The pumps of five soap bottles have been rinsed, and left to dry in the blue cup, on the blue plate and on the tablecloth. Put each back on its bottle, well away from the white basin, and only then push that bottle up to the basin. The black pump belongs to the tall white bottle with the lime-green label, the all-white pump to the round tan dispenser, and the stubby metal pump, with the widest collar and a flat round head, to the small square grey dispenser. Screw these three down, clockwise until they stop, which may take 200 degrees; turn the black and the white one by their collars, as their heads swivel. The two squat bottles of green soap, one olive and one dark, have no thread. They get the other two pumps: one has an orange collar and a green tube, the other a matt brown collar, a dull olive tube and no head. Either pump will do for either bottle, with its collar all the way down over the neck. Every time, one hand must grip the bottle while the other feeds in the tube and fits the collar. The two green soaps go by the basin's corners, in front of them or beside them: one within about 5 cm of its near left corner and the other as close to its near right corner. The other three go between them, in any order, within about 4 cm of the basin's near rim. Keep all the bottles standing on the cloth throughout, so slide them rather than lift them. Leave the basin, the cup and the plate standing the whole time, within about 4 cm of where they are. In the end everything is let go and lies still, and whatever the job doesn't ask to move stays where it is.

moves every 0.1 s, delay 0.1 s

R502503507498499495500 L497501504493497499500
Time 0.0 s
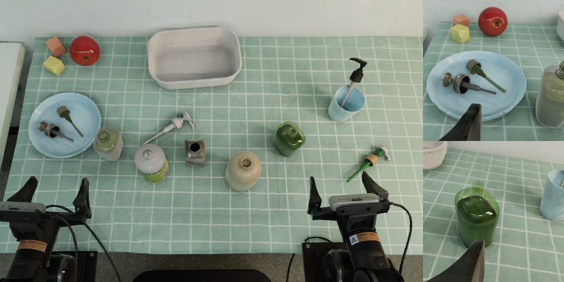C569 R565677298497537593599488508100 L422676298507530595600496494100

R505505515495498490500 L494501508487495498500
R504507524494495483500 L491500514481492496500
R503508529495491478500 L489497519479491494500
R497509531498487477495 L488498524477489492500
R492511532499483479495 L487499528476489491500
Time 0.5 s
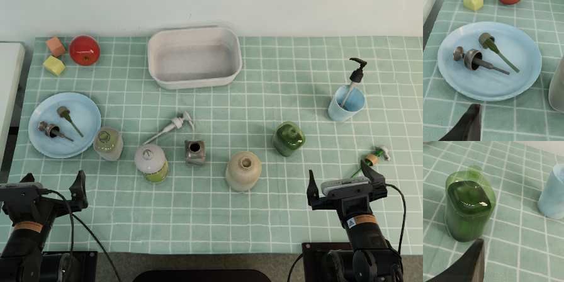C569 R566681307499546589594469517098 L418677303499555583600493506100

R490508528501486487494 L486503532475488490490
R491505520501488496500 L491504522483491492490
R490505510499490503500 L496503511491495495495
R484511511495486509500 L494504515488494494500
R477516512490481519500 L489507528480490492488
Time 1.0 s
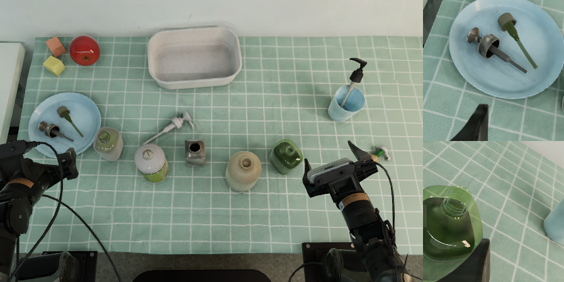C569 R564685314490548587586460532092 L414679311497574567597488519091

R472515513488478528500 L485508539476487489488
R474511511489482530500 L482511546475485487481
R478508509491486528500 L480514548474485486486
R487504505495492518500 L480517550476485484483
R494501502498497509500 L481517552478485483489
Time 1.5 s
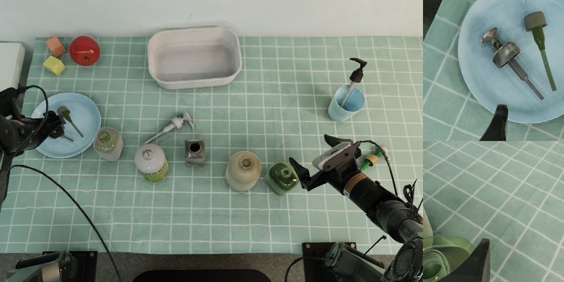C569 R555691319454551572583497555092 L406684331501593536589483542060

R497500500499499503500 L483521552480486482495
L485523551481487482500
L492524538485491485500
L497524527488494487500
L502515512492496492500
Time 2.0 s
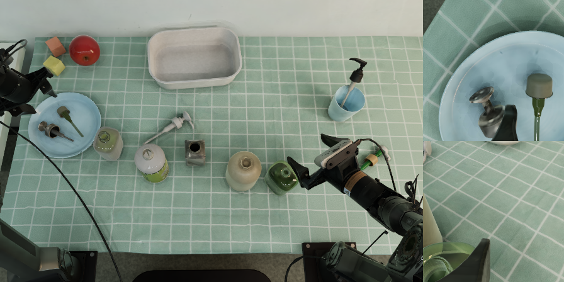C569 R554691319452551572583499556092 L399694351516598515578478559056

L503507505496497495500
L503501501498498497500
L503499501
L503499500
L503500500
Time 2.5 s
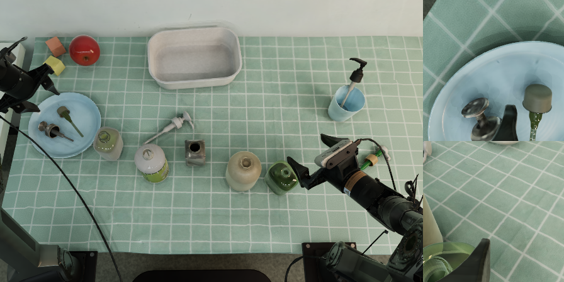C569 R554691319452551572583500556092 L400696352519598512576478561056

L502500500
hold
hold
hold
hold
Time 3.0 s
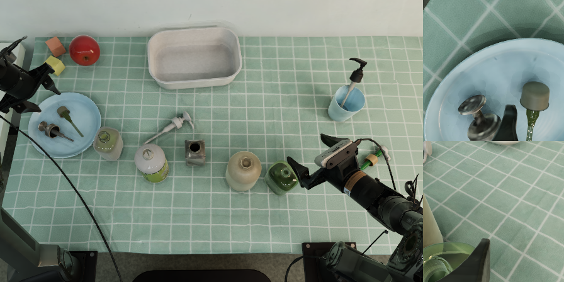C569 R554691319452551572583500556092 L400696352520597511575477562056

R499495500498503507500 L502508500498501499500
R498490500496506514500 L505517500496501497500
R483483490494504519500 L507526499494502495500
R469479480493500520500 L510530499493503494500
R463486471498487505508 L509526500494503495495
R462496465504477490508 L508520500496503496495
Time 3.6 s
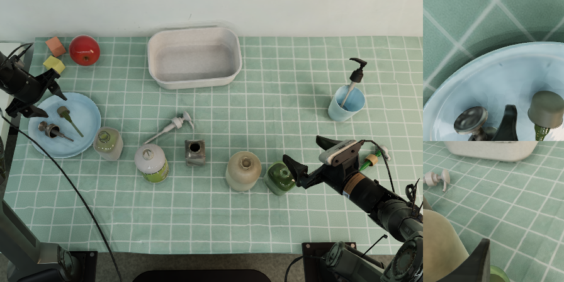C569 R547685315443544569582520554095 L402705352526597503574478564053

R472503470508475483500 L507515500497503497500
R481507477508479484500 L506512501498503497500
R492507487505488489500 L505507501499503498494
R497505494503495493500 L505503500500503499494
R501503498502499496500 L504503499500503500492
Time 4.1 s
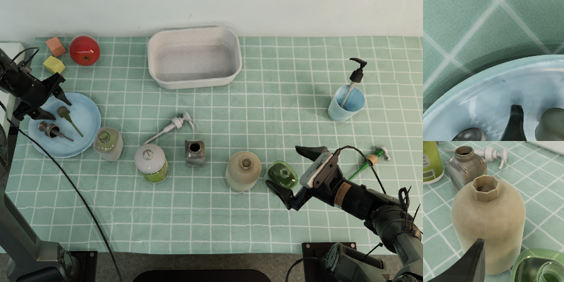C569 R538686307433549556566503575099 L403709352529596500573477564046

R502503499502500497500 L503502499500503500495
R502502499 L503502499500502500493
R501502499 L503502499500502500495
R501502499 L503502499500502500494
R501502500 L502501499
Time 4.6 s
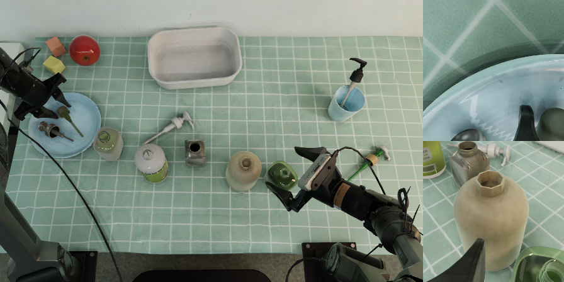C569 R538686306434550556565501576099 L404710352529596500574477563035

R501500500 L501495499501500501478
L500490500502499502480
L499477501505498504488
L498465502508498506488
L497461502509497508488
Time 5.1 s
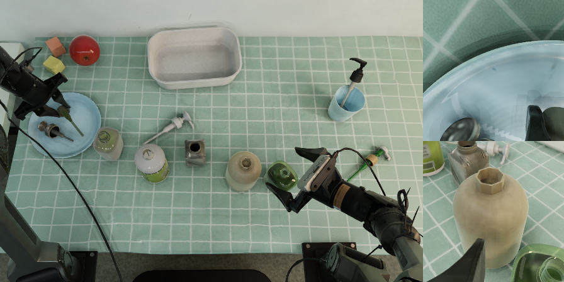C569 R538686306434550556565500576099 L405705352528596503575476562026

L496461502508497508490
L496475501505497506490
L496487501503498504490
L496494500501498502490
L496496500
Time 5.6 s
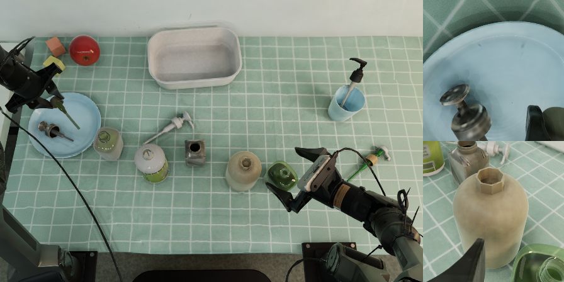C569 R538686306434550556565500576099 L405696352523597509575477562026

L496496500
L496496500
L496496501
L497497500
hold
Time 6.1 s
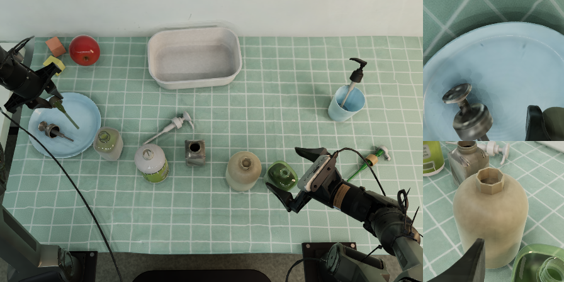C569 R538686306434550556565500576099 L404695352522597509575477563026

hold
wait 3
R499512500500496500500 L509497503503502504490
R499523499500492500500 L519494506506503507490
R498534498501489499500 L539488511513506512490
R498539498501489500500 L554483515518509516490
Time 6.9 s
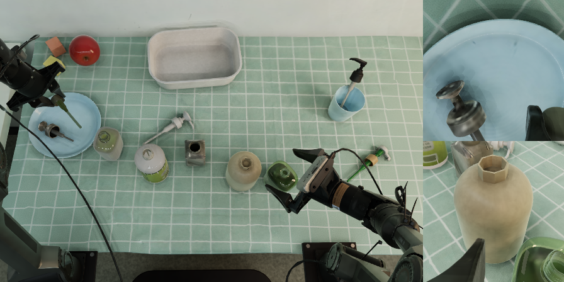C569 R538692306431551551560501580099 L409693353515598515578479559026

R499535499502492500500 L565479516524513516490
R500529501503495500500 L569477516528516515490
R499516501503498500490 L571476513530520512490
R499507501502499500490 L572475510531523510490
R499501501502500501483 L574474507531526506490
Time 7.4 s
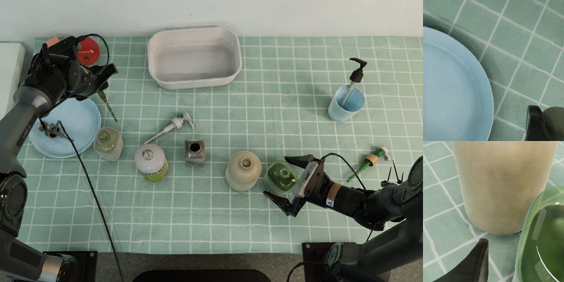C569 R538704306428551547555500583090 L438684358503588547594481530026

R498499499501499501488 L575473504530528504490
R498499499501499501483 L576472501529531501490
R498499499500499501488 L578472497528533500490
R501499509500499501472 L579471493527535498490
R503499519500500501477 L580471490525536496490
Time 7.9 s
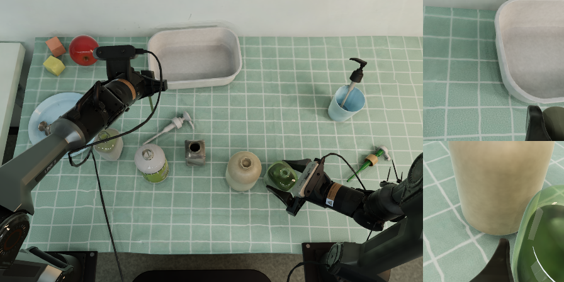C569 R538704306428551548555500583059 L469674358527564572596482479026

R507499532500501501486 L579471486522537494490
R510499542500501500486 L579472483520538493490
R511499546500502500486 L579475479517539492490
R511499546 L580475476514540492490
R508499540 L579474472512542492490
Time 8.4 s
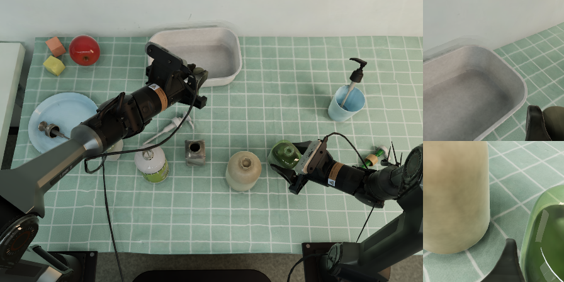C569 R542704322429550550557500582059 L500662352568539562570488430026

R507500535499501500490 L578474469510543491490
R504500521 L575477465509543492490
R502500510 L573479462508543493490
R501500504 L570483460507542494490
R500500503 L566487459507541494490
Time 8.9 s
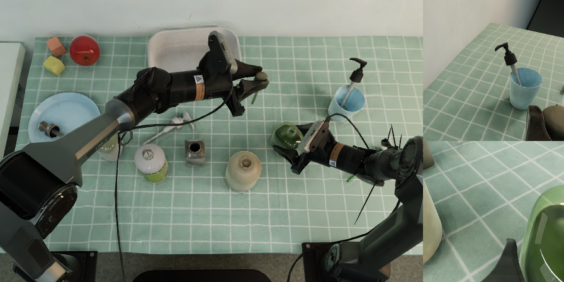C569 R544704330429550550558501581059 L532651340596523516517495402026

R500500502 L553501463505533495490
R501500502 L542513468504527496490
R501500502 L525520481502516498490
L512522490501508499490
L504514496500503499490
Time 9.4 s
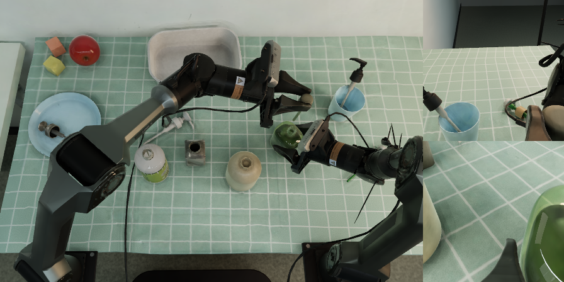C569 R543704331429550549557501582059 L548655330597519484484500401026

L502506498
L502502498
L502502498
L502502498
L502502498
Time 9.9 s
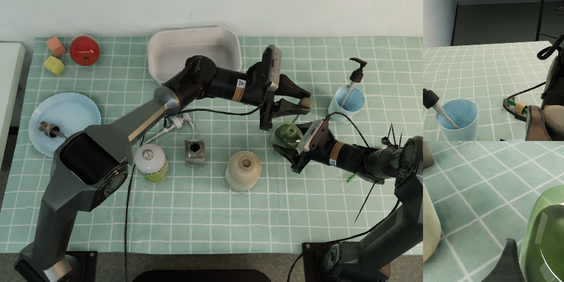C569 R544704331429550549557501582059 L548656330597519484483502401026

L502502498
L501502499
hold
hold
hold
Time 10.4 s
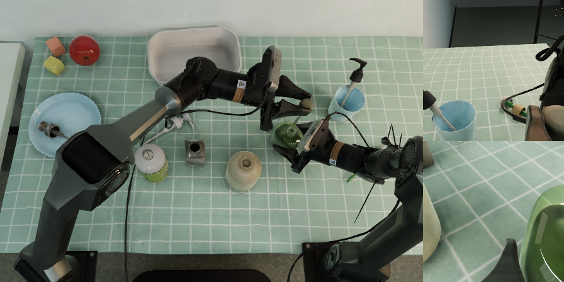C569 R544704331429550549557501582059 L548657329597518483482500402026

hold
L499498498499501494490
L499497496498501488490
L497495495497501482490
L496494496496501478490
L496493497496500479490
L495492497496499481490
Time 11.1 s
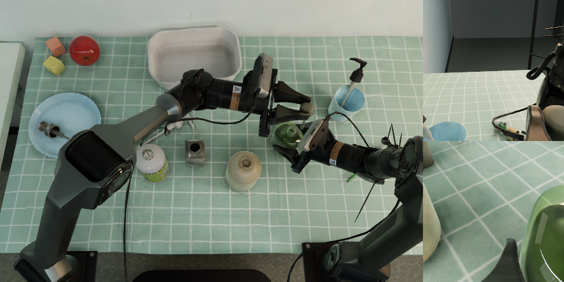C569 R544704331429550549557501582059 L547656327598495481481499402026

L497493498498498488490
L498495498500499494490
L500497499
L499498499
L499498499
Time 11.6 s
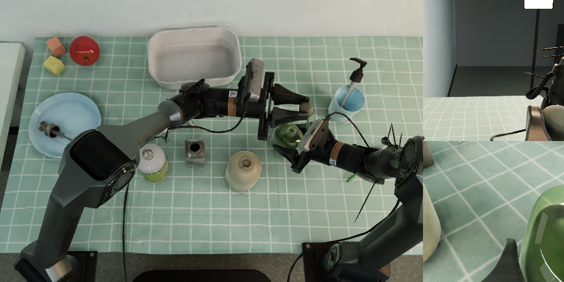C569 R544704331429550549557501582059 L547655327597485483483499402026

L499498499
L500498500
L500498500
L500498500
L500498500
L500498500
L500498500
hold
L501500502501500505490
L502501504503500510490
L504503506504500517490
L505506509505499523490
L505507511505497523490
L503508512505496522490
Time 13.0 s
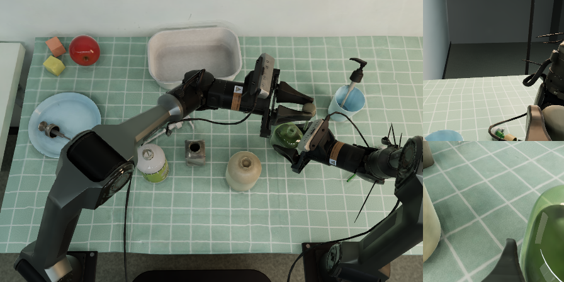C569 R544704331429550549557501582059 L549655327598505479479500402026

L501507510503496514490
L500504508502497508490
L500502507501497503490
L500501507501497502490
L500502507500497502490
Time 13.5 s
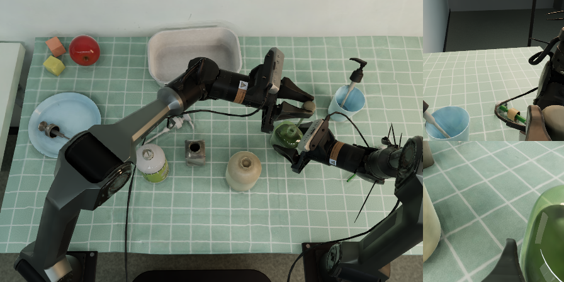C569 R544704331429550549557501582059 L549656328597516480479500402026

L499502507501497502490
L499502506
L500501504
L500500502
hold
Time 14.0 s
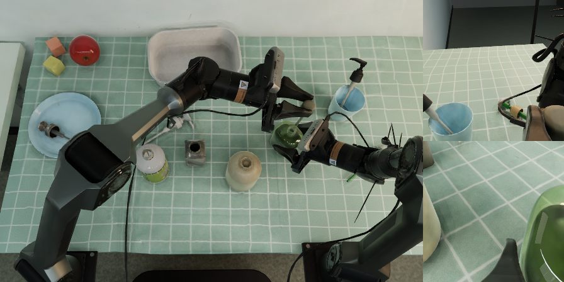C569 R544704331429550549557501582059 L549657329597518481481501402026

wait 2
L501505499
L501511499499499501490
L501514499
L501516500
L501515499
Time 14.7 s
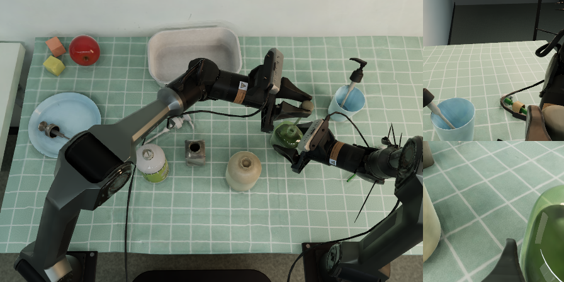C569 R544704331429550549557501582059 L549659329597519483482501402026

L501516499
L501518499
L501518499
L501518499
L501518499
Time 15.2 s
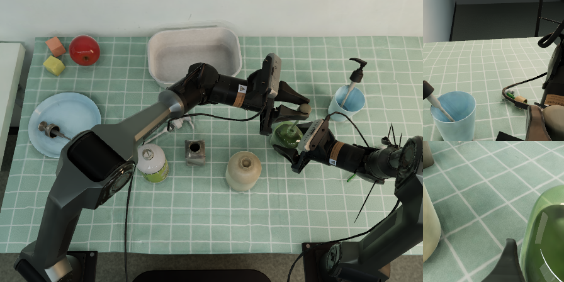C569 R544704331429550549557501582059 L549663330597519483483501402026

L501514499
L501510499
L501507499
L500506498
L500506498
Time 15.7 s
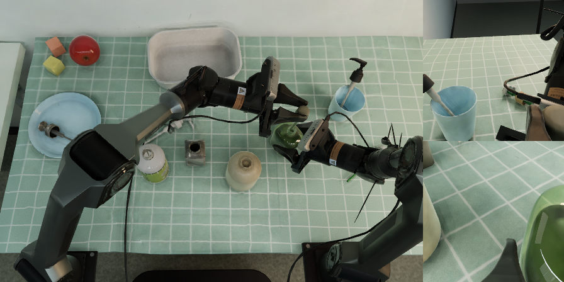C569 R544704331429550549557501582059 L549665330597519483483501401026

L501505498
L501503499
L501502499
hold
hold
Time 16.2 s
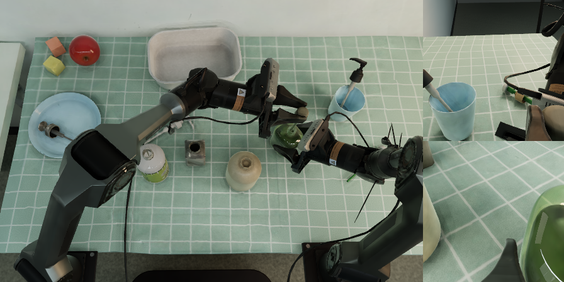C569 R544704331429550549557501582059 L549667330597519483483500401026

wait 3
R500501500 L499510498
L499521498
L499532497
L500537498
L500531498497501501490
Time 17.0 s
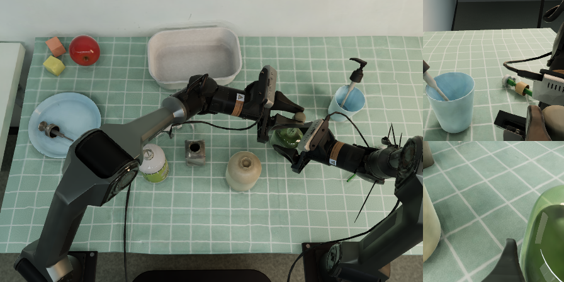C569 R544704331429550549557501582059 L549676329597520484484500401026

L500523499494502501490
L500517499491502501490
L499515501490501501490
L498507501496500493490
L498505500502500488490
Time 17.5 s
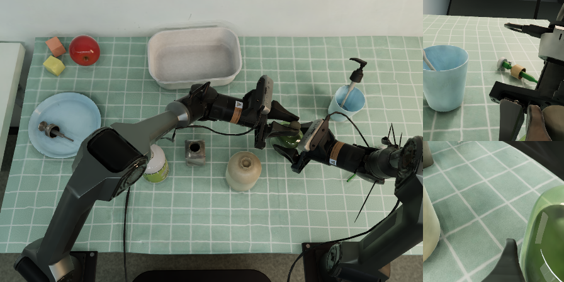C569 R544704331429550549558501582059 L548683329597517481482492402026

L498506499511500491490
L499507498517499497490
L501508497514499508490
L502509498510499516490
L503506500499499517490
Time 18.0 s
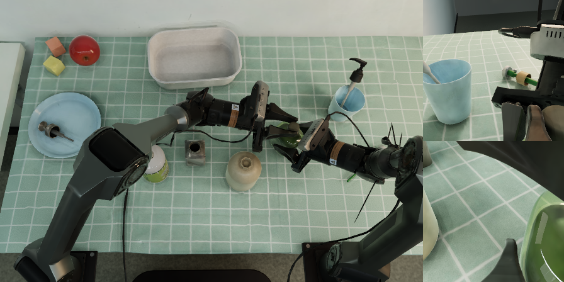C569 R544704331429550550558500582059 L548684328597517484482507402026

L502505501490500515490
L500501502486500504490
L499499502485500495490
L498500501494500488490
L498499500501500484490
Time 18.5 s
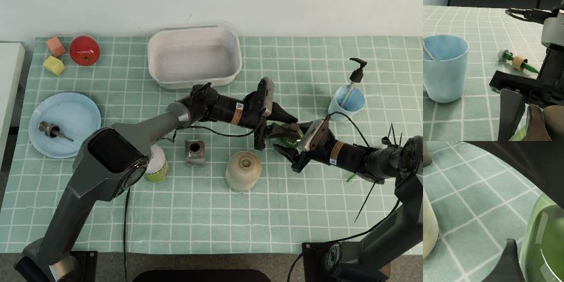C569 R544704331429550550558500582059 L548685329596520481482492402026

L499505500505500493490
L501511499507500504490
L501510499505500507490
L501508499503500506490
L501504500502500503490
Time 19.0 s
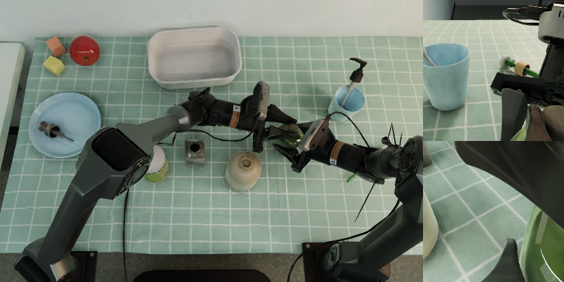C569 R544704331429550550558500582059 L548687329597517483483499402026

L501504500
L501504499
L500504499
L501504499
L501504499
L500503500
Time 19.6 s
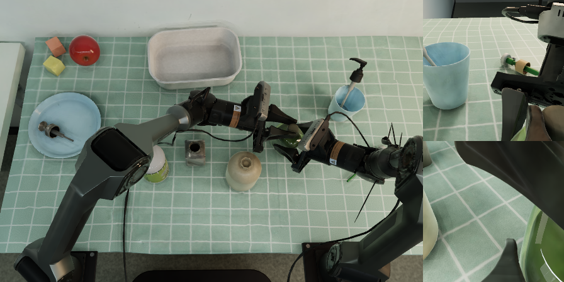C569 R544704331429550550558500582059 L548687329597518483482500402026

L500503499
L500502499
L500502499
L500502499
L500502499
L500502499
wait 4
L500504499
L500506499
L500506499
L500506499
L500506499
L500506499
L500506499
L500506500
L500505500
L500505500
L500505500
L500505500
L500505500
L500505500
L500505500
L500505500
L500505500
L501504500499502504490
L501503499499504507490
L500502500496505502490
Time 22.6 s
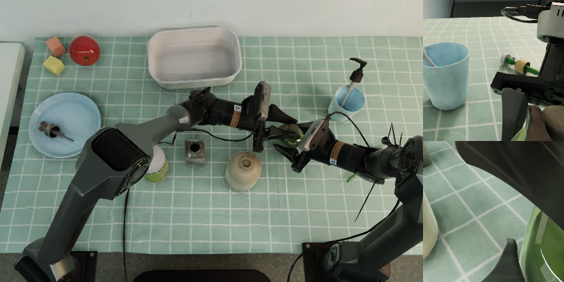C569 R544704331429550550558500581059 L549687329596520481481500402026

L500502500494505497490
L499504499498505494490
L499505499503505493490
L499505499503505498490
L500506499501506504490
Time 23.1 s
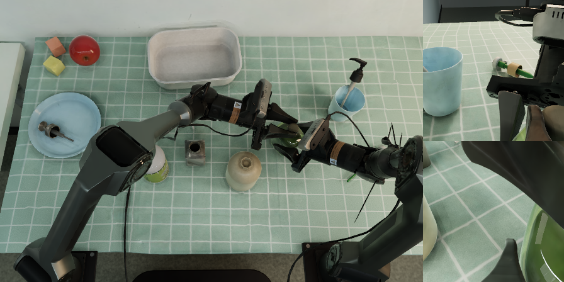C569 R544704331429550550558501581059 L548687329596514474474501403026

L500505499500504505490
L500505499500502504490
L500505499
L500505499
L500505499
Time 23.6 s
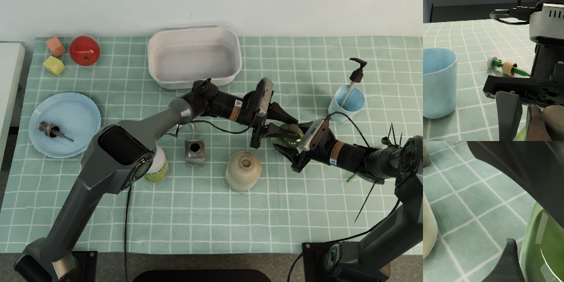C569 R544704331429550550558500581059 L548687328594517471471501404026

L500505499
L500504499
L500504500
L500504500
L500504500
L500504500
L500504500
L500504500
L500504500
L500504499
L500504500
L500502499500500500514
L500500499500500500512
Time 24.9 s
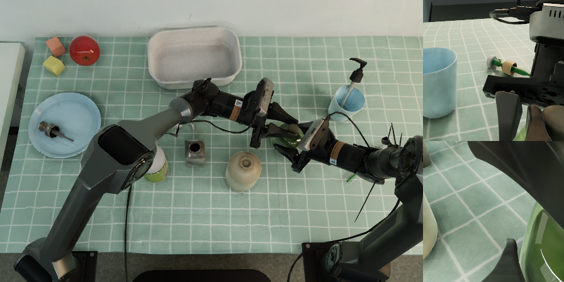C569 R544704331429550550558500582059 L549688328594517471471500404030

L489496502500496500513
L477488508500491499506
L463485510501484499500
R502500501 L453481514502478499500
R498499512 L452484522510471506500
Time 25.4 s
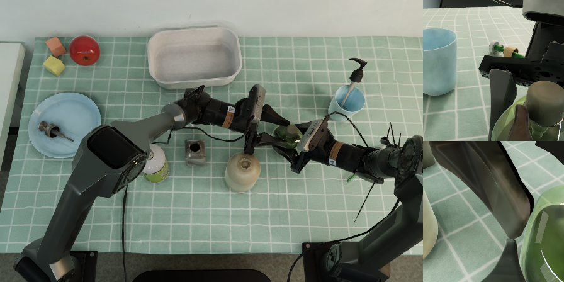C569 R543704331429550549557500582059 L540691327596523483483498401043

R494499523 L456485531518467512500
R489498537 L459484536522465519500
R487498547501501499490 L459485537521464522500
R486498553 L455484535515464525507
R486498554 L450484534510464527507
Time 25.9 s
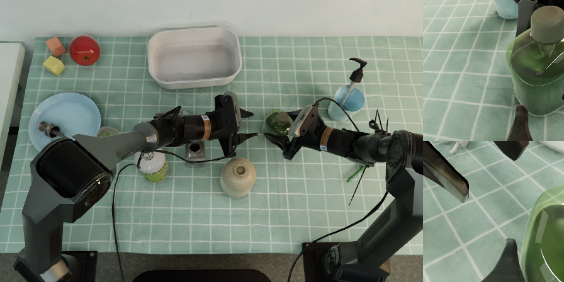C569 R537704343427550547554501584059 L522695337578553532522525406046

R485498554501503500490 L444485530499465528509
R485497553501503500490 L440486525491466527506
R485497551501503500490 L439485518479470523507
R486498549501504500490 L440483513472473518505
R489498540501503500490 L441484508464480512500
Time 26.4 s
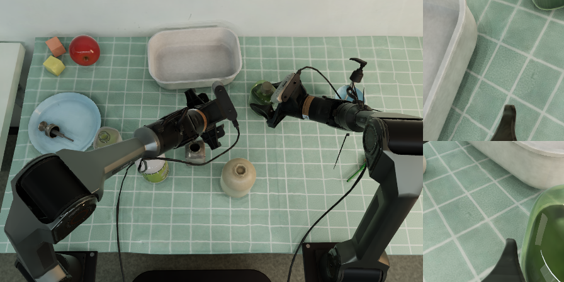C569 R529704363428550548556501583059 L498698344526586543546528416059

R492499532 L441489506460484508500
R497499520 L455495503465490503500
R500499511 L469498501472494499500
R502499506 L486494503486497496500
R503499505 L497488505496498494500
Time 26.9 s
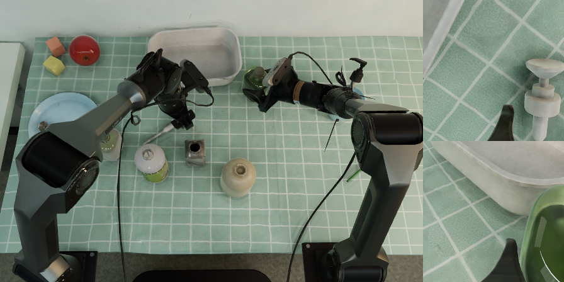C569 R526704369428550548557502582059 L478701343508600499557495418059

R503499505 L503484508502498493500
R503499505 L504483511504497493500
R503499504 L504482511505497493500
R502499503 L504482511505497493500
R502499502 L504484510504498494500
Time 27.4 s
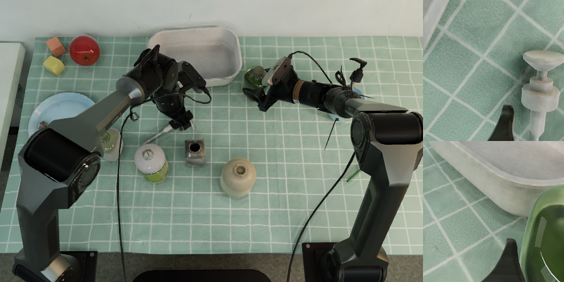C569 R526704370428550549557501582059 L478700343511599498557492418059

R501499502 L503488508504499496500
L502493505503499498500
L501497503
hold
hold
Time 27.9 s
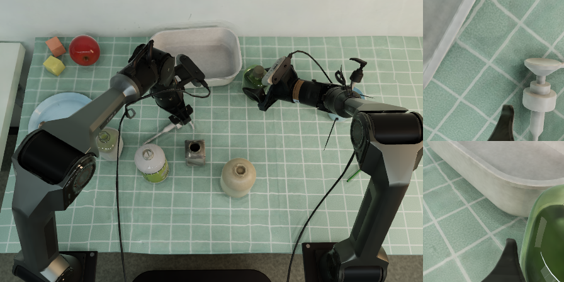C569 R526704370429550549557501582059 L479697344514599501557493418059

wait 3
L499509499498500502500
L499518499497500504500
R505498497500500500514 L499528498495500506500
R510497494500500500509 L498535497494500508500
R515495490500500500509 L498531497495501508500
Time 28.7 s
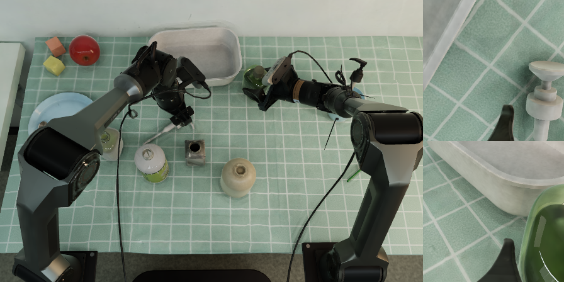C569 R528705370429551549558501582068 L479703345511599498558492419059

R518491486 L499526497496501507500
R523485480502499501507 L500519497497501506494
R528480476502498501505 L499517497497501505494
R527477462502496501500 L499512497498501504493
R524475450502493501500 L499508497498501503495
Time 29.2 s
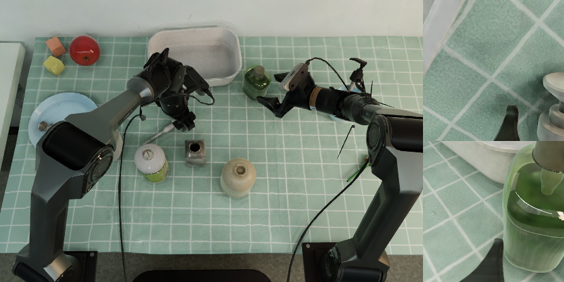C569 R540702363431553550559502580075 L479711344506600495558492419052

R508475434503490502505 L499505498499501503493
R495476425503488502505 L499504498499501503495
R485477421504487502511 L499504497499501502494
R482478420505488502509 L498505497499501502495
R479480421505489503514 L498504497499501502493
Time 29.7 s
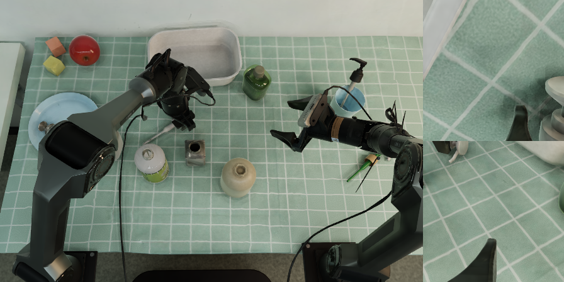C569 R541695334426552542549500587087 L479711345505600495558493419041

R477481421506490504510 L498503497499501502495
R471485424505494506507 L499496498500500500479
R466489427504498508500 L499490498501500498481
R467494445502498508500 L498478500503499495488
R470496463501498508500 L498466501505499493488
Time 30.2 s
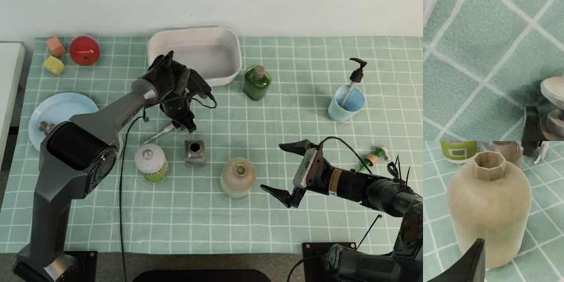C569 R531692303421548539544500590099 L479710343504600495557493418030

R481495482502498506500 L499460502506499491488
R489494493503499505500 L501460501506499490490
R494493497502499504500 L501473500504500493490
R495493497501499504500 L501486500502500495490
R495494496501499504500 L501494500
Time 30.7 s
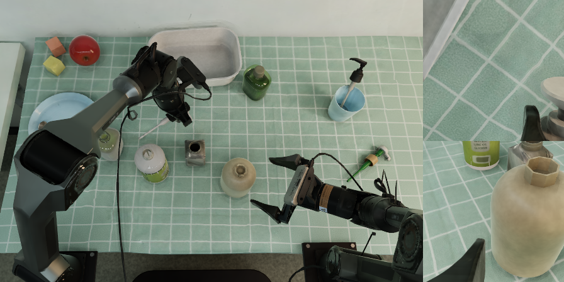C569 R527692300420545539543500590099 L479698344512599501557494418030

R495494496501499504500 L501497500
R496495497501499503500 L501496501
R497497498 L501496501
R499499499 L502496502
L501497502
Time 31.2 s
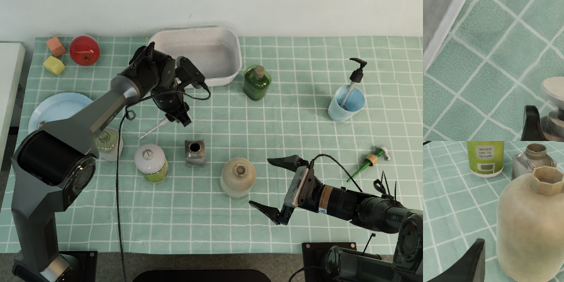C569 R526690299418542538542501591099 L479697343514599501557493418030

L501498501
hold
hold
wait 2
R495505503499495500500 L507494500505500499490
R491509507500490500500 L515488499511499497490
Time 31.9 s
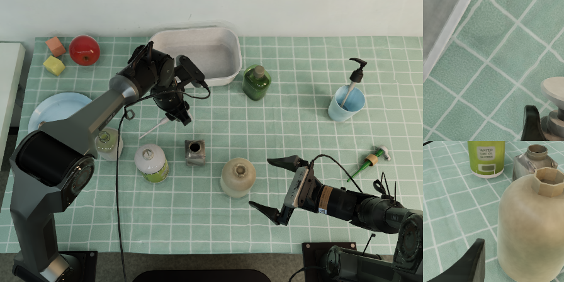C569 R525691299417543537541501591099 L479697344515599502557493418030

R483517512501484499500 L530475499522499491490
R476522515502481499500 L543465499531500486490
R474523513502485500500 L551457499536501480490
R475521511502489500500 L554453499537502475490
R479516508502494500500 L554451497534505470490
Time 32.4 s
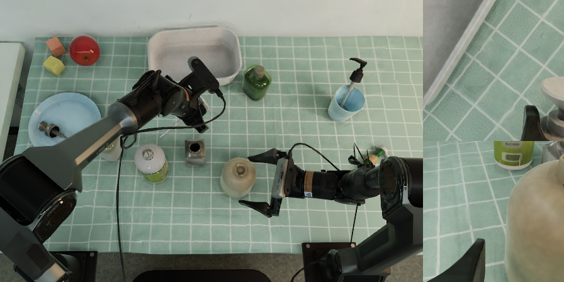C569 R517700302411543517520502598099 L496684342535585539558513420030

R483512508502497500500 L554449494532508467490
R490506506 L552448491528511464490
R495502505 L551447487525514462490
R498500504502500501493 L548447483520517460490
R498499504501500500493 L545448478516520459490
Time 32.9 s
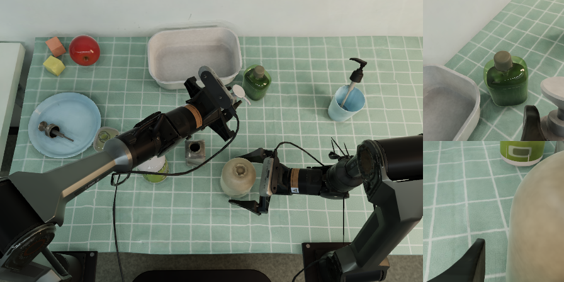C569 R513704303411543515518502598096 L515664340573538557555517419030

R499499503501499500492 L542452474511523459490
R499499503501500500495 L537459474508525460490
R506499510501501500475 L530472474505525465490
R512498517501502500477 L524480477503524468490
R521499526500502500490 L516494485502516479490
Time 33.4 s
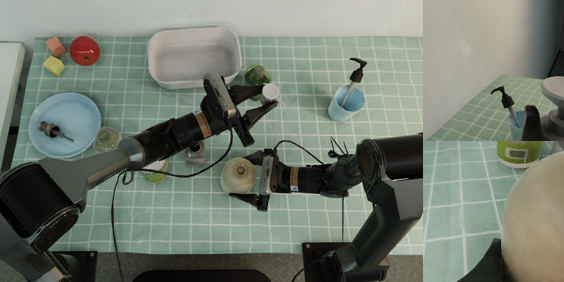C569 R513703306411543516518500598075 L530649331594486533533503406030

R527499533500503500491 L509505491501510489490
R530499537500504500491 L504507496501505496490
R531499537500504500491 L503504498500503498490
R532499536500504500490 L503501498
R532499535500503500490 L503501498
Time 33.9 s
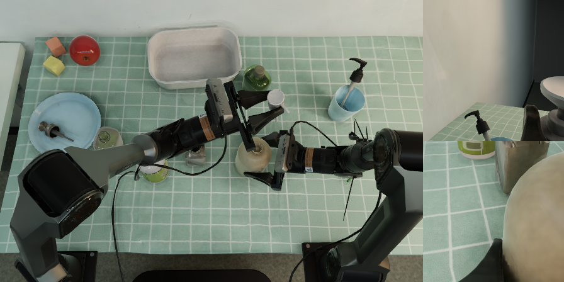C569 R524703320412543520523500597075 L532650329594477526527500404030

R528499530500503500490 L503501498
R524500526 L503501499
R516500516 L502501499
R509500508 L502500499
R505500503
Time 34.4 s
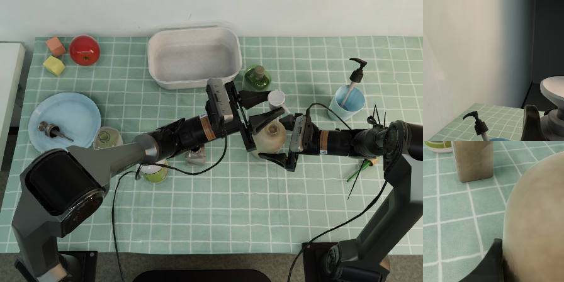C569 R532703329412542522525500597075 L532651329594477525526500403030

R504500502
R504500502
R504500502
R503500502
R502500501
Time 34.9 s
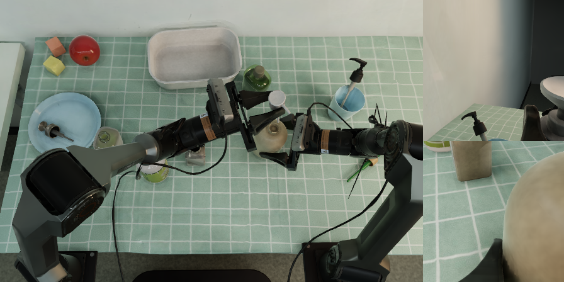C569 R533703329412542522525500597075 L533651328594476525526500403030

hold
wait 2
L502501501499496502490
L504501501498492505490
L506503503496487508490
L507503503495483510490
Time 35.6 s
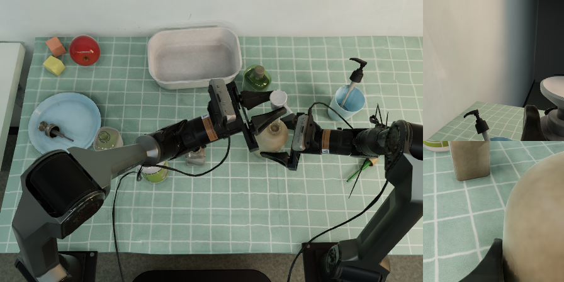C569 R533703329412542523525500597075 L534651329593480530531500405030

L506504503495483510490
L505505504494483511490
L503505504494485510490
L503503503495486509490
L502500502497490506490
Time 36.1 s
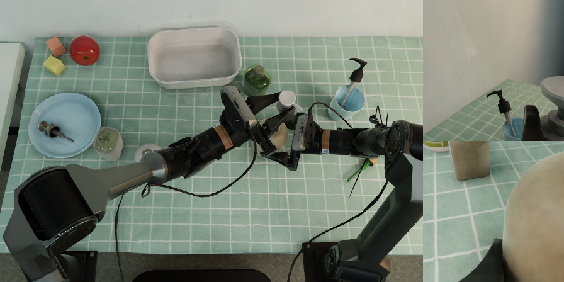C569 R533703329412542523525500597075 L537653330586494550550499413030

L501499501498493504490
L500499501498495503490
L500499500499496503490
L500499500499497502490
L500499499
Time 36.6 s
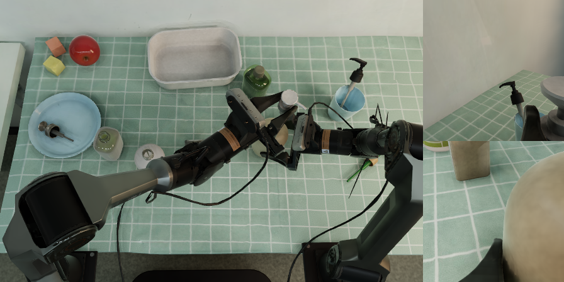C569 R533703329412542523525500597075 L538653330583499556556500417030

L500500499
L500501498
L500502498
L500503498
L500505499
L500508499
L500511499
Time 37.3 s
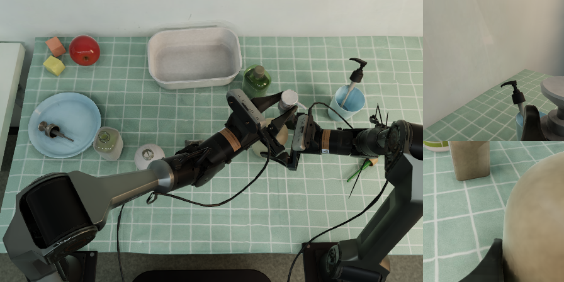C569 R533703329412542523525500597075 L538654330582499557557499418030

L500513498
L499515498
L499516498
L499512498
L499507497
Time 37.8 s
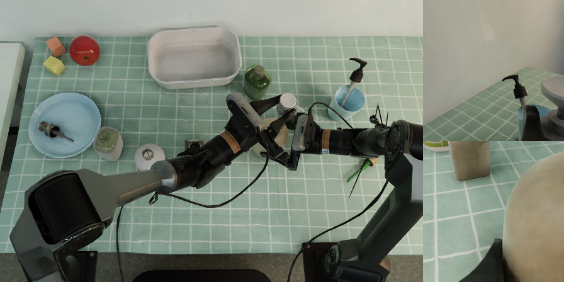C569 R533703329412542523525500597075 L538658331582499557557500418030

L499504497
L499504497
L500504497
L500504497
L500503498
L499502499
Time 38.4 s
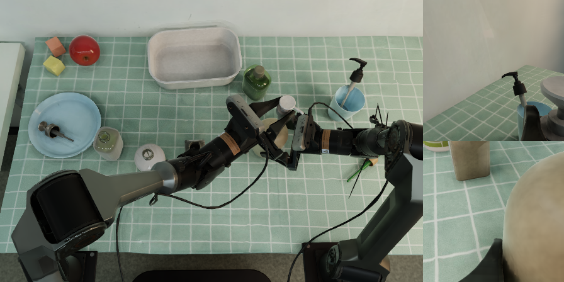C569 R533703329412542523525500597075 L538659330582499557557500418030

hold
hold
hold
hold
L500511500500500501490
L500523500499500501490
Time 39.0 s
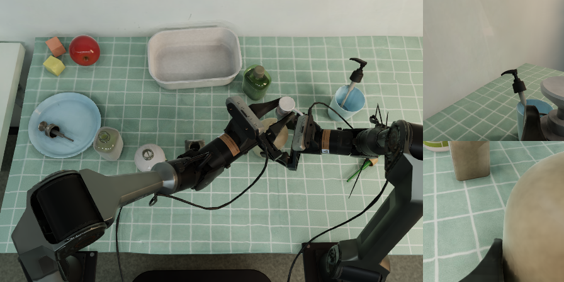C569 R533703329412542523525500597075 L538660330582499557557500418030

L500535500
L501541499
L501538499
L501534498
L501527499
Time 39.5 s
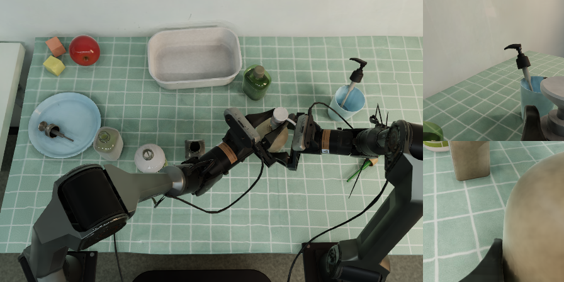C569 R533703329412542523525500597075 L537675330581501558558499419030

L501522498
L501519498
L502518498
L501516499
L500514500499501503490
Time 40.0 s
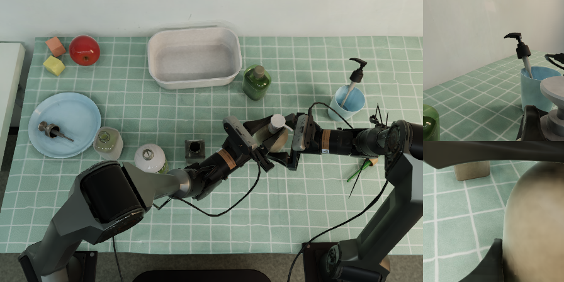C569 R533703329412542523525500597075 L537681330582498558558499418030

L500511500498506503505
L500511499498511504500
L501511497499515504500
L501511497499516504500
L501511498499511504500
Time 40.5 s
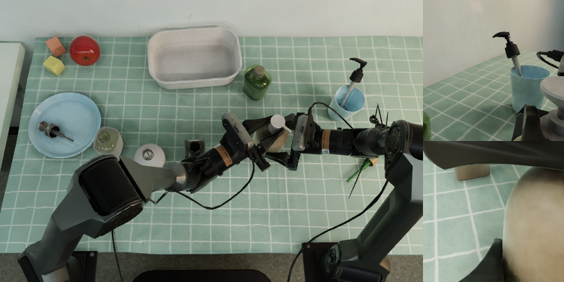C569 R533703329412542523525500597075 L537681329588498547547499412030

L501511498498506504500
L500511500498502504500
L500511500499501504500
L500510503497494507521
L501508505496487510520
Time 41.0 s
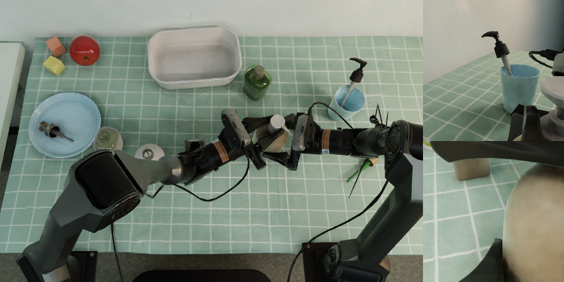C569 R533703329412542523525500597075 L538682329590499543543499410038

L501506505494479512529
L500499505494474511519
L498495506493473510513
L497495506492474509505
L497495505491477507500
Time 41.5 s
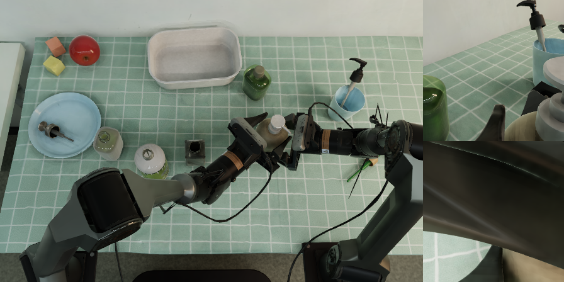C569 R533703329412542523525500597075 L538685330570518569570501429071

L497496503492480506500
L498496502494487504500
L500496500497494502500
L501496500
L502496499
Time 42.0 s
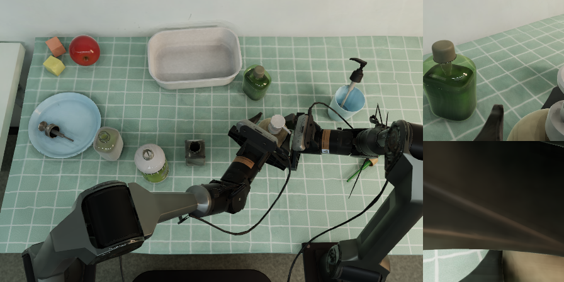C569 R533703329412542523525500597075 L536685332555526579582501443071

L503495499
L503495499
L503495499
L502496499
L501497499
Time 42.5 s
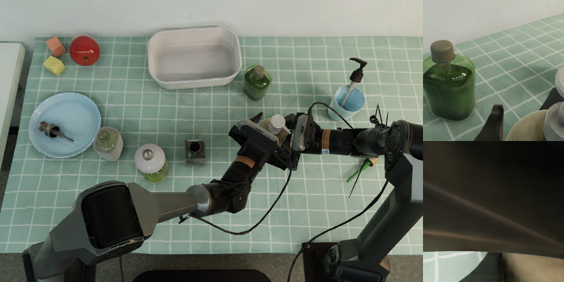C569 R533703329412542523525500597075 L537684331555527579582501442071

L501498500
hold
hold
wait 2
L499500500500500500472
L500500500500500500472
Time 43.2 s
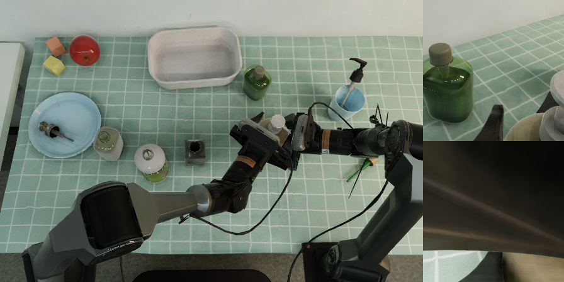C569 R533703329412542523525500597075 L537684331556526579582501442059

L500503499500508500466
L501506498500515501480
L501508497500522501491
L502509496500525501495
L501509496500526501495
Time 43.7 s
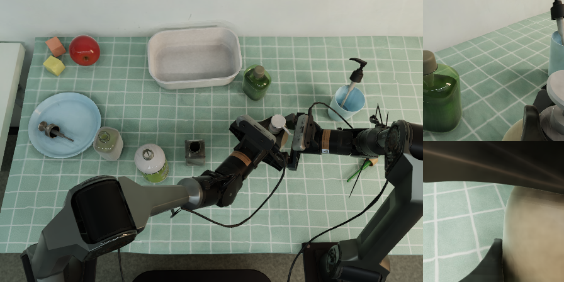C569 R533703329412542523525501597075 L538683331570525567569501427031

L501509496500527502495
L500509496500527503505
L499509496499526503500
L499509495499527503500
L499509495499527502500
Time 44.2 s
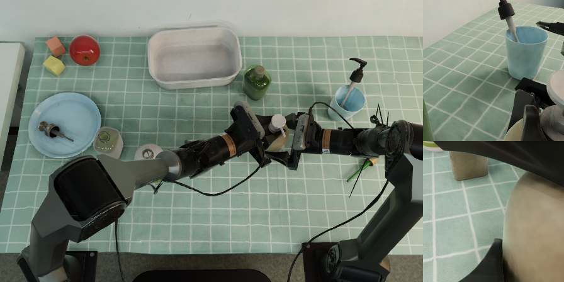C569 R533703330412542523526501597075 L539683330589525537538502407031

L499509495499530502500
L499509495498533502500
L498509495498536502500
L497508495498539503500
L496508495498536503500
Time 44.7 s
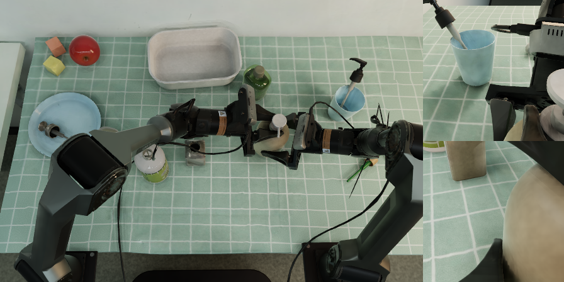C569 R534703330413542524527501596075 L540683329597525493491504400031

L495509495498531503500
L495508496498519503500
L496508497497509502500
L497508498497503502500
L497506499497501501500
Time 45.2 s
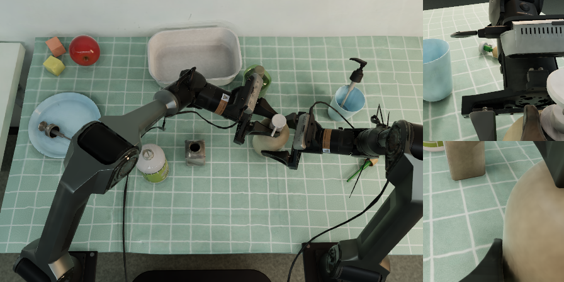C569 R534703330413542524527500596075 L539684328591526468466504406031

L497504500497492501515
L498503500497484501515
L499500503497471500518
L501495505499463499510
L502495505500462499513
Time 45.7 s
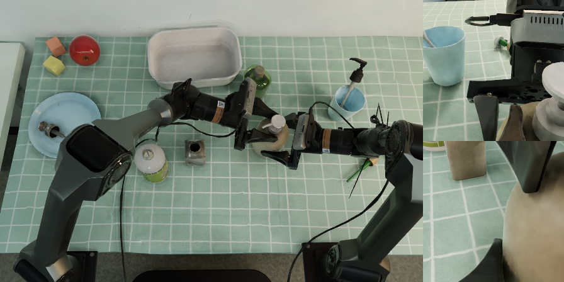C569 R533703330413542524526500596075 L538684328596527491491500400053

L501497505500463499509
L499500506499466500512
L497501506499469500508
L496502505499472501506
L495502504499473501500
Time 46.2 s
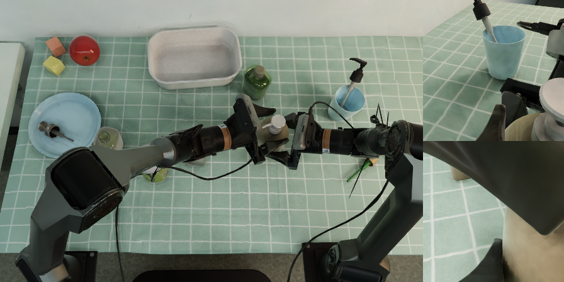C569 R533703330413542524526500597075 L539683330590526535536501407070

L495502503499474501500
L495503503499475501500
L495503502499475501500
L494503502499474501500
L495501503500474500500
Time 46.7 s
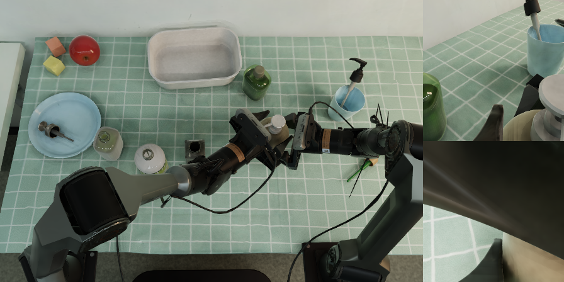C569 R533703330413542524526500597075 L538683330572527563566500425072

L495501504501474500500
L495502503501482500500
L496502502501490501500
L497502502501496501500
L499501502
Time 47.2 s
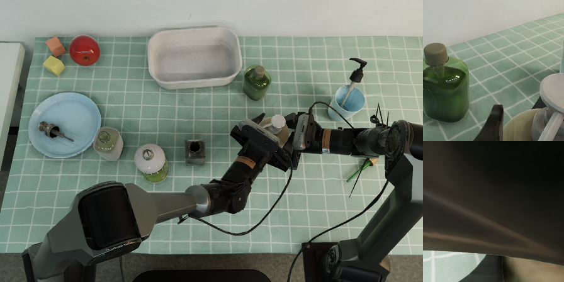C569 R533703330413542524526500597075 L537683331557527578581500441072

hold
hold
hold
hold
hold
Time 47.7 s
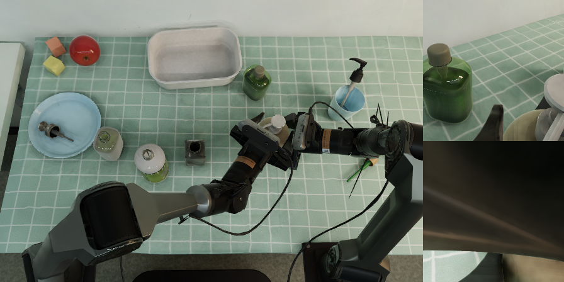C569 R533703330413542524526500597075 L537684331556526579581501442072

hold
hold
L501502500500506500500
L502504501500512500500
L502505500499511500486
L500504500498507500486
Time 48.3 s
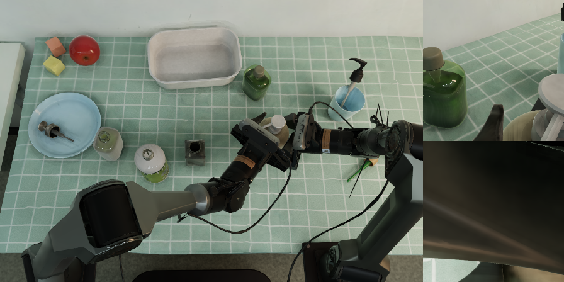C569 R533703330413542524526500597075 L538684331562525574576502436065

L499501499498503500479
L499500498499502500485
L499502498499509501474
L500503498499517501480
L500504498499523501491
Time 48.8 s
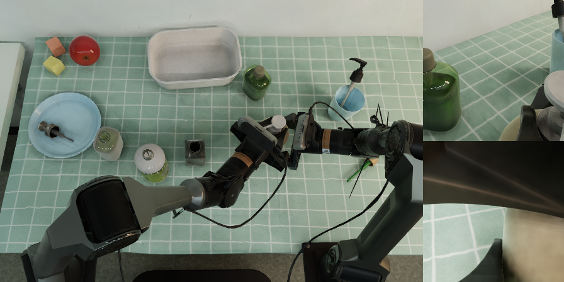C569 R533703330413542523526500597075 L538685331568525569571501429030

L501504497499526501495
L501504497499527502495
L500504497499527502495
L499504497500527502505
L499504497500528502500
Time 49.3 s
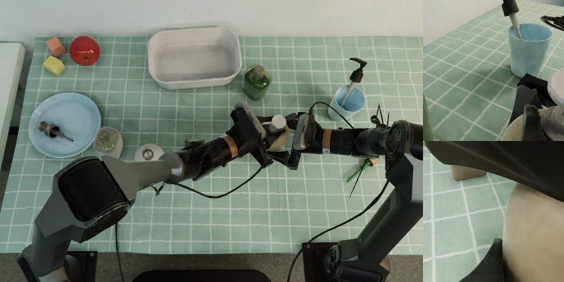C569 R533703330413542524526501596075 L539685330588526539540501408030

L499504497500531502500
L499503497501533502500
L498503497501537502500
L498502497502540502500
L497500497502537502500
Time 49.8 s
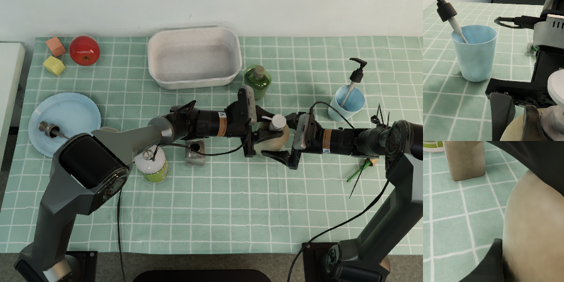C569 R534703330413542525528501596075 L540685329597525493493500400031

L496498496502533502500
R499500498 L496498496502521501500
R499500497 L496499497502511501500
R499500498 L496499498502505500500
L497498500
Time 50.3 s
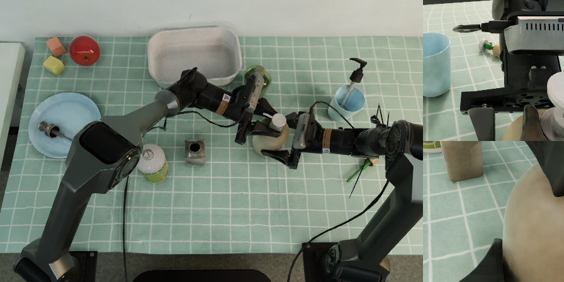C569 R534703330413542524527501596075 L540685328591527468466500406031

L497498501
L497498502
L498498502
L498498502
L498498503
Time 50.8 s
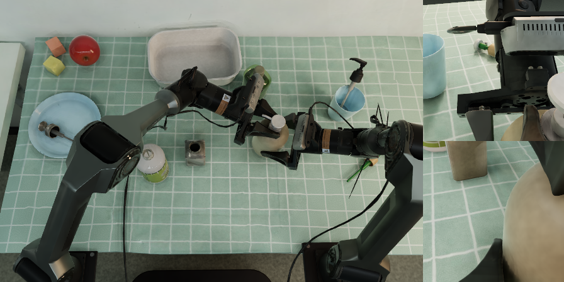C569 R533703330412542523526500597075 L539685328590527466465500406031

L498498503
L499498503
L499498503
L499499503
L500500501500499500514
L500500500500500500512
L490498502500495500512
R501500502 L483496502499492501506
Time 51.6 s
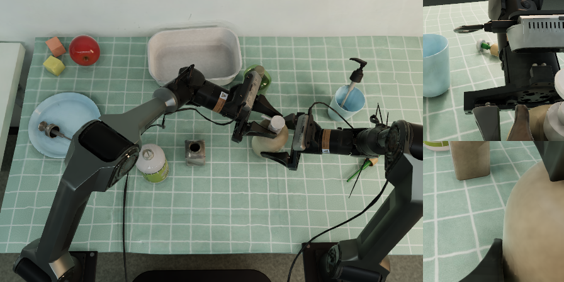C569 R533703329412542522525500597075 L537684329590526467465501406045

L469493503503486501500
L461491505507482502500
R491500507499504500490 L456489505520480506500
R482499512499506500490 L453488507530480510500
R471499520500508500490 L444491511530473515500
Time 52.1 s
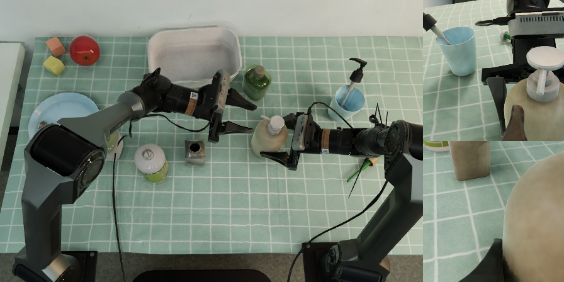C569 R531703330412542523526500597075 L519677332594534493485520403047

R465499526500511500490 L435495514525466517500
R461499529500512500490 L427502517512458516500
R461499532499513500490 L423506519503454513500
R461499533499513500490 L423511517493452508505
R461499533500514500490 L423515514487451504505
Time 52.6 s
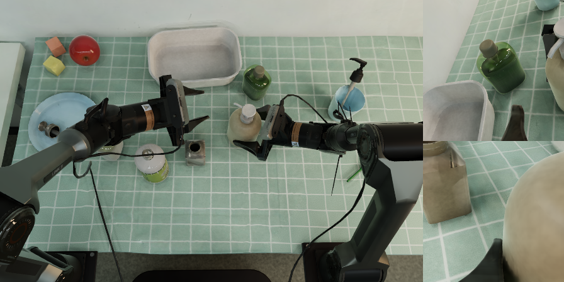C569 R514703339416543533537500593075 L489673340574546549529543415050

R461499533500514500490 L425518510482452500505
R462499533500514500490 L426520507479453498500
R464499531499514500490 L427521503477454496500
R466499529499513500490 L428522499475455494500
R473500525500511500490 L431523495474456491506
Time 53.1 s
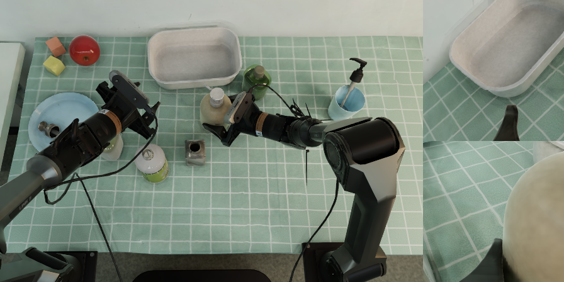C569 R497703349422543545551500586075 L458676346534559573579525444054

R479501521500509500490 L434524492472457489506
R489501514500506500490 L438521490472459487505
R496501509499504499490 L442519488473461485500
R500501506499503499490 L445518486473462482500
R501501505 L448520485473463480500
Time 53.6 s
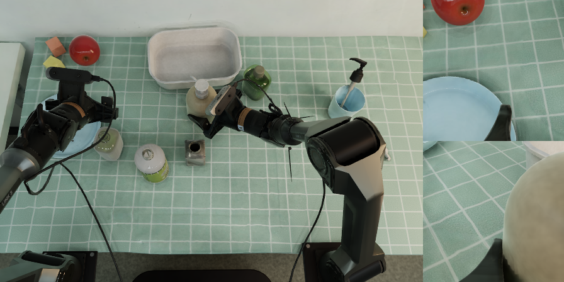C569 R492703353425542550555500583075 L429681345504578562600497497062

R501502505 L450522483473465477500
R501502505 L453522483474466475500
R502501504 L456522482475467471500
R502501503 L459521483477468469500
R502502502 L463523484479470466500
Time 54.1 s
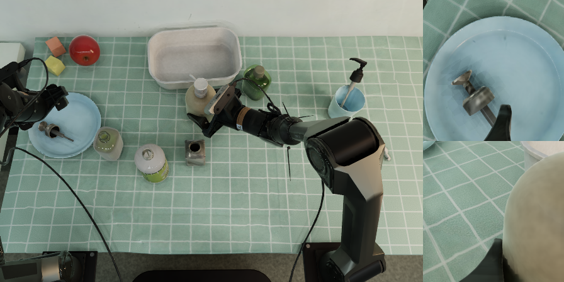C569 R491703354425543551556500583075 L404686342507592538580472552062

R502502501 L467525485481471464500
L482527487483478469500
L495527490485485474500
L507519493489493483500
L513511495492498489500
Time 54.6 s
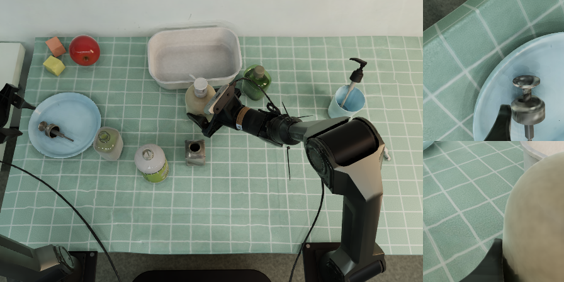C569 R491703354425543551556500583075 L390695338528592528547462580062

L515505496495500494500
L515504497496501495500
L515504497496501495500
L514504496496501495500
L512504497497501496500
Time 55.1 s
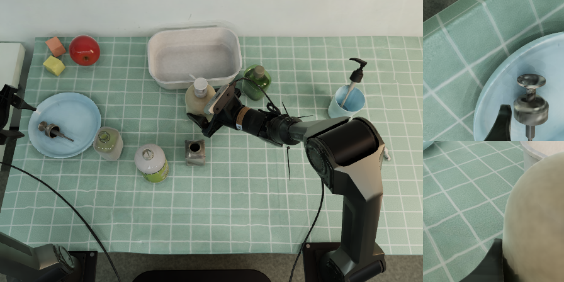C569 R491703354425543551556500583075 L391695338531592526545462581062

L509503498498501497500
L506502498
L503502498
L502502498
L501501498
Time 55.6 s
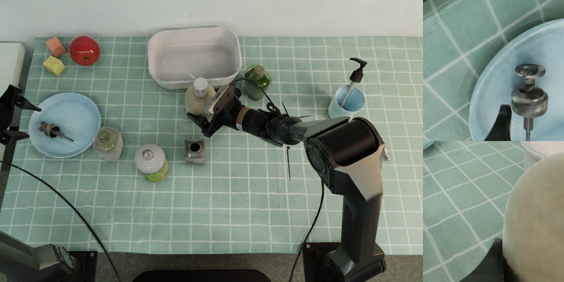C569 R491703354425543551557500583075 L393696338533591524545462581062

hold
hold
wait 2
L503507500497500499500
L507515500493500498500
R505499497500500500514 L511524500489500497500
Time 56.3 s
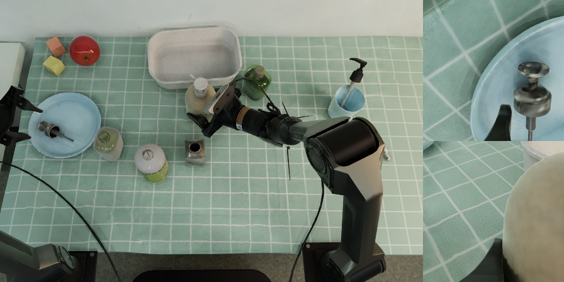C569 R491703354425543551557500583075 L394698337535591522544464582062

R510497493500500500509 L513528500487500498500
R515495488500500500510 L509525501489500499500
R514489484 L505520501491501500500
R520481478503498501506 L502514502494501500500
R526477472504497502500 L501511502495501500500
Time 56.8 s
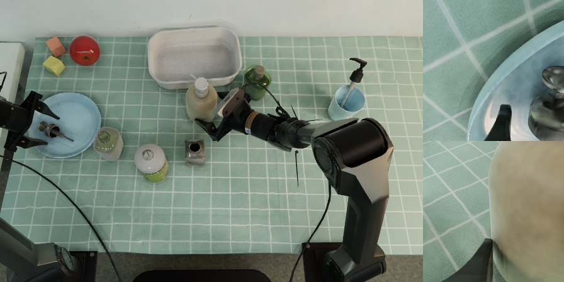C569 R500705350429547552560503580090 L400708337539592508542475587062

R523481456505488501500 L500507501497501501492
R518486443507479499500 L498505500498501502492
R501493429506471500491 L497504500499501502492
R489497422503468502491 L496503500
R482497435501471504495 L497503500499501502493
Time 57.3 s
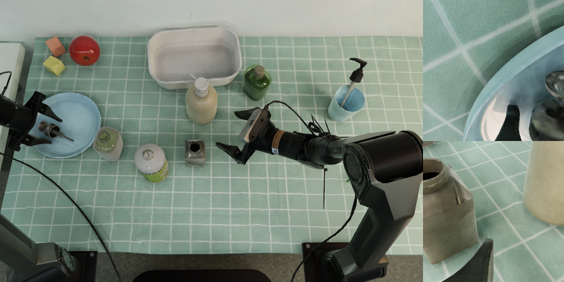C569 R508703329420547537542500591084 L401709337540592506541476588051

R481496451501475505500 L497503500499501502495
R486494471501484504500 L497502501500501501494
R490495483501490503500 L497501501
R493495489501494503500 L498495501502501501478
R493495491501495503500 L498489501505500502480
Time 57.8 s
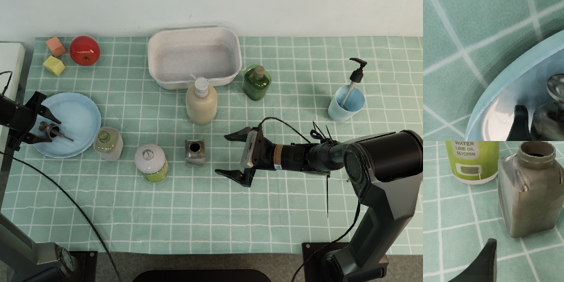C569 R505703319413545522525501597083 L400709337539592505542478588035

R493494492501495503500 L498476501510500503489
R494494492501496503500 L498464501514500504489
R495495494501496502500 L499460503516500504489
R496497496 L500461504516499503490
R497499497 L500473503512499501490
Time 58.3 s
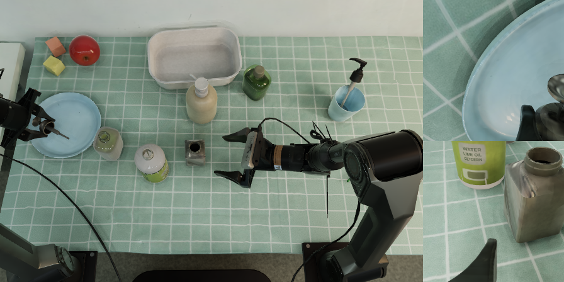C569 R504702318412543519522501598083 L400699337535592516545468583035

R498499499 L500484503507499500490
L500491502504499500490
L500494502503499500490
L500494502503499500490
L500494502503499500490
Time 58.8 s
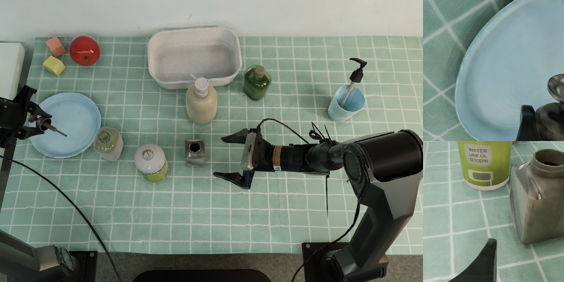C569 R504702317412543519521501598083 L400696337534592520545465582035

L500495502503499500490
L500496501
hold
hold
hold
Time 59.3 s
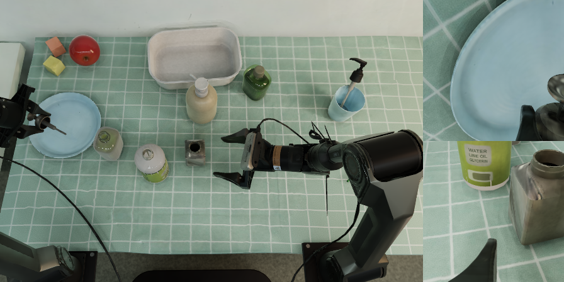C569 R504702317412543519521501598083 L400695338534591523545463581035

hold
R495502503500496500500
R489504506500491500500
R477509507500485500500
R468514506499481500500
R467515502498484500500
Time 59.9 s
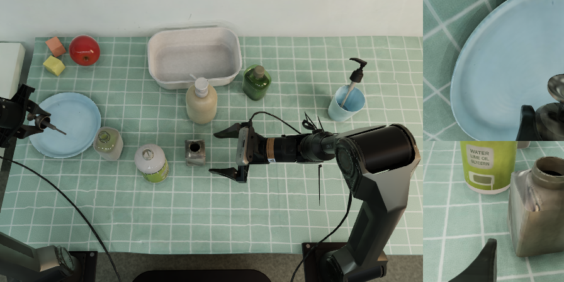C569 R497704321410542507506498600083 L400695338534591523545463581035

R469515499497488500500
R476512498497494500500
R480510498498497500500
R489507499498499499491
R495505501498501499491
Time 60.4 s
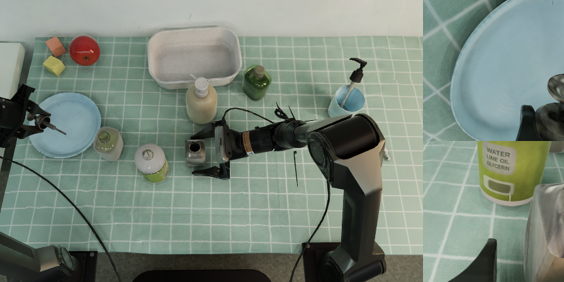C569 R487708319409542494492499600079 L400695338534591523545463581035

R499503503498503499488
R501504503498503499492
R502504503498503499488 L512496499500500499490
R502504503498502499491 L525491498501500498490
R509503500499503499473 L547482497502501496490
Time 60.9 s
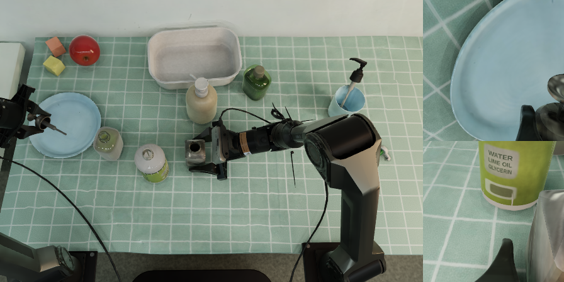C569 R486708319409542494493499600059 L402693337535591524545462581035

R515501497499503499477 L565475496503502494490
R522500494500504499489 L575472494505504493490
R527501493500504499489 L579472493507506493490
R528500493500504499489 L579473491510508494490
R528500493500504499490 L580474490512510494490
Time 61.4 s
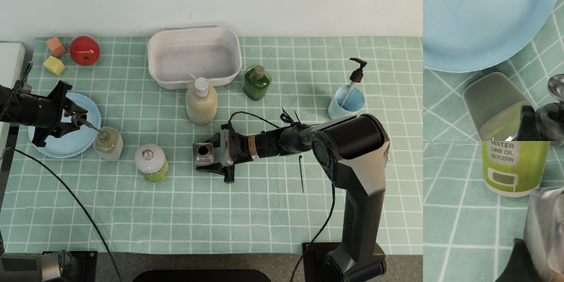C569 R493708318409542498498501600048 L432682334543586528549452573035

R528501493501504499490 L579475489514511494490
R528501492501504499490 L579476489515512493490
R528501492501503500490 L579476487516512492490
R527500491501503500490 L579475486517511492490
R527500491501503500490 L578474485517510491490
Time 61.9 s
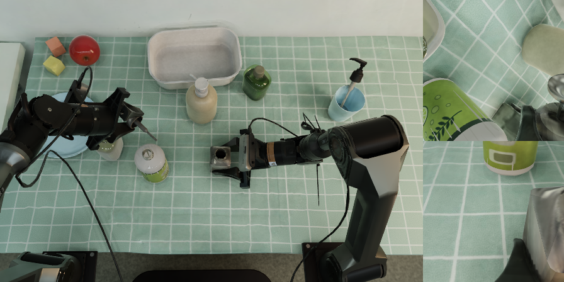C569 R503708316409542504505501600048 L466672329557574536556433549035

R527500490500504499490 L578474484518510490490
R527500489501504499490 L577474482519509490490
R526499489501503499490 L577474481520508491490
R527500489501503499490 L576475480525509494490
R527500488501503499490 L577477479528509497490
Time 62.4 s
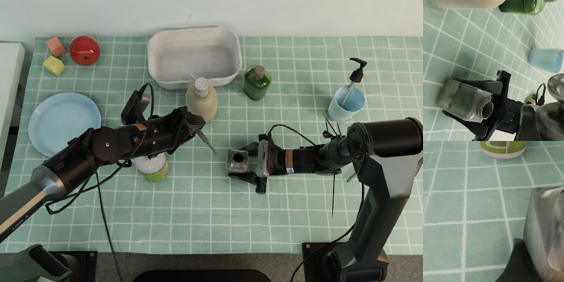C569 R514708314410542511512501599048 L498662320571555544552417520035

R526500488501504500490 L571480481536510503490
R525499488501504500490 L566483482541510507490
R525500488501504500490 L555489484545510512490
R525500487500504499490 L547493486546510514490
R525499487500505499490 L540496487546509516490
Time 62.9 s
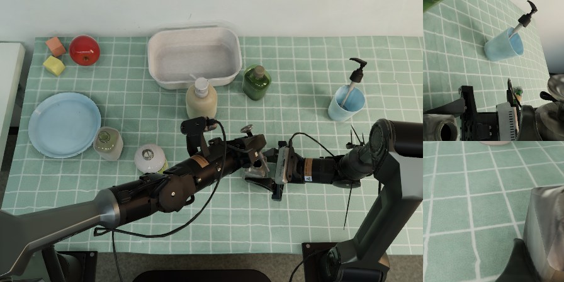C569 R524708311411542518520500598048 L524659311575535556559427467035

R524499486500505500490 L538497487547509516490
R524500487501506500490 L536499486548508517490
R524500487501506499490 L535502485549507517490
R522501487500506500490 L531508486545506515490
R520501487500506500490 L527514487541505513490
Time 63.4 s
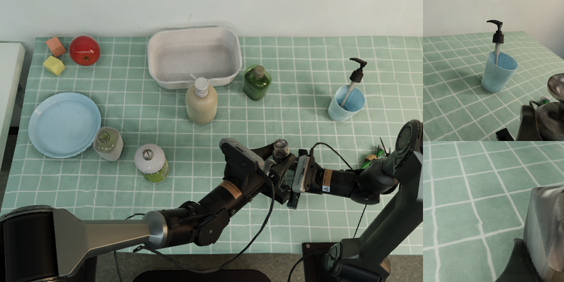C569 R535709308414543528531500595048 L537663306575517564566479428035

R512501489 L519515491527504507490
R505501491 L513514494515503502490
R500501492 L508506496507502499490
R499501493 L506501495503502498490
R499501493 L505498495502502498490
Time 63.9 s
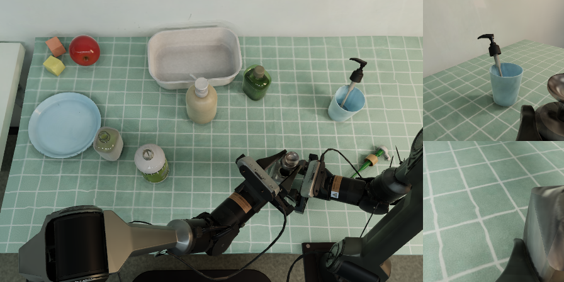C569 R538709307415543532535499594048 L540669305575508565565501424035

R499501493 L505498495501502498490
R499501494 L505499495
R499501495 L505499495
R499501496 L504499496
R499501497 L503498497
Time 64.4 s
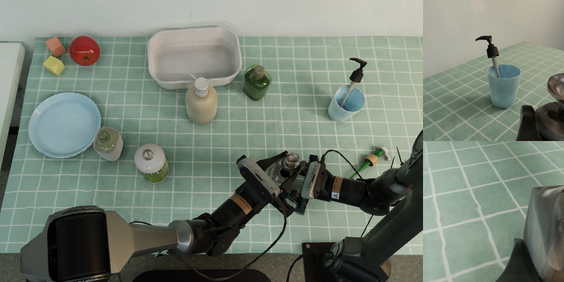C569 R538708306415542532535499594048 L541669304576507564564501423035

R499501497 L502498499
R499501497
R499501498
R499500498
R499500498
R499501498
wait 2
R500500499 L501504502498495503490
R500500500 L503508504495490505490
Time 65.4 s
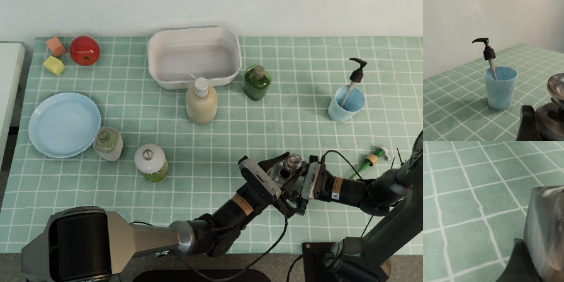C569 R538708306415542532535499594048 L542668304577506564564501423035

L503512505493487508490
L502517506491486509490
L500517504493490508490
L500514501495495505490
L500512499497499503490
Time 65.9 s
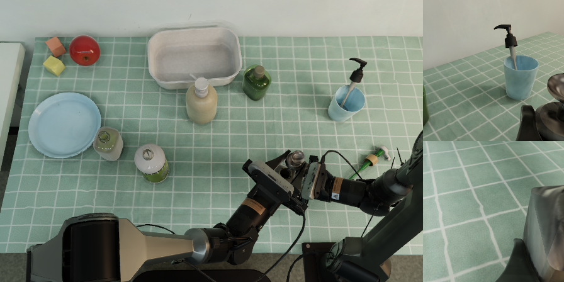C569 R538708305415542532535499594048 L543671306564515575576501435035

L500510498498500502490
L500508498
L500508498
L500510499
L500513499
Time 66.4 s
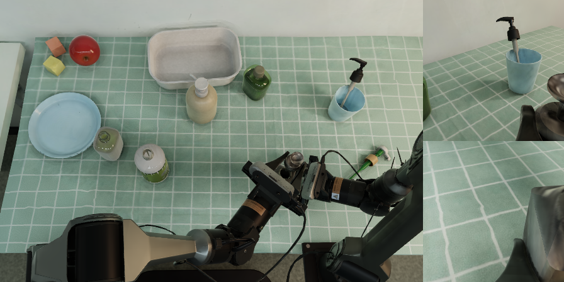C569 R538709305415543532535500594048 L543674306564516575576501435035

L500517499
L500519499
L500525499
L499532499
L499533499
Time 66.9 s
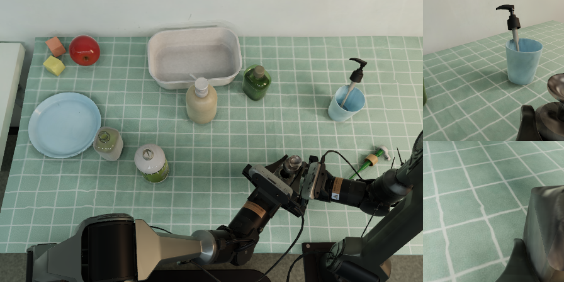C569 R538709305415543531535500594048 L544681306564517575576500435035

L498531499
L498526499
L498522499
L498520500
L498520500
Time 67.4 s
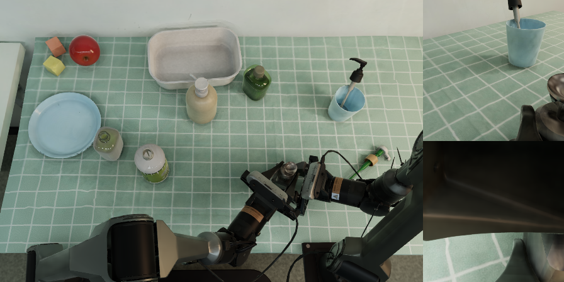C569 R538709305415543531535500594048 L544690306564515575576500435035

L497519500
L497519500497501504490
L497520499497509505506
L497520498497518506500
L497521497497527506500
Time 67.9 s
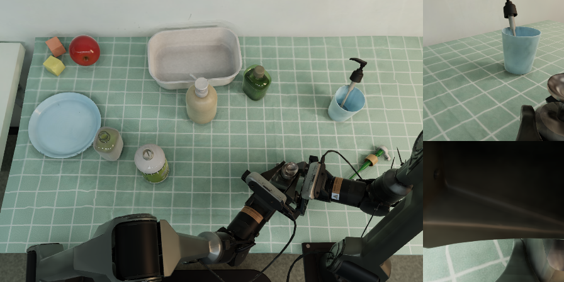C569 R538709305415543531535500594048 L544689306570510571571500430035

L497521496497532507500
L497521496497533507500
L497521495497533508500
L496521495497533509500
L495521494498533509500
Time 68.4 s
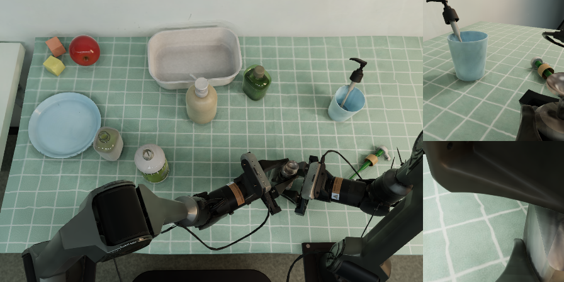C569 R538709305415543531535500594048 L545689306594510533533501406035

L495520494498534509500
L495520495499534509500
L494520496500535509500
L494519495500537508500
L493519496500534507500
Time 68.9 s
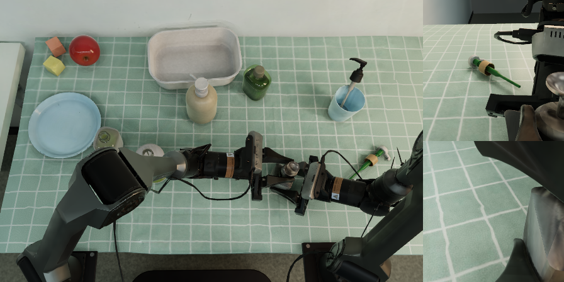C569 R538709305415543531535500594048 L545690304598512482482503402035

L493519498500530507500
L493519500500518507500
L495519501500507506500
L496518503499500506500
L498516505500497505500
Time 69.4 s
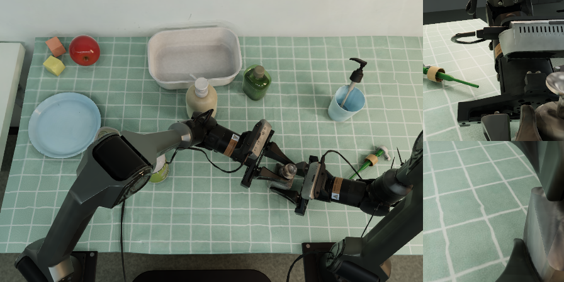C569 R538709305415543531535500594048 L543691303589514456455502411035

L500513505500489505515
L501509505501480505515
L502502505501470505510
L505490506502463503500
L504490506501462504500
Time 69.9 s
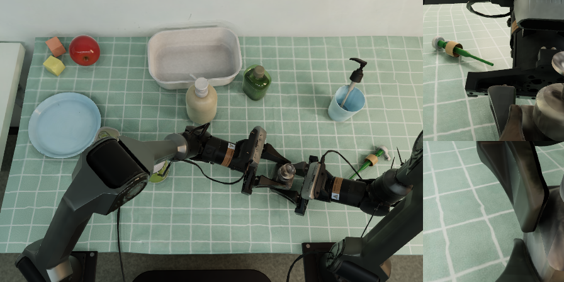C569 R538709305415543531534500594048 L544695303596522481480499402050

L501492507501463504500
L499495509500466504500
L497497510499467504500
L496498509499469503500
L495498508499470503500
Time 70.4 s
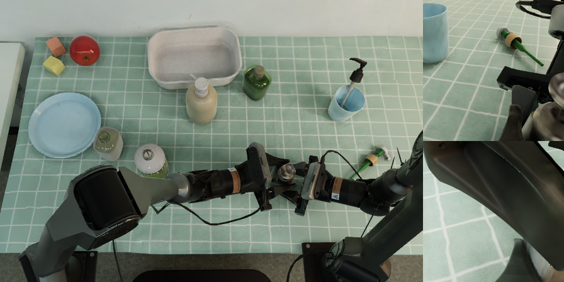C569 R538709305415543531534500594048 L545693304593527525526500403050

L494498507498471504500
L493499506497472504500
L494498505497472503500
L495495505497472502500
L495497505497474503500
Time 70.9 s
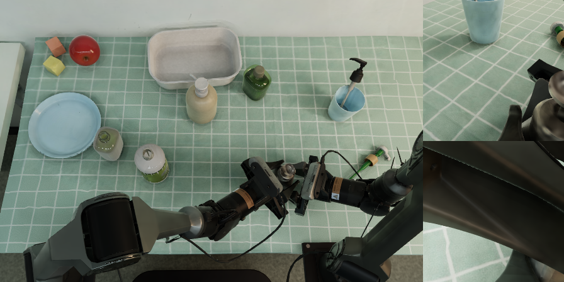C569 R538709305415543531534500594048 L545693305576532557560500420050

L494499506497475503500
L494500505499483502500
L495499504500490501500
L496499503500495500500
L497498503
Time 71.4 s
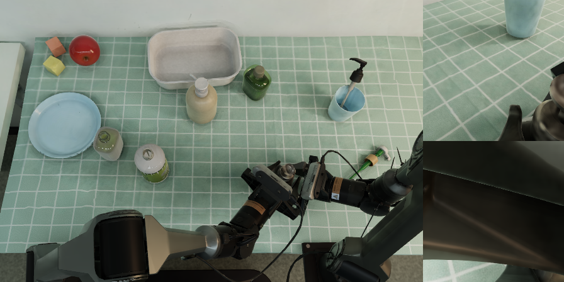C569 R538709305415543531534500594048 L544693306562535570575500434050

L498498502
L499498501
L499498501
hold
hold
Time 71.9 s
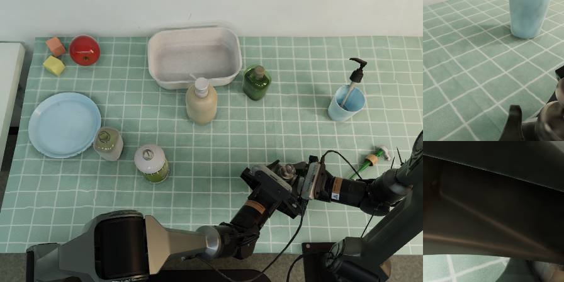C569 R538709305415543531534500594048 L543693307561535571576501435050

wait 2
L500496499
L500494498
L500494498
L500494499
L500495499
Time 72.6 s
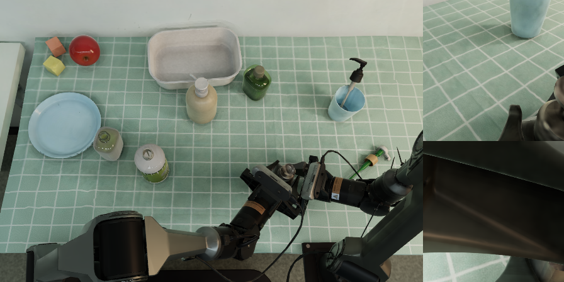C569 R538709305415543531534500594048 L543693306560535572576501435050

L500496500
L501500499500509500479
L501504499500517500479
L502508498500525500490
L502511497499529501495
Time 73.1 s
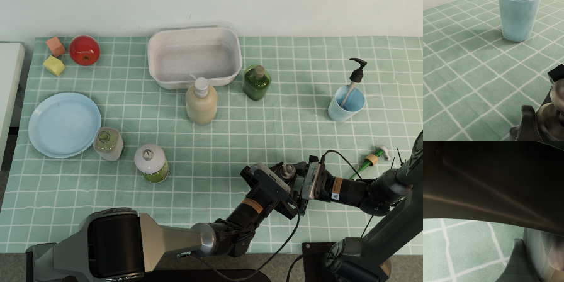C569 R538709305415543531535500594048 L543692306570533563567501425035

L502511496499530502495
L502511496499530503495
L501510496499529504505
L501510496499529504500
L500511496500529504500
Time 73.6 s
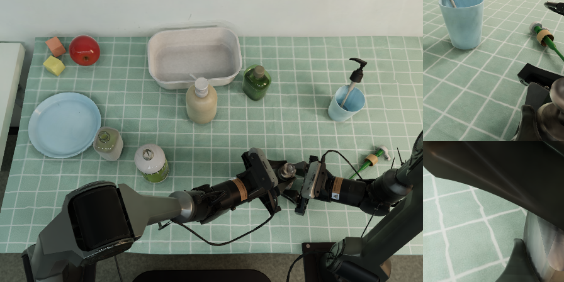C569 R538708305415543531535501594048 L544692305590532531532501405035

L500510496500529504500
L500510497500531504500
L499510497499532503500
L499509497500536503500
L498509498500538503500
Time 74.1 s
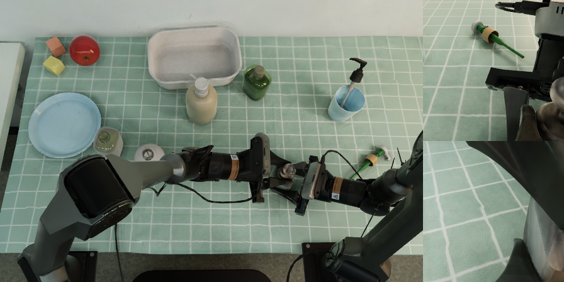C569 R538709305415543531535500594048 L544692304594532488487502401035

L498510499500536504500
L498509500500532504500
L498508501500519504500
L499507502500507503500
L500506503
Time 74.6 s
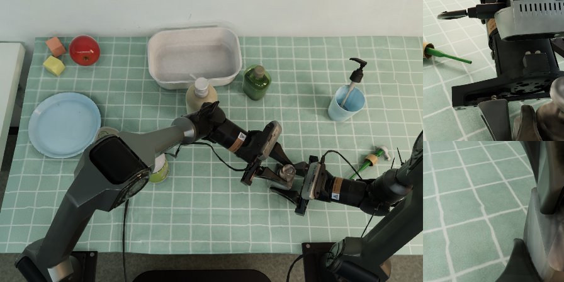C569 R538708305415543531534499594048 L544693303581534452448503414035

L500505504
L501504504499489502515
L501502505498479502515
L501499505498467501511
L502495506500460500500
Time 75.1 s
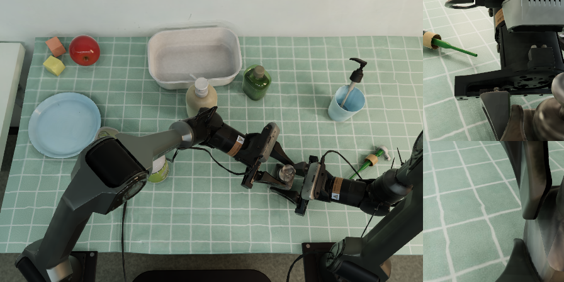C569 R538708305415543531534499594048 L544694303587535466464499407050

L501495507500460500500
L500498508500462500500
L498500509500466501500
L496502508500468501500
L495502507500470501500
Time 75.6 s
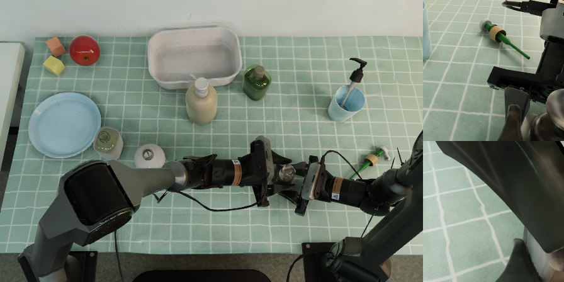C569 R538708305415543531534499594048 L545692304593534513514500401051

L494502506499471501500
L494502506499472502500
L493503505499472502500
L493503504499472502500
L494501504499471501500
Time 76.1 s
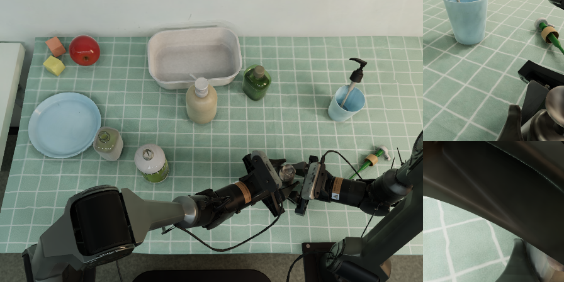C569 R538709305415543531534500594048 L544693305581535547550501414051

L495500505500471500500
L494502505500471501500
L494503505500481501500
L495503503500490501500
L497502503500496501500
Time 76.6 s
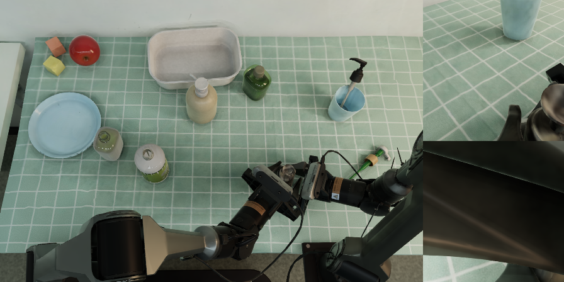C569 R538709305415543531534500594048 L544692305562535570575500434051

L498501503
L499501502
L499502501
hold
hold
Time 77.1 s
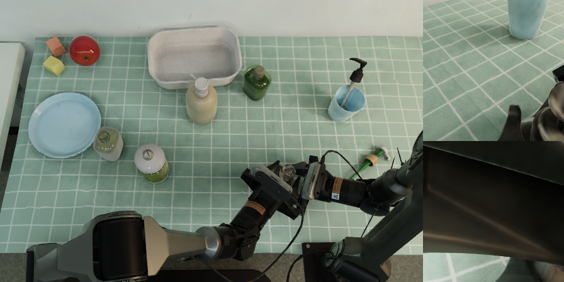C569 R538709305415543531534500594048 L543693306561535571576501435051

hold
hold
L500502499500509500478
L501505499500517500478
L502506498500525500490
L502506497499529501495
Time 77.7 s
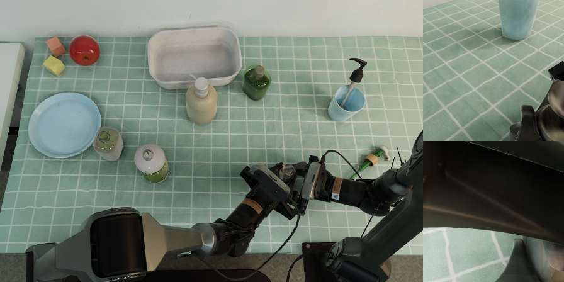C569 R538709305415543531535501594048 L544693306570533563566502425035

L502507496498530502495
L502507496498530502495
L501506496498529502505
L501506496499528503500
L500506496499528503500
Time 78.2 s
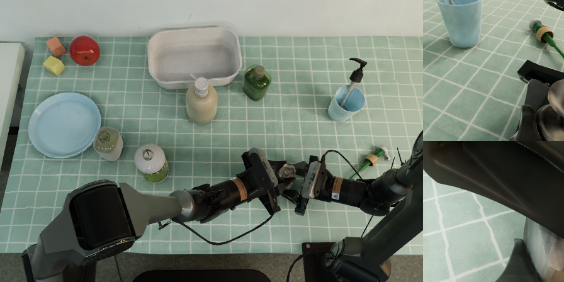C569 R538708305415543532536501593048 L544693305590533530531501405035

L500506496500529503500
L500506496500531503500
L500506496499532503500
L499505496499535503500
L499504497500538503500
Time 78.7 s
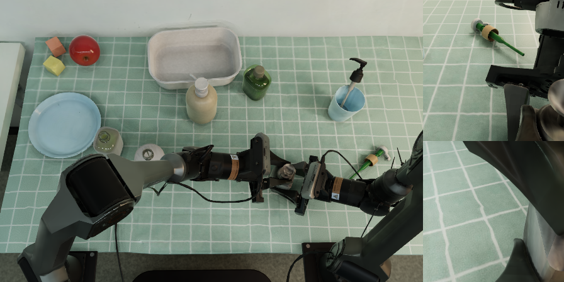C569 R538709305415543531535501594048 L544693304594533488487502401035

L498503499500536503500
L498501499501532503500
L499501500501519503500
L499501501501508502500
L499501503
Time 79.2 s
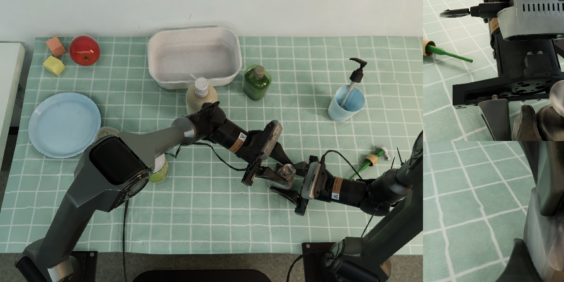C569 R538709305415543531535500594048 L544693303581534453450500414035

L499500503
L499500503
L500500503
L500500502
hold
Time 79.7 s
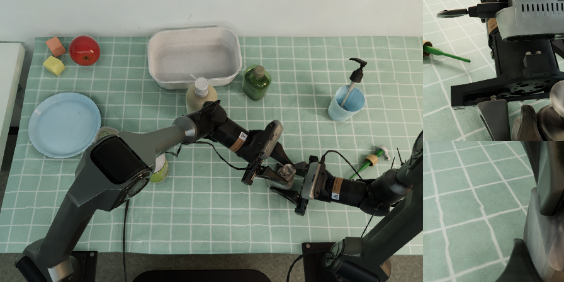C569 R538709305415543531535500594048 L544693303581534452449500414034

hold
L500500501500500500514
L500500500500500500512
L491498504500496500512
L481497509499491500506
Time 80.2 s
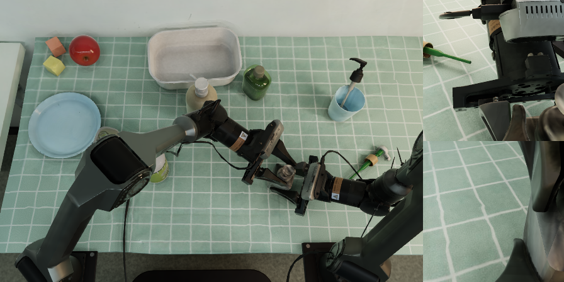C569 R538708305415543531534499594048 L544693303581535452449501414048

R501500501 L466492513501484501500
R500499501 L457486516503478500500
R498498508 L458483510510473501500
R496497515499502501490 L463482503515471501500
R494497522500503501490 L466485496511468501500
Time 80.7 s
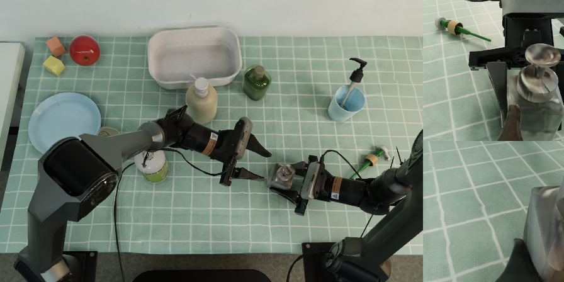C569 R537709305415543529532500595048 L527688307590539481475509404051

R494496529501505501490 L466487492503466498500
R500500500500500500490 L500500500500500500500
R500500500500500500490 L500500500500500500500
L501501498499503501500
L496502495
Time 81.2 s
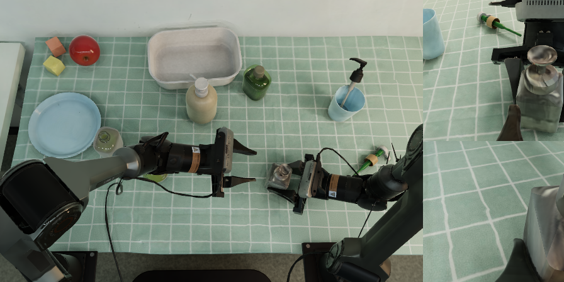C569 R536709305414543527530501595048 L523685305592539498492515401051

R499499510500503500490 L491499495497493499500
R498497518500504500490 L486496494497487498500
R497496524501506501490 L482496493496483498500
R498496530501508501490 L480496494496482497500
R499495534502510501490 L480497495495482497510
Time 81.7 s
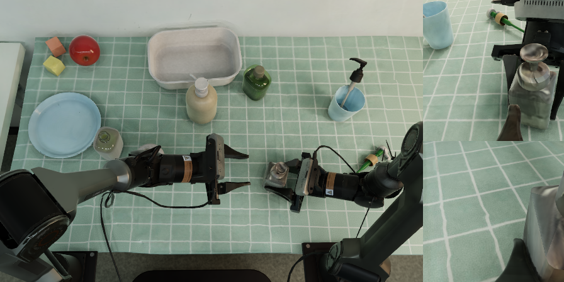C569 R534709306414544526529502596048 L518684303592537511507512401051

R500500500500500500490 L500500500500500500510
L500500500500500500505
L500501498
L497502498
L497501498
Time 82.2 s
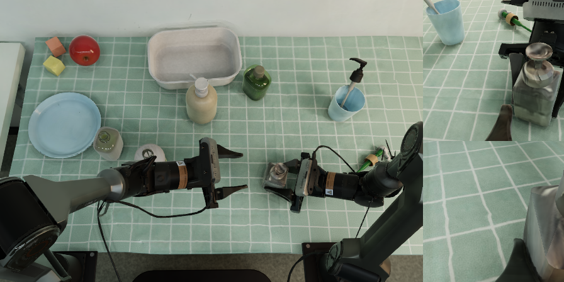C569 R534709306414544525528501596048 L517683303592537514510513401061

R500498512500504500490 L493501497497495499492
R500496522501507501490 L489501496496491498492
R499495529501509501490 L485500496495488497504
R499494535502510501490 L483499496496487497508
R500494540503511501490 L482497496496486497505
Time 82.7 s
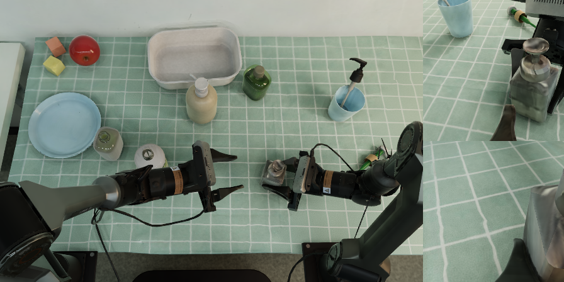C569 R533708308414544527532504595048 L513684302590536523521509403061

R502494542504512501490 L481497495497486496500
R502494537505511501490 L480497495498486496500
R500500500500500500490 L500500500500500500500
R500500500500500500490 L500500500500500500500
R502500500
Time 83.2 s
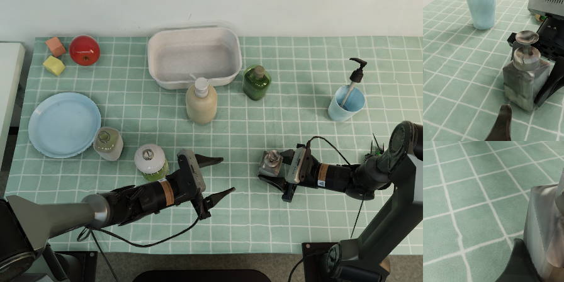C569 R532709312416545530535503594048 L509682301589534532531508405062

R502499502 L497503498
R502499502 L497504498
R502499502 L497504497
R502500502 L497504497
R502498502503499501490 L489502496499494499500
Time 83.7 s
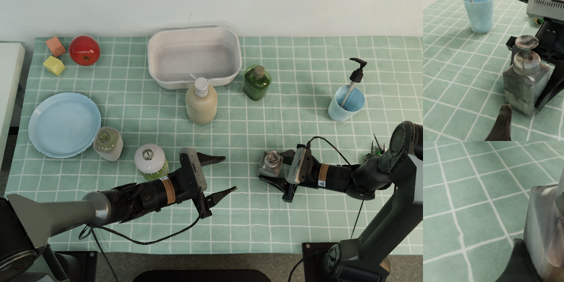C569 R532709312416545530535503594048 L509683301588534532532508405062

R502496502506498501490 L481500495499489498500
R501496502505499501490 L468496494503483497500
R501496503504500502490 L459492494506479496500
R500496503503500502490 L451491495510478499513
R500496503503500502490 L447491496512478501513
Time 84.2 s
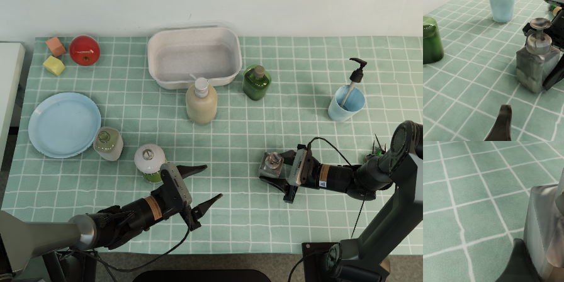C569 R532709312415544529533501594048 L496683297580532551550510414068

R500496503 L443492497513479505522
R500496503 L440494498512479507516
R500496503 L439500505504475506517
R500496503 L440507510496472503510
R500497503 L448513513486468497505
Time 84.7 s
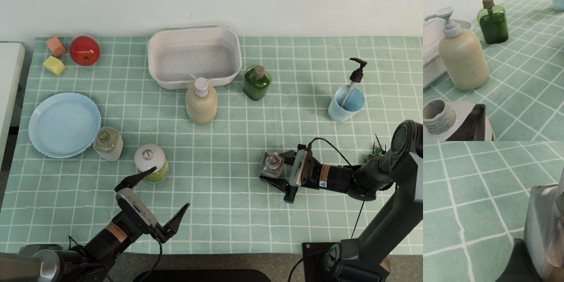C569 R532709312415544530533500594048 L473681296558531575572523434099

R499497502 L456517513481466491500
R498497501 L469515511482471489500
R498497501 L480511509486476488500
R499498501 L491507505492486492500
L497504502495493496500
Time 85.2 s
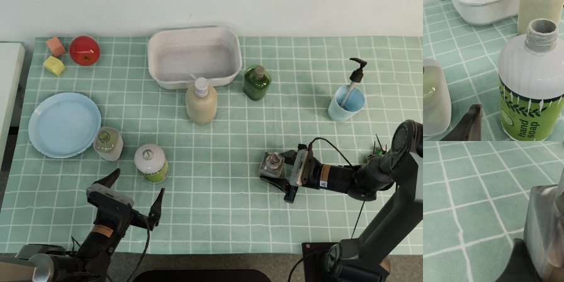C569 R532708312415543530533500594048 L460687300533543584593503463099

L501502500497497498500
L502502500
hold
hold
hold
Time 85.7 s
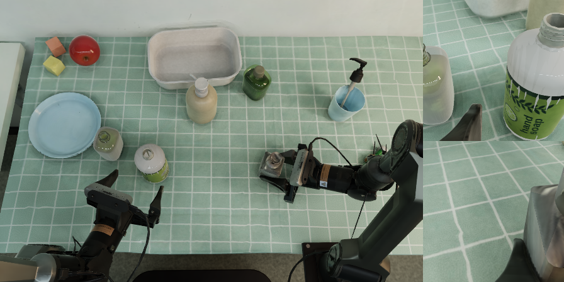C569 R532708312415542530533500594048 L460687300531544584594501465099

hold
hold
hold
hold
R498500504500502500490 L503505507
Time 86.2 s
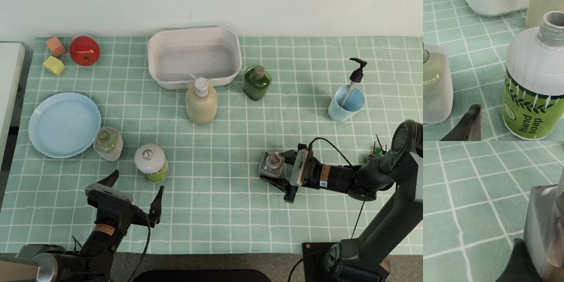C569 R532708312415542530533500594048 L461688300531545584594500465099

R497500507500503500490 L506510514501501500500
R496500511500505500490 L511516522
R495499514500506500490 L515521527502503499500
R495499516500507500490 L515521526501503499500
R494499518500508500490 L515518523501503498500
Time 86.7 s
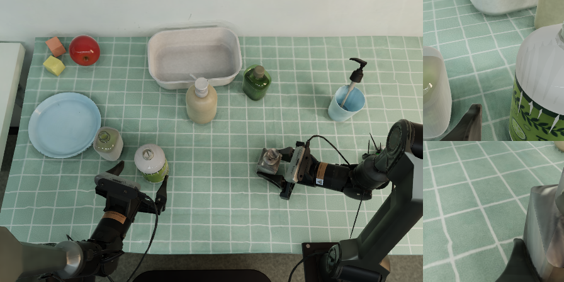C569 R530708316416543535538500592048 L463696309529545584594502467099

R494499520500509500490 L512512519502502498500
R493498522500509500490 L510508516503502498500
R493498524500510501490 L507502510503501498493
R493498525500511501490 L505497506503501498493
R493498526500512500490 L502495503503501498489
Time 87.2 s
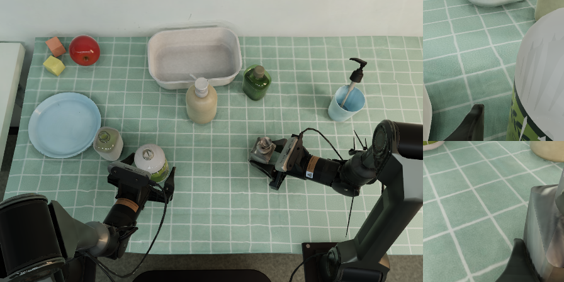C569 R527708324421543544549500587048 L466701314530545584594501466093

R492498526500513500490 L502495502503501499492
R492498526500513500490 L501495501503501499489
R493499527500513500490 L501495501502501500492
R493499527500514500490 L505496503502508500474
R493499527499514500490 L510496504502515500477
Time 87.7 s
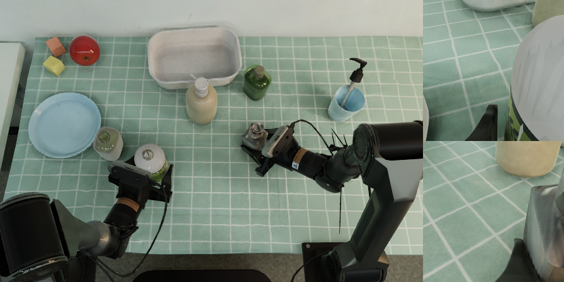C569 R523708333429542557562500578048 L467700315532544584593501464067

R494500526499514499490 L514496504501522500489
R494500526499514499490 L518497503501527500490
R494500526499514500490 L519497502501529500490
R493499526499514500490 L520497500501530500491
R493500526499514500490 L520497500501531500490
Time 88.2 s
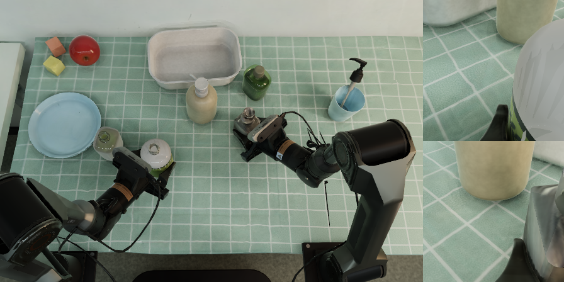C569 R519708343441543568575500566048 L472700318558544569576501436066

R493500525499514500490 L520497502501531500490
R493500525499515500490 L517497502501533500490
R492499525499515500490 L515498503501534500490
R492499525500514500490 L512498503501532500490
R493499524500513500490 L510498502501530500490
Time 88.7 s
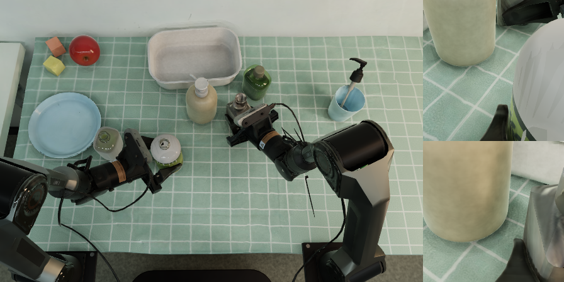C569 R515708353455543578587500550048 L478700320582544536540500408066

R493499521500512500490 L505498501500519500490
R494499519499511500490 L503498500500509499490
R494500517499510500490 L501498499
R494501515499509500490 L501497500
R496500509500505500490 L501497500
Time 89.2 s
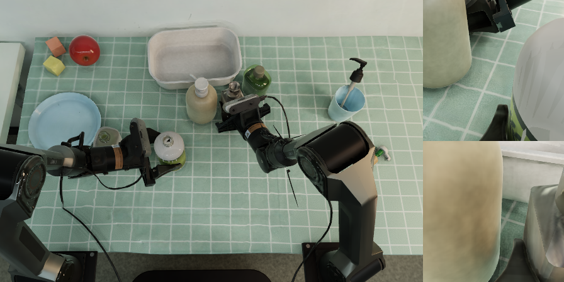C569 R512709360467543584593500537048 L479700320587544523526500403066

R498500505 L502498500
R499500502 L501498500
R499500502 L501498500
R499500502 L501498500
R499500502 L501498500
L501498500
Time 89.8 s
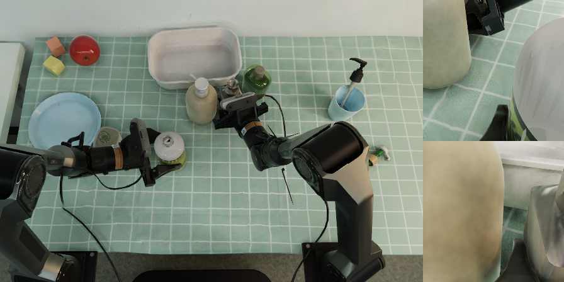C569 R512709361468542585594500535048 L479700320587543523526500403066

L500498500
L501498500
hold
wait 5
R502499494499500500514
R504498489499500500509
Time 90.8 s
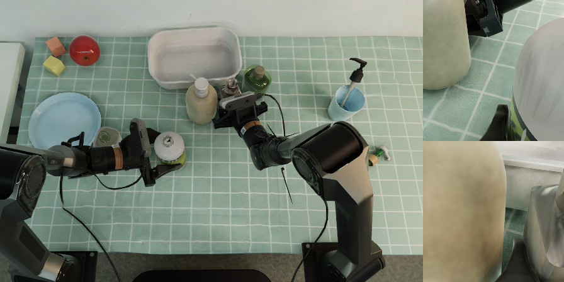C569 R512709361468543585594500535052 L479700320587543523525500403066

R507496482499500500509
R510496478
R512492470500501500507
R514489464501501500505
R523485465495504506500
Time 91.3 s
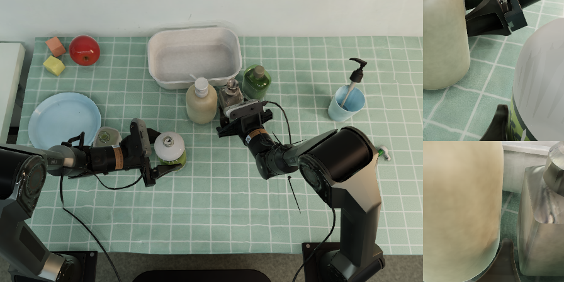C569 R515707352469545584594499535065 L479700320587543523525500403066

R530483470489507511500
R537481486480512516500
R542484499473515518500
R546486506471517513500
R546485509472517507500
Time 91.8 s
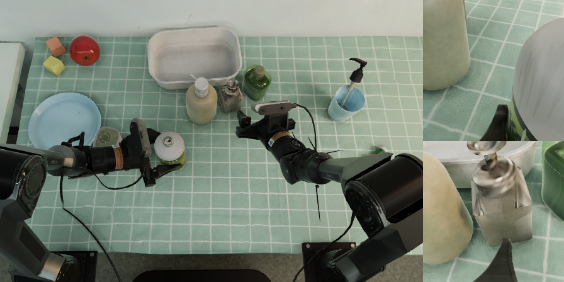C569 R529698347472559575596525516065 L479700320587543523525500403066

R550482509475518498495
R550482507478518492495
R538487503485514491500
R546484504488520485500
R556479507489525479500
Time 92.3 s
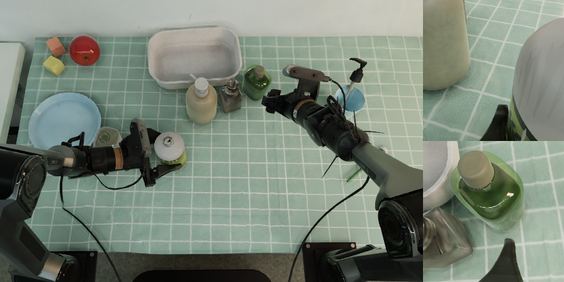C569 R546690351493579560598518488061 L479700320587543523525500403066

R564473509492532475500
R565471508495535472500
R562477507499535471500
R560480506502535470500
R549488506504527476500
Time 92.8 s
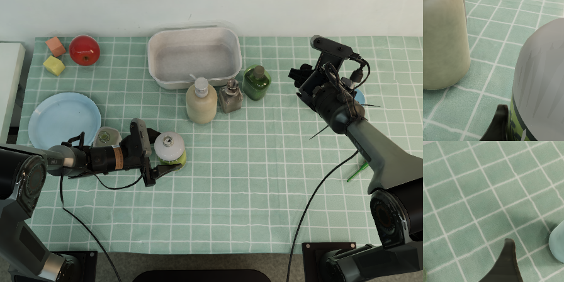C569 R570678357547574548582483446061 L479700320587543523525500403066

R539494505504520481500
R523499503503511489500
R512500501501505494500
R507501500500502497500
R505501499
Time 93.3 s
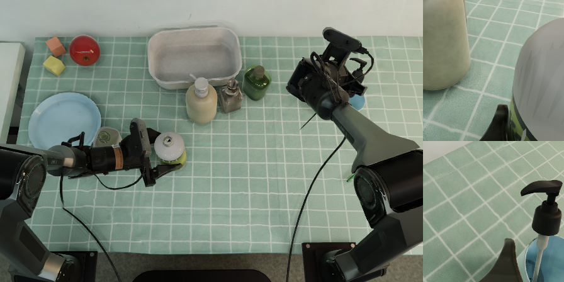C569 R578676359564564542570474434061 L479700320587543523525500403066

R505502499
R505502499
R504502499
R503501499
R502501499
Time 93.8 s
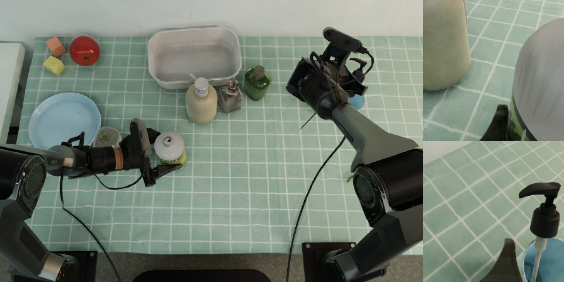C569 R579676359565564541569472433061 L479700320587543523525500403066

hold
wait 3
R507506502500501500500
R513512505499502501500
R519519509499503501494
R521522512499502502494
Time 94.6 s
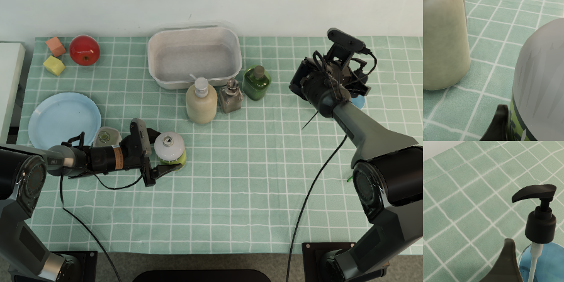C569 R584680359567564538566471431058 L479700320587543523525500403066

R517518513500500502494
R512513513
R508508512
R506506512
R502503509502499501494
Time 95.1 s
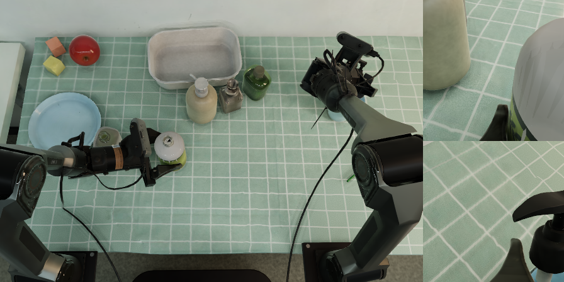C569 R591686362567565536565470431052 L479700320587543523525500403066

R499501507502499501494
R497499505502499501493
R497498505502499501495
R497498505502498501493
R497498505502498501495
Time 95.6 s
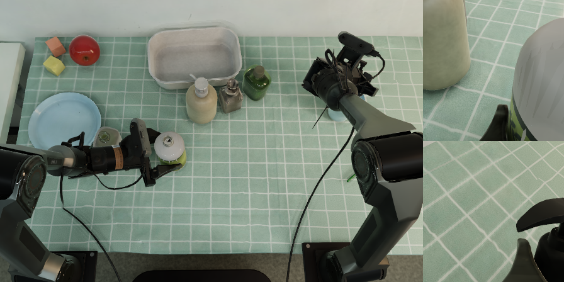C569 R591687363567564536565470430040 L479700320587543523525500403066

R497499504501499501493
R498499502501500501495
R500494503500500500478
R501490503500500500480
R502483505499500500489
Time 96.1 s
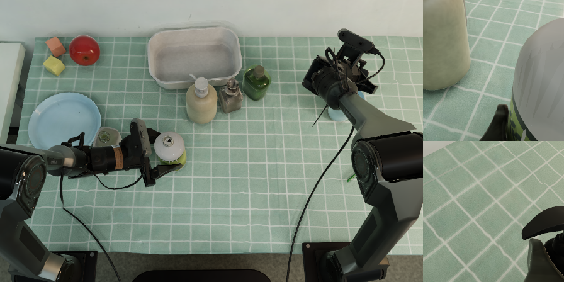C569 R591685365566564538567472431026 L479700320587543523525500403066

R503479505499500500489
R506467507499501500489
R507458509
R505448510500500500490
R502444510500498501490
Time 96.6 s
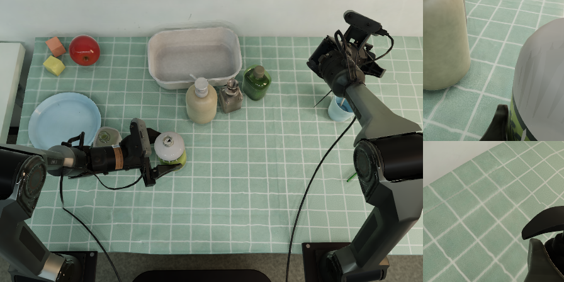C569 R592673371566564539567473431026 L479700320587543523525500403066

R477447503504488502490
R454452495507478502490
R433461489511469503490
R420468487514463504490
R417474484516460505490
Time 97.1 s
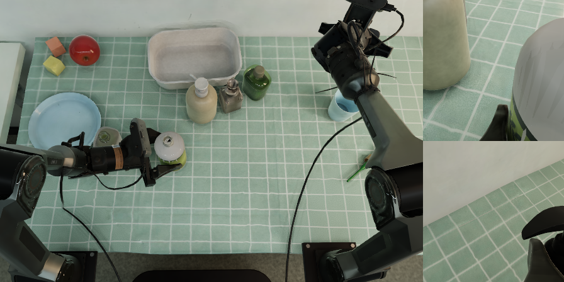C569 R575654369549561562585482450026 L479700320587543523525500403066

R417475482517459505490
R416475479518458505490
R416475476518457506490
R416476472516457506490
R417476468515456506490
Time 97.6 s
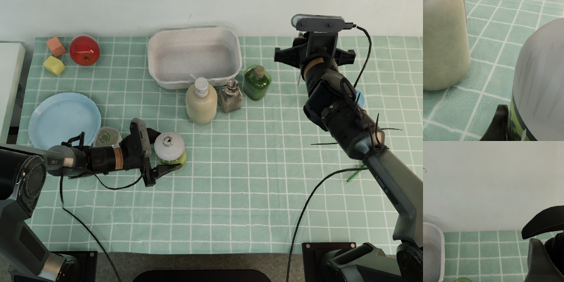C569 R542645361499544590600495504026 L479700320587543523525500403066

R418477464513456505490
R419479460512456505490
R420480456510455505490
R422480453509455504490
R423482448506454504490
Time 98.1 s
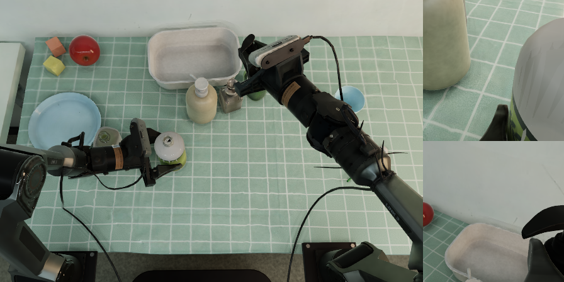C569 R510637347443528577580496560026 L479700320587543523525500403066

R425484445504453504490
R427488444501453504490
R430492442499453504490
R442502449498459503490
R454510456497466503490
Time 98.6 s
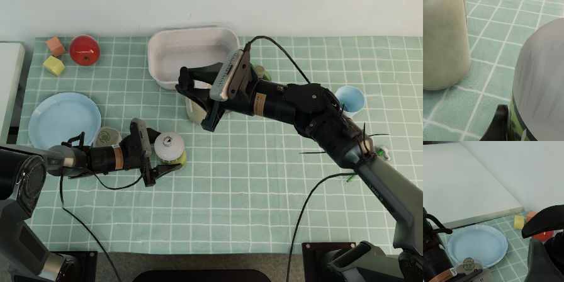C569 R480634326407523527528498596026 L479700320587543523525500403066

R473515473498479502490
R487517485500489502490
R495509493501496502490
R497503496500498503490
R497499497
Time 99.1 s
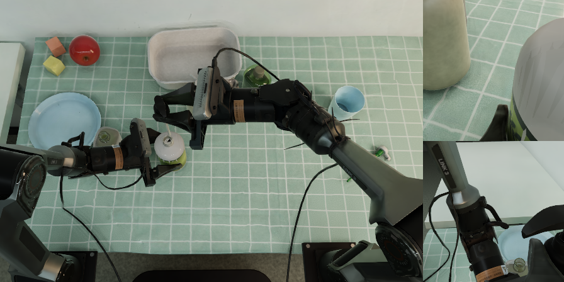C569 R474640320403523510510499600026 L479700320587543523525500403066

R498498498
R498498498
R498498497
R498499498
hold
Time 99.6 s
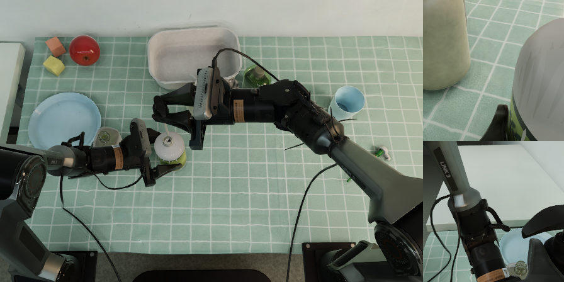C569 R474639320403521509509500600026 L479700320587543523525500403066

hold
hold
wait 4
R500505499
R499511497499500499490 L501500500
R499514498
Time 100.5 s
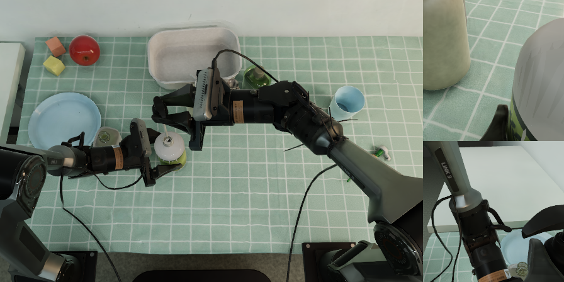C569 R473641319403521509509501600026 L479700320587543523525500403066

R500514499
R500514501
R500514501
R500519502
R500524501
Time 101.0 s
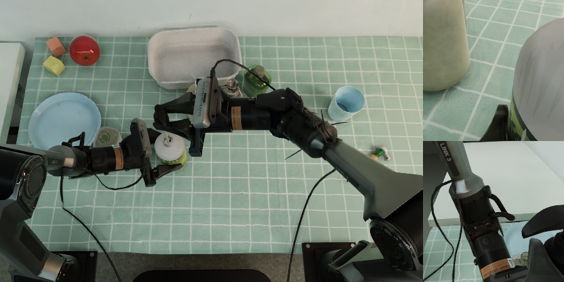C569 R473647319403522509509502600026 L480700320587543523525500403066

R500531501
R499535501
R499537501
R499537501
R499533501
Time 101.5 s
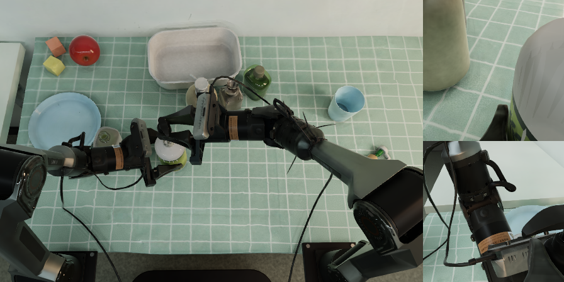C569 R473663319403523509509502600026 L480700320587543523525500403066

R500531500
R500525500
R500521500
R500517500
R500516500
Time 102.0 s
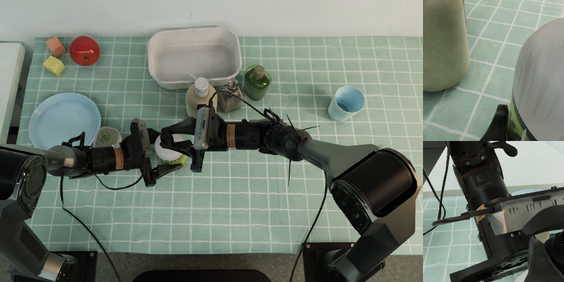C569 R473674319403522509509502600026 L479700320587543523525500403066

R500516499
R500519498
R499511498
R499509498
R500510498500508498506 L502499499
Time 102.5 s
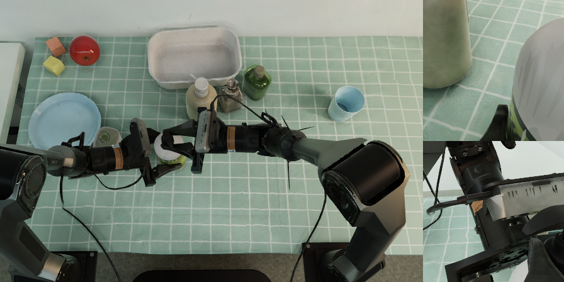C569 R473677319402519509510501600026 L479700320587543524526500404066

R500510499499516498500 L502499498
R501510500499524497500 L501499499
R501510500499528497500 L501499499
R501510500498529496500 L501499499
R502509500498528496500 L501499499
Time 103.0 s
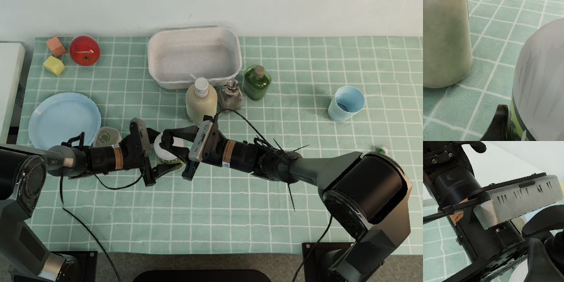C569 R473677320410518540541501591026 L479700320587543524527499404066

R502509500498527497500 L501499499
R502508500498527497500 L501500499
R503507500498528497500 L501500499
R503507500498528498500
R502506500498526498500
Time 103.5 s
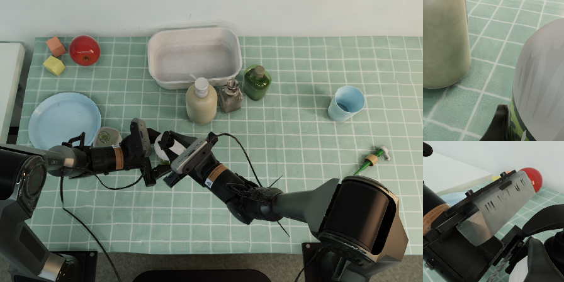C569 R474678321434520572574501567026 L480700320587543523526499403066

R501505501498525499500
R500505500498516498500
R500505500499508498500
R499504499
R498504499
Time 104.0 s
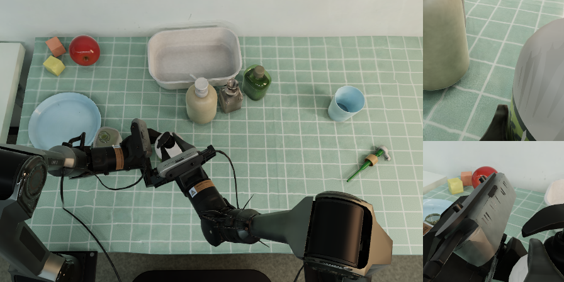C569 R475678321452520585587501549026 L480700320587543523525500403066

R498503500499491498515
R497502499498483498515
R496500498498475498510
R496494497498471499500 L498502501
R496493495498471499500 L498502501
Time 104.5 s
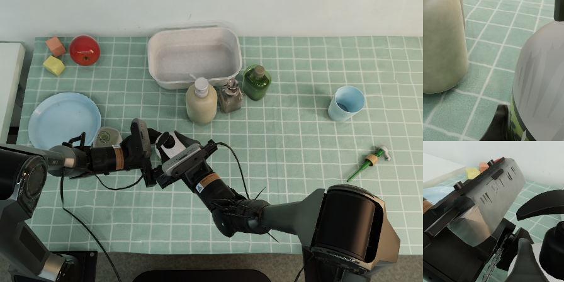C569 R475680321436524572575500567042 L480700319588542523525500403066

R496493494499472498500 L499502501
R496493494499473498500
R497494494499473498500
R498494494500473498500
R498492495500472499500
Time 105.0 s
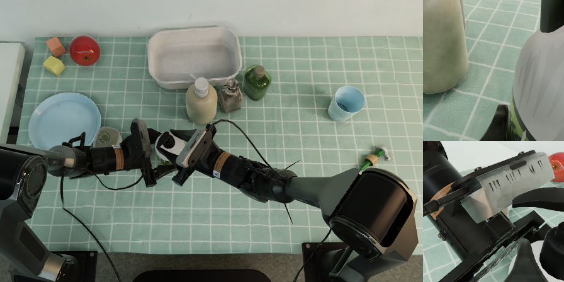C569 R474680320415529543545501589042 L480700319588542523525500403066

R498494495500471498500
R498495494500469498500
R499497493500465497500
R500497493500462496500
R502498493500464496500
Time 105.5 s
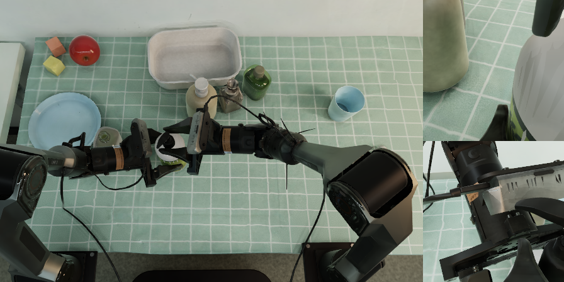C569 R472678319405531503503499600042 L480700320587543523525500403066

R504499492500467495500
R504500494500479496500
R504500496499490498500
R504499498499497499500
R503498501
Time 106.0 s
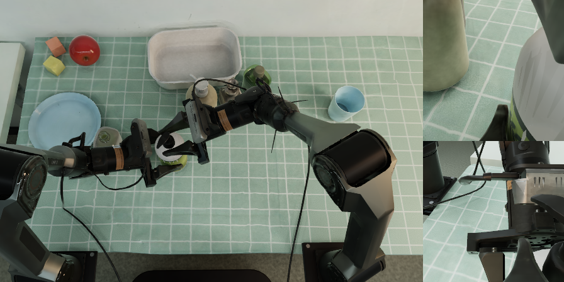C569 R472679317409534476475500597042 L480700320587543523525500403066

R503498502
R503498502
R502498501
hold
hold
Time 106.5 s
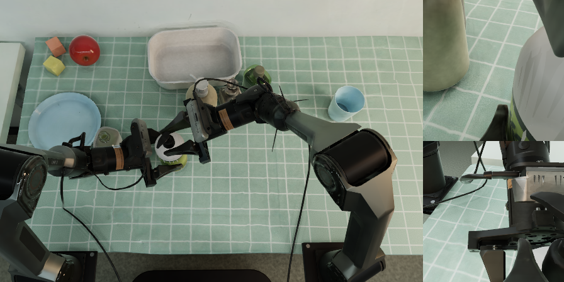C569 R473679317409535476474501597042 L480700320587543523525500403066

hold
R501502501500509500479
R501505502500519500479
R500506504500531500490
R500507504501538500494
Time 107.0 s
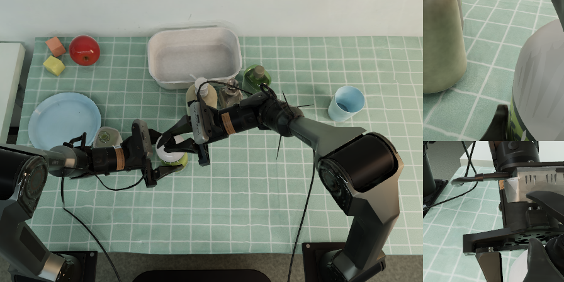C569 R474679318406534491491502600027 L480700319587543522524501403066

R500506504501538499494
R501506503500536499495
R502506502499532498505
R502506501499529498500
R503506500499526498500
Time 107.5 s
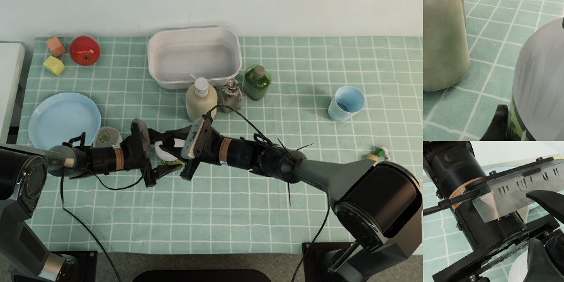C569 R473679320413533538540501592027 L480700320587543523525500403066

R503506500499525498500
R503506499499524498500
R504506499498524497500
R504505498498524498500
R504504498498525498500
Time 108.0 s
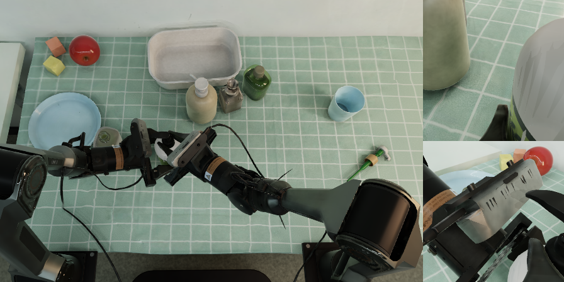C569 R474679321432533565569499573027 L480700319587543523525501403066

R503502499498526499500
R503500499498525500500
R502500499498517500500
R501501498499509500500
R500501498499503500500
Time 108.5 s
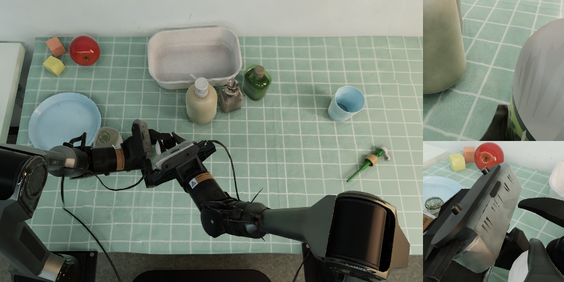C569 R475679321453535581586499551026 L480700319588543522524501403066

R500500498
R499501498
R499501498
R499500498
R500500498
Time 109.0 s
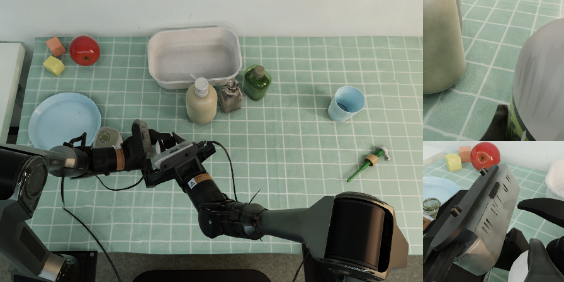C569 R475679321454535582587499550026 L480700319588543522524500403066

R499500498
hold
hold
hold
hold
R500500499500500500514
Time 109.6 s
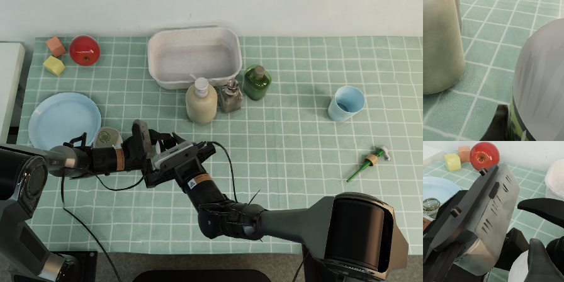C569 R475679321454535582587499549026 L480700319588543522524500403066

R500501500500500500512
R506498490500500499512
R513495481501500499506 L502500497503503501490
R527493471498499499500 L501500504503499501490
R539492466495498499500 L499499513502493501490
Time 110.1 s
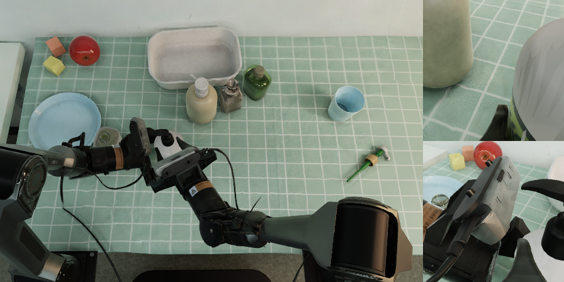C569 R477678314453535581587502550043 L479700321587543525528498404066

R555503483485497501500 L496499528502483501490
R565514500476495502500 L494498538501476501490
R568522512472498502500 L492498544501472501490
R564523513473499501500 L491498546501470501490
R562522511474502498500 L491498547502471501490
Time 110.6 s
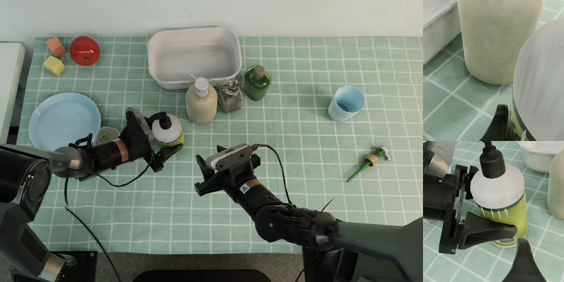C569 R502680314450554567586522546043 L476700335574544551558498419066

R564521510475505496500 L491498547502473500490
R563519507476507494507 L493498544502479500490
R547514502482505494507 L497499527501488501490
R552513503481508493500 L499499524501492501490
R566512505477513491500 L501500521501495501490
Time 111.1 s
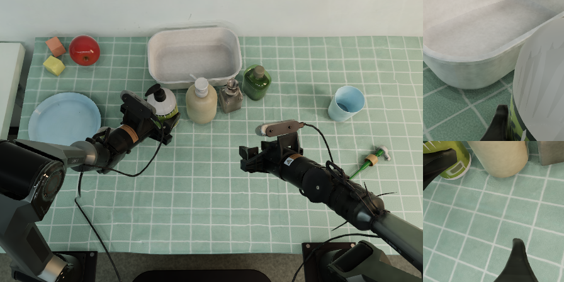C569 R525686318459575552591531528049 L473700351555544571579499439066

R579511506471519491500 L502500521501496501490
R584510502468523491505 L503500513
R587512498466525491505 L503500506
R588511494466528494500 L504500502
R588510491466530495500 L504500500
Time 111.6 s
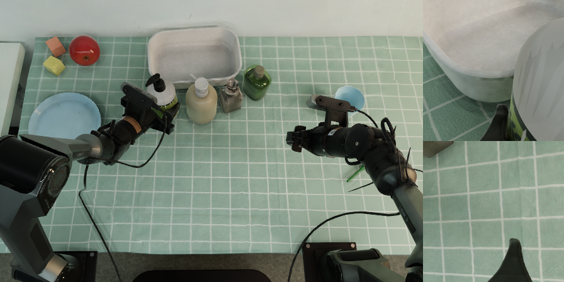C569 R558688322481594528595525482054 L472700356551543574583498444066

R587509489468532498500 L504500500
R586509487469534499500 L504500500
R583512486473534500500 L503500500
R579515485475534501500 L503500500
R560519485481526502500 L502499499
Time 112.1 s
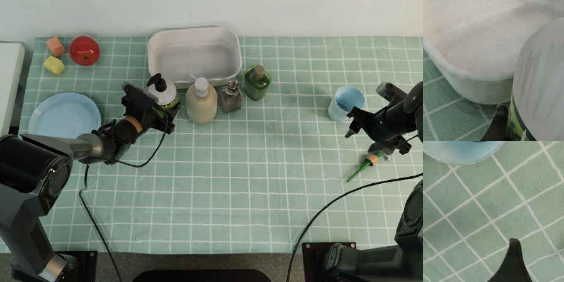C569 R592692322488599499574508433054 L473700356552544574582500443066

R542521485486519502500
R522515487491510501500
R511508489495504501500
R506502491497501500500
R505501491
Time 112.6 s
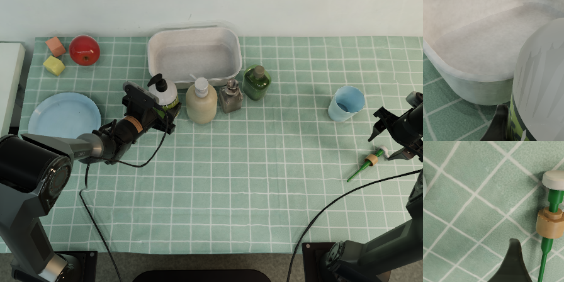C569 R602697320486599491562502421054 L473700356552544574582500442066

R504501491497500500500
R504501492497500500500
R503501492
R501501494
R500501496
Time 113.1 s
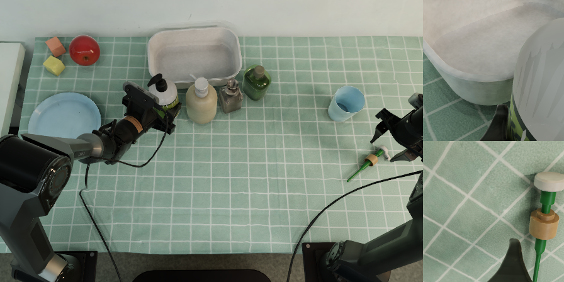C569 R603697319487599490561500421054 L473700356552544574582500442066

R499501497
R499501498
hold
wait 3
R499509499
R497518498 L501500500
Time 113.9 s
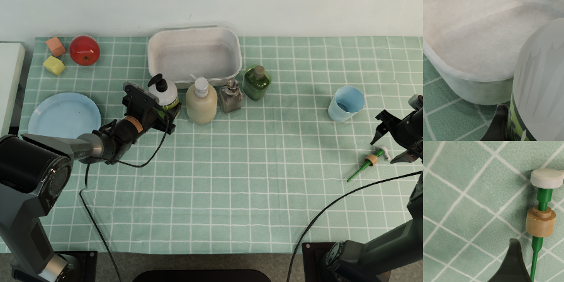C569 R602698317486598488561500421054 L473700356552544573582500442066

R497527498500499500500 L498497496500500500514
R497531501 L495493492500500500509
R498527502 L492491487500500500508
R498522503 L488498482
R498516504 L483499476496500502507
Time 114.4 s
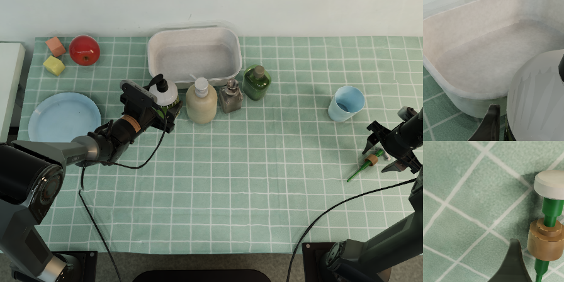C569 R601709315485598486561498421054 L473693354553539575581501442077

R497513505 L479495472496500502505
R497508505503499500492 L472491466497497504500
R498505505503499500492 L467490461499494507500
R498502506502499500491 L462497461501488511500
R498501506502500500495 L459503465502483513500
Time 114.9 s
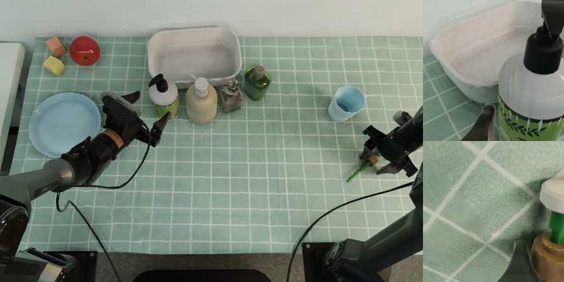C569 R601712314486598487562499421044 L464682341550536579583507444082

R498500506502500500493 L457510467501480513500
R499501505502500500495 L456513468499479511500
R499500505502500500493 L457515468495478508506
R499500504501500500495 L458515468494478504506
R500494502501500500479 L460521467488476497500
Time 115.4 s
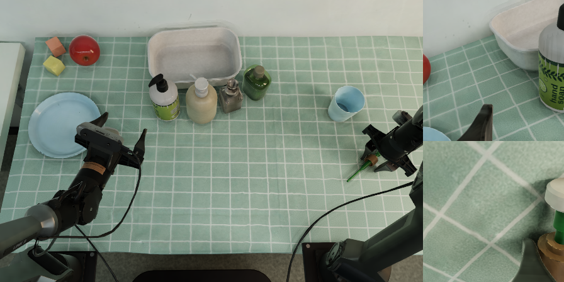C569 R601712315485598488562500421034 L449681329523537590593519469087

R500488501500500499481 L462526466484474490500
R500477501500500499489 L470528472484477487500
R500465501500500500489 L476528478485480488500
R501459500500500500489 L485522486490488494500
R501459499 L491516491493494498500
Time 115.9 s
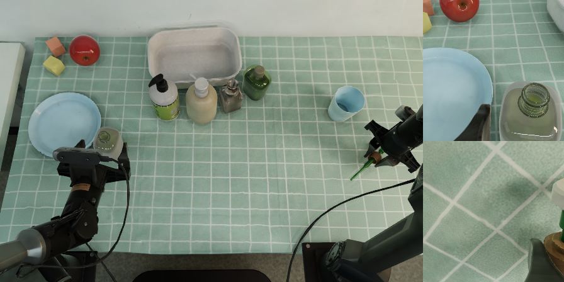C569 R601705316485598488562500422026 L439686320504547588600501495087

R500471498 L494512494495498500500
R500483497 L496511495496499501500
R501491497 L496512495496499501500
R501493497 L496512495495499502500
R502494498 L497511495496500502500
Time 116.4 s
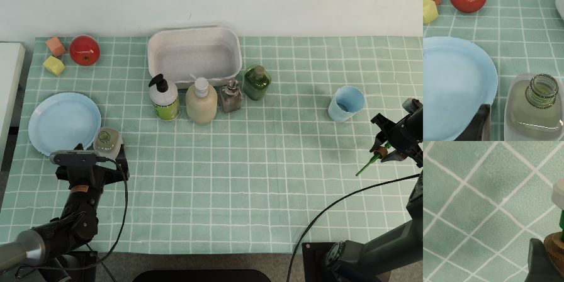C569 R600699317484598488562501422026 L438687319503548588600499497087

R502494498 L499508497497500501500
R502495498 L500506497
R501497499 L502503499
R501498499 L501502499
hold
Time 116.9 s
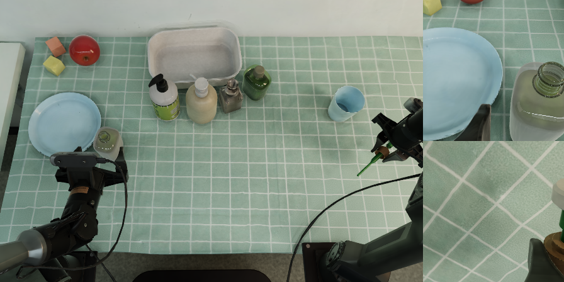C569 R600698316485598488562500422026 L438689318502550586600501498087

hold
hold
hold
R491498503501496498490 L501509508
R481496506502492496490 L501520516
R461492511506484492490 L502528524501499500500
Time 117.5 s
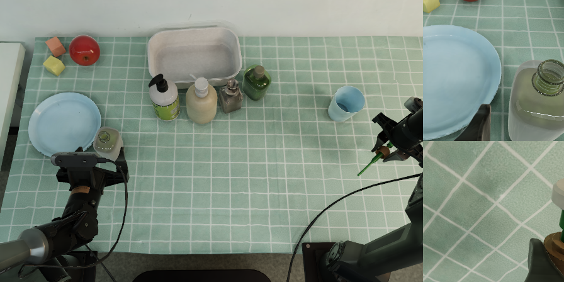C569 R599696317487599488565499424026 L438693320501552585600500498087

R445490516510478489490 L503531528
R434487519515473488490 L503523527504499498500
R430485521519471488490 L504515525505500497500
R428484521523471491490 L504504518505500498493
R427483521526471493490 L503497512505500498493
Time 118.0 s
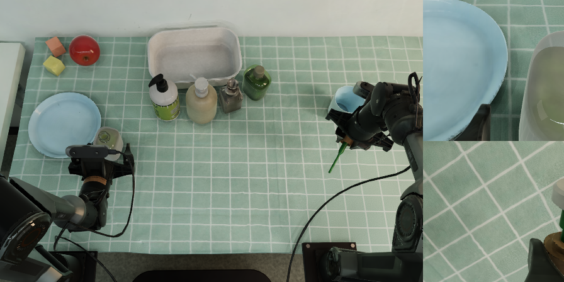C569 R572690323504600507588499453026 L437706327500554584600502499085

R426482520528471496490 L502493508504500499488
R425481519529471499490 L502493507504500499491
R424480518529470502490 L502493507504500499487
R423478516529470503490 L502493507504500499491
R421476513529469505490 L503494505503507500474
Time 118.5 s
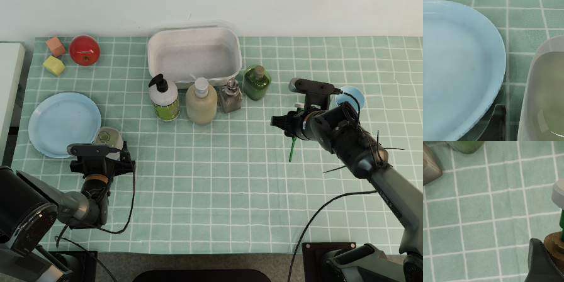C569 R542682331496589545600507495026 L438705328501552585600501499065

R420475511528469507490 L504496503502514500478
R420474508527468509490 L507498501501520500489
R419473505525467510490 L509498498501524500489
R418474501523467510490 L511498496501526500489
R417476497521466510490 L512498495501527500490
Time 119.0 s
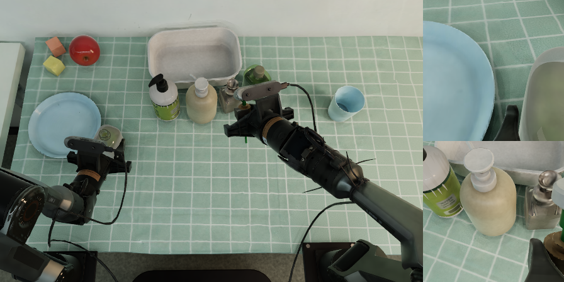C569 R510671335462565566590510542026 L439705330521551583597501475054

R416474495518466512490 L512498494500528500490
R416472492517464513490 L512498494500528500490
R416472489514463513490 L511499495501529500490
R416472485513462513490 L509499495501530501490
R417474480511460513490 L507499494501531501490
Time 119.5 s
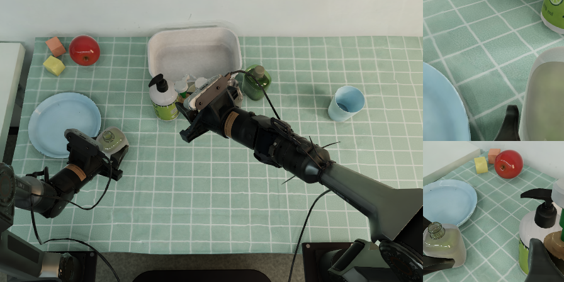C569 R478660334425541551559508580026 L442705328551551569580500440054

R418476477509459513490 L506499493500532501490
R422480474507458512490 L504499493500530501490
R425485472507458512490 L503500492500527500490
R439500474505464510490 L502499494500517500490
R452512476504471509490 L502498496500509499490
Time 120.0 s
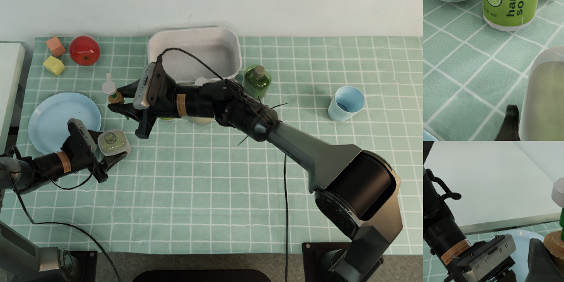C569 R446652329403522507508501600026 L444705326574552544551501414054

R472520482502482505490 L502498498500503499490
R485521487501490503490 L502498500
R494513491500495502490 L501498501
R496504494500497502490 L501498501
R497500494499497502490 L501498501
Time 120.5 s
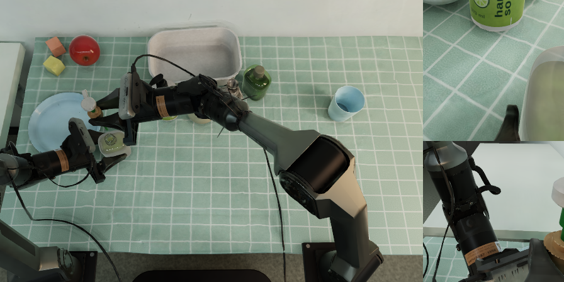C569 R439659326402520494494499600026 L444705326575552542549501413054

R497500494498498502490 L501498501
R497500494498498502490 L501498501
R497500495499498502490 L501498501
R498501495
R498501496
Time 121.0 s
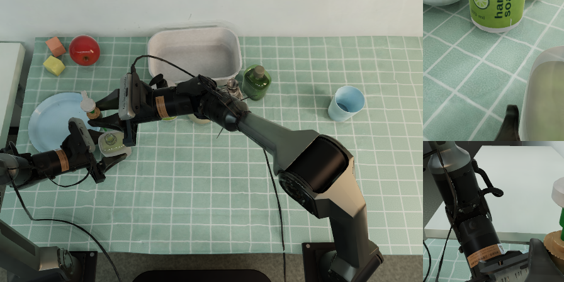C569 R439659325402518493493500600026 L444705326575551542549500413054

R499501498
hold
hold
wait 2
R501505500499500499490
R502509500498500498490
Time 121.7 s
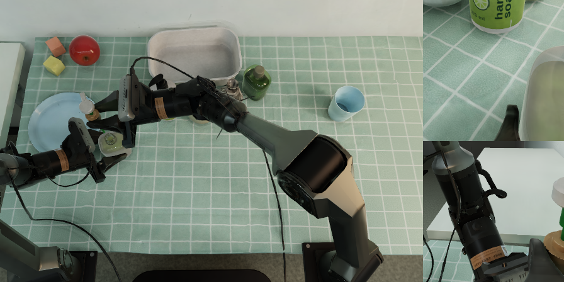C569 R439659324402518492492500600026 L444704326575551542549500413054

R502512500497499498490
R502513500497500498490
R502509500
R502505500
R501501501
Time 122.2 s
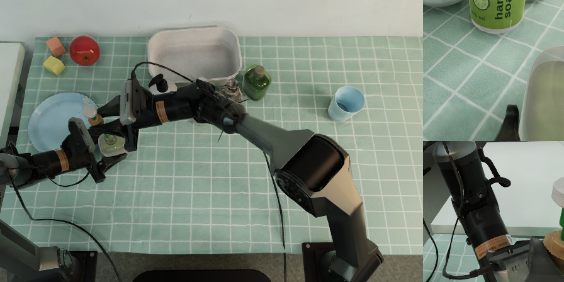C569 R439663323402520491491504600026 L444704326575551542549500413054

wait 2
R501500502
hold
R501503502
R501507504501500500490
R501511504
R501513504
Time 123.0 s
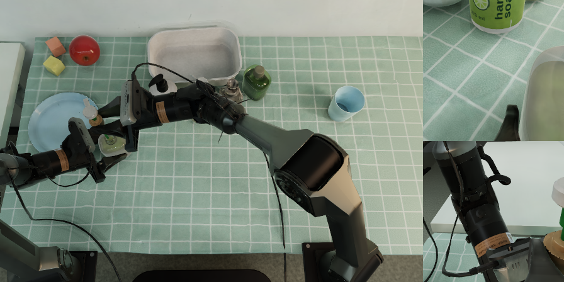C569 R439665323402520491491503600026 L444704326575551542549500413054

R502513503
R502513503
R502509503
R501504503
R502501503
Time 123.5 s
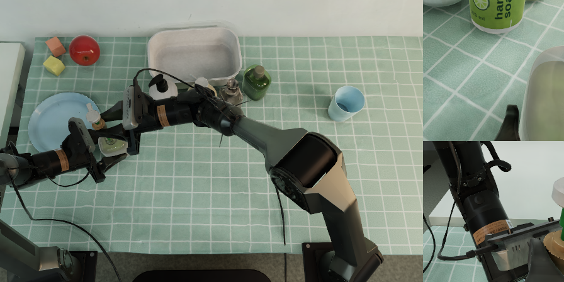C569 R439669323402520491491503600026 L444704326575551542549500413054

R502500503
R502500503
R502500503
R501500502
hold
hold
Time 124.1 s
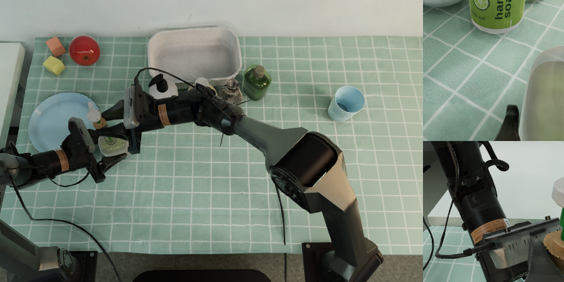C569 R439669324402520491491503600026 L444704326575551542549500413054

hold
R500511500 L500501500
R499521500501500500490 L501501500
R500529500502500500490
R500533500
R500527499505500501490
R500521499507500501490
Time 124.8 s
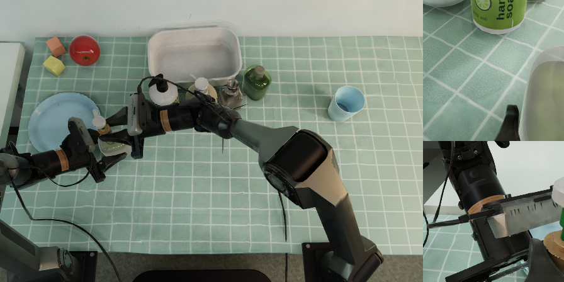C569 R439680324402520491491501600026 L444704326575551543549500413054

R499516499508500502490
R499513498508500504490
R499509498500499507490
R500506498492499510490
R500504499485499504490
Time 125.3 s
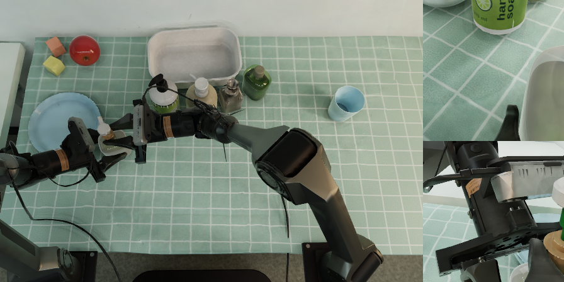C569 R439685324401513492491495600026 L444704326575551543549501413054

R500501500483499497490
R498502500489499488490
R498504499496499482490
R498504498508500485490
R499503497516500489490
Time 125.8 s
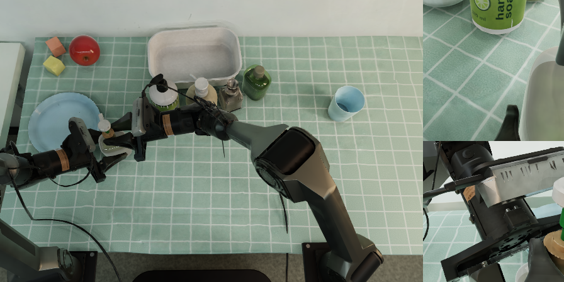C569 R440685325403523490492509599026 L444705326575551542549501413054

R499504498517500500490
R500504498515500509490
R501504498505500513490
R501503498495499514490
R500505499492499504490
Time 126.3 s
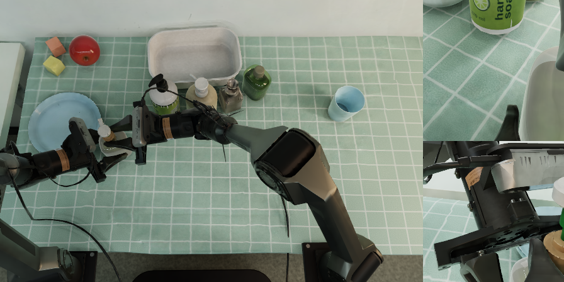C569 R439687324401515493492495600026 L444705326575551542549501413054

R499508499493499494490
R499507499496500492490
R499505499498500494490
R499502499500500497490
R499501499
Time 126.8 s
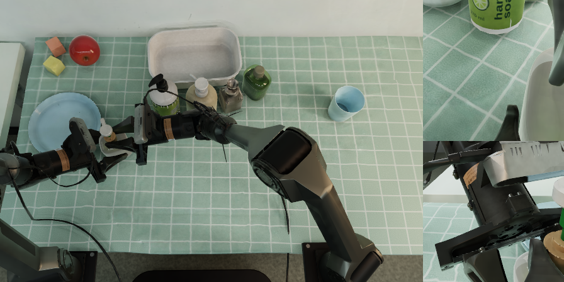C569 R440689324402517492492502600026 L444705326575551542549501413054

R499501499
R499501499
R499501499
hold
hold
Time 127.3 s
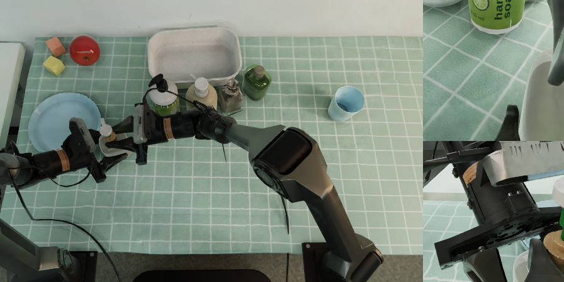C569 R440689324402519492492502600026 L444705326575551542549501413054

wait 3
R500503500
R500505500
R500505500
R500505500
R500505500
R500505500
R500505500
R500504500
R500504500
R500504500
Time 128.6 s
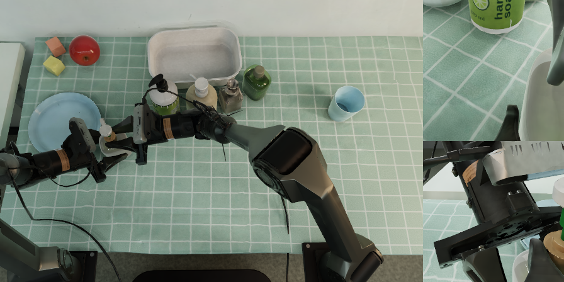C569 R440689324402519492492501600026 L444705326575551542549501413054

R500503500
R500503500
R500503500
R500503500
R500503500
R500503500
R501502500
R501502500
R501502500
R501502500
R501502500
R500499500500500500514
R500496500500500500512
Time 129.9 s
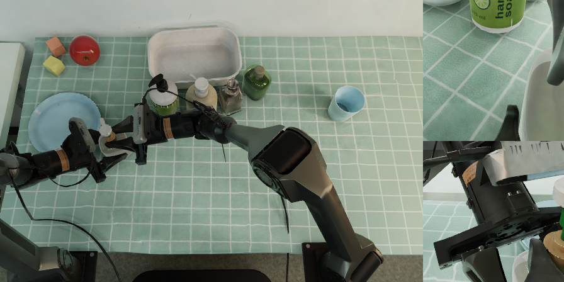C569 R439689324402518492492501600029 L444705326575551542549500413054

R512494501500500500513
R524490501500500501506
R540485500498502501500
R550478498497504501500
R546471490499513500500 L501499511
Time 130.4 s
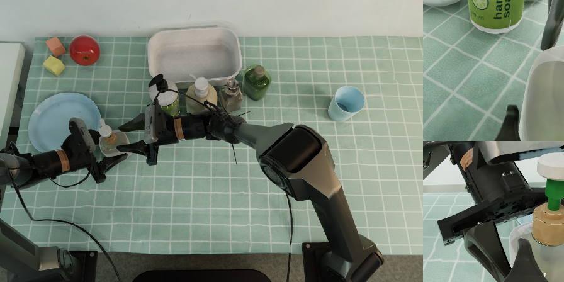C569 R451692324403523495497508600042 L445704326575550542549500413054

R539463484502520500500 L503500521500498501490
R538457480506528498500 L505500535
R540456477508532496500 L507502544499496501490
R544457475507531495500 L506503549498494501490
R547458474505529496500 L506504551498493501490
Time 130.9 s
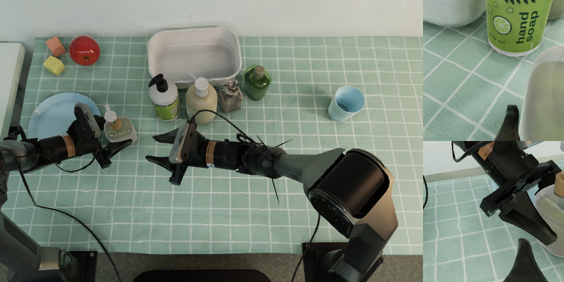C569 R469683314411534530533502594042 L448703338576549543549502413054

R541462479502522499500 L507504551498493501490
R533467483501517502500 L508504551498494502490
R518474492501510504500 L510504548498494502490
R507478497502505504500 L511503545498494502490
R501480501503501505500 L509504536498494502490
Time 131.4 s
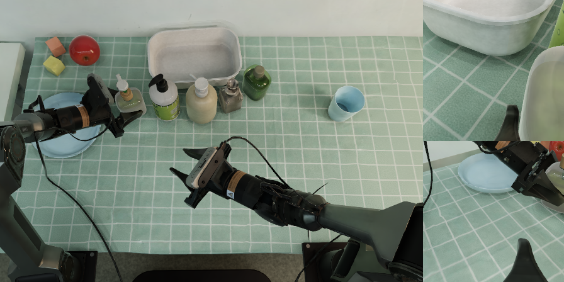C569 R482677307423540549554500584042 L454703357574549546552501415054

R499480501504500505500 L507504530498494502490
R498480501504500506500 L503504520499495502490
R497480501504500506500 L499503513499496501490
R498483502503500505500 L497503509500496501490
R498488501503500504500 L496502508500496502490
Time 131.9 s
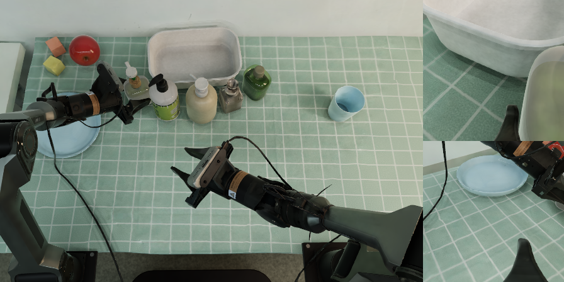C569 R482674307422537550554500584042 L456704362573550547554500416054

R498492501502500503500 L496501507500497502490
R498495501 L496502506500497502490
R499498500 L497501506
L498500504
L499500502
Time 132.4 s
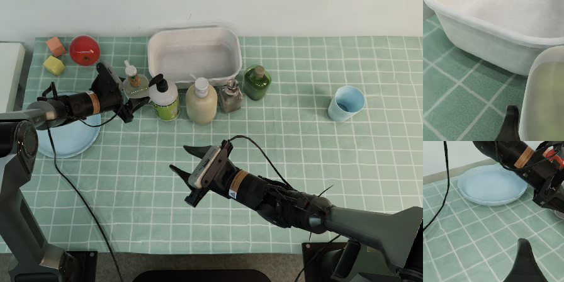C569 R482672308421535550553500584042 L455704364571551549556501417054

hold
hold
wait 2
L501500500
L496499497500500500514
L492497493500500500509
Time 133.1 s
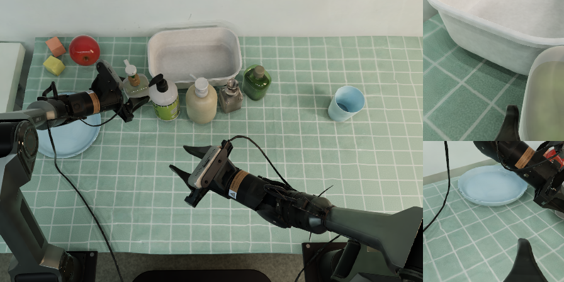C569 R482672308421535550554500584042 L455705364571551549557501418057

L486496490500500500508
L482497485
L477498478498502501507
L473497474498502501506
L473496472498502501500
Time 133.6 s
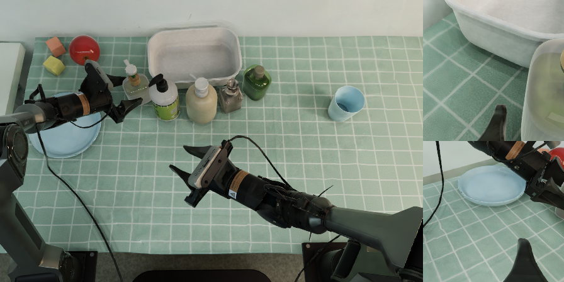C569 R482672308421535550554500584042 L448701361570550551558501419070

L474497473498502501500
L484500479498503501500
L493502485498503501500
L498504489
L501505491
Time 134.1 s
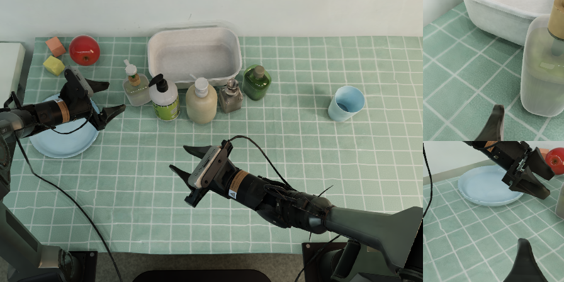C569 R482672308421535550554500584042 L441698356570550551558502418070

L501505491
L501505491
L501504493
L500503496
hold
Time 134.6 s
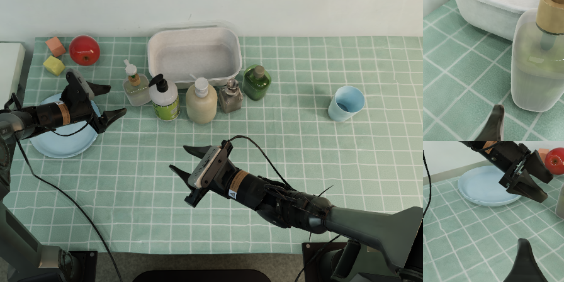C569 R482672308421535550554500584042 L442699354571551548556501417070

hold
hold
hold
hold
hold
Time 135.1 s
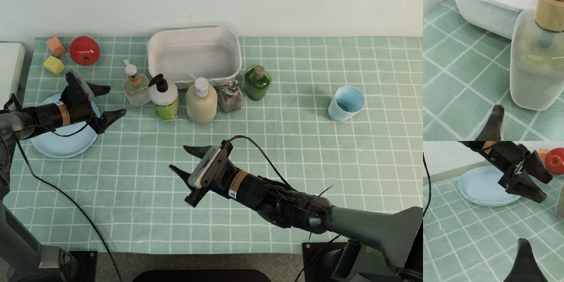C569 R482672308421534550554500584042 L441699354571551549556500417070

hold
hold
hold
hold
hold
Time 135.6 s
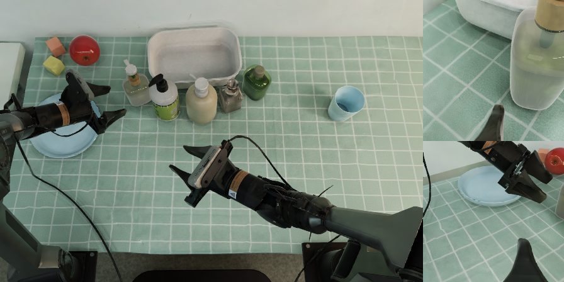C569 R482672308421534550554500584042 L441699354571551549556500417070

hold
hold
hold
hold
hold
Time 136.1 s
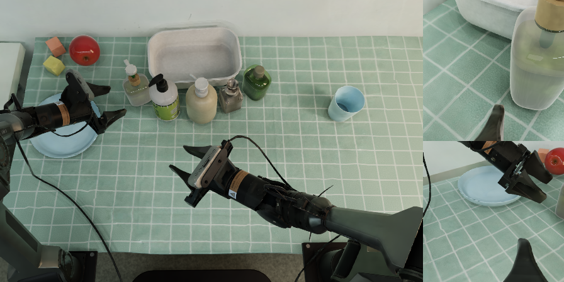C569 R482672308421534550554500584042 L441699354571551549556500417070

done
